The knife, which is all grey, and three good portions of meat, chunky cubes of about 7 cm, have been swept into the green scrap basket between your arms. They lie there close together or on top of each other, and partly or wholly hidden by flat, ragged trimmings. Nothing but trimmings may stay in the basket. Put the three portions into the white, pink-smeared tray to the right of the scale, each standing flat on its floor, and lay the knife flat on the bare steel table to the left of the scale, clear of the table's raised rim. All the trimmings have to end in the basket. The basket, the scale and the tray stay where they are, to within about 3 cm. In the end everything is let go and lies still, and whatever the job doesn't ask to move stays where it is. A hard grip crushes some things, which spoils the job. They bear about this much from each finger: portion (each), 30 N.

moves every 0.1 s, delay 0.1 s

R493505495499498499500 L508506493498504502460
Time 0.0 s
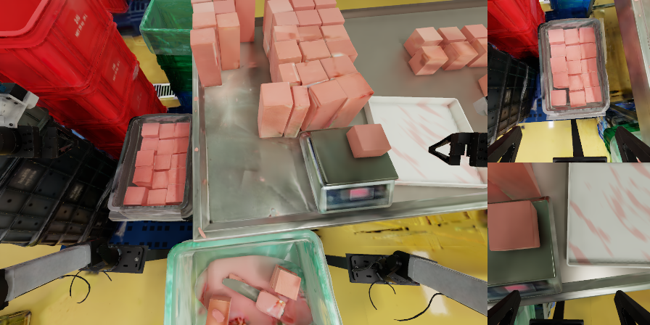C567 R620605304501589545600501496095 L378605312504588547600499494095

R486510489497495498500 L515513485496508504460
R478515483496493497500 L523519477495512507476
R476514479497492497500 L526519472496514508500
R476514477497492496500 L525518470496515509500
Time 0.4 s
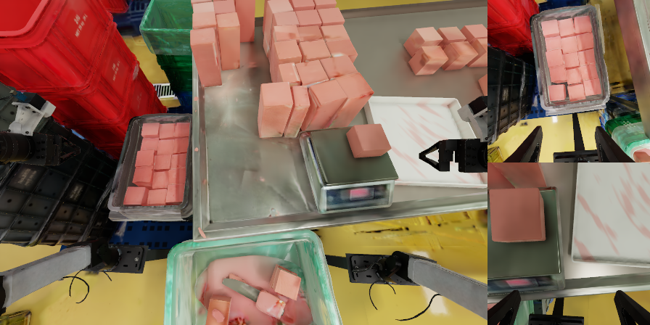C567 R614609302499591542600500502095 L384610307505591541599501485053

R477514478497493496500 L522519471496514509500
R477516479497493496500 L521521472495514508500
R479517479496493497500 L521523471494514508500
R480518479496494497500 L520522471494514507500
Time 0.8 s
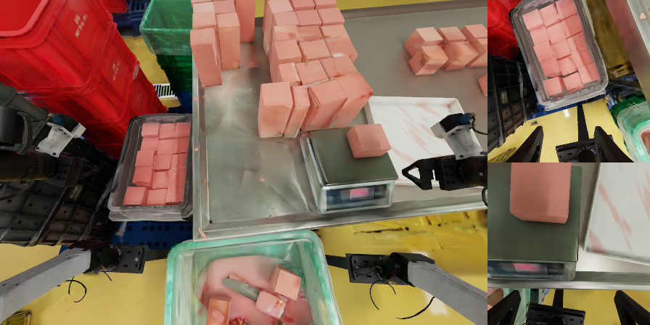C567 R605614295497592538599497514095 L393617298505593536594507467052

R480517479497494497500 L520522470494514507500
R479518478497494497500 L519522470494513506500
R480517479497494498500 L520523470494512506500
R480517479497494498500 L519523470494512506500
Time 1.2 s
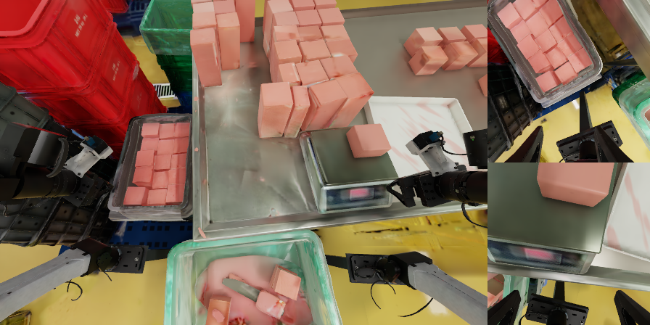C567 R597621288496594534597495525095 L402625290506596528585510448052

R481518480497494498500 L519523470495512505500
R480518479497494498500 L518522470495511505500
R481518479497494498500 L518522471495511504500
R481518479497494499500 L519522472496511503500
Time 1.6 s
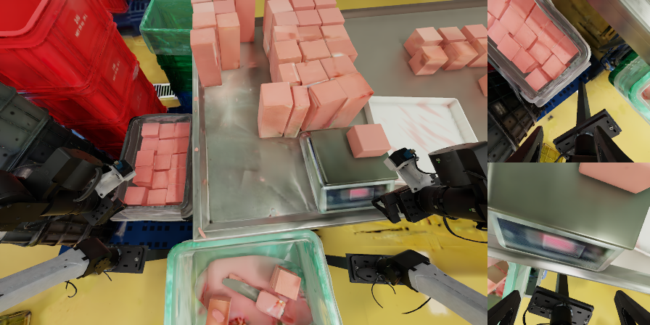C567 R589627281494595529593495537095 L410633280505598520573510433052

R482519479497495499500 L519522473496511503500
R482519479497495499500 L520521473497512502500
R482518480498494500500 L521521474497512501500
R482518480498494500500 L521522474496512501500
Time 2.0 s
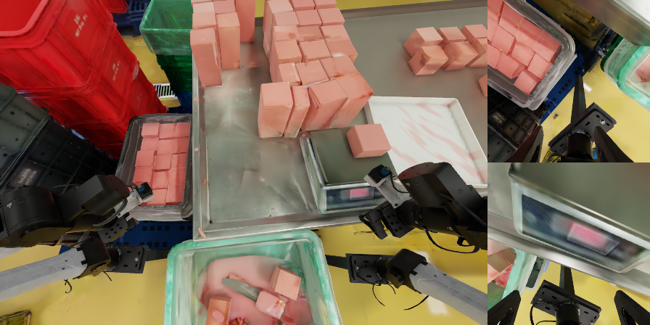C567 R582633273492597524588496547095 L417640270504599514559509420052

R482518480498494500500 L522523473496512501500
R482518480498494500500 L523523472495512501500
R482519480499494501500 L524523471495512500500
R482519480499495501500 L524523471495512499500
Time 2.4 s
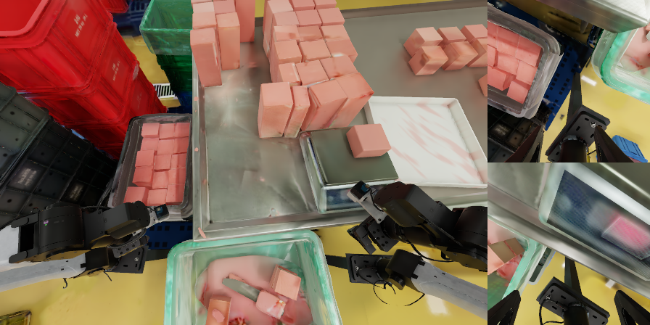C567 R575639266489597520582497557095 L424648261504599510544507410052

R481519480499494502500 L524523470495512499500
R481518482500494502500 L525523469496513499500
R480519482500494502500 L525523469496513499500
R480519481500494502500 L525523469496513498500
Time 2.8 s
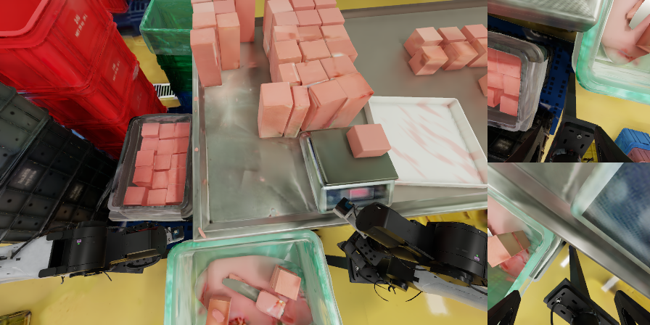C567 R568646258486598517575500566095 L432655252504600505527504404052

R480519481500494501500 L524522469496513498500
R480519481500495501500 L524522469496514498500
R479519482500495501500 L524523468496514498500
R479519482501495502500 L524523468496514498500
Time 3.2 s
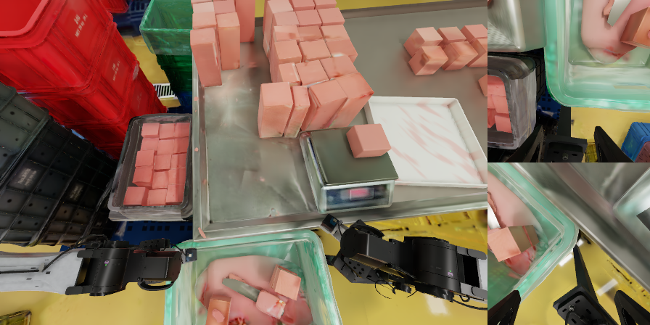C567 R562651252483598514568501573095 L438661243505600502513502401052

R479519482501494502500 L523523467496515498500
R479519481502494502500 L523523466497516497500
R479518481502494503500 L523522466497517497500
R479518481502494503500 L524522466497517497500
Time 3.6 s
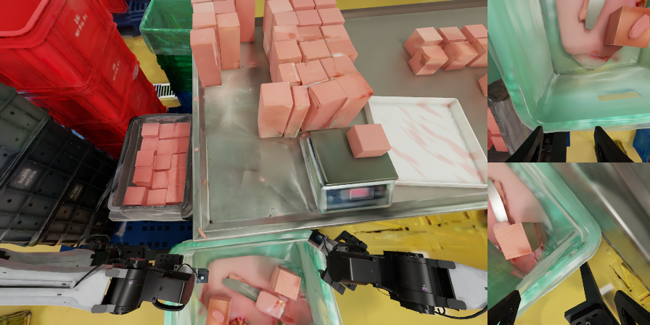C567 R555658243481598511559503581095 L446670232506600498495499400052

R479518481503494503500 L524521466497517497500
R478518480503494503500 L527519465497517496500
R478518479503494503500 L530516463497518494500
R478516479503495503500 L532514462497518494500
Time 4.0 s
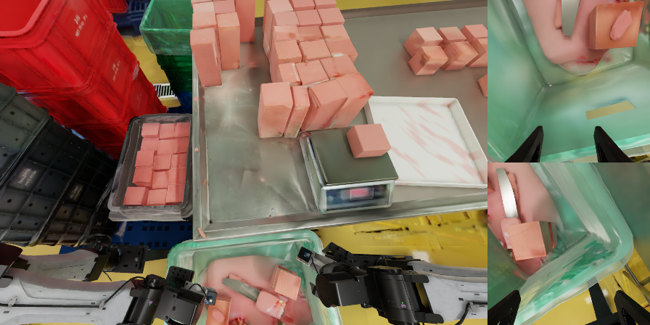C567 R548665235478597510550503586095 L451679222505600496478498403052

R478516479504495503500 L530515462497518494500
R479516479504495503500 L529515461497518494500
R479516479504495504500 L528516462497518494500
R479517481504496504500 L527517462498518495500
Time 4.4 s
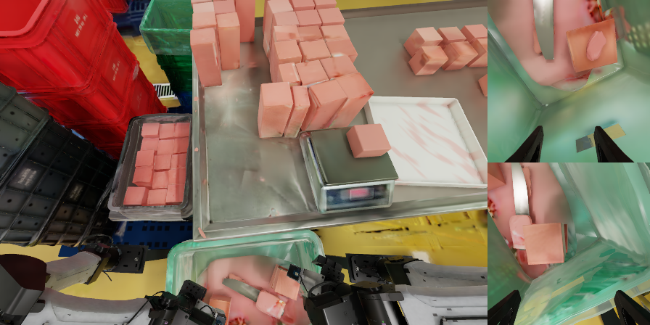C567 R543671227477597509542501591095 L459685212509599494461498408052

R478519482504496504500 L527519463498517495500
R483513489503498504500 L519512473498513496500
R485513492503499504500 L515514478498510496500
R486512494502500504500 L513515481498509497500
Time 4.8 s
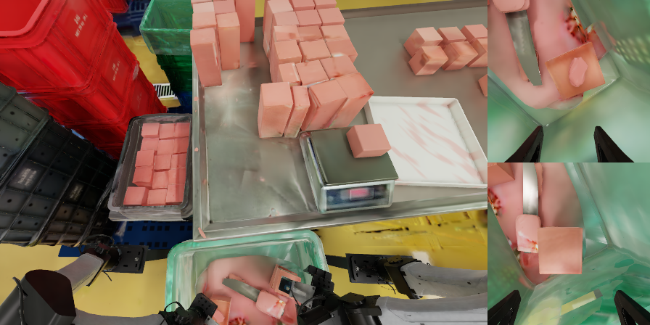C567 R538677221475596510537500593095 L465691202511599492448499415052

R489516495503499502500 L514518480499509497500
R493513498 L510513483499507498500
R495511500 L508511487499505498500
R497510501 L507509490498503498500
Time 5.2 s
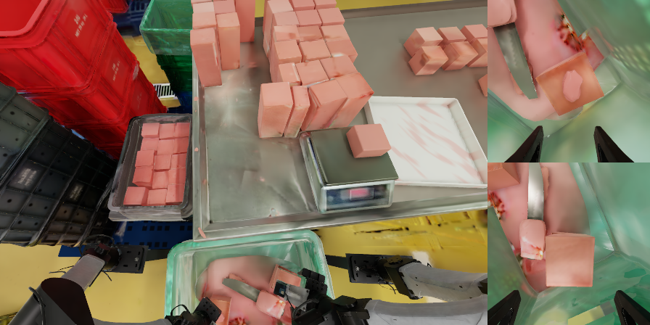C567 R534681219472596510535501593095 L468696198512599491442499418052

R499512502 L507512491499503499500
R501513503 L505512492
R501511503 L504511492
R501510503 L504509491
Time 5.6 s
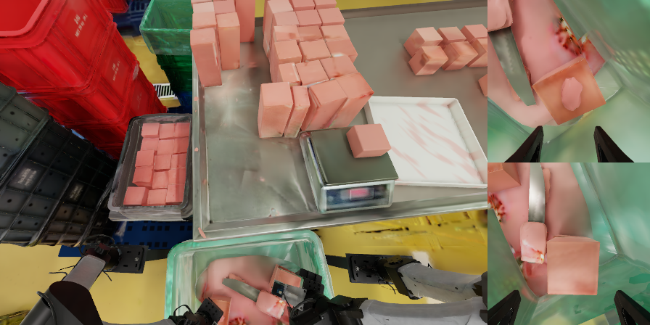C567 R533684218472595509535501594095 L469700197513599490442499419052

R501510503 L505508491
R502511503 L505509492
R503509504 L504506493
R504506504 L502504494
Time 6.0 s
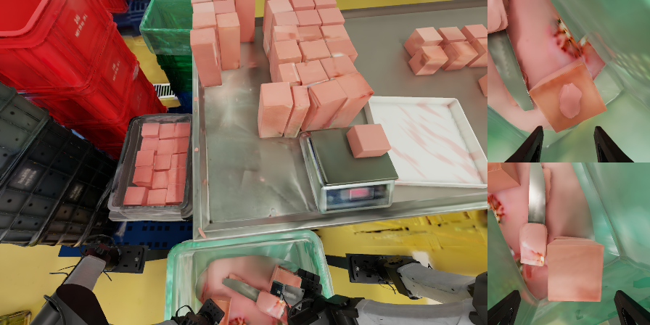C567 R532686218471595509535502594095 L470702196513599490441499419052

R504504504 L502502495
R504503504 L502501495
R504503504503500499500 L501502495
R505503504503500499500 L501502496
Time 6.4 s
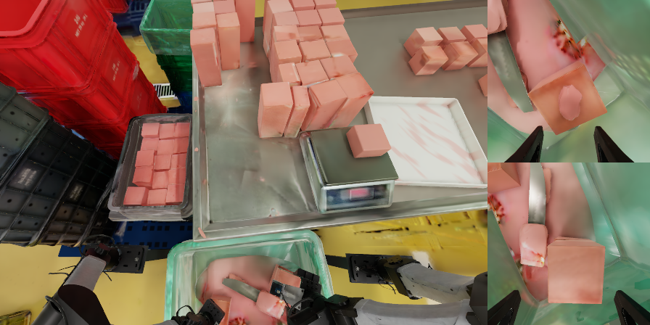C567 R532686218471595509535502593095 L470703196513599490441500419052

R505503503 L500502496
R503502502 L500501498
hold
hold
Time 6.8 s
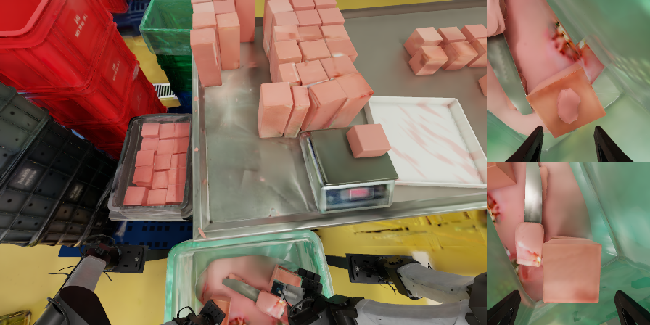C567 R533687219471595511535500594095 L470703195514599489440500420052

hold
L498501500
L498501501
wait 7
R500503501 L499502501
R499506502 L500505502
R499506502 L500505502
R497507503 L501506502
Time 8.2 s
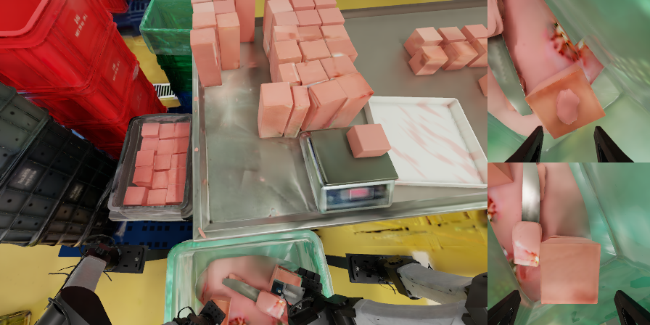C567 R534688219472595512535498594095 L470704195513599489440499420052

R496507503 L502506502
R496506503 L503505501
R496507503 L504506501
R495507503 L504506501
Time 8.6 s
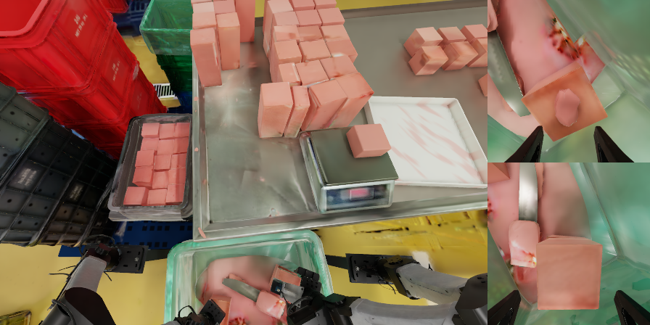C567 R534690219473595512535498594095 L470705195512599490440499420052

R495506503 L504505501
R495507503 L504505501
R495507502 L505505502
R496507501 L505505502
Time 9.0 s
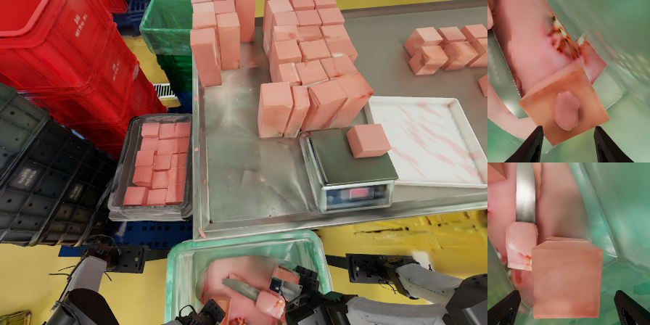C567 R533692220473595513536498593095 L470707195512599490439499421052

R496508501 L505506501
R495508501 L505506500
R495507501 L505505500
R496507501 L506504498498499498500
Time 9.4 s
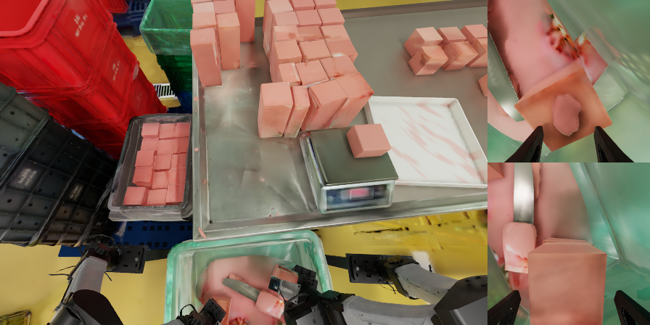C567 R532695220473595513535498593095 L469709195511599490439499421052

R496507501 L507504497498499497500
R496507501 L507503497498499497500
R496508501 L506504497
R496508501 L505505497
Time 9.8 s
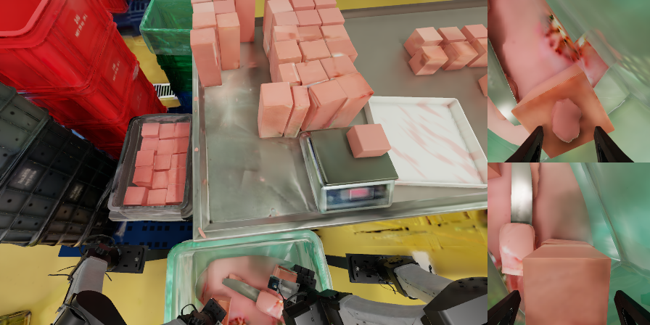C567 R532697221473595513535498593095 L470710195512599489439499421052

R496507501 L505504497
R497504501 L505503498
R497501500 L506500498
R497500500 L506499498
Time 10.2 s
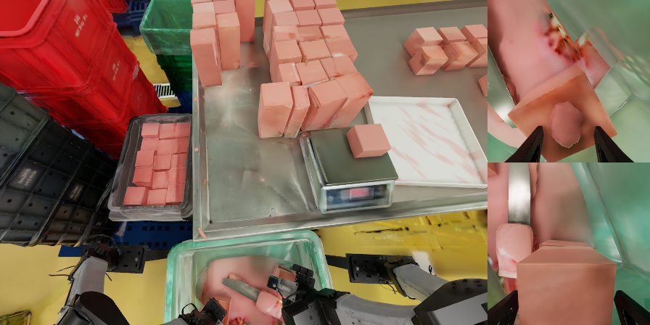C567 R532699221473595513535498593095 L470712195512599489439499421052

R498501500 L506499498
R498501500 L506499498
L506499498
L505499498
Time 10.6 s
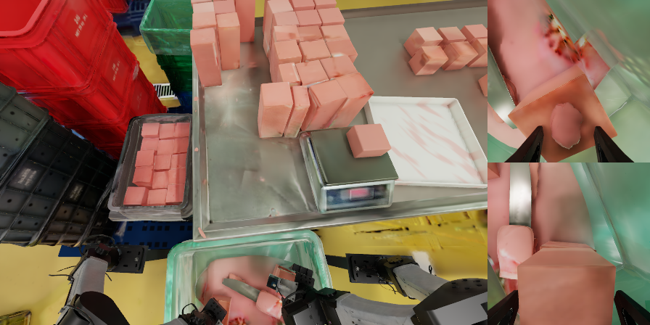C567 R531699221472595513535498594095 L470712195512599489439499421052

L503499499
hold
hold
hold
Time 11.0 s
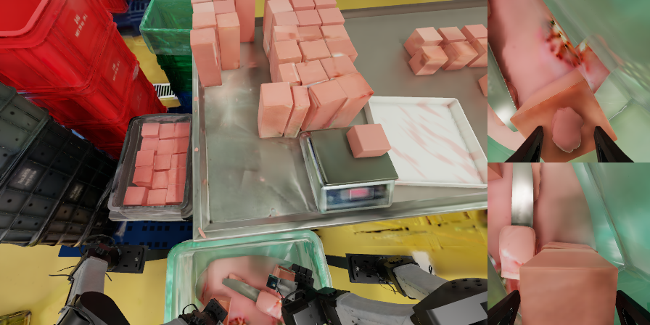C567 R531699221471595511535499594095 L471712194514598488439499420052

hold
hold
hold
R500500500500501499470 L499500501501500501473
R500500500500501499470 L499500501501500501473
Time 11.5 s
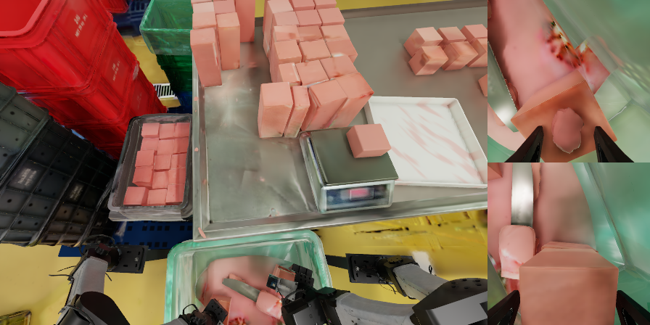C567 R531699221471595511535499594088 L472712194514598488440499420046

R500499500500501500484 L499501501501500501485
L498501501501500501495
L498501502
L499501501
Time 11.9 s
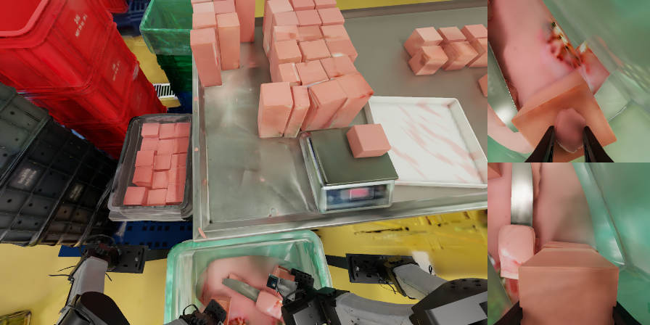C567 R531699221472595511535499594066 L472712194514598488440499420030

L499501501500500500506
hold
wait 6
R498499500
R498499500
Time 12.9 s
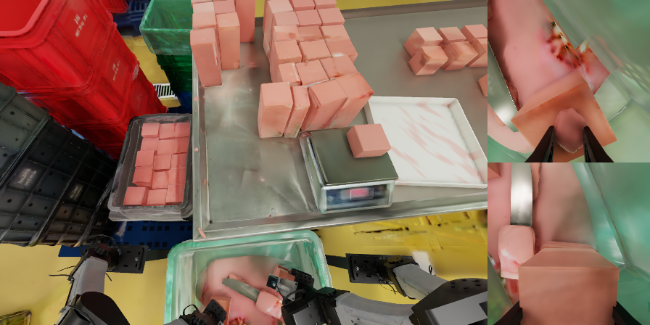C567 R531699221472595511535499593066 L472712194514598488440499420030

hold
hold
hold
R501484500500499500495 L499497501
R503470500500500500495 L499494501
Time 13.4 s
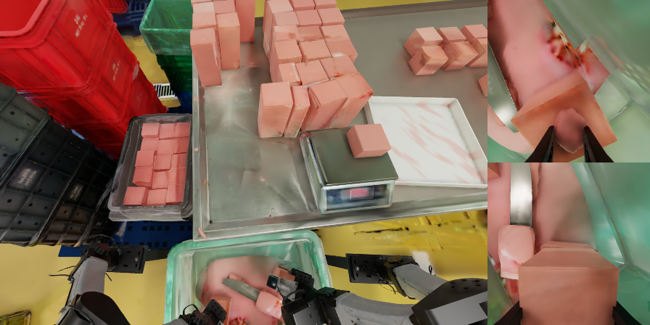C567 R532699221472595512536499593066 L472712194514598488440499420030

R502456503499501501495 L498492501
R497447504498502504507 L498490501
R495446505498502504500 L498487502
R497462505499502503500 L498487502
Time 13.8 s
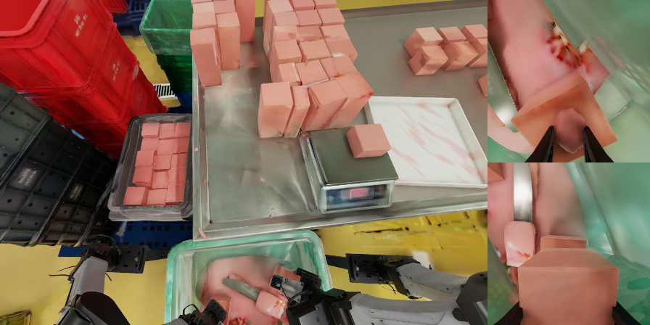C567 R534688222473596512537499593066 L472712194514598488440499420030

R503466508499503501500 L498485502
R506465511498504500500 L500483501
R506457515498505502500 L501482501
R499461510497503504500 L503482500
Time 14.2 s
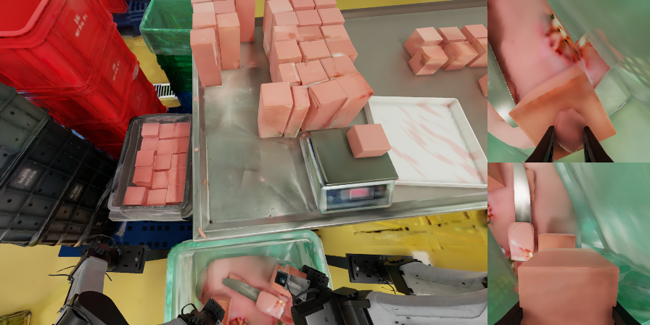C567 R536678226476596513541498591066 L470712195512599489440499420030

R499461511497503504500 L506480499
R503463513497504503500 L507479500
R506461516498504502500 L507479501499500497500
R508457517498504503500 L507479504499500497500
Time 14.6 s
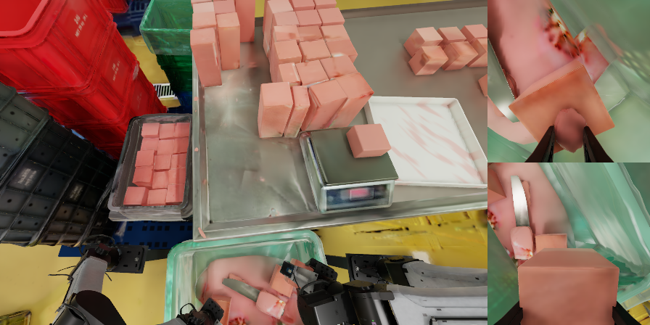C567 R538669230475596512546500589066 L469711196511599490440498420030

R510456517498504504500 L507479507499500497500
R514458518498505503500 L506480510499500497500
R517459518498505502500 L507481512498501497500
R519461518498505501500 L507482511498501497500
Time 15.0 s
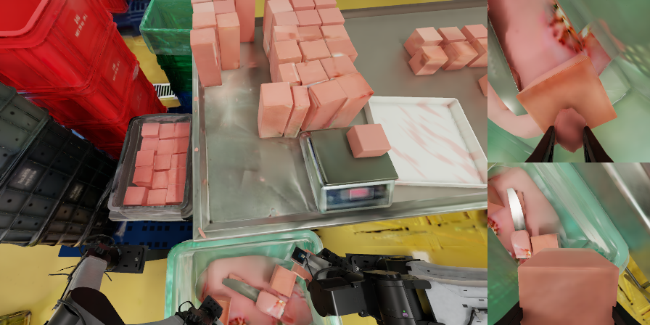C567 R543656237476596513555502583066 L468709198511599490441498420030

R520462518498505501500 L507483511498501496500
R522464519499505502500 L507484509498502496500
R523465519499505502500 L507484508497502496500
R524466519499505501500 L509485508497502495500
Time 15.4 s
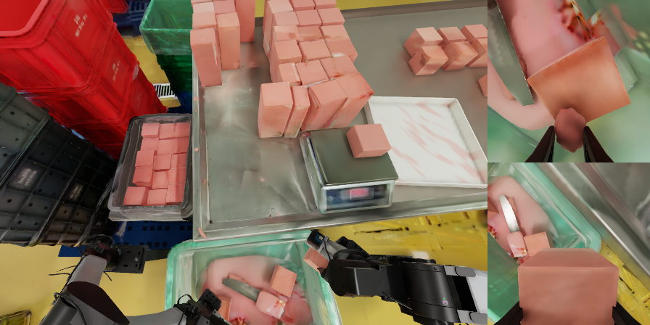C567 R551646245478597515564503577066 L466709203509599491441499419030

R524467519500504501500 L510485508497502495500
R525468519500504501500 L510486507497502495500
R526470519500504501500 L511486506497502495500
R527471520500505501500 L510487507497502495500
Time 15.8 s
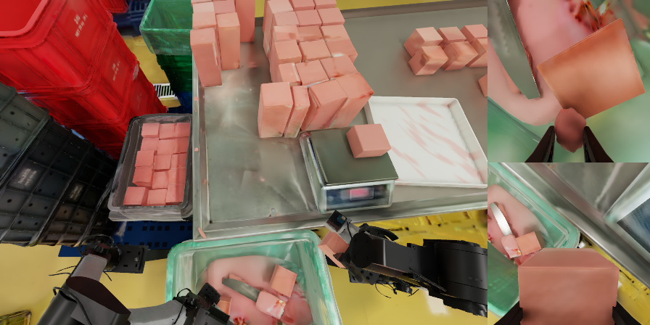C567 R559638251481597516571502570066 L465709207509599492441499419030

R527473521501505501500 L510487507496502495500
R527474521502504500500 L510488507496502495500
R527476522502504500500 L510488507496502495500
R526477523502504500500 L511489507497502494500
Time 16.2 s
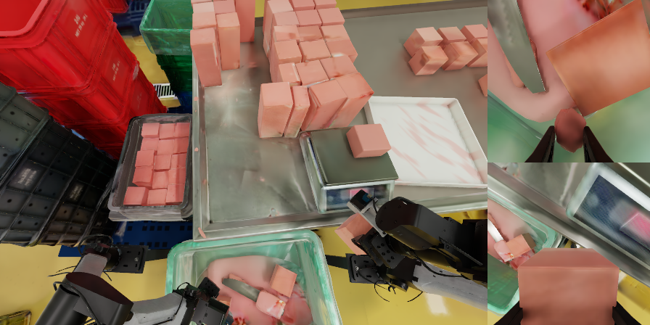C567 R570631259486597518580500560066 L464710211509599491441498419030

R526478524503504501500 L511489506497502494500
R525480525504503500500 L511490506497502494500
R524481526504502500500 L511490506497502494500
R524483528504502500500 L511491507497502495500
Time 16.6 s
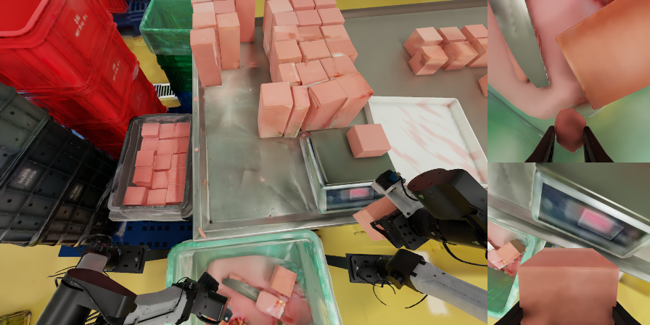C567 R583624268492597521589497546066 L463711215509599491441498419030

R524484530505503500500 L511492507497502495500
R524484531506502501500 L511493506497502495500
R524485532506502501500 L509495506497502495500
R524485533506502501500 L507497506497502496500
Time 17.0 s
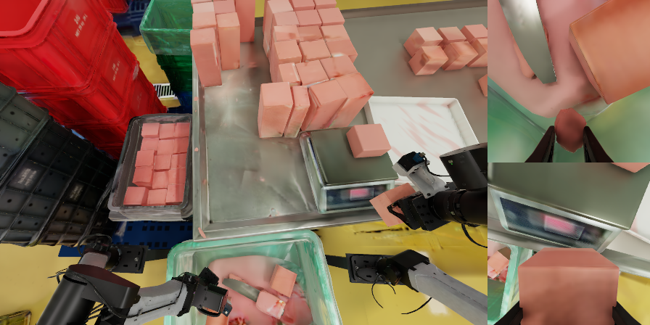C567 R594621276497597523594494534066 L463712218510599491441498419030

R525486535507502501500 L507498506497502496500
R525487536508503502500 L507500506498502496500
R527487538509503502500 L506502506498502497500
R527488541510503502500 L505504506498502497500
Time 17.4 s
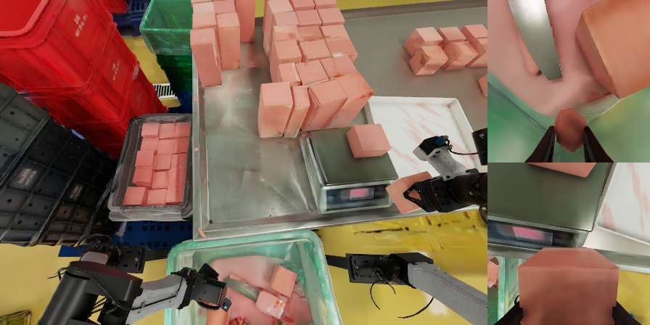C567 R605619284501598522597494523066 L463713221512599490441499419030

R528489543510503502500 L503506507498502498500
R528491544510503502500 L502507507
R529492544510503502500 L503507506
R529495545510503502500 L504507506498502498500
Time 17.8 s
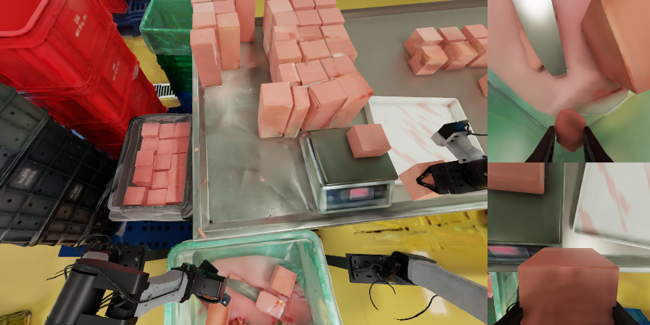C567 R616619292503598522599494512066 L462716224512599490441499419030

R529498546511503502500 L504507506498502498500
R528502547511503502500 L504508505498501498500
R527505548511503502500 L504508505498501498500
R524509549511503502500 L504508504498502498500
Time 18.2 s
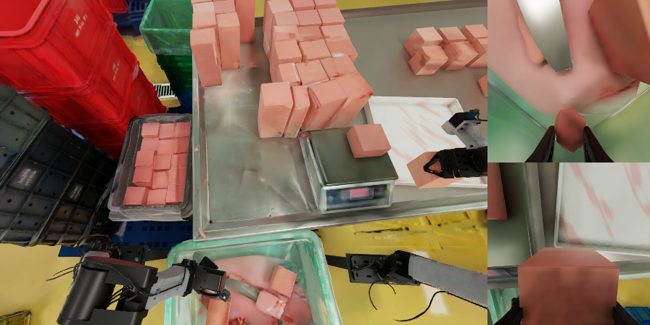C567 R625622299503598522600496504066 L462719226512599490441499419030

R522511549511503501500 L504508504498502498500
R520515548511503501500 L505508503498502498500
R518519546511503502500 L505509502498502498500
R516525543510503502500 L505509502498502498500
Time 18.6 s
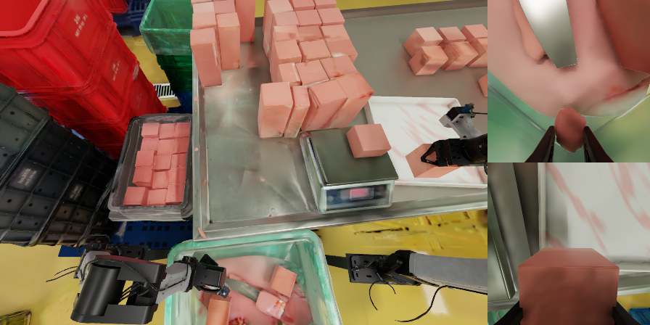C567 R633630310503597522600497498066 L461723228511599490441499420030

R513531539509503503500 L506510501498501497500
R509533532508502502500 L507509500498501497500
R506530527509501502500 L508507499498501497500
R504524524509500501500 L508505499498501498500
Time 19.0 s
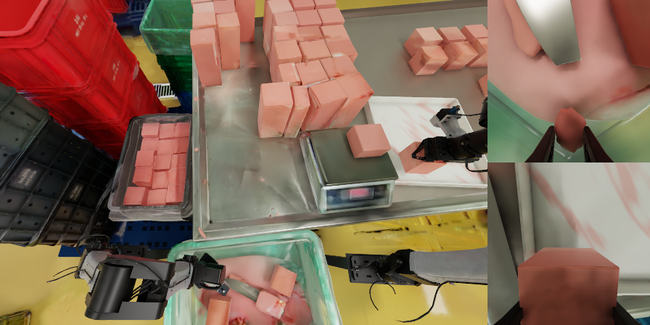C567 R637641316503598522600499494066 L460727228511599490441499420030

R504512522510500501500 L509502499498501497500
R503509521509499501500 L510501499498501497500
R502509519509499501500 L511500498498501497500
R501511516508499501500 L509501498498501498500
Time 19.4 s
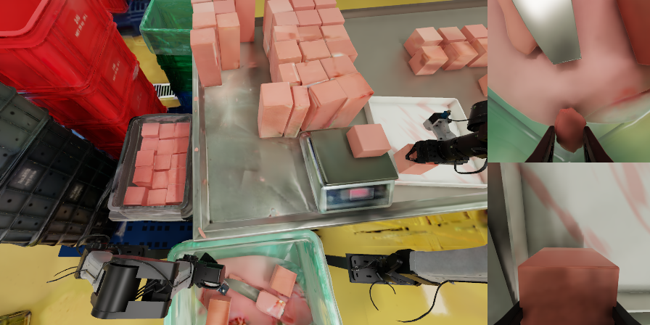C567 R637647318503597524600499493066 L460729228512599490441499420030

R500511514507499501500 L509501499
R500509514507499501500 L510501498498501498500
R501507515507499501500 L511500498498501497500
R501507516507499501500 L511500498498501497500
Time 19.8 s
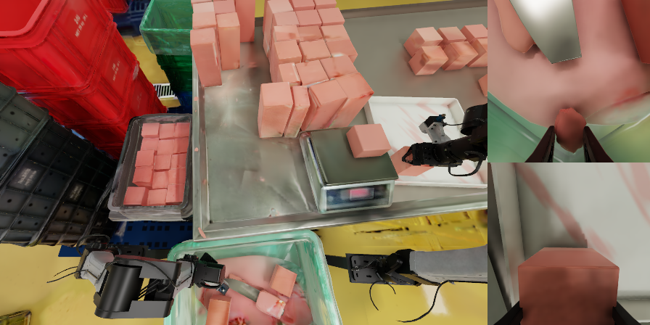C567 R637651318503597524600499492066 L459730229511599490441498420030

R501508515507498501500 L510500498498501497500
R501505514507498501500 L510499498498501497500
R500503513507498501500 L510499498498501497500
R500500514507498501500 L510499498498501498500
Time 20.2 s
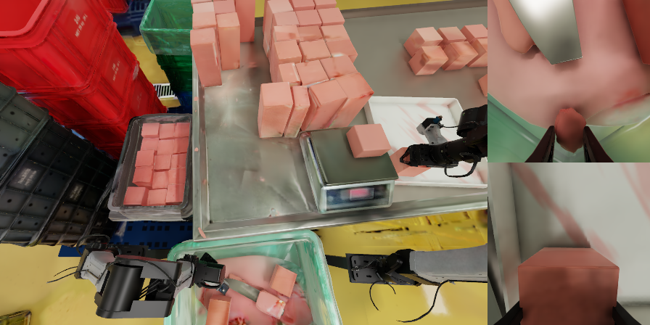C567 R637653318503597524600499492066 L459730229511599490441499420030

R500499514507498501500 L510499498498501498500
R500498513506498501500 L510499498498501498500
R500498513506498501500 L508499499
R500499511506498501500 L505499500
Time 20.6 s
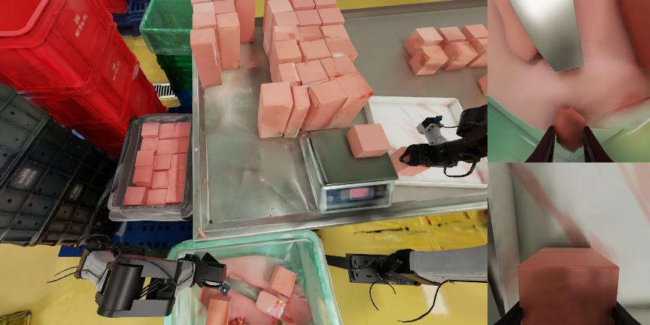C567 R638653319503597526600499492066 L461730228512599488440498420030

R500499509504499501500
R500500505
R500499502 L497500500
L498500500
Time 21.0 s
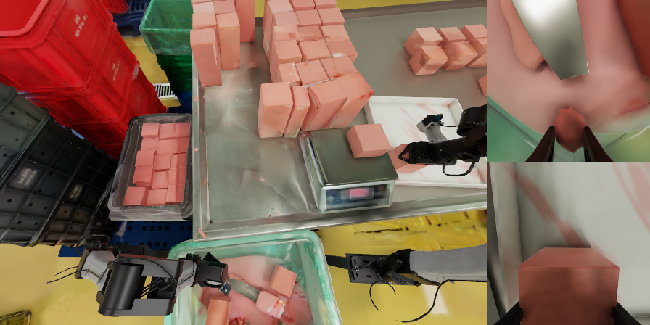C567 R637653322502596529600500493066 L463730228514598488440498420030

L498500500
L498500500
L497500500
L498500500
L498500500
hold
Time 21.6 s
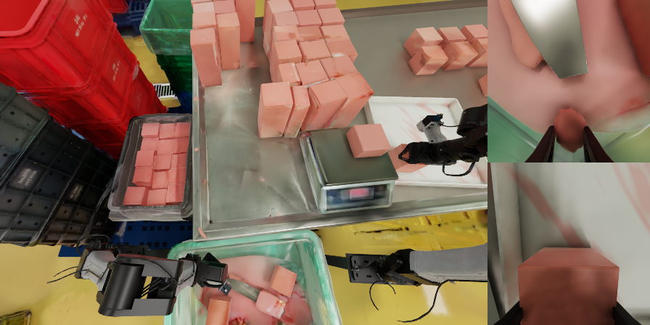C567 R637653322501596529600501493066 L462730228513598488440498420030

hold
hold
R500499500500500500529 L499500500500500500540
R500499500500500500529 L499500500500500500540
R500500500500500500517 L499500500500500500532
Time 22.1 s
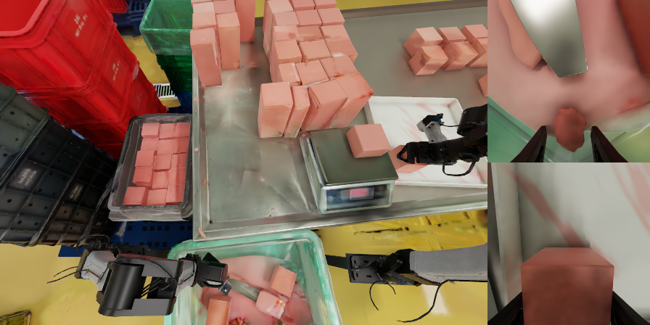C567 R638653322502595530600500493086 L462730228513598488440498420057

R499502497 L499499500500500500510
R499502497 L499500500500500500505
R499502497
R499502497
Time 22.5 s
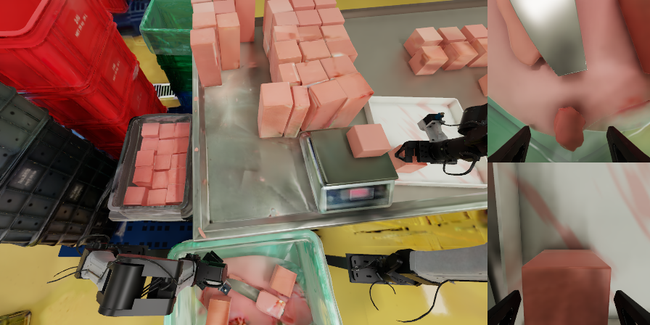C567 R638652323502595531600500493094 L462730228513598488440498420078

R499502497
R499488497 L501498500
R499474497 L501497500
R496460494499498499500 L502496500
R493454490498496499500 L502496500
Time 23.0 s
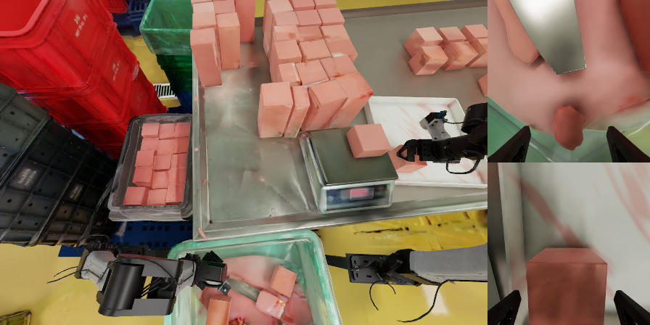C567 R638650322502595530600501493094 L461730228512598488440498420078

R490462484496495499500 L503495500
R483468475494491498500 L503494500
R478474468493487497500 L503492499
R472479462492483496500 L503491499
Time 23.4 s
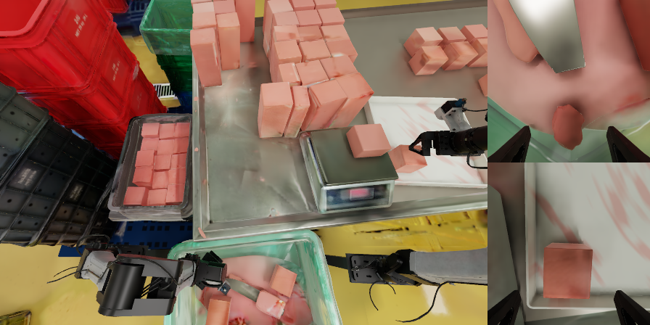C567 R636636321502595532600498498094 L461730228512599488440498420078

R470480461493480494500 L504490500
R469485460492479493500 L506489499
R468492459491478493500 L507488499
R468500457490478494500 L506488499
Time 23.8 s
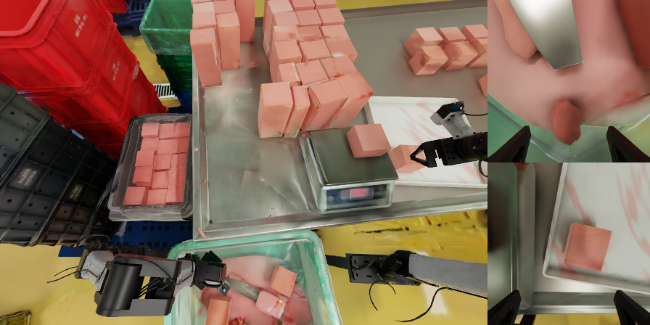C567 R627628311501595530598493518094 L460729228511599488440497420078

R468505456489479494500 L506488499
R469507457489479494500 L506488499
R469507458490479493500 L506488498
R470509458490479493500 L506488498
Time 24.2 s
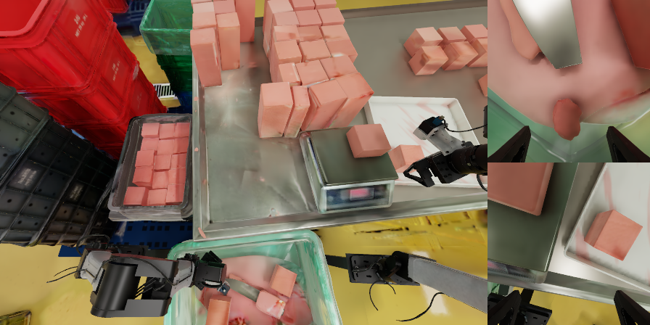C567 R616626300500597525591490540094 L461727228511599488440497420078

R471510458490479494500 L506488498500499498500
R472511459490480494500 L506488497
R473512460490480494500 L506488497
R473514460490480494500 L507487497500498498500
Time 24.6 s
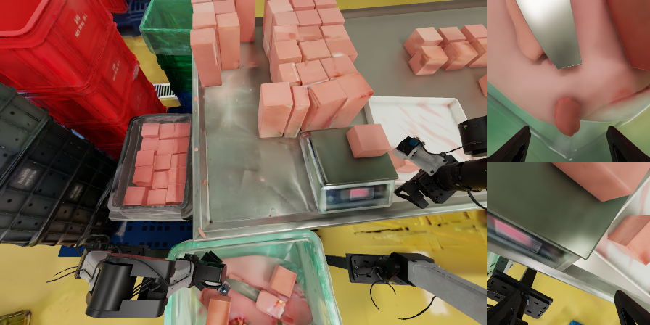C567 R605627290499598520579488560094 L461726228512599488440497420078

R474515460490480494500 L507487497500498498500
R474516461490480494500 L507487497500497498500
R475517462490481495500 L507487496
R476518463491482495500 L507487496
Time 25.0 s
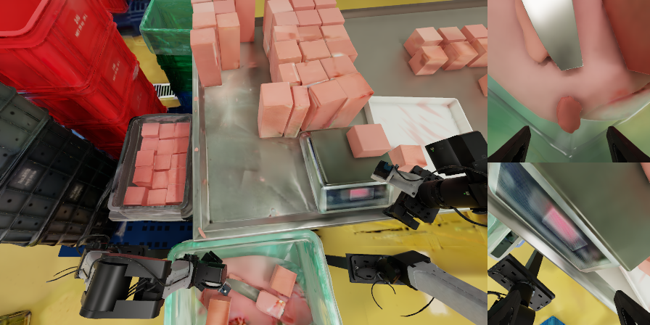C567 R593630279497599515560490579094 L462724228512599488441497419078

R477519463491483495500 L507487495501498499500
R477519464492483496500 L508486495501498498500
R478520465492483496500 L509486495501497498500
R478521467493483496500 L511485495501497497500
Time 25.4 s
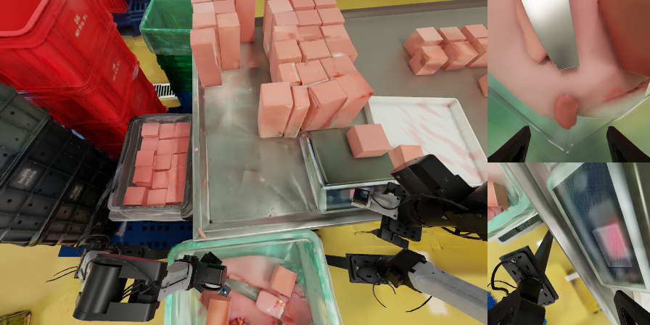C567 R583635268497600508538494592094 L461722227511599488442497418078

R476521469493483497500 L512486496501497498500
R474522470494484499500 L512485496501497497500
R473523472494484500500 L513485496501497497500
R472526473494484500500 L513484496501497497500
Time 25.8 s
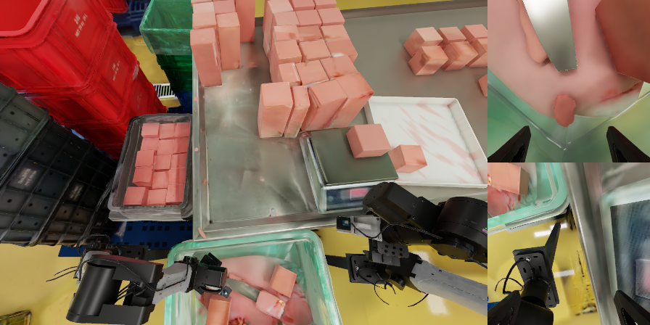C567 R575640258497600502515498599094 L462720226511599488444496417078

R471526474494484500500 L513485495501497497500
R470527475495483500500 L514485495502497497500
R469527475495483501500 L514484496502497497500
R469529476495483502500 L514484496502497496500
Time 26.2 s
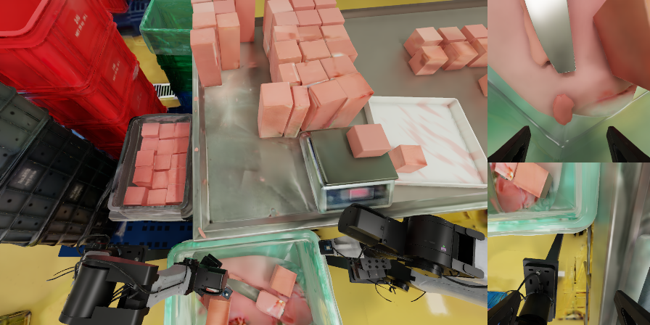C567 R565648250496600497493503600094 L462718225511599488446496416078

R469529476496483502500 L514483497501497496500
R470530477496482502500 L513484496501497496500
R469531477496481502500 L513484496501497497500
R470532478496480503500 L514484495501497497500
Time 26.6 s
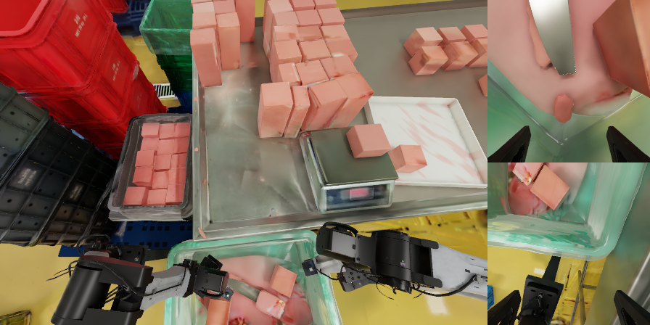C567 R556656242495600492475506596094 L463716225511599488448496415078

R470533478497480503500 L514484495502497496500
R471533477497479504500 L514483496502497496500
R471533477497479504500 L513483496502497496500
R472534478497478504500 L514483496501497496500
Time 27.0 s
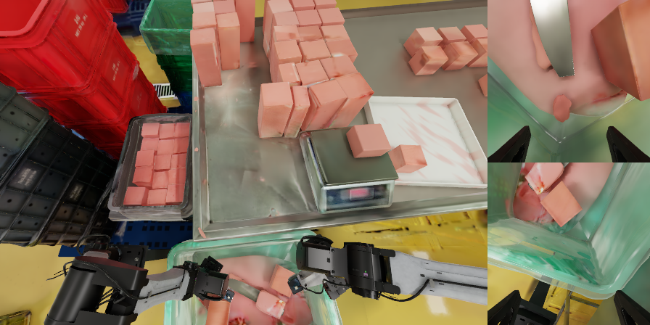C567 R546665236494599488455508589094 L464714224511599489449496414078

R473535478497478504500 L514483496501497496500
R475537478497478504500 L514483496501497496500
R476537478497477505500 L514483496501497496500
R478538477497477505500 L514483495501497496500
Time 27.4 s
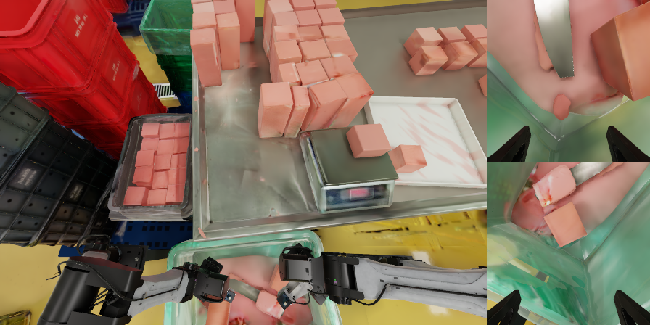C567 R537674230493599485437507577094 L465712223512599489451496413078

R480539477497476506500 L514483495502497496500
R484541477497477506500 L514482495502497496500
R487543478498477506500 L514482495502497496500
R492543481498481505500 L514483496501497496500
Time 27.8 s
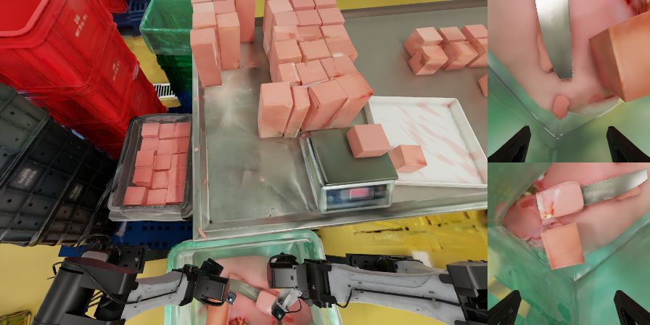C567 R530685224491598481421504562094 L465709222512599489453496412078

R496539484498484504500 L514484497501497496500
R499534488498488503500 L513485497501497496500
R501523491499491502500 L512486497501498496500
R504521492499494501500 L512486497501498496500
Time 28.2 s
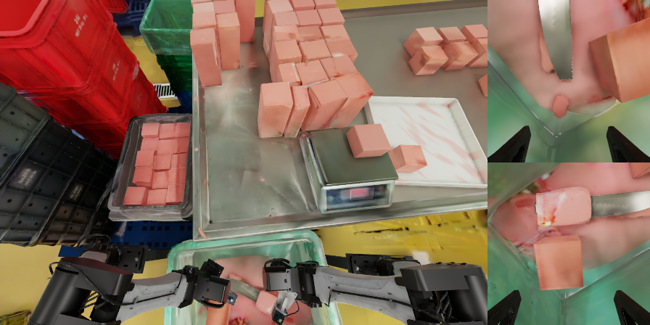C567 R528696221489597479413501550094 L466708222512599489455496411078

R507520493499495499500 L513486497501499496500
R511522494499497497500 L514486497502499496500
R513522495499497496500 L514486496502499495500
R513519495499497497500 L513487496501499495500
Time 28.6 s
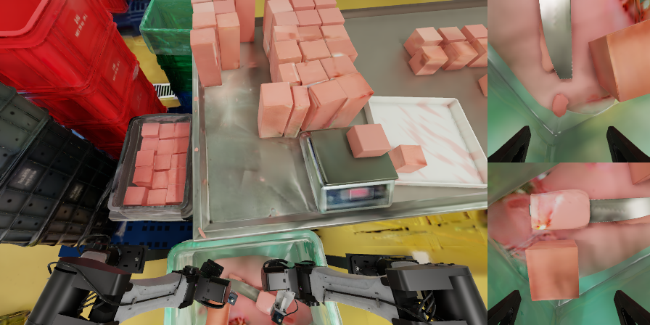C567 R527700220487597479412498547094 L466707222511599489456496411078

R513518495499497497500 L512487497501499495500
R513518495499498496500 L512487498501499495500
R513519495499498496500 L512487498501499496500
R514516495499498496500 L512488498501499496500
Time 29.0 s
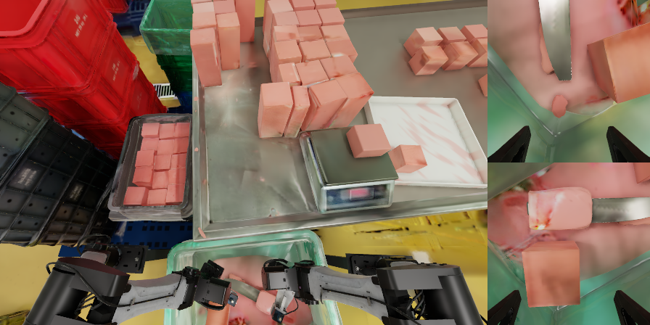C567 R527702220486597479411498546094 L467706221512599489456496410078

R514513495499498496500 L511490498501499496500
R514510495499498496500 L508492498501499497500
R513509495499499495500 L507493498501499497500
R514510495499499495500 L507494498
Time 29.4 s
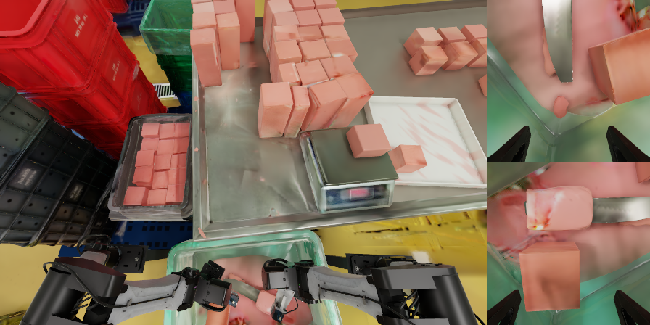C567 R527704220485597479411497545094 L468705221513599490456497410078

R515510495499499495500 L506496499
R514509495499499495500 L503498500
R509505497499499496500
R503501499
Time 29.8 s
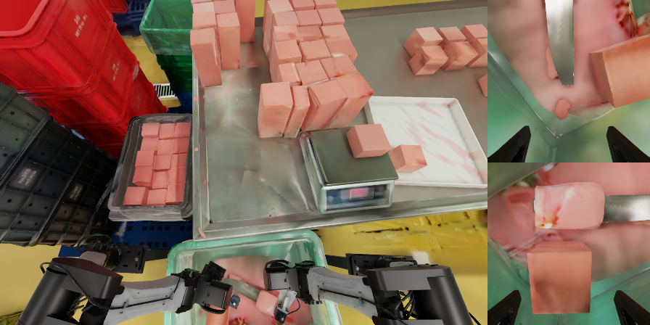C567 R529706219489597478410500545094 L469704221515598490457498410078

hold
hold
hold
R499502500
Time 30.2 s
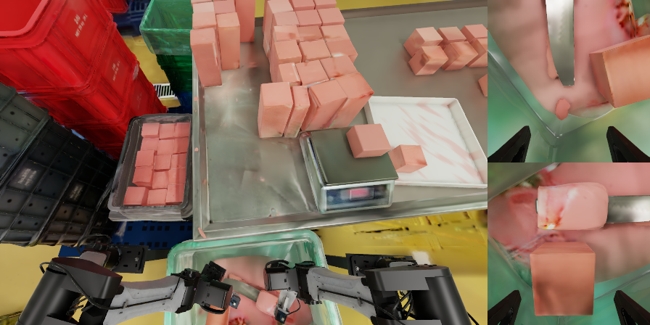C567 R530706219490597477410501544094 L469704221515598491457498410078

R499505499
R498505499
R497506498
R494506497
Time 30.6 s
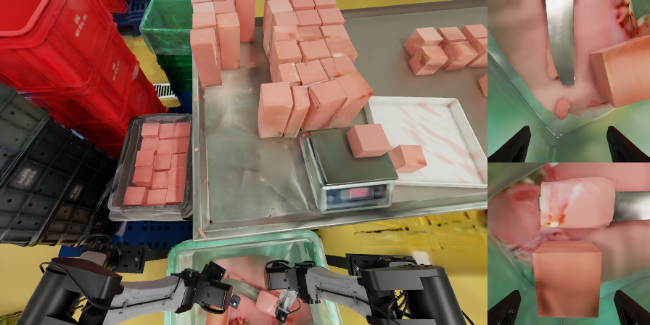C567 R531708219492597477410503544094 L469704221515598491457498410078

R494505497500500503500
R494506497
R494506498500500503500
R496506499
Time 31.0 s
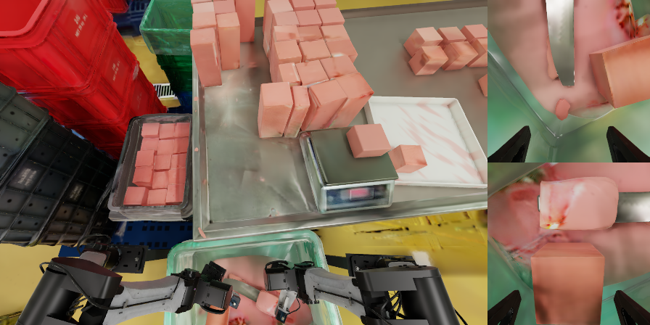C567 R531709218492597477410503544094 L470704221516598491457498410078

R497507500
R498507501
R498506501
R499507501
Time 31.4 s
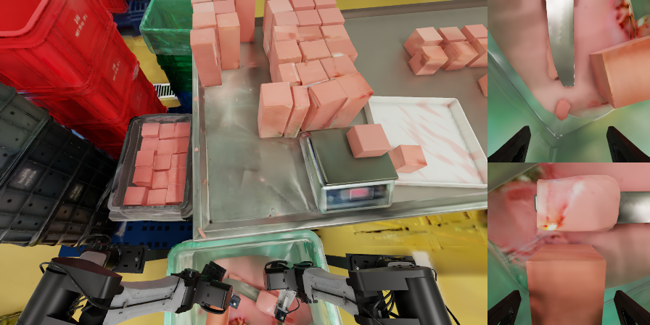C567 R531712218491597477410502543094 L470704221516598491457498410078

R500508502
R501508502
R502508502
R502509502
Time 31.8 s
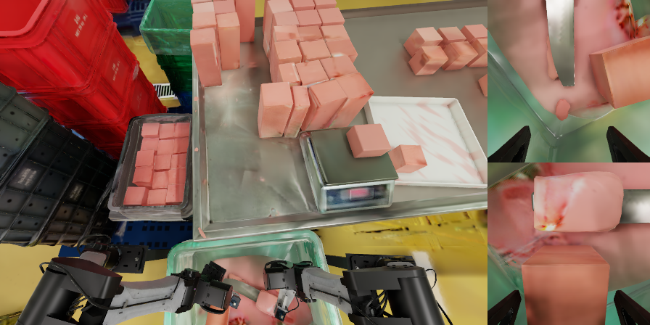C567 R531714218491597477410502543094 L470703221516598491457498410078

R502507502
R502508503
R502508503
R501508503
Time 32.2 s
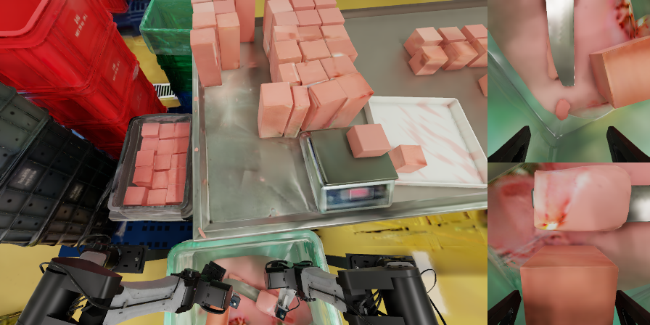C567 R532716218491597477410502543094 L470704221516598491457498410078

R501505503
R500502503
R500501502
R500501502
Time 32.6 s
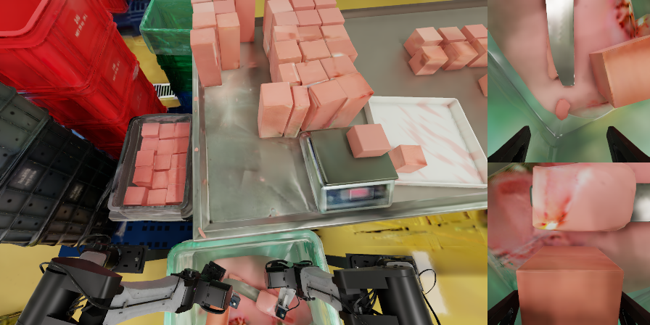C567 R532717218491597477410502543094 L469704221516598491457498410078

R501501502
R501501502
hold
hold
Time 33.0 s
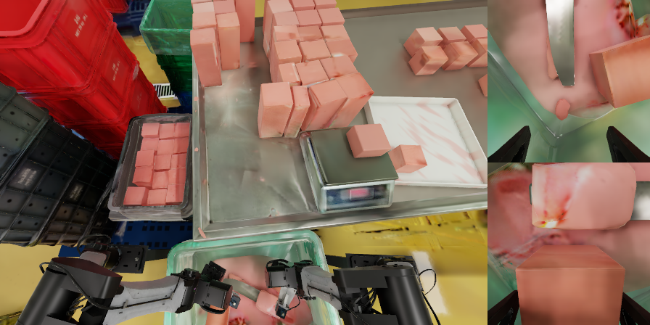C567 R532717219490597477410501543094 L469704221516598491457498410078

hold
hold
R500500500500500500475
R500500500500500500475
R500500500500500500486
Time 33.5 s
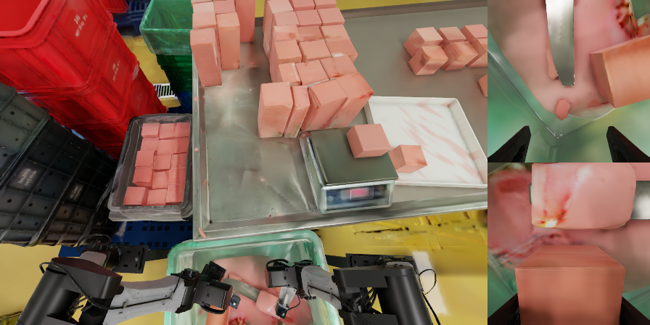C567 R532717219490597477410501543077 L469704221516598491457498410078

hold
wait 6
R499485501500500500495 L503500499500500500507
R497471503500501500495 L505500498500500500507
R496457505500503499495 L507501497
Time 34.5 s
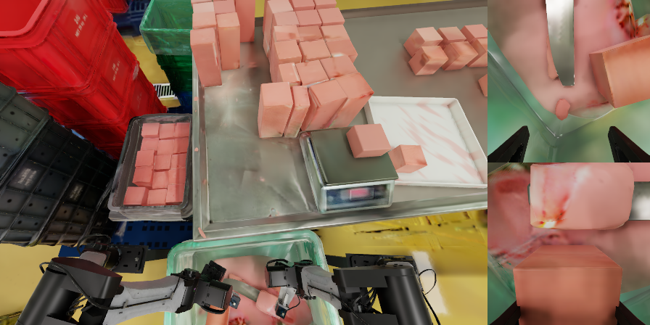C567 R532717219491597477410501543071 L469704221516598491457498410082

R490445508501506501507 L509501497
R484440509501508503500 L510501496
R485453507501507503500 L507503498
R487454509501510502500 L504505498
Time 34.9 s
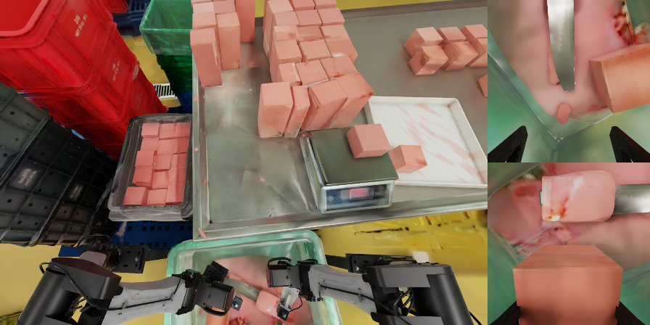C567 R532705221491597478411503546070 L472702220518598490456499410084

R490453510502512502500 L503507498501500503500
R491445513502515502500 L504508498501500503500
R487451511502513504500 L503509498501500504500
R487449512502514504500 L503509499501499504500
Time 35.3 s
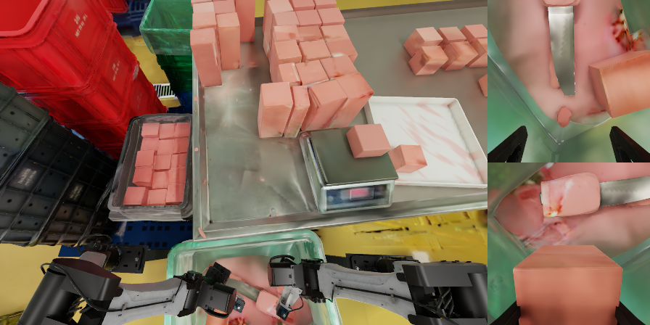C567 R533695223491598480416504554070 L474702219519598490456499410084

R492449513503516504500 L503510499501499504500
R497443515503518503500 L503509498501499504500
R495450513503515504500 L502510498501499504500
R496450514503516505500 L502509498501499503500
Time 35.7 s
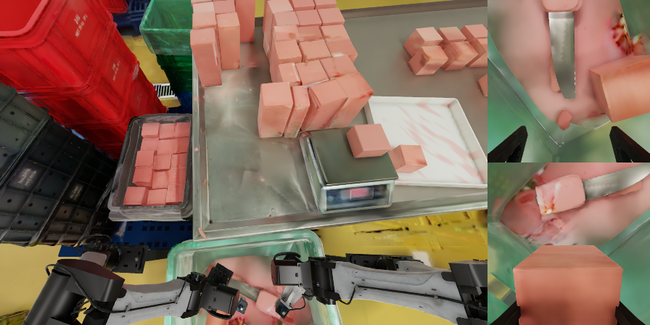C567 R534684227490598483424503565070 L476702218518598490456499410084

R500451515503517504500 L502510499501499503500
R504445518503519504500 L504510499501499503500
R500451515503516505500 L503510499501499503500
R502451516503516506500 L504510498501499504500
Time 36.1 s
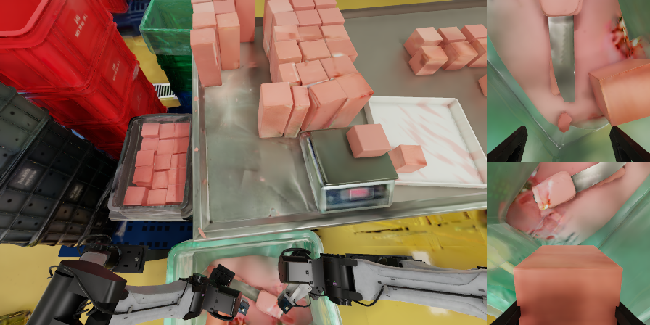C567 R537673231488598486434503575070 L477702218518598490456499410084

R506451516503517506500 L505510498501499504500
R506455516503515506500 L505510498501499504500
R508451518504516506500 L505510498501499503500
R510451519504517506500 L504510498501499504500
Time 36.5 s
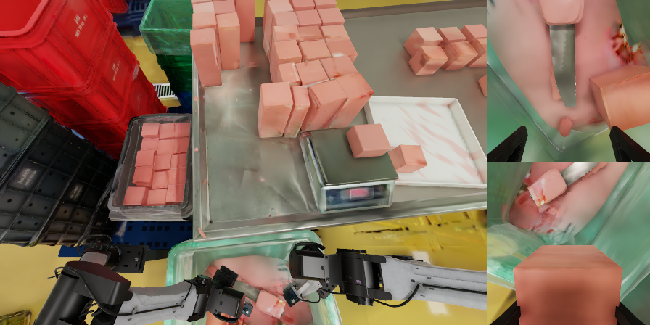C567 R540665234487598489444502583070 L480702217518598490455499411084

R514449521505519507500 L506511497501499504500
R518448523505520507500 L508511496501498504500
R521449523505520507500 L508511496501498504500
R522451524505520506500 L507511497501498504500
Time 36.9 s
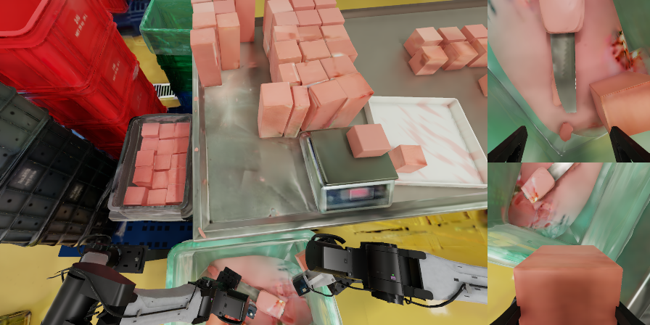C567 R547654240484598494459499591070 L483702215518598490455499411084

R524453524505520505500 L506512497501499504500
R525454524505519505500 L506512498501499504500
R527456525506519505500 L506512497501499504500
R528457525506519506500 L506512497501499504500
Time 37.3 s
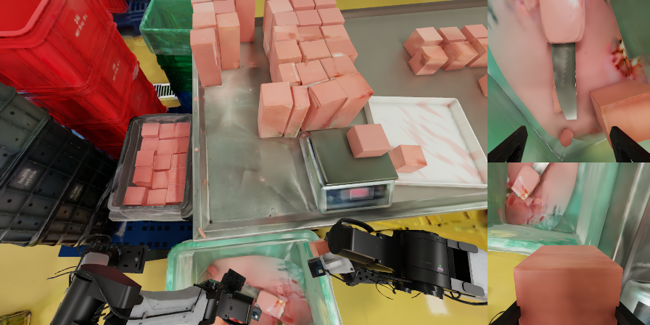C567 R555644247483599498478498597070 L487702214518598490455499411084

R530459526507519505500 L507512497501499504500
R530461527507519505500 L507512497501498504500
R531463527507519505500 L506513497501498504500
R531464528508518505500 L506513497501498504500
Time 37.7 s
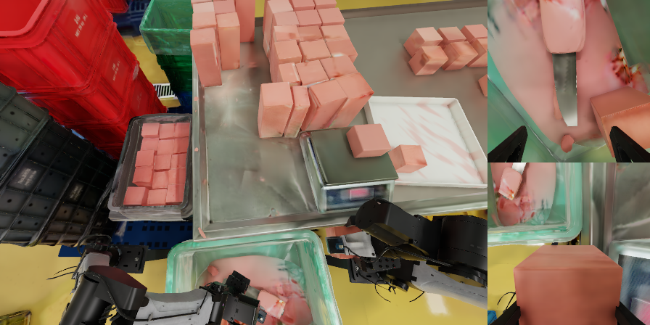C567 R564636255483598504499496600070 L490702213518598490455499411084

R532465527508517504500 L506513497501499504500
R532466527509516504500 L506513497501499504500
R532469527509515504500 L506513497501499504500
R532470527509514504500 L506513496501499504500
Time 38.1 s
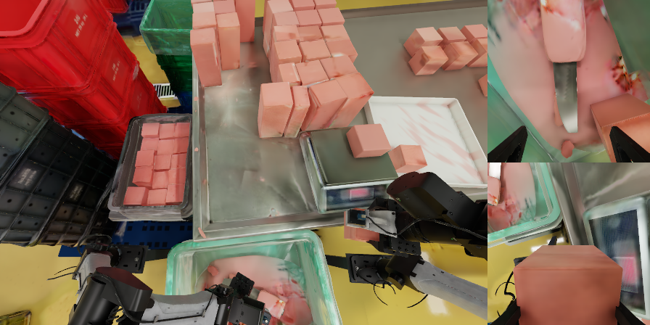C567 R575630264484598510522494597070 L494703211519598490455499411084

R532471526509514504500 L506513496501499504500
R530472527510513504500 L506513497501498504500
R530474527509513504500 L506513497501498504500
R530476528509512503500 L506514497501498504500
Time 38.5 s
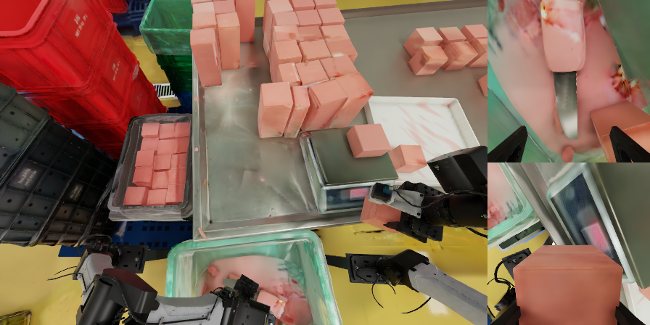C567 R587625272486598515543492590070 L497703210519598490455499411084

R530476529510512503500 L505514497501499504500
R530477529511512503500 L505514497501499504500
R530477529511512503500 L505514497501499504500
R531478531511513502500 L506514497501499504500
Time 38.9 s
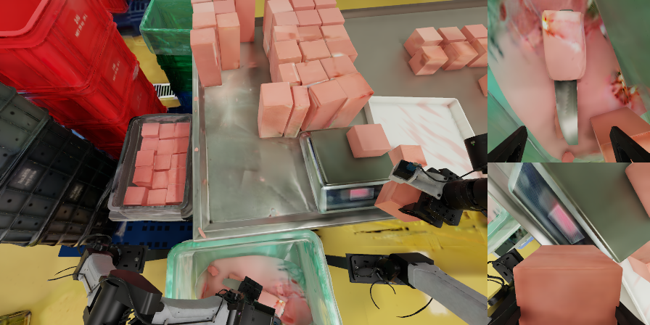C567 R598623279488598518558493581070 L500703209519598489455499411084

R532478532511513502500 L506514497501499504500
R533479533512513501500 L505515497502498505500
R535479533512514501500 L505515497502498505500
R536480533512514500500 L505515497501499504500
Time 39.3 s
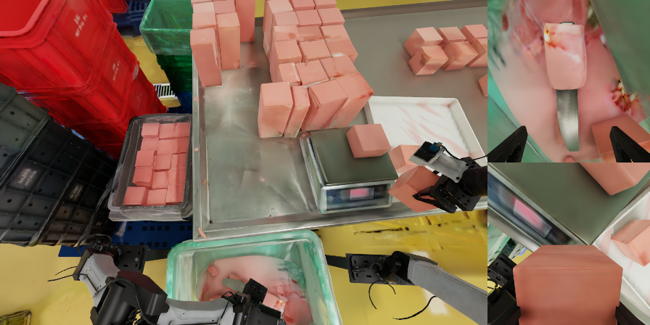C567 R609622286489598519572495569070 L504703207519598489455499411084

R537481533512514500500 L504515497501499504500
R537482533512514499500 L504516498501499504500
R538483533511514499500 L505516497501499504500
R539483533511515499500 L505516497501499504500
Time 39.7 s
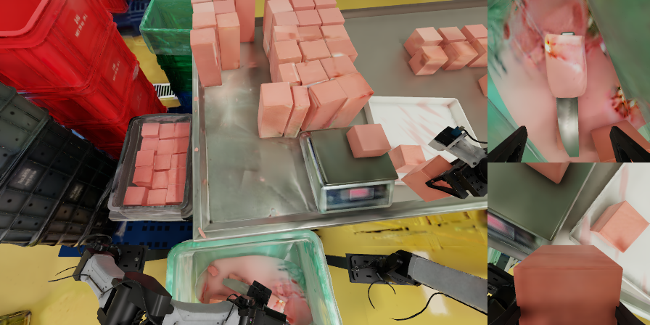C567 R623623294491597521584496554070 L508703205519598490455499411084

R540484533510516499500 L504516497501498505500
R540485532510517499500 L504516496501498505500
R540486531510517498500 L504517497501498505500
R540487531509518498500 L503518497501499504500
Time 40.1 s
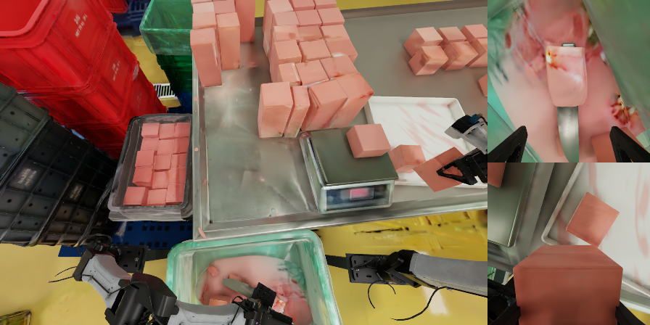C567 R636625301493597522591498541070 L511703204519598489456499410084

R540489531509519498500 L503519497502499504500
R541491532508519498500 L503519497502499504500
R540495531507519498500 L504519497501499504500
R540497531507520498500 L503519498501499504500
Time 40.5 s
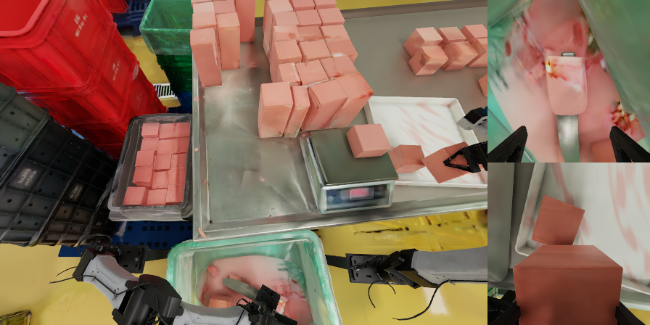C567 R647629308494597522597501524070 L514704202519598490455499411084

R537501530506520497500 L503521499501498505500
R535504529506519497500 L503522498501498505500
R531509527505517496500 L501523499501498505500
R529514526505516495500 L498524499501499505500
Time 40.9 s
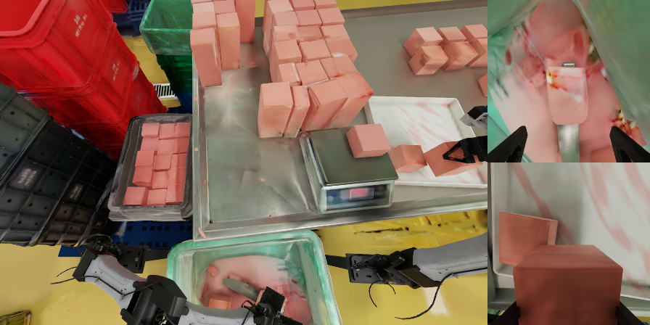C567 R656635314493598520600505508071 L518706201520597490456499410084

R527524525505513494500 L497524500501499505500
R522526520505510494500 L497524500501499504500
R515516514505508494500 L496523500501499504500
R513499512507506494500 L495520500501499504500
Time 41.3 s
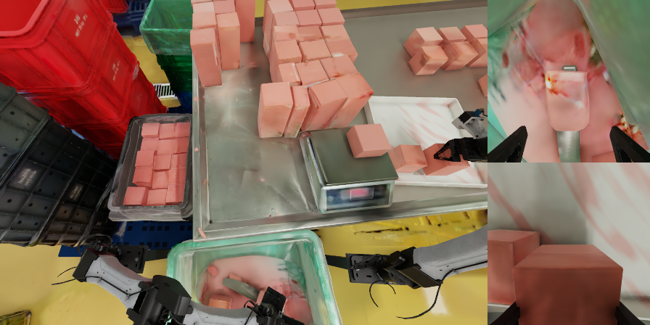C567 R660648318494598518600506498071 L519708200519598490456499410084

R513495513508504493500 L496519500501499503500
R512496512507503493500 L496519501501499503500
R510498509506503494500 L496519501501499503500
R509496508506503494500 L496520501501499503500
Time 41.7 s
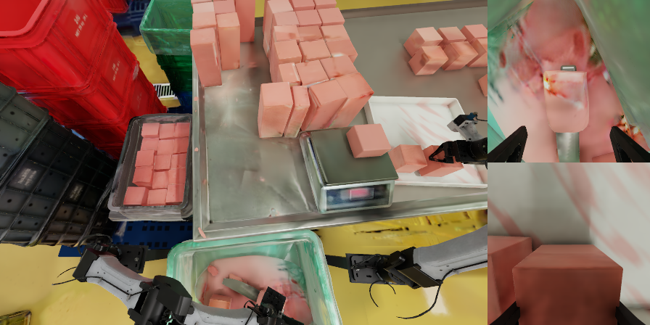C567 R661652319495598519600505496071 L519709200518598490455499410084

R510494509506502494500 L497520501501499503500
R510496509506502494500 L498519501
R510499509506502495500 L498519501
R510502510506502495500 L497519501
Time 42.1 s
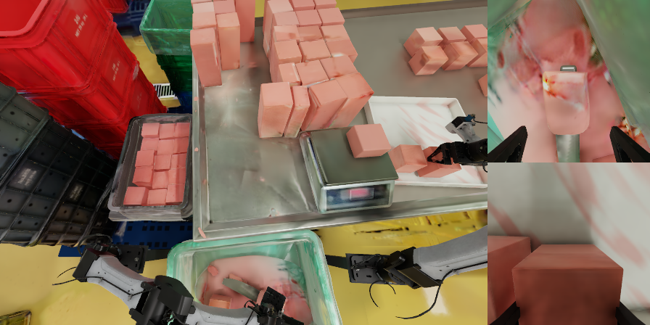C567 R661653319496598519600505496071 L519710200518598490455499410084

R510501510505502495500 L496518501501499503500
R510500510505502495500 L496518502501499503500
R510500511505502495500 L496516501
R511500511505502495500 L496516501
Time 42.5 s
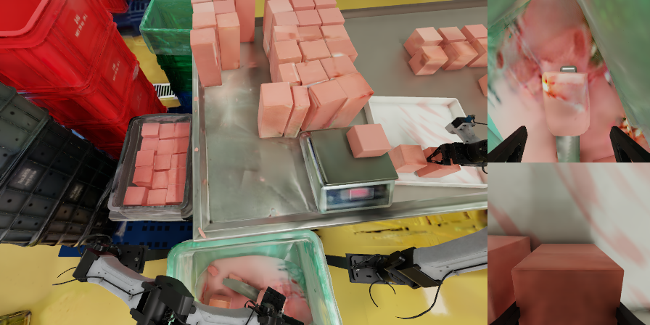C567 R661653318496598520600505495071 L519711200518598490455499410084

R511500511505502495500 L496517501
R511500511505502495500 L495515502
R511500511505502495500 L496510502
R511499511505502495500 L498503501
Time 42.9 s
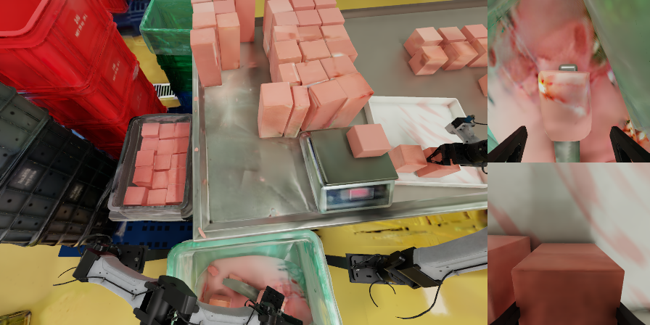C567 R661653318496598520600505495071 L518715200516598491456499410084

R511499511505502495500 L501498500
R511499511505502495500 L502497500
R511499511505502495500 L502497499
R511499511505502495500 L502498499
R511499511505502495500 L501498500
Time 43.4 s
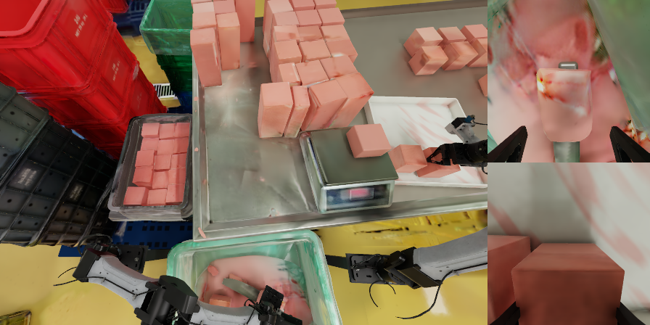C567 R661653318496598520600505495070 L518715201515598491456499410084

R511499511505502495500
R511499511505502495500
R511499511505502495500
R511499511505502495500 L499503501
R511499511505502495500 L500506501501499500500
R511499511505502495500 L500507501
R511499511505502495500 L501510501
R511499511505502495500 L501513501
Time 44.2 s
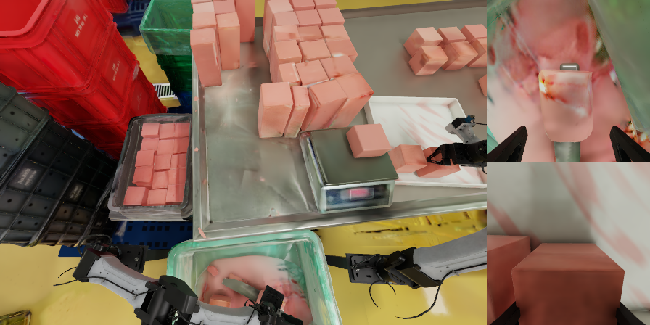C567 R661653318496598520600505495070 L518715201516598492457499410084

R511499511505502495500 L501513500
R511499511505502495500 L501513500
R511499511505502495500 L503512499500499499500
R511499511505502495500 L505511499
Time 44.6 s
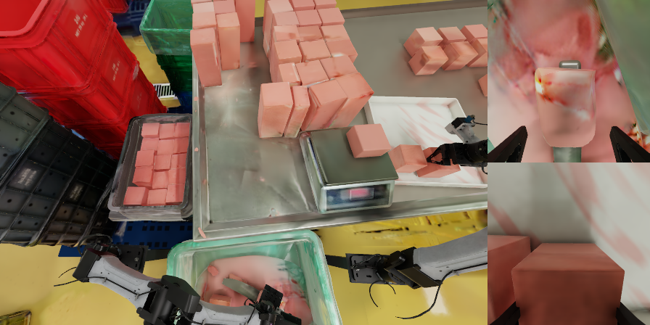C567 R661653318496598520600505495070 L518718201514599492457499410084

R511499511505502495500 L505511499
R511500511505502495500 L504512499
R511499511505502495500 L504511499
R511499511505502495500 L503512499
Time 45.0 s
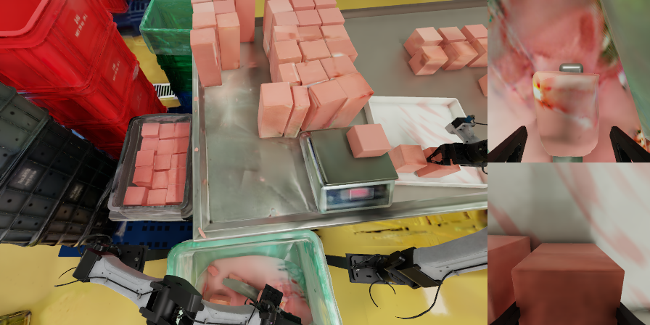C567 R661653318496598520600505495070 L518721201515599492458499409084

R511499511505502495500 L504512499
R511499511505502495500 L504511499
R511499511505502495500 L504508499
R511499511505502495500 L503506499
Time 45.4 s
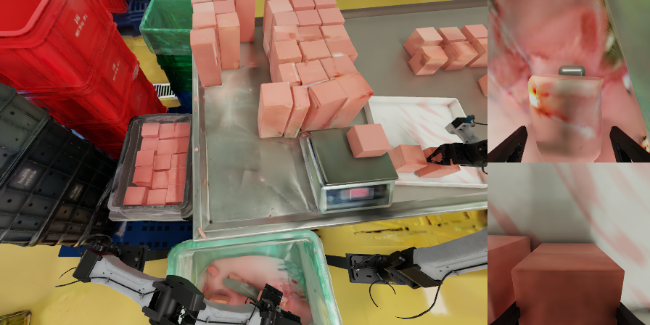C567 R661653318496598520600505495070 L518723201515599493458499409084

R511499511505502495500 L503504499
R511499511505502495500 L503504499
R511499511505502495500 L502504499
R511499511505502495500 L502504499
R511499511505502495500 L502504499
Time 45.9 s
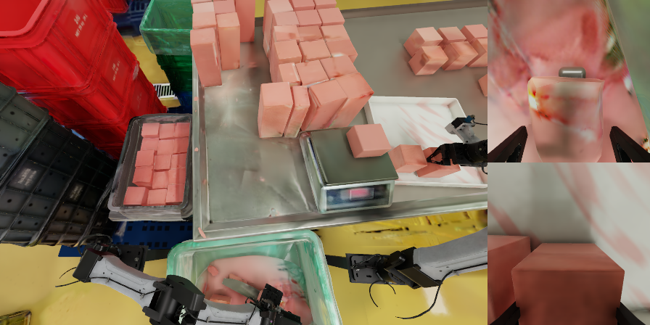C567 R661653318496598520600505495070 L519724201515599492458500409084

R511499511505502495500 L501503500
R511499511505502495500
R511499511505502495500
R511500511505502495500
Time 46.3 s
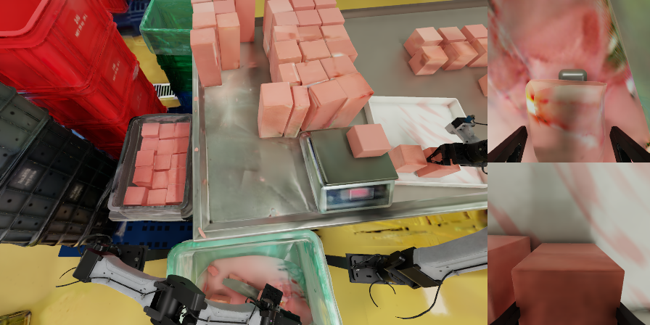C567 R661653318496598520600505495070 L519725201516598492458500409084

R511499511505502495500
R511499511505502495500
R511499511505502495500 L500499500500500500495
R511500511505502495500 L500499500500500500495
R511499511505502495500 L500499500500500500494
R511499511505502495500 L500499500500500500494
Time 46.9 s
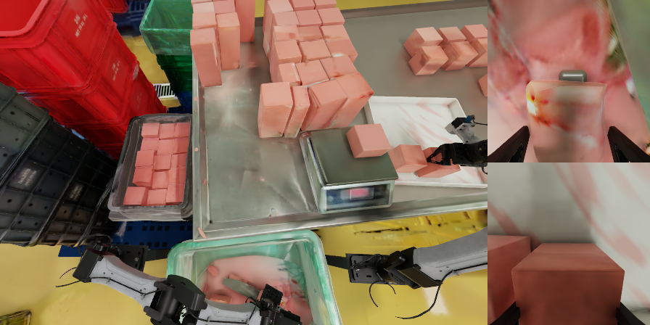C567 R661653318496598520600505495070 L519725201516598492458500409080

R511499511505502495500 L500499500501500500494
R511500511505502495500 L500499500500500500494
R511499511505502495500 L499499500500500500494
R511499511505502495500 L499499500500500500494
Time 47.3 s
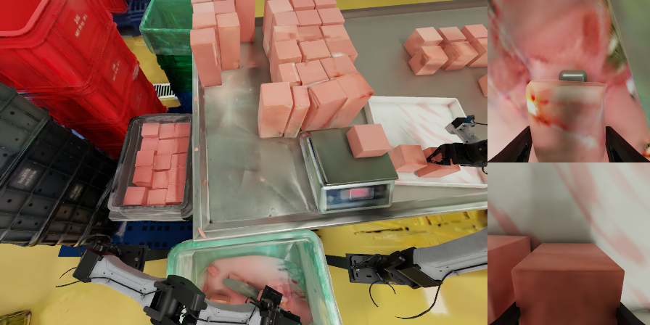C567 R661653318496598520600505495070 L519725201516598493458500409071

R511499511505502495500 L500499500500500500494
R511499511505502495500 L499499500500500500494
R511499511505502495500 L500499500500500500494
R511499511505502495500 L499499500500500500495
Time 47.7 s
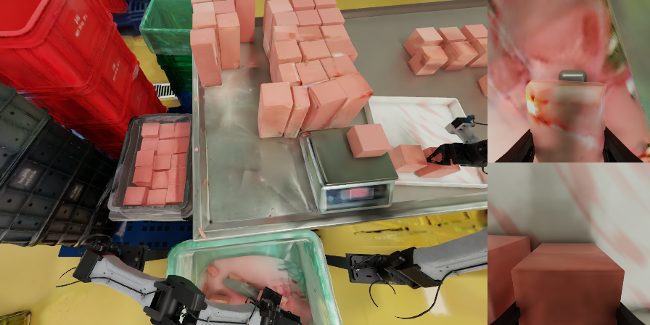C567 R661653318496598520600505495070 L519725201516598493458500409063

R511499511505502495500 L499499500500500500495
R511499511505502495500
R511499511505502495500 L499499500500500500507
R511499511505502495500
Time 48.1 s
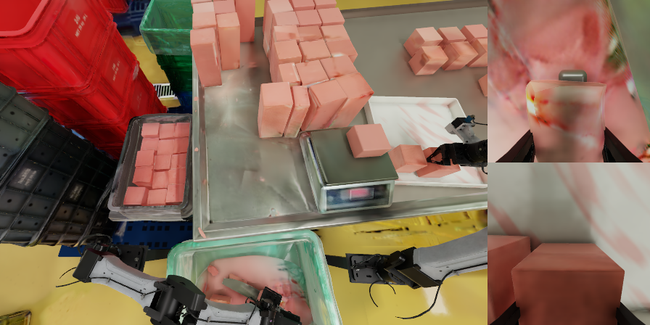C567 R661653318496598520600505495070 L519725201516598493458500409062

R511499511505502495500
R511500511505502495500
R511499511505502495500
R511499511505502495500
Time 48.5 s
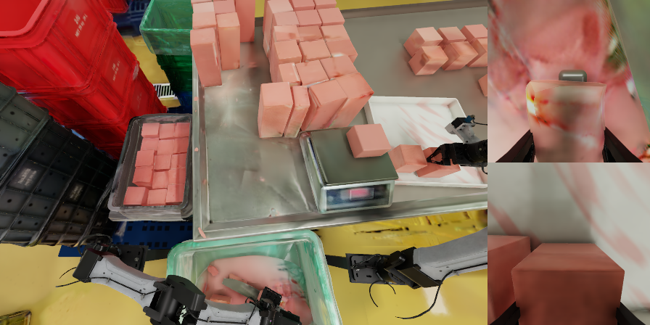C567 R661653318496598520600505495070 L519725201517598492458500409062

R511499511505502495500
R511500511505502495500
R511500511505502495524
R511499511505502495524
R510498510504502495515
R506497505502502497500
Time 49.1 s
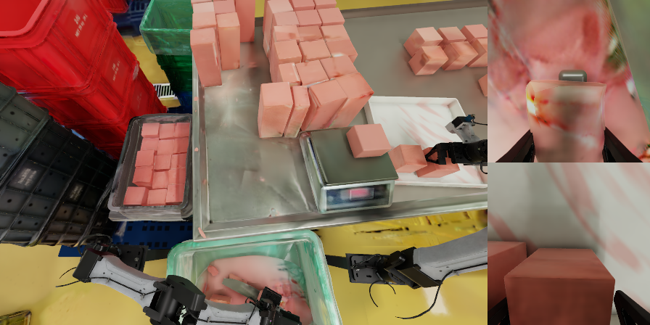C567 R662654320499597524600502495094 L519725201517598493458500409062

R503499501
hold
R500493498 L499489502
R500487498 L500479503
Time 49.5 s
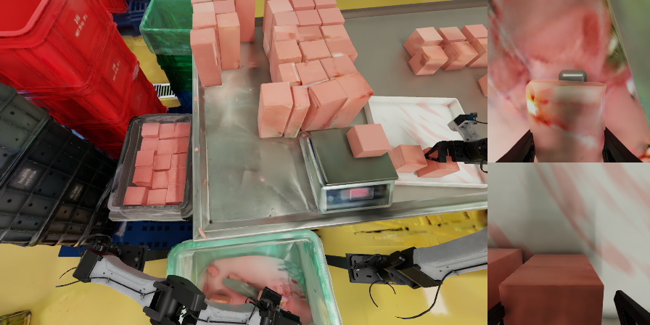C567 R663653322501597526600501494094 L519725201516598493458500409062

R500480498 L503477515
R500473499 L511476526
R498471496 L517481536498501495500
R496471492 L522486546497500494500
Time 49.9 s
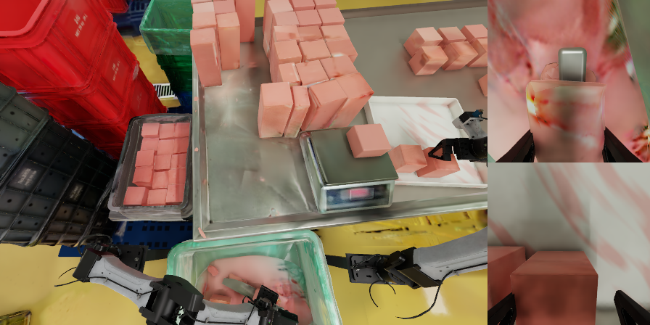C567 R664650322501597525600501494094 L515723203512599494458500409062

R492469486 L523491551497500493500
R488465482 L525493546496502492500
R489467483 L523491528496503492500
R488463483 L523492520496504491500
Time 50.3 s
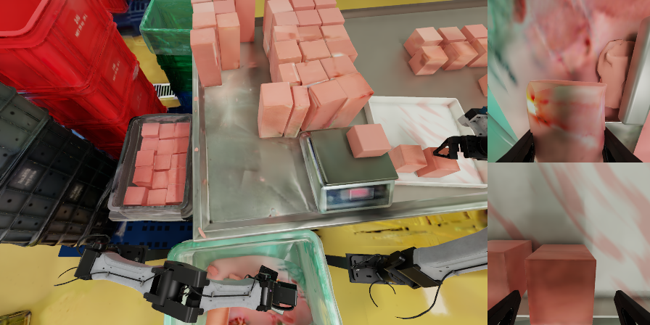C567 R662644320500597523600501493094 L516724220511599494461499408062

R489464484 L522495517497504492500
R489465484 L520498517497504492500
R490470486 L519498515497503493500
R493476489 L518503514497502493500
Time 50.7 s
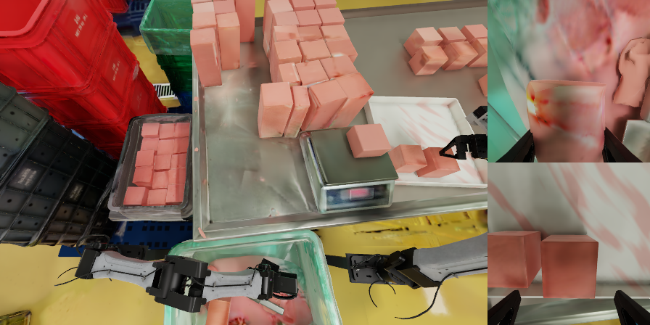C567 R660638317500597523600501493094 L518724224513599493459499409062

R495482491 L515507510498502494500
R496485493 L514510505498502495500
R497485494 L511514504498502496500
R497485495 L510517504498502496500
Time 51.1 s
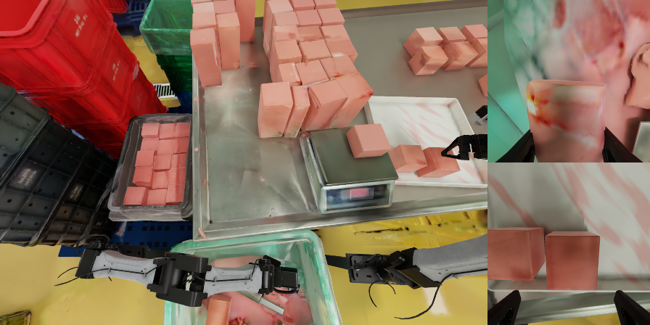C567 R659636316500597523600502493094 L520724227515599492459499409062

R497485495 L510519504498502497500
R498486496 L510519505498502497500
R498489497 L511515505498501496500
R499495499 L510511505498501496500
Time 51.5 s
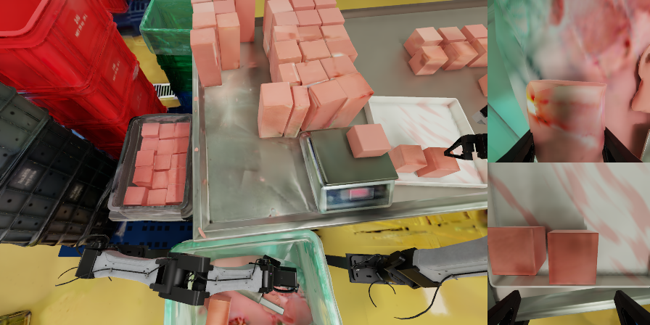C567 R659633314501597524600501493094 L520727227515599492458499409062

L511509505498501496500
R500503501 L510509505498501496500
R500503501 L509509505498501497500
R500503501 L509509505498501497500
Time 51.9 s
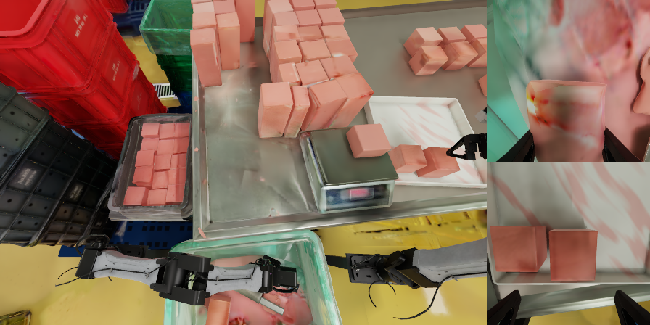C567 R658631314501597525600500493094 L520727227515598492458499409062

R500503501 L508508505498501497500
R500503501 L505504503
R500502501 L504500500
R501502501 L503498498
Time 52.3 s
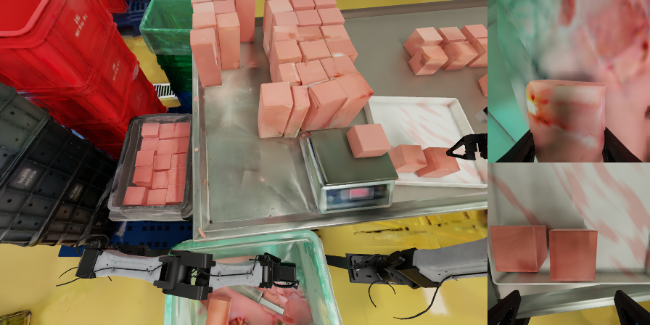C567 R658631314501597525600500493094 L522730229518598490458499409062

R501502501 L501499497
R500502501 L500499498
R500502501
R500502501
R500502501
R500502501
R500502501
hold
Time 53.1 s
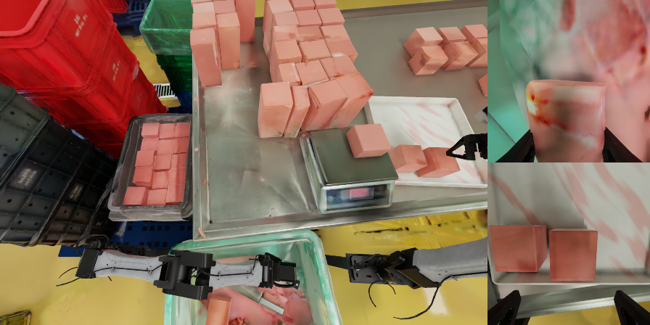C567 R658632314501597524600500494094 L522730229519598490457499410062

hold
hold
hold
L500499500500500501514
L500499500500500501513
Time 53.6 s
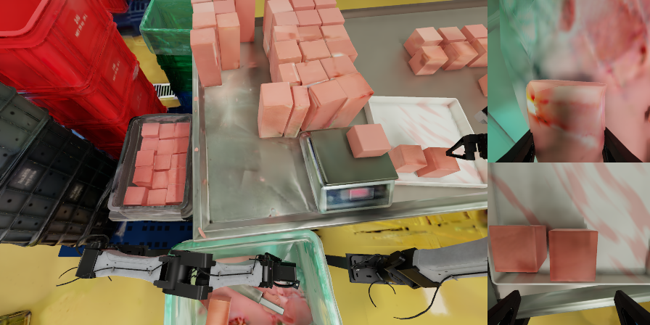C567 R659632314501597524600501494094 L523730229519598490457499410065

L499500500500500501508
L495504501
L493505501
L494505501
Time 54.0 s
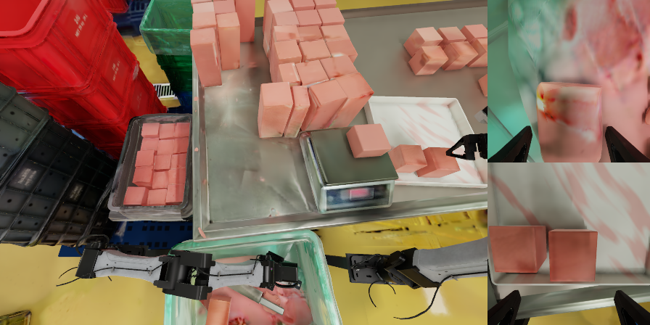C567 R659632314501597524600500494094 L524728229520597490457499410075

L494494498
L494482496500500500500
L491474487499499498500
L495461477498499494500
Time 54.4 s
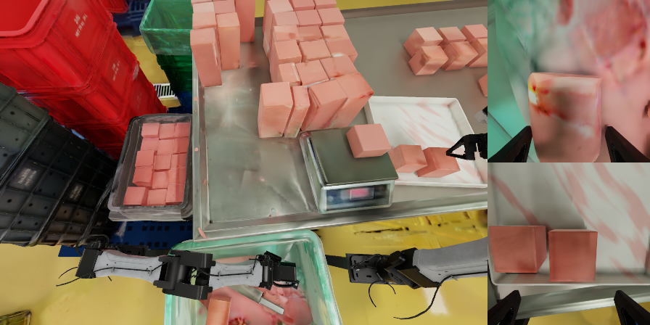C567 R659632314501597524600500494094 L520730229516598490457498410075

L500456466496499489500
L506455458495499485500
L507459456494498484500
L509464459494497484500
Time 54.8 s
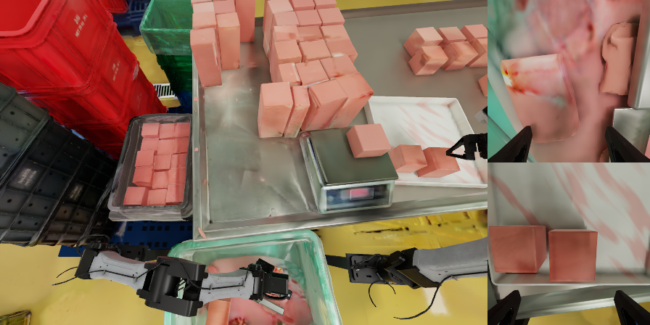C567 R659632314501597524600500494094 L513724220517598488456497410075

L512469471494496486500
L513472476494496486500
L513472479495496487500
L511472479495497488500
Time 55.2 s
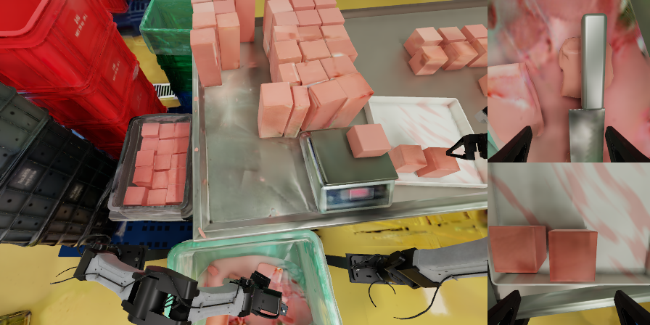C567 R659632314501597524600500494094 L510721211523596485456497410075

L513471480496497488500
L515472483496498489500
L516477487497498490500
L516481491497498490500
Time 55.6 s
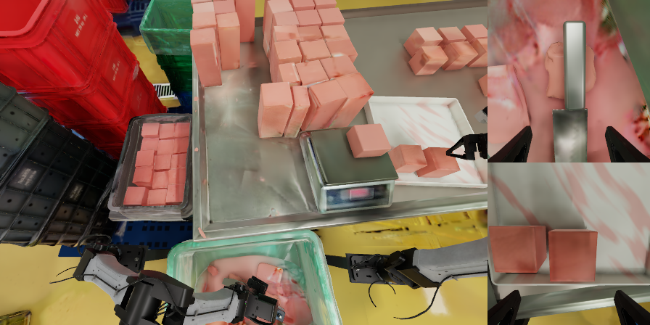C567 R659632314501597524600500494094 L509720206527595483457496410075

L514484492497498491500
L512487491498498492500
L513488489498498492500
L513488490498498493500
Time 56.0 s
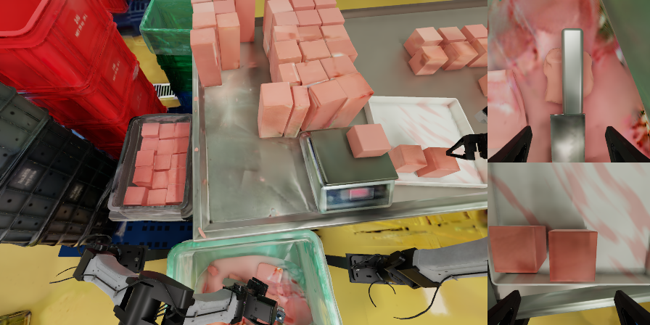C567 R659632314501597524600500494094 L509720206530594482458496409075

L511489494499498494500
L509490497499498495500
L509490498499498495500
L509490498499498495500
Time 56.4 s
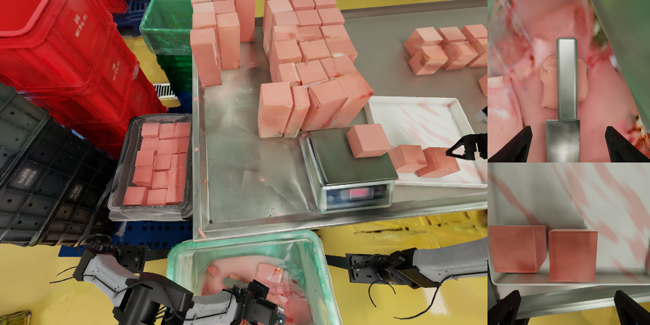C567 R659632314501597524600500494094 L510720204532593481458496409075

L508491499500498496500
L507491499500499496500
L506492499500499497500
L505492499
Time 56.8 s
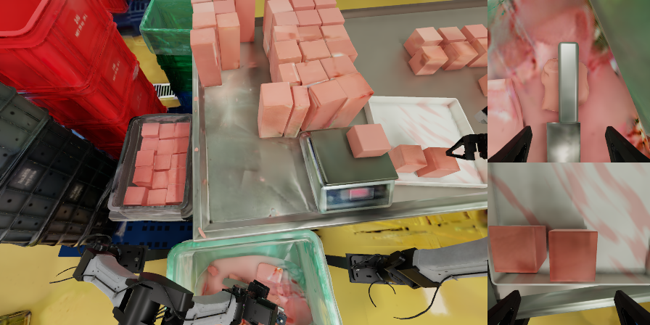C567 R659632314501597524600500494094 L511720203534592481459497409075

L504492498
L504492498
L503493499
L502496499
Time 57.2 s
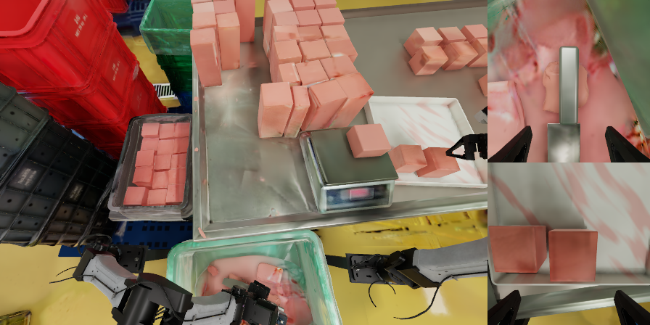C567 R659632314501597524600500494094 L512718203535592481459497409075

hold
hold
hold
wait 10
L500504500500500500471
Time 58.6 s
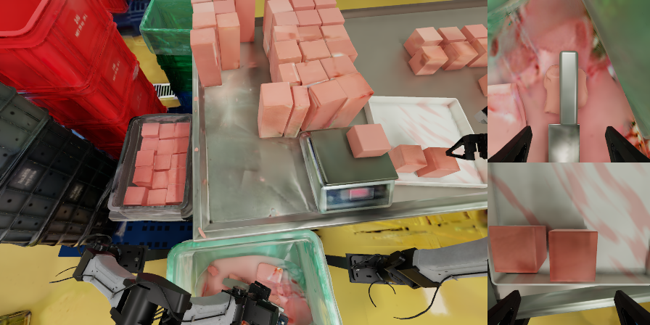C567 R659632314501597524600500494094 L513717203536591481459497409075

L502507499500500500471
L502508499500500501485
L503510498
L503514498
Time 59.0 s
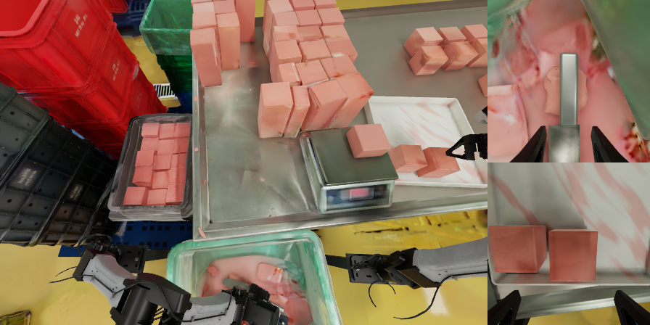C567 R659632314501597524600501494094 L513716202537591481459497409047

L499518499
L495523500501500503500
L494525500501500503500
L495523500501500503500
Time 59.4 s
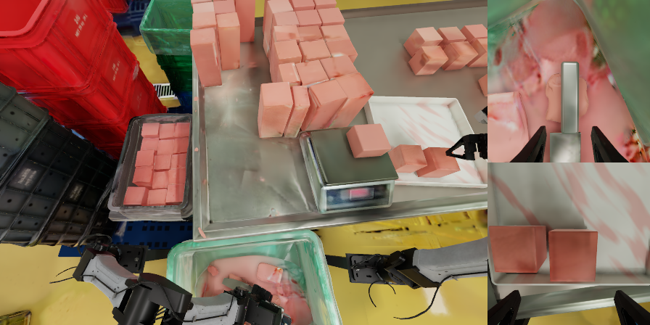C567 R659632314501597524600501494094 L515717202538591481459498409047

L498522500
L499521500
L499520500
L498521500
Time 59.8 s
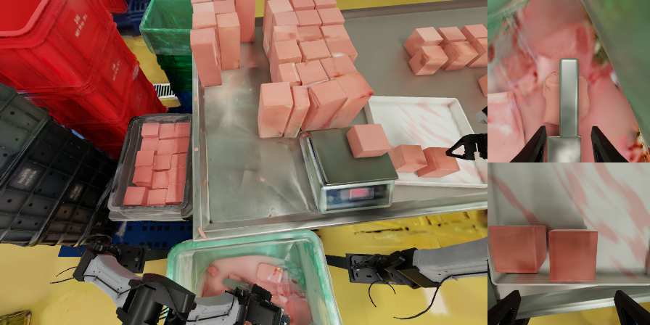C567 R659632314501597524600501494094 L515720202537591481459497409047

L499522500
L500520499
L499518499
L499515500
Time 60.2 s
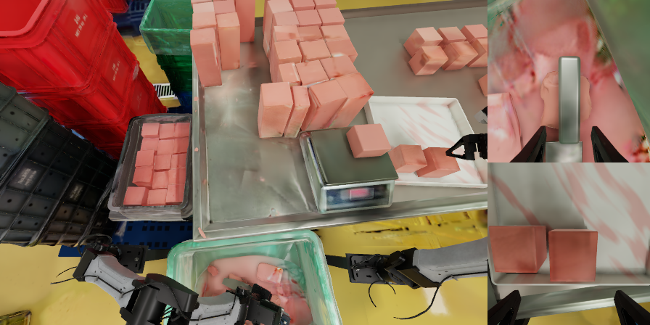C567 R659632314501597524600501494094 L515722202536591481459497409047

L499513500
L499513500
L498514500
L497513501
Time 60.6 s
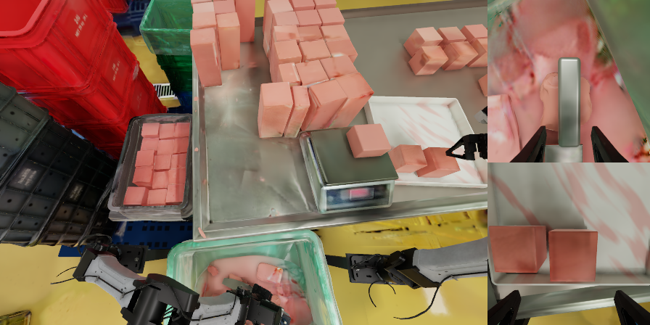C567 R659632314501597524600501494094 L515723202536591481459497409047

L497508501
L500502500
L502498499
L502498499
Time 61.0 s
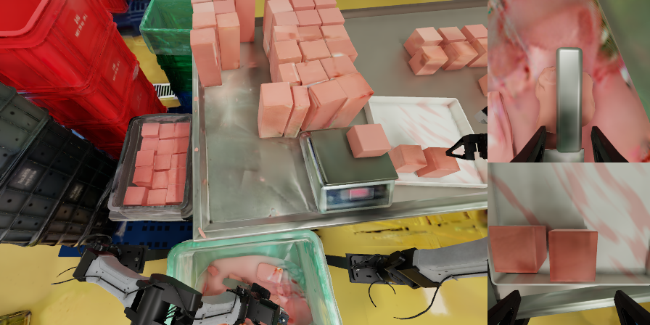C567 R659632314501597524600501494094 L514726202535592481459497409047

hold
hold
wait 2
L500500500500500500474
L500500500500500500474
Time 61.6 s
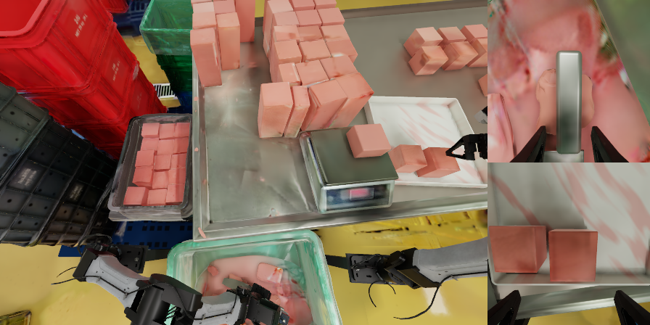C567 R659632314501597524600501494094 L515726202536592481459497409041

L500500500500500500486
hold
hold
hold
L500500500500500500507
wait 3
R490499494498498499500 L498485502
R480499488497497498500 L496471503
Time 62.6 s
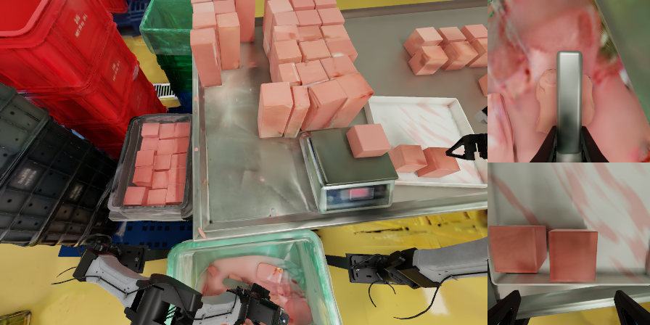C567 R658632314501597524600501494094 L515726202536592481459497409024

R474498482496496498500 L494458507500498500500
R472490482498495495500 L495445511501496500500
R475485482499496494500 L503434513501494497500
R484487486499497495500 L508443510500495496500
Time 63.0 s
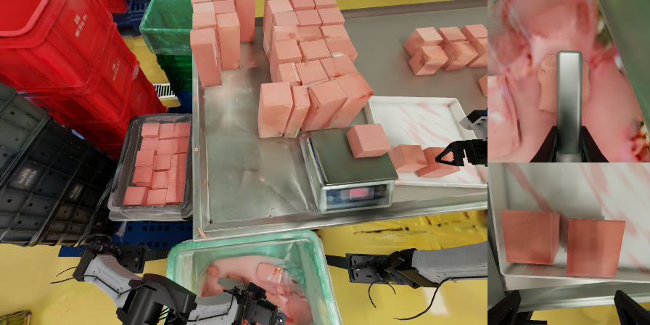C567 R652635311498598520600502498094 L510722203532593483460497408024

R485491485498498495500 L504447514500493497500
R483495483497498496500 L498453521501490499500
R477495480496497496500 L493451528502488500500
R483491484498498496500 L497457525502490499500
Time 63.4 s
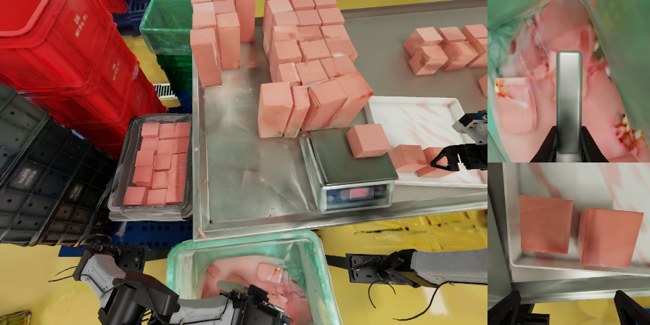C567 R645634307500598518600500503094 L511708205535592485465498406024

R484491484498498495500 L500452526502489497500
R482493482497498496500 L499451527502487497500
R477495479496497496500 L494448531503486498500
R483494483497498496500 L496456526502488498500
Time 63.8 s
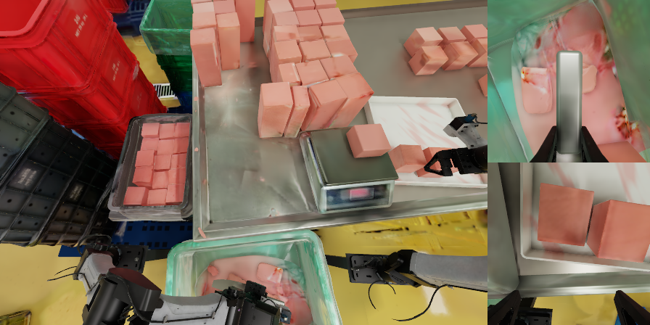C567 R639633304501599516600498507094 L511698211537593491474501403024

R484494481498498496500 L496454528502487498500
R483495480497498496500 L493455529503486498500
R478496478496497496500 L490451533503484498500
R474495477496497496500 L490446536503483497500
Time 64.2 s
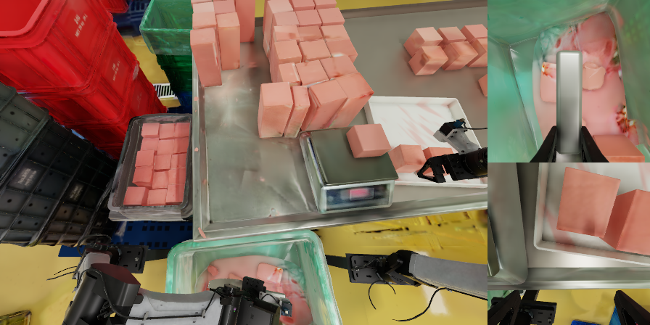C567 R633633300502599514599497511094 L510689216538592496484502401024

R473496475496497496500 L491444537503482496500
R478497476496498496500 L491453533503484497500
R476497474496497496500 L490457534503485497500
R473498473495497496500 L489458535503484497500
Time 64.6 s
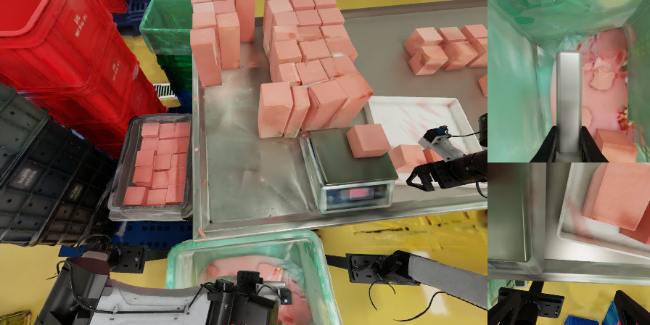C567 R624633295502599511598496518094 L508676223540591504499505400024

R468500470494495497500 L490454539502483497500
R467500468494495497500 L491449541502482496500
R468502467495496497500 L493449543502481495500
R469502467495496496500 L494448543502481494500
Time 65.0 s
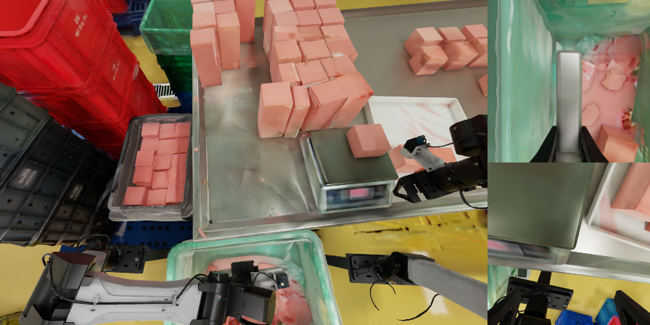C567 R611634288502600506596496528094 L505668233538592512515506401024

R470503468495497496500 L493451545502481494500
R471504470495497497500 L492453547501480495500
R471505470495497497500 L491457549501480495500
R472506471496497497500 L490459550501479495500
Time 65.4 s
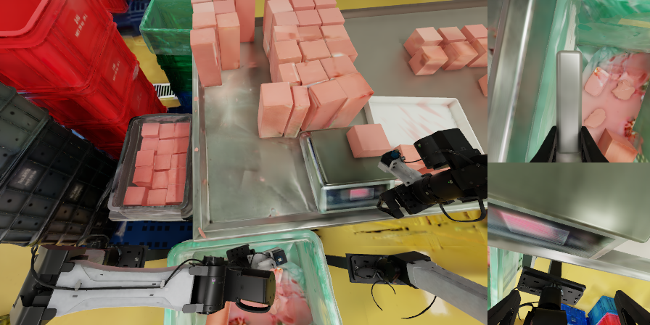C567 R599636280503600502593497537094 L504660243538591518530506405024

R471506472497497498500 L488463550501480496500
R471507472497498499500 L488465550501480496500
R471507473498498499500 L488467550500480495500
R470508475498498500500 L487469551501479495500
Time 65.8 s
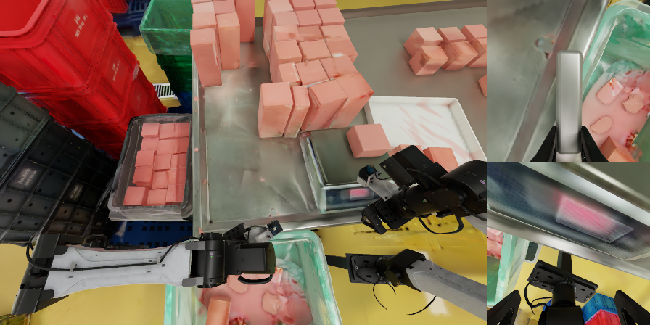C567 R588639272504600498589497546094 L502654257534591524547505412024

R469509477499498501500 L486472551501479495500
R468510480499498502500 L486473551501479495500
R467512481499498502500 L486477550501480495500
R465513482499497502500 L486480550502480496500
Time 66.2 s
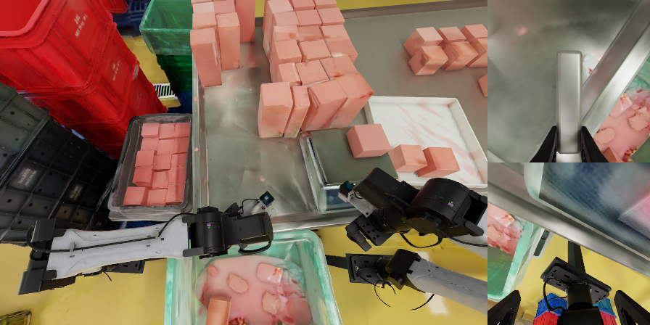C567 R576643263504600494584500555094 L499651273530591529566503425024

R465513482500497503500 L485484550502480496500
R464513482500496503500 L485488550502480497500
R464514482501496504500 L485493550502480498500
R463514483501496504500 L486497551501479499500
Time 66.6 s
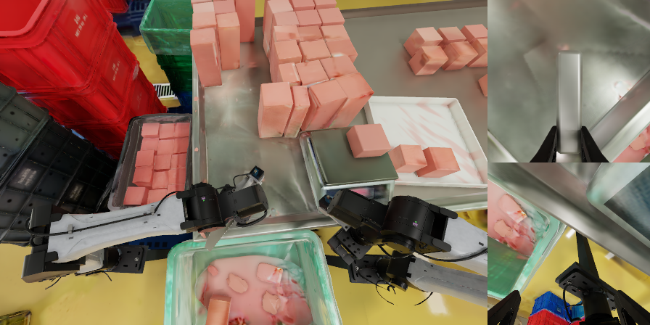C567 R564648256503600492578502562094 L496648287527590534579499439024

R463515483501496504500 L486499550501480499500
R463515484501496504500 L486500550501480500500
R462515483501495505500 L485499550501481500500
R462515483502495505500 L487497550501481500500
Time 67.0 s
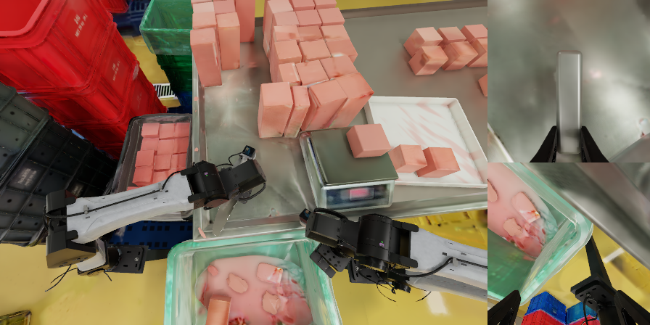C567 R553654249502600491573505569094 L494650301521590538589498455024

R461514483502495505500 L487498550501481501500
R460514483502495506500 L487499549500481502500
R459513484503494507500 L486503547500482503500
R456510484503494508500 L485507546499483505500
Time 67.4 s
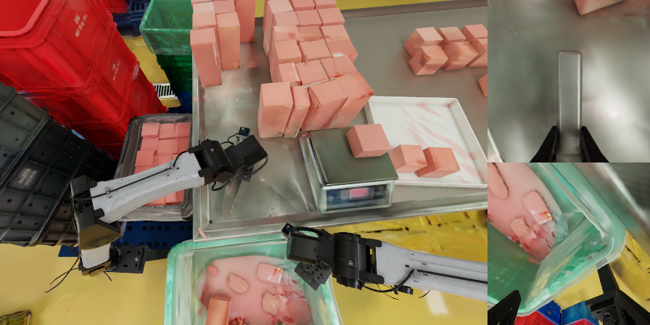C567 R544661242502600491566506575094 L493651316516590541596496472024

R453509484503494508500 L484516540499485506500
R453509484504494508500 L484523535499486506500
R454510484504494508500 L483532521499490506500
R456510483504494508500 L486536513500493504500
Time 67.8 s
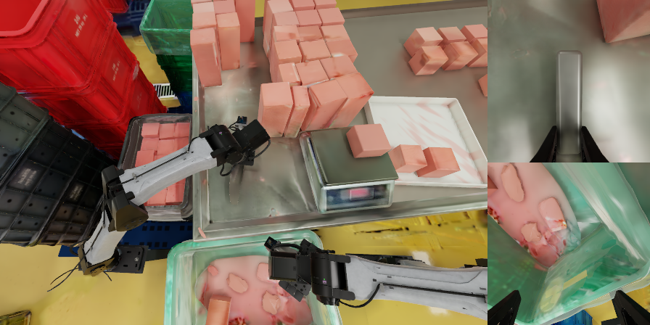C567 R532667235499600491559507580094 L493657328508591540599497485024

R455510483504494508500 L489523508501496503500
R455510484505493508500 L492511508502497501500
R454511484506493508500 L495498510504497500500
R455511485506493508500 L493498509503498500500
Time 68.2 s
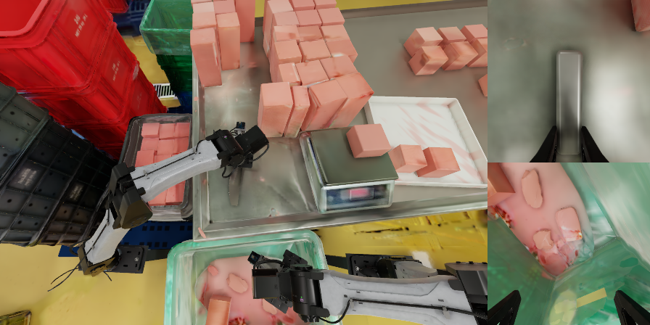C567 R521673228496600492552509585094 L491665328505592539599499488024

R455511485506493508500 L491498507502498502500
R456510485507493508500 L490498506502498502500
R455510484507493508500 L490498505501498502500
R455510483507492508500 L491498504
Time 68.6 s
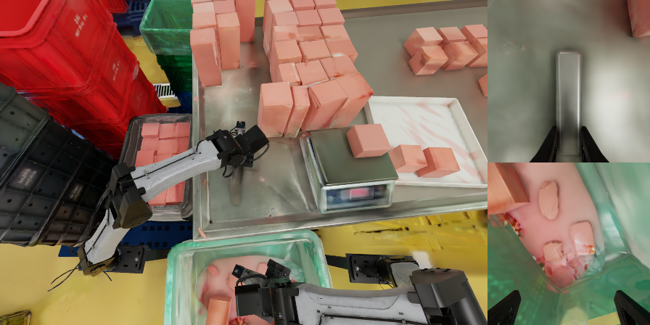C567 R512678222494600493546509588094 L492665329506591540599499489024

R456511483507492508500 L492498503
R457511483507492508500 L492498502
R457510483507492509500 L494498501
R456510482507491509500 L496498499
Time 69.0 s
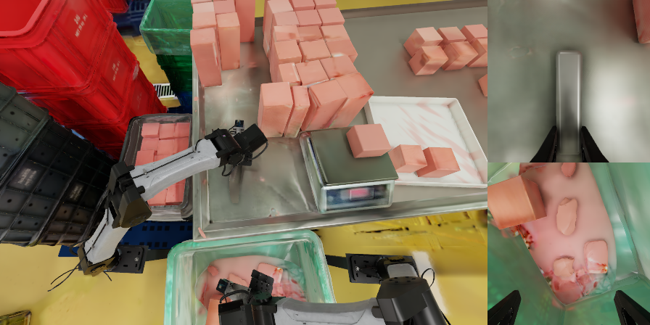C567 R499684214489599496538508592094 L490665331505591541600499490024

R456509482508491509500 L497498498
R456510482508491509500 L498498498
R458511482508491509500 L498498498
R459511482508491509500 L499498498
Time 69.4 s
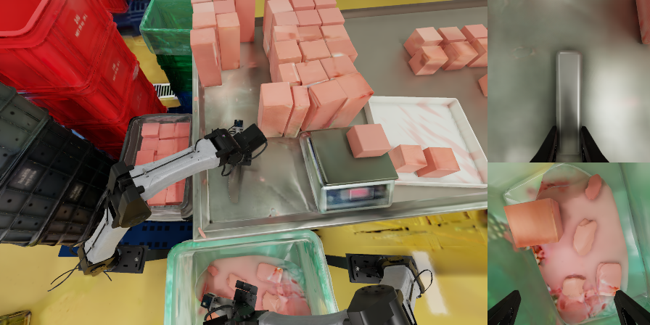C567 R489689208484599498530507595094 L490665331504591541600500490024

R460513483508492509500 L500498498
R460514483508492509500 L501498499
R471509489507494507500 L502498499
R475511491506495507500 L502498499
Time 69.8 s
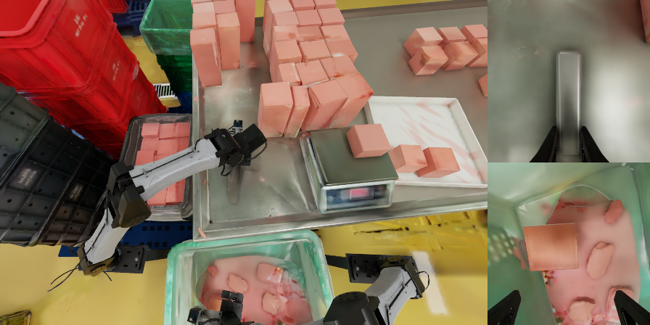C567 R477696200478597500521504598094 L489665330503591541600501491024

R478511493506496506500 L502498499
R476512492506496507500 L502498500
R480508494505497506500 L502498499
R487508496505497505500 L502498500
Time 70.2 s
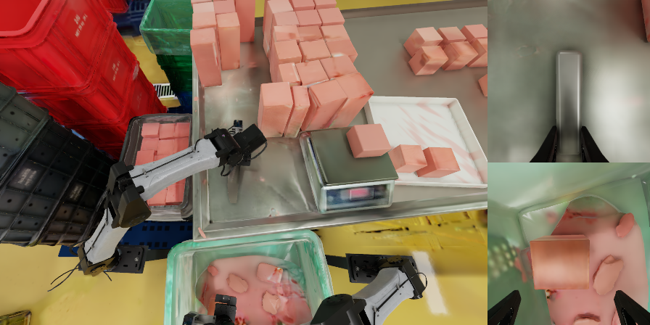C567 R472701197475597502517503599094 L489665330503591541600501491024

R488506498504498505500 L503498500
R487506498504499506500 L503498500
R488507498504499505500 L503498500
R488506498504499505500 L503499500
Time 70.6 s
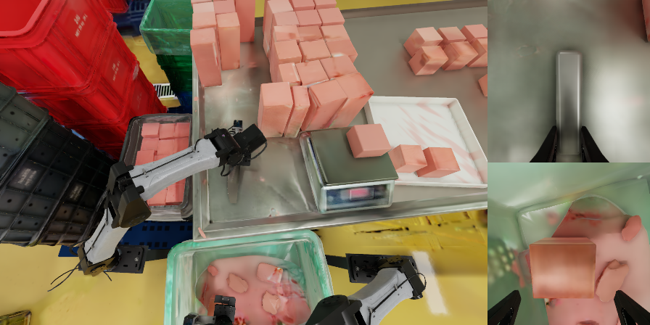C567 R472704196474597502515502599094 L489665330502591541600502491024

R489505498503499505500 L503498500
R488504498503499505500 L503498500
R488504498503499505500 L503498500
R490503499504499505500 L503498501
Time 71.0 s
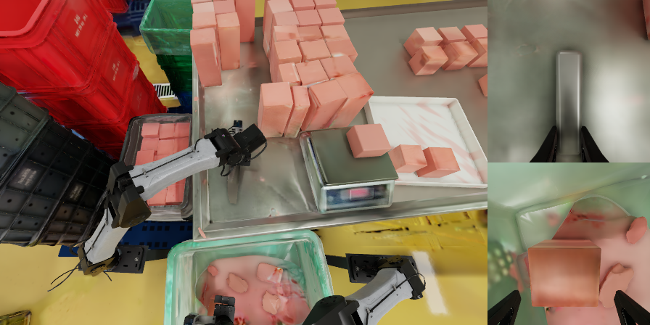C567 R471707196474596502515502599094 L489665330503592540600501490024

R491501499504499504500 L502498501
R491498499503499504500 L502498502
R492497500503499504500 L502498502
R491497500503500504500 L502498502
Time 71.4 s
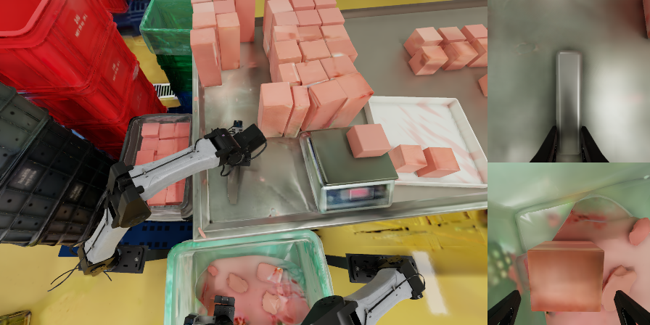C567 R471708195473596502515502599094 L489665330503592540600501490024

R492497500503500504500 L502498502
R493498500503500503500 L502498502
R495498500502499502500 L502499502
R497499500 L501499501
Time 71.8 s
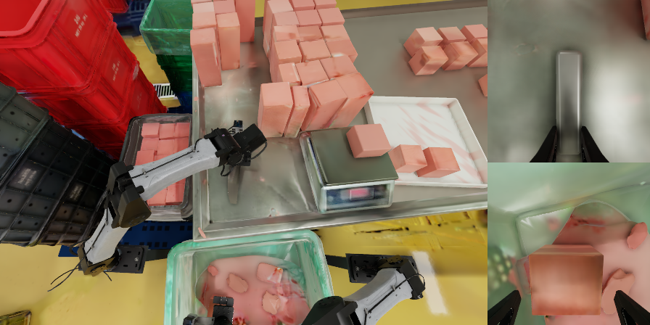C567 R469708195471596504514500599094 L489665330503592540600501490024

hold
hold
hold
hold
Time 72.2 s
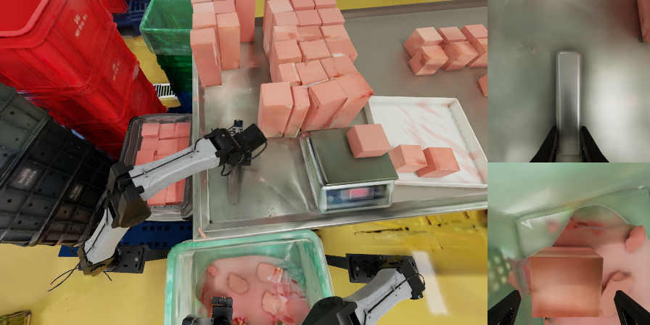C567 R469708195470595505514499599094 L489665330504591540600500490024

R498503500
R497505500
R497507500
R498508501
R498508501
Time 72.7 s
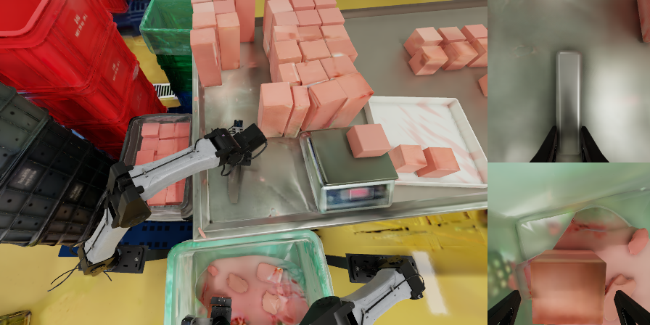C567 R467709195469595505513499599094 L489665330504591541600500490024

R498506502
R500506502
R503507502
R503507502
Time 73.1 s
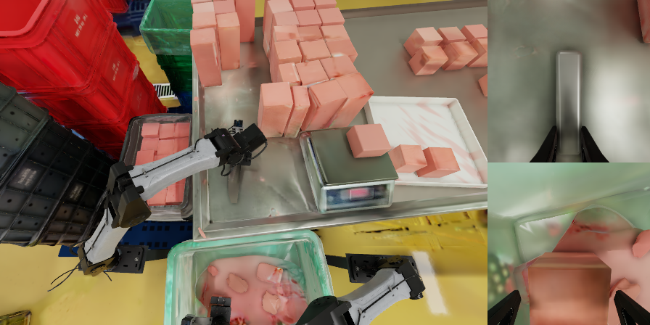C567 R467711195470595505513499599094 L489665330504591541600500490024

R504509502
R506512502
R508514502
R509515503
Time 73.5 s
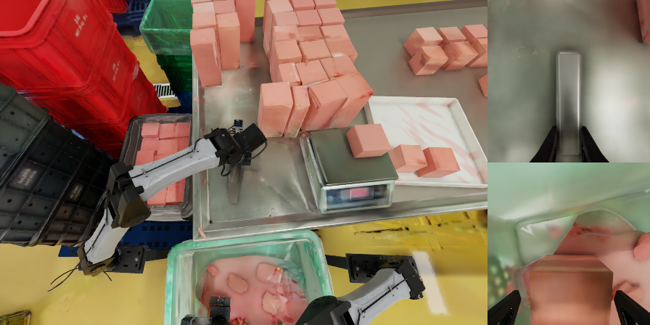C567 R466712194468595504513500599094 L489665330504591541600500490024

R510516502
R510515502
R510515502
R510516501
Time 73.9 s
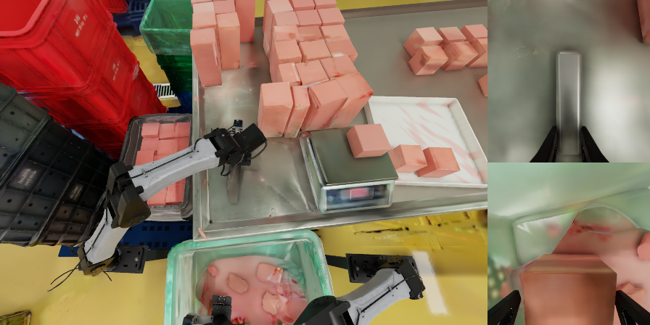C567 R467714195468595504513500599094 L489665330504591541600500490024

R510515501
R509513501
R508510501
R508508501
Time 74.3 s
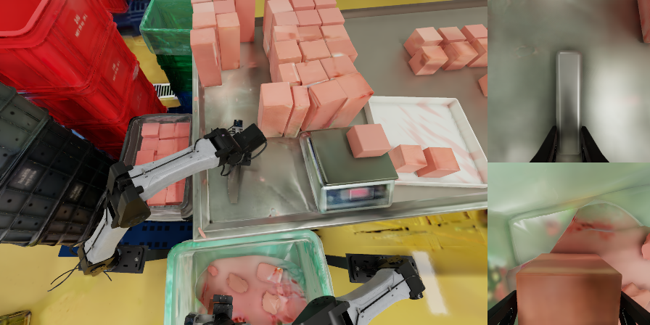C567 R468716195468595504513500599094 L489665330504591541600500490024

R508507501
R508507501
R508506501
R506504500
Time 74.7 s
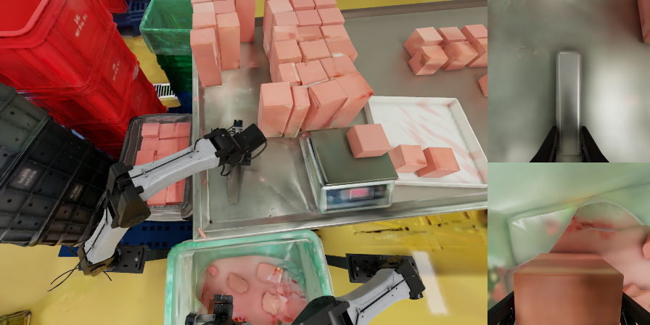C567 R468717195469595504513500599094 L489665330504591541600500490024

R504503500
R502501500
hold
hold
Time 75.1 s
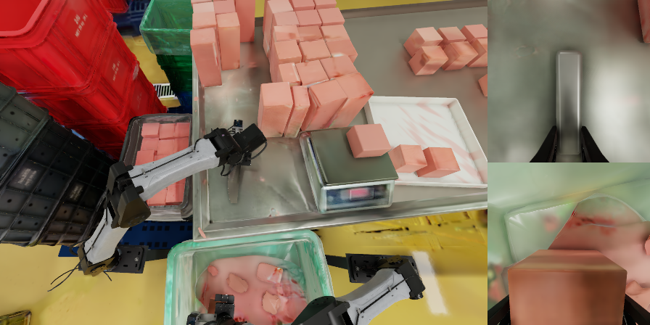C567 R469718195470595505513499599094 L489665330504591541600500490024

hold
hold
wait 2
R500499500500501500484
R500499500500501500484
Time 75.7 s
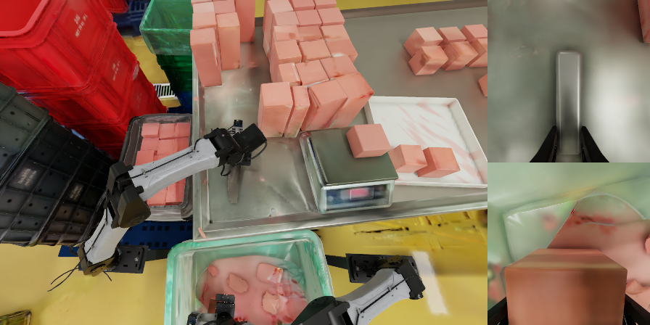C567 R470719195470595505513499599094 L489665330504591541600500490024

R499499500500500500491
R499499501
R499499500
R499499500
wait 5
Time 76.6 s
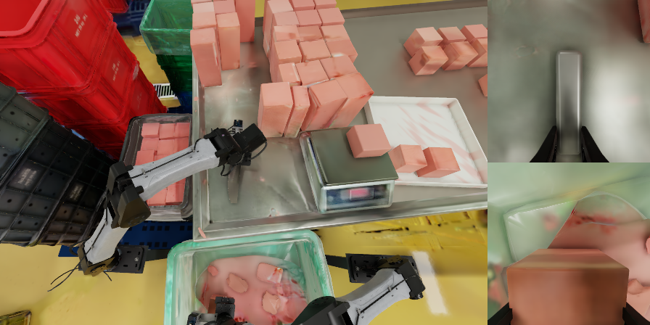C567 R470719195470595505514499599080 L489665330504591541600500490024

R499499501500500500495 L500500500500500500525
R499499500500500500495 L500500500500500500525
R499499500500500500495 L500500500500500500515
R500499500500500500507
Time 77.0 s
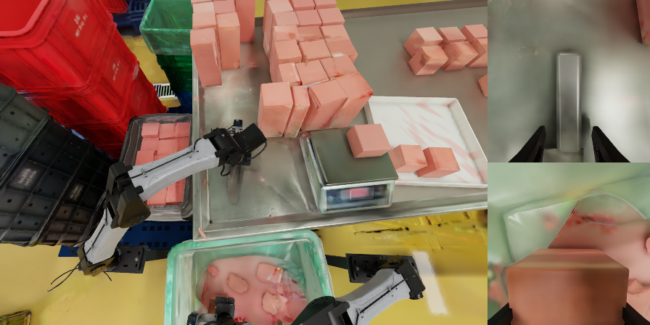C567 R470719195471595505514499599079 L489664330504591541600500490048

L500502500
hold
R502485502 L500494500
R504470504 L500485499
R510458509500502500500 L496479496
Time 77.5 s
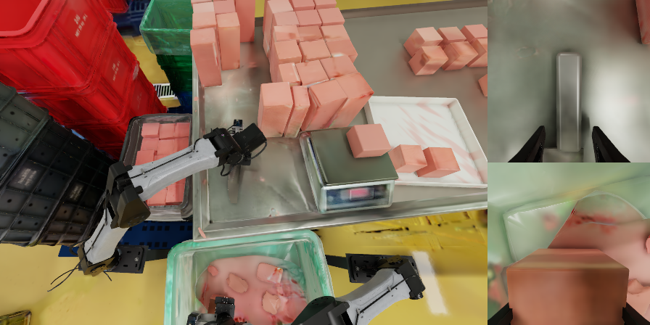C567 R470719195471595505514499599079 L489664330504591541600500490048

R515446513500503500500 L493477493
R510441511499503501500 L490481491
R502433510497505505500 L485482488
R497428512496506508500 L480485484
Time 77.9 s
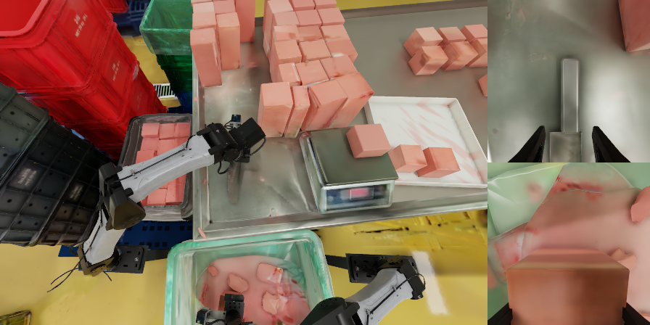C567 R480715199481598508514494599079 L488656330506590542600498490048

R502428515496507508500 L477488481498500503500
R507431518497508507500 L478486481
R511436518497508506500 L479485481
R514441517497508505500 L481487481
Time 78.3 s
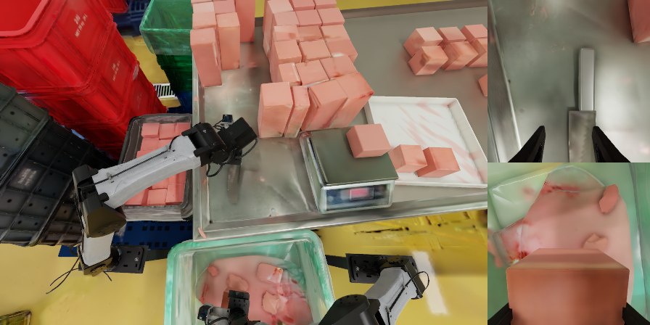C567 R485701204481598509519495598079 L481650325504591542600500490048

R516443518497508505500 L481487481
R518444519497509505500 L481488481
R518445519498509505500 L481489481
R518445520498509505500 L480488481
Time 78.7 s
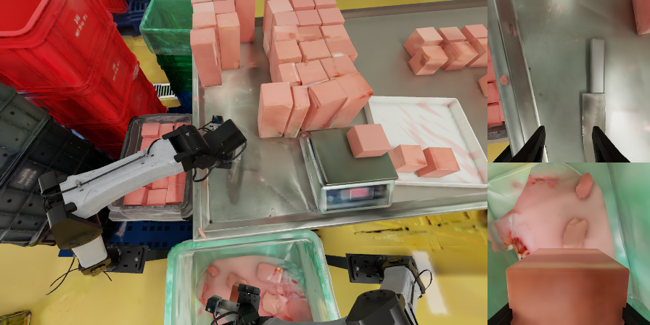C567 R493691210484598510526495596079 L475645319505591542599500490048

R519446521498509505500 L480489480
R521449521498508505500 L479490480
R523450522499508504500 L479491480498498502500
R524452522499508504500 L478491480498498502500
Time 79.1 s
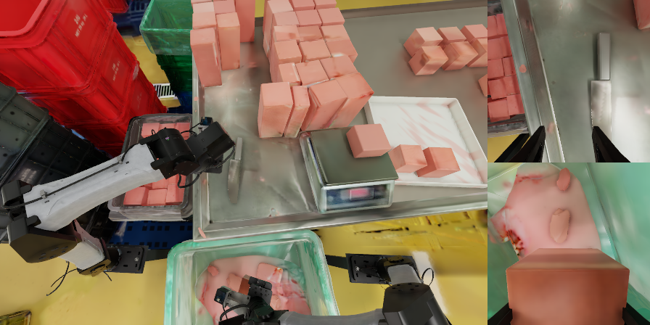C567 R500681216485598511533495594079 L469639314506590543599499489048

R524453522499509504500 L484497485498498502500
R526453523499509504500 L490502490498498502500
R526454524500509504500 L496506495498498502500
R527455525500509504500 L498509496498498503500
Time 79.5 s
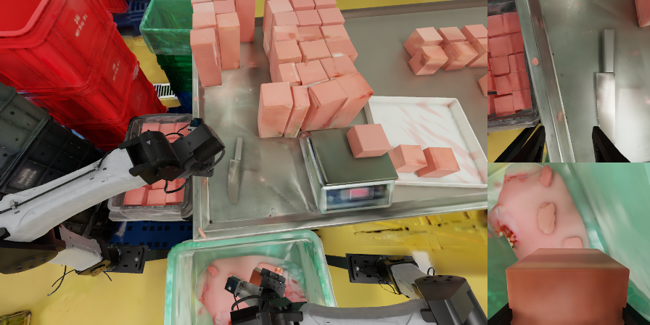C567 R507672222486598511539495592079 L465635311506590543599498489048

R528457525500509504500 L498509496498499503500
R530458526501509503500 L498509496498499503500
R531460526501509503500 L498509497498499502500
R531461526501508503500 L499507498
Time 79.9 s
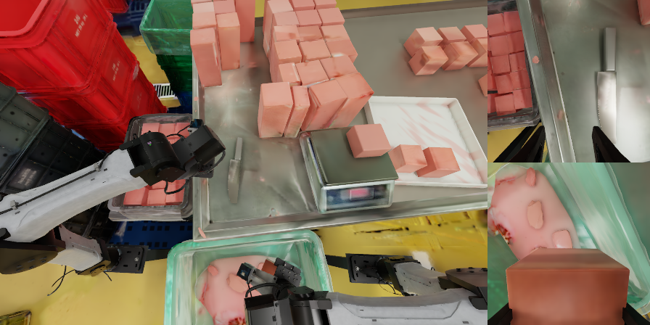C567 R515660230487598512547495588079 L464635310505590543599499490048

R532462527502508503500 L499506499
R533462527502508503500 L501504500
R533463527503508503500 L501504500
R534465528503508502500 L501503500
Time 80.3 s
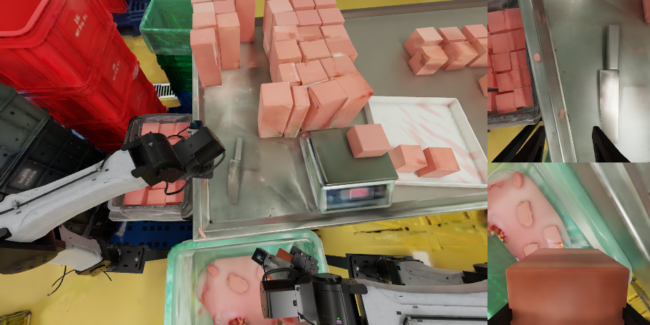C567 R524651237488598513554495584079 L464636310504591542600500491048

R535466528503508502500 L501503500
R535467529503508502500 L501503500
R535467528504507502500
R535467528504507502500
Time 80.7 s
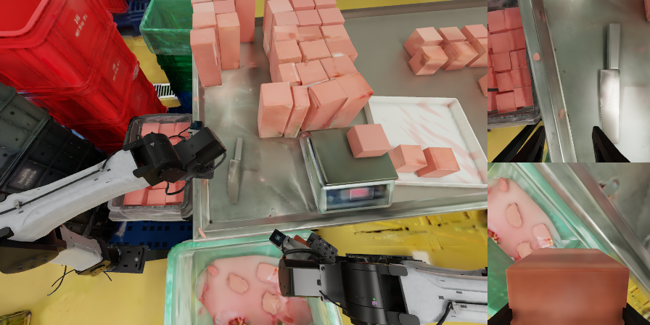C567 R532644244490598515561495579079 L464637310504591542600500491048

R534467528505506502500
R533466529505506503500
R532464529505506504500
R532464529506506505500
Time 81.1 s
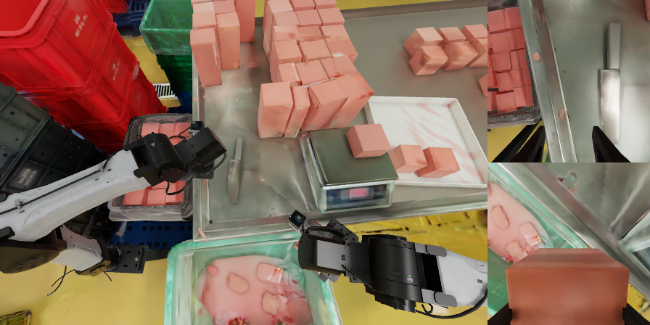C567 R543637254494598517569492572079 L464637310504591542600500491048

R532465529506506505500
R533467529506506504500
R533468529506506504500
R532469529507505504500
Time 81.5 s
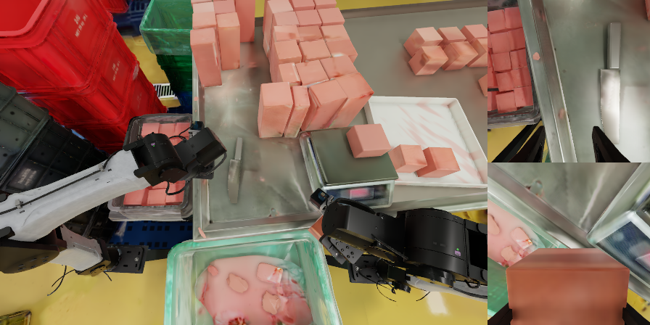C567 R553629263494598519576492565079 L464637310504591542600500490048

R533470528507505504500
R533470528507505504500
R532470528507505504500
R532471527507504504500
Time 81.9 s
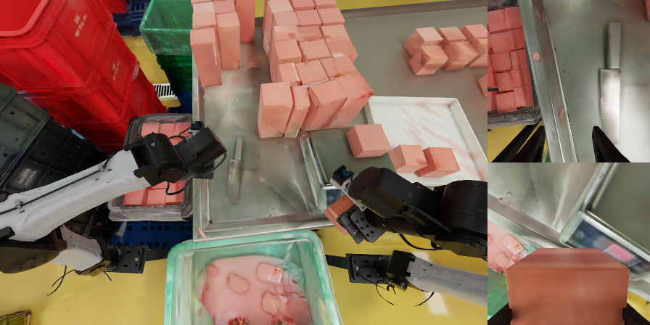C567 R563623273496597522582491556079 L464637310504591542600500490048

R531472527507503504500
R530473526507503504500
R529473525508503505500
R527475526508503505500
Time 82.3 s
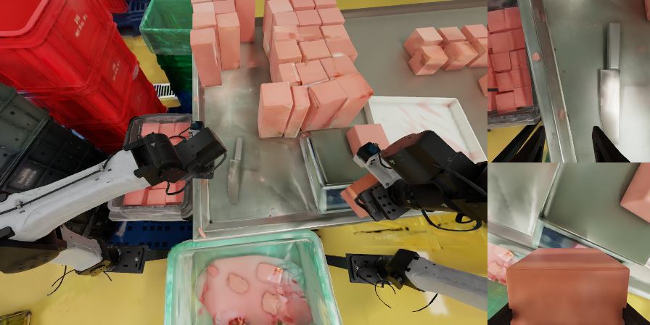C567 R573618282498597525587489548079 L464637310504591542600500490049

R527476527507503505500
R526477528507503505500
R525478530507503504500
R525479530508503504500
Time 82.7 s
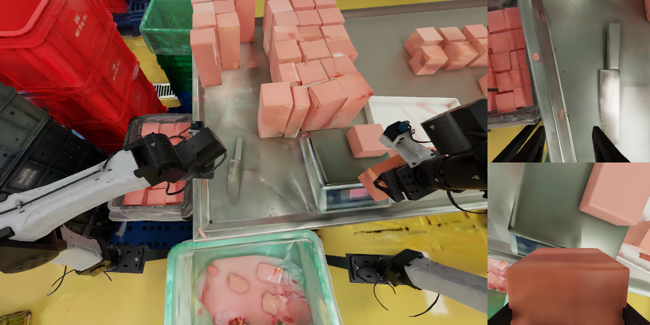C567 R584613290499596527591490539079 L464637310504591542600500490049

R525479530508503505500
R526479531509503505500
R526479531509503505500
R525479532509503505500
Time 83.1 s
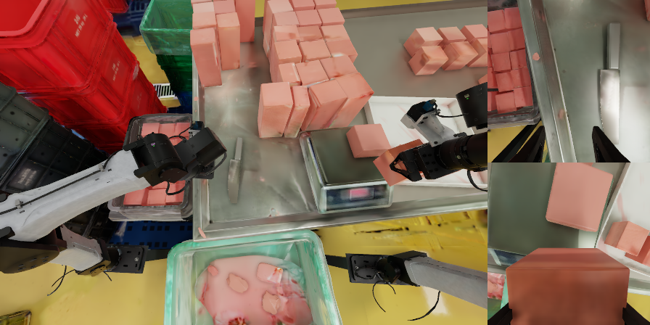C567 R595610299501596528595491530079 L464637310504591542600500490049

R526480532509503505500
R526481532510504505500
R527484532510504505500
R527485532510504505500
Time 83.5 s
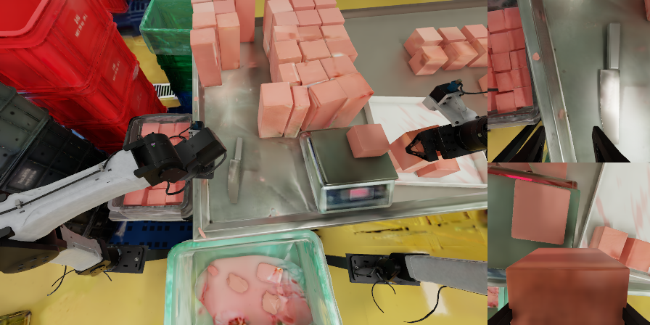C567 R608607309501596530598492520079 L464637310504591542600500490049

R526487535510504504500
R526490536510504504500
R525493537509504504500
R525496538510504504500
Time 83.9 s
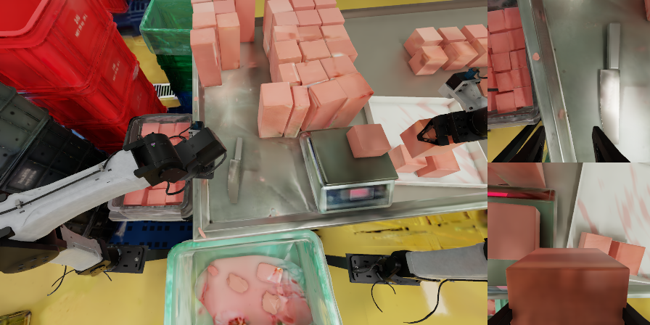C567 R618609317501596529599495512079 L464637310504591542600500490049

R524499539510504503500
R522502539510504503500
R520504540510503502500
R520506541511503502500
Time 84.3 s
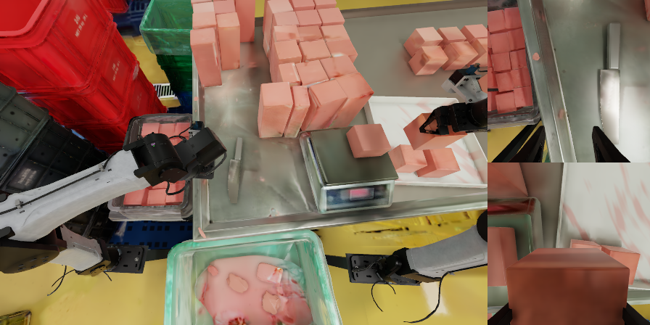C567 R626614325501597526600498505079 L464637310504591542600500490049

R518509541511503502500
R518510541511504502500
R517512540510504501500
R516513540510504501500
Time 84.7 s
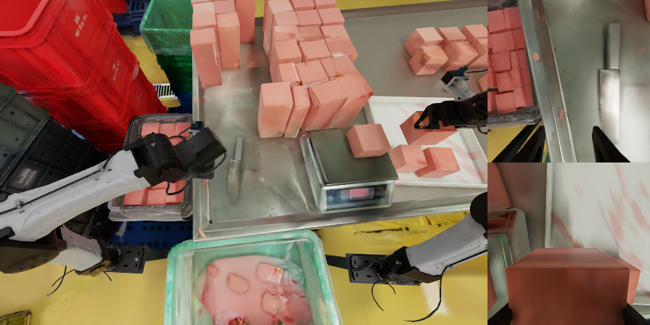C567 R633624334501597524600499501079 L464637310504591542600500490049

R515514539511504501500
R515514537511504500500
R513516535511504500500
R512522532509504500500
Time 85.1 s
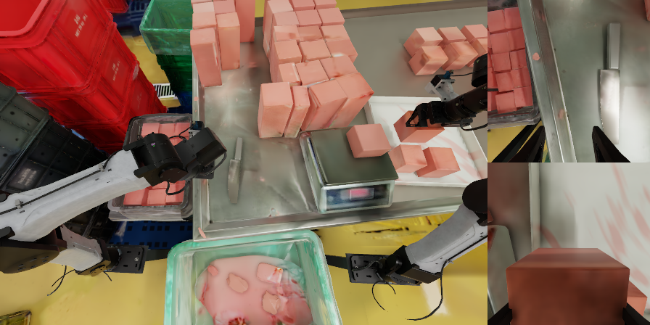C567 R638634342501597523600500497079 L464637310504591542600500490049

R509526526508503500500
R508524522508503500500
R507517519508503500500
R507504518510502499500
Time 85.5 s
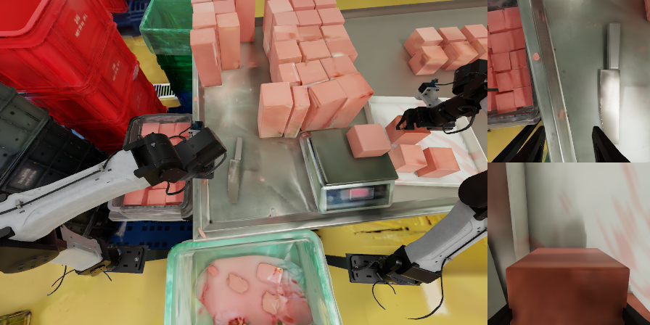C567 R639646346500598521600501496079 L464637310504591542600500490049

R507500517510502499500
R506500514510502499500
R505500512509501499500
R504499511509501499500
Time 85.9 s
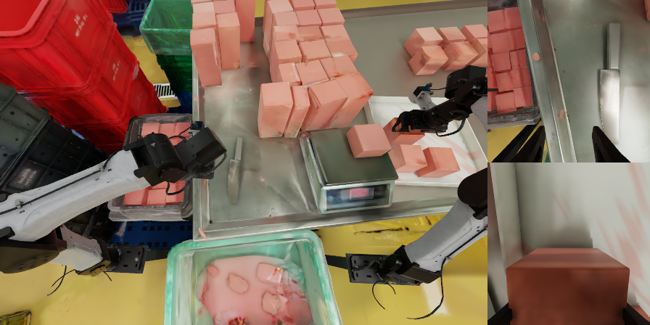C567 R640651347501597523600500495079 L464637310504591542600500490049

R504495512509501499500
R504493513510501499500
R504493512510501499500
R504496512509501499500
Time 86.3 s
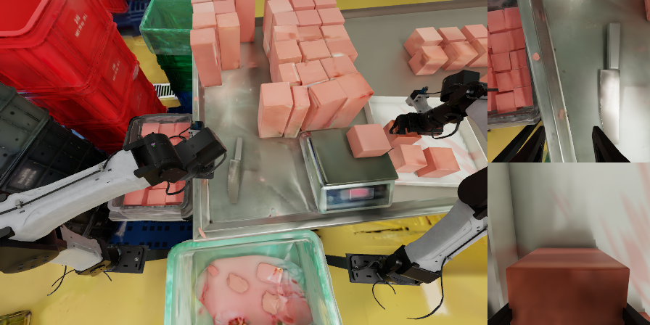C567 R640654347501598522600501495079 L464637310504591542600500490049

R504496512509501499500
R504495512508501500500
R504495512508501500500
R504495512508501500500
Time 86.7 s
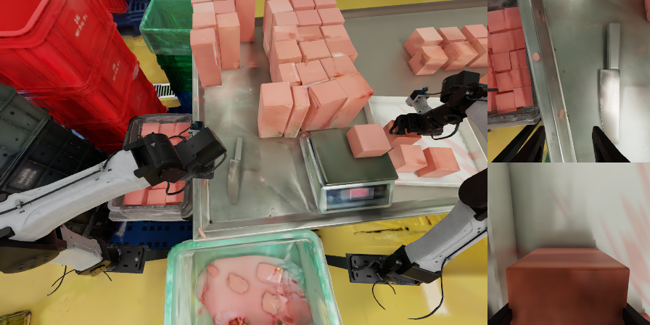C567 R640655347501597523600500495079 L464637310504591542600500490049

R504495512508501500500
R504495512508501500500
R503495511507501500500
R503495510507501500500
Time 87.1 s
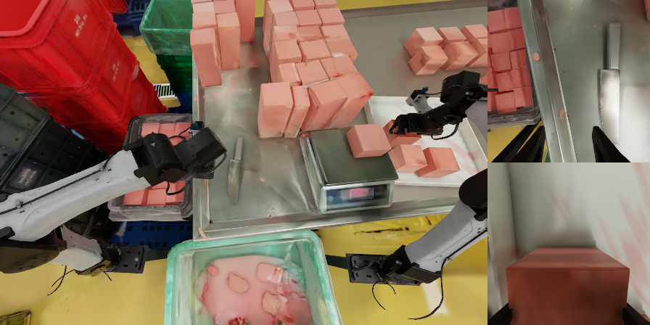C567 R640655348501597524600500494079 L464637310504591542600500490049

R502495509506501500500
R502495507505500500500
R501494505504500500500
R499494502
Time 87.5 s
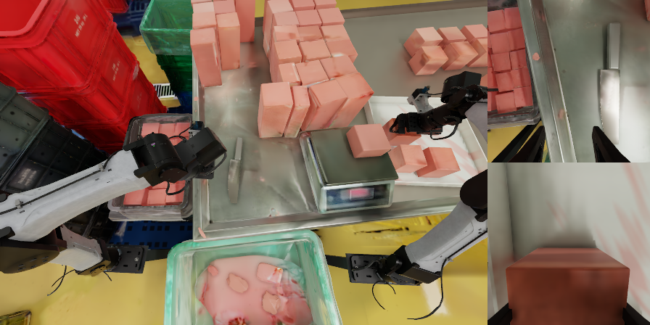C567 R641655350502596528600500493079 L464637310504591542600500490049

R498494501
R498494501
R499495501
R498495501
R498495501
R499495501
R499495501
R499495500
R499496499
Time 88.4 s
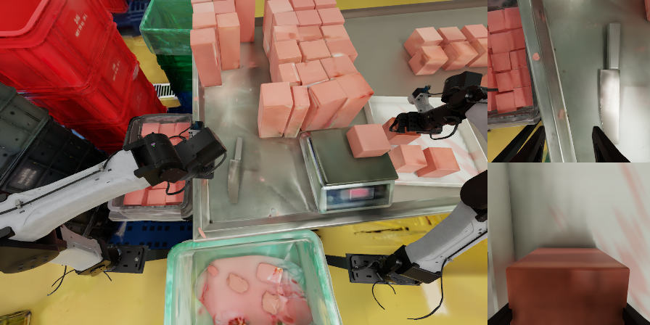C567 R641655350501595530600501494079 L464637310504591542600500490049

R500496498
R500496498
R501497498
R501498498
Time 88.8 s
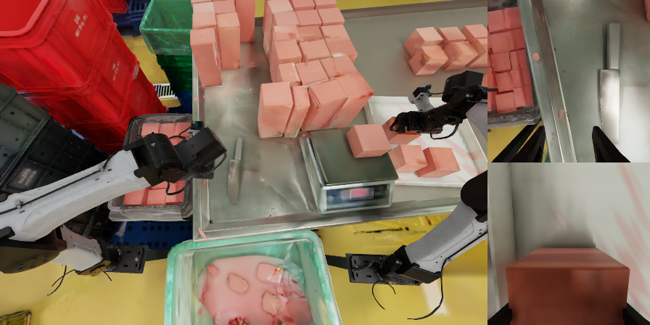C567 R641654350501595531600501494079 L464637310504591542600500490049

R501499498
R500500498
R500500498
hold
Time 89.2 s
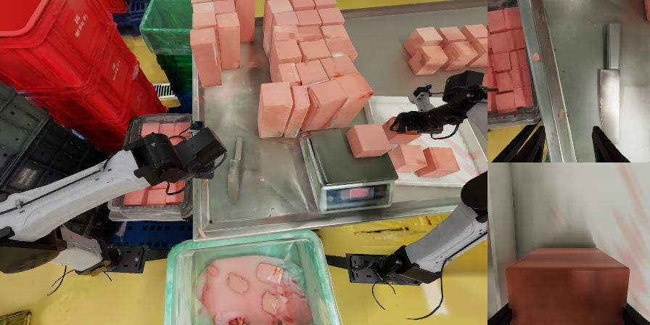C567 R641654350501595530600501494079 L464637310504591542600500490049

hold
hold
hold
hold
R501499500500500500516
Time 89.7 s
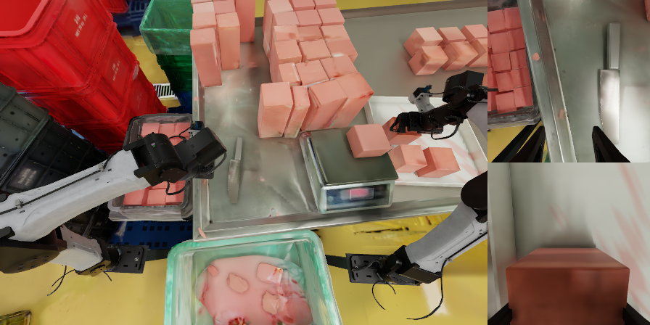C567 R641654350501595530600501493079 L464637310504591542600500490049

R500499500500500500516
R500501500499500500510
R500510500
R500517498495500501500
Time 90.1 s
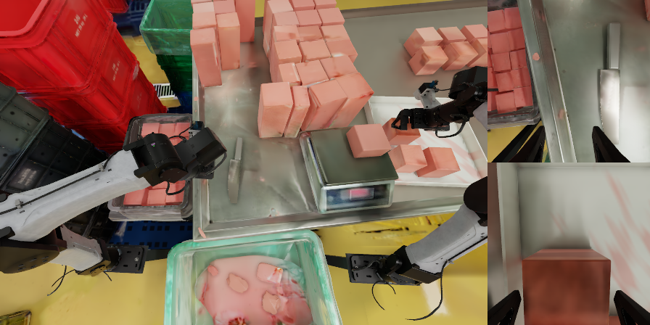C567 R641649351503594534600499493094 L464637310504591542600500490049

R499519497495500502500
R499507497495500502500
R499494497495500501500
R497478491496500501500
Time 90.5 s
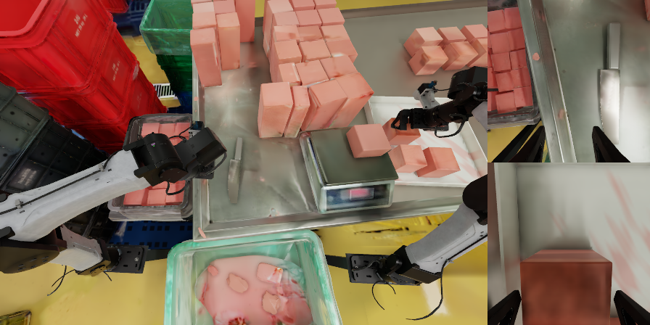C567 R641650351502594533600500493094 L464637310504591542600500490049

R495467485
R492460471496500501500
R488450461497500501500
R490456467
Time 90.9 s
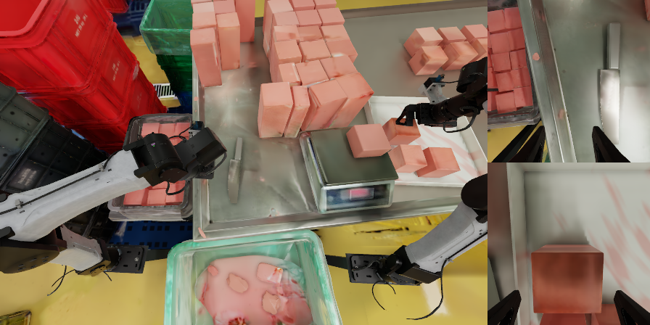C567 R640642349502595530600500493094 L464637310504591542600500490049

R493466477
R496483487
R497496491
R498498493
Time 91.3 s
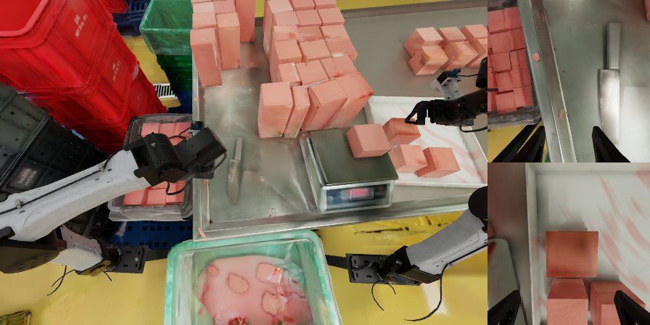C567 R639632344502595532600500493094 L464637310504591542600500490049

R498498495
R499497497
R500497499
R500496500
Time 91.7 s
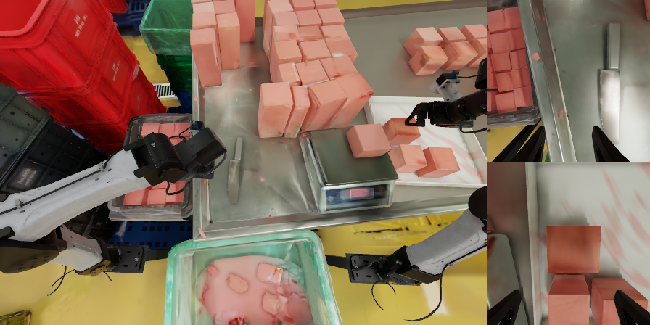C567 R638633342501596530600501493094 L464637310504591542600500490049

R500496500
R500496500
R500497500
R500497500
hold
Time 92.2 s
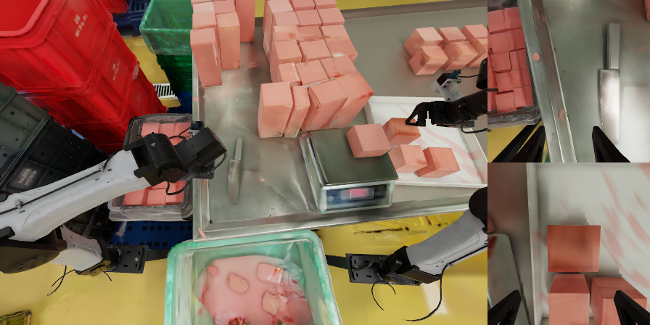C567 R638632342502595530600500493094 L464637310504591542600500490049

hold
hold
hold
hold
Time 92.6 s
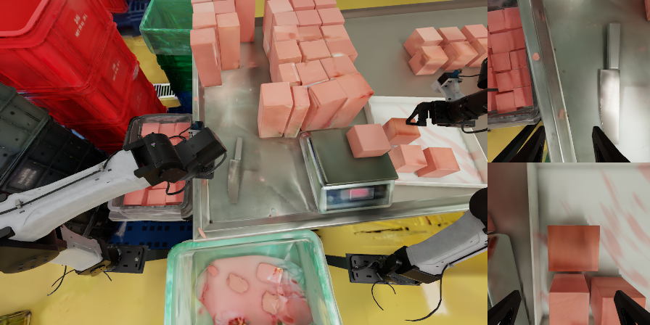C567 R638632342502595531600500493094 L464637310504591542600500490049

hold
hold
hold
hold
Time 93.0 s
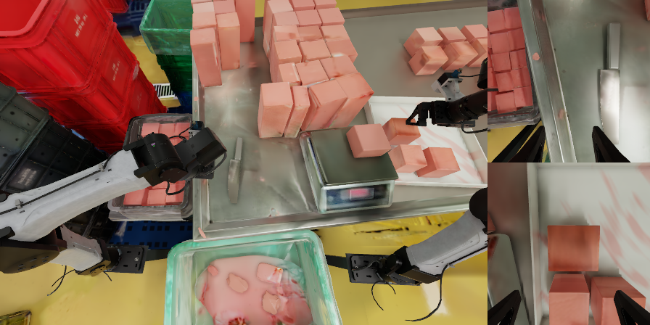C567 R638632342502595531600500493094 L464637310504591542600500490049

hold
hold
hold
hold
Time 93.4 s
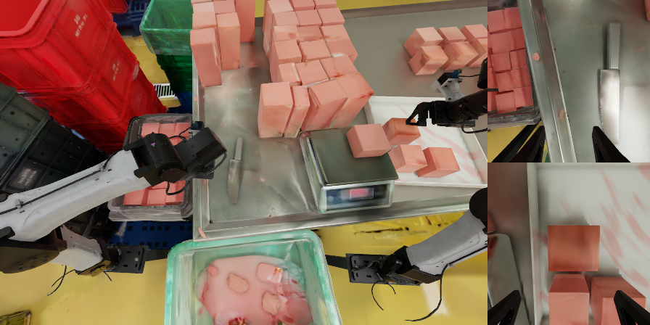C567 R638632342502595531600500493094 L464637310504591542600500490049

done
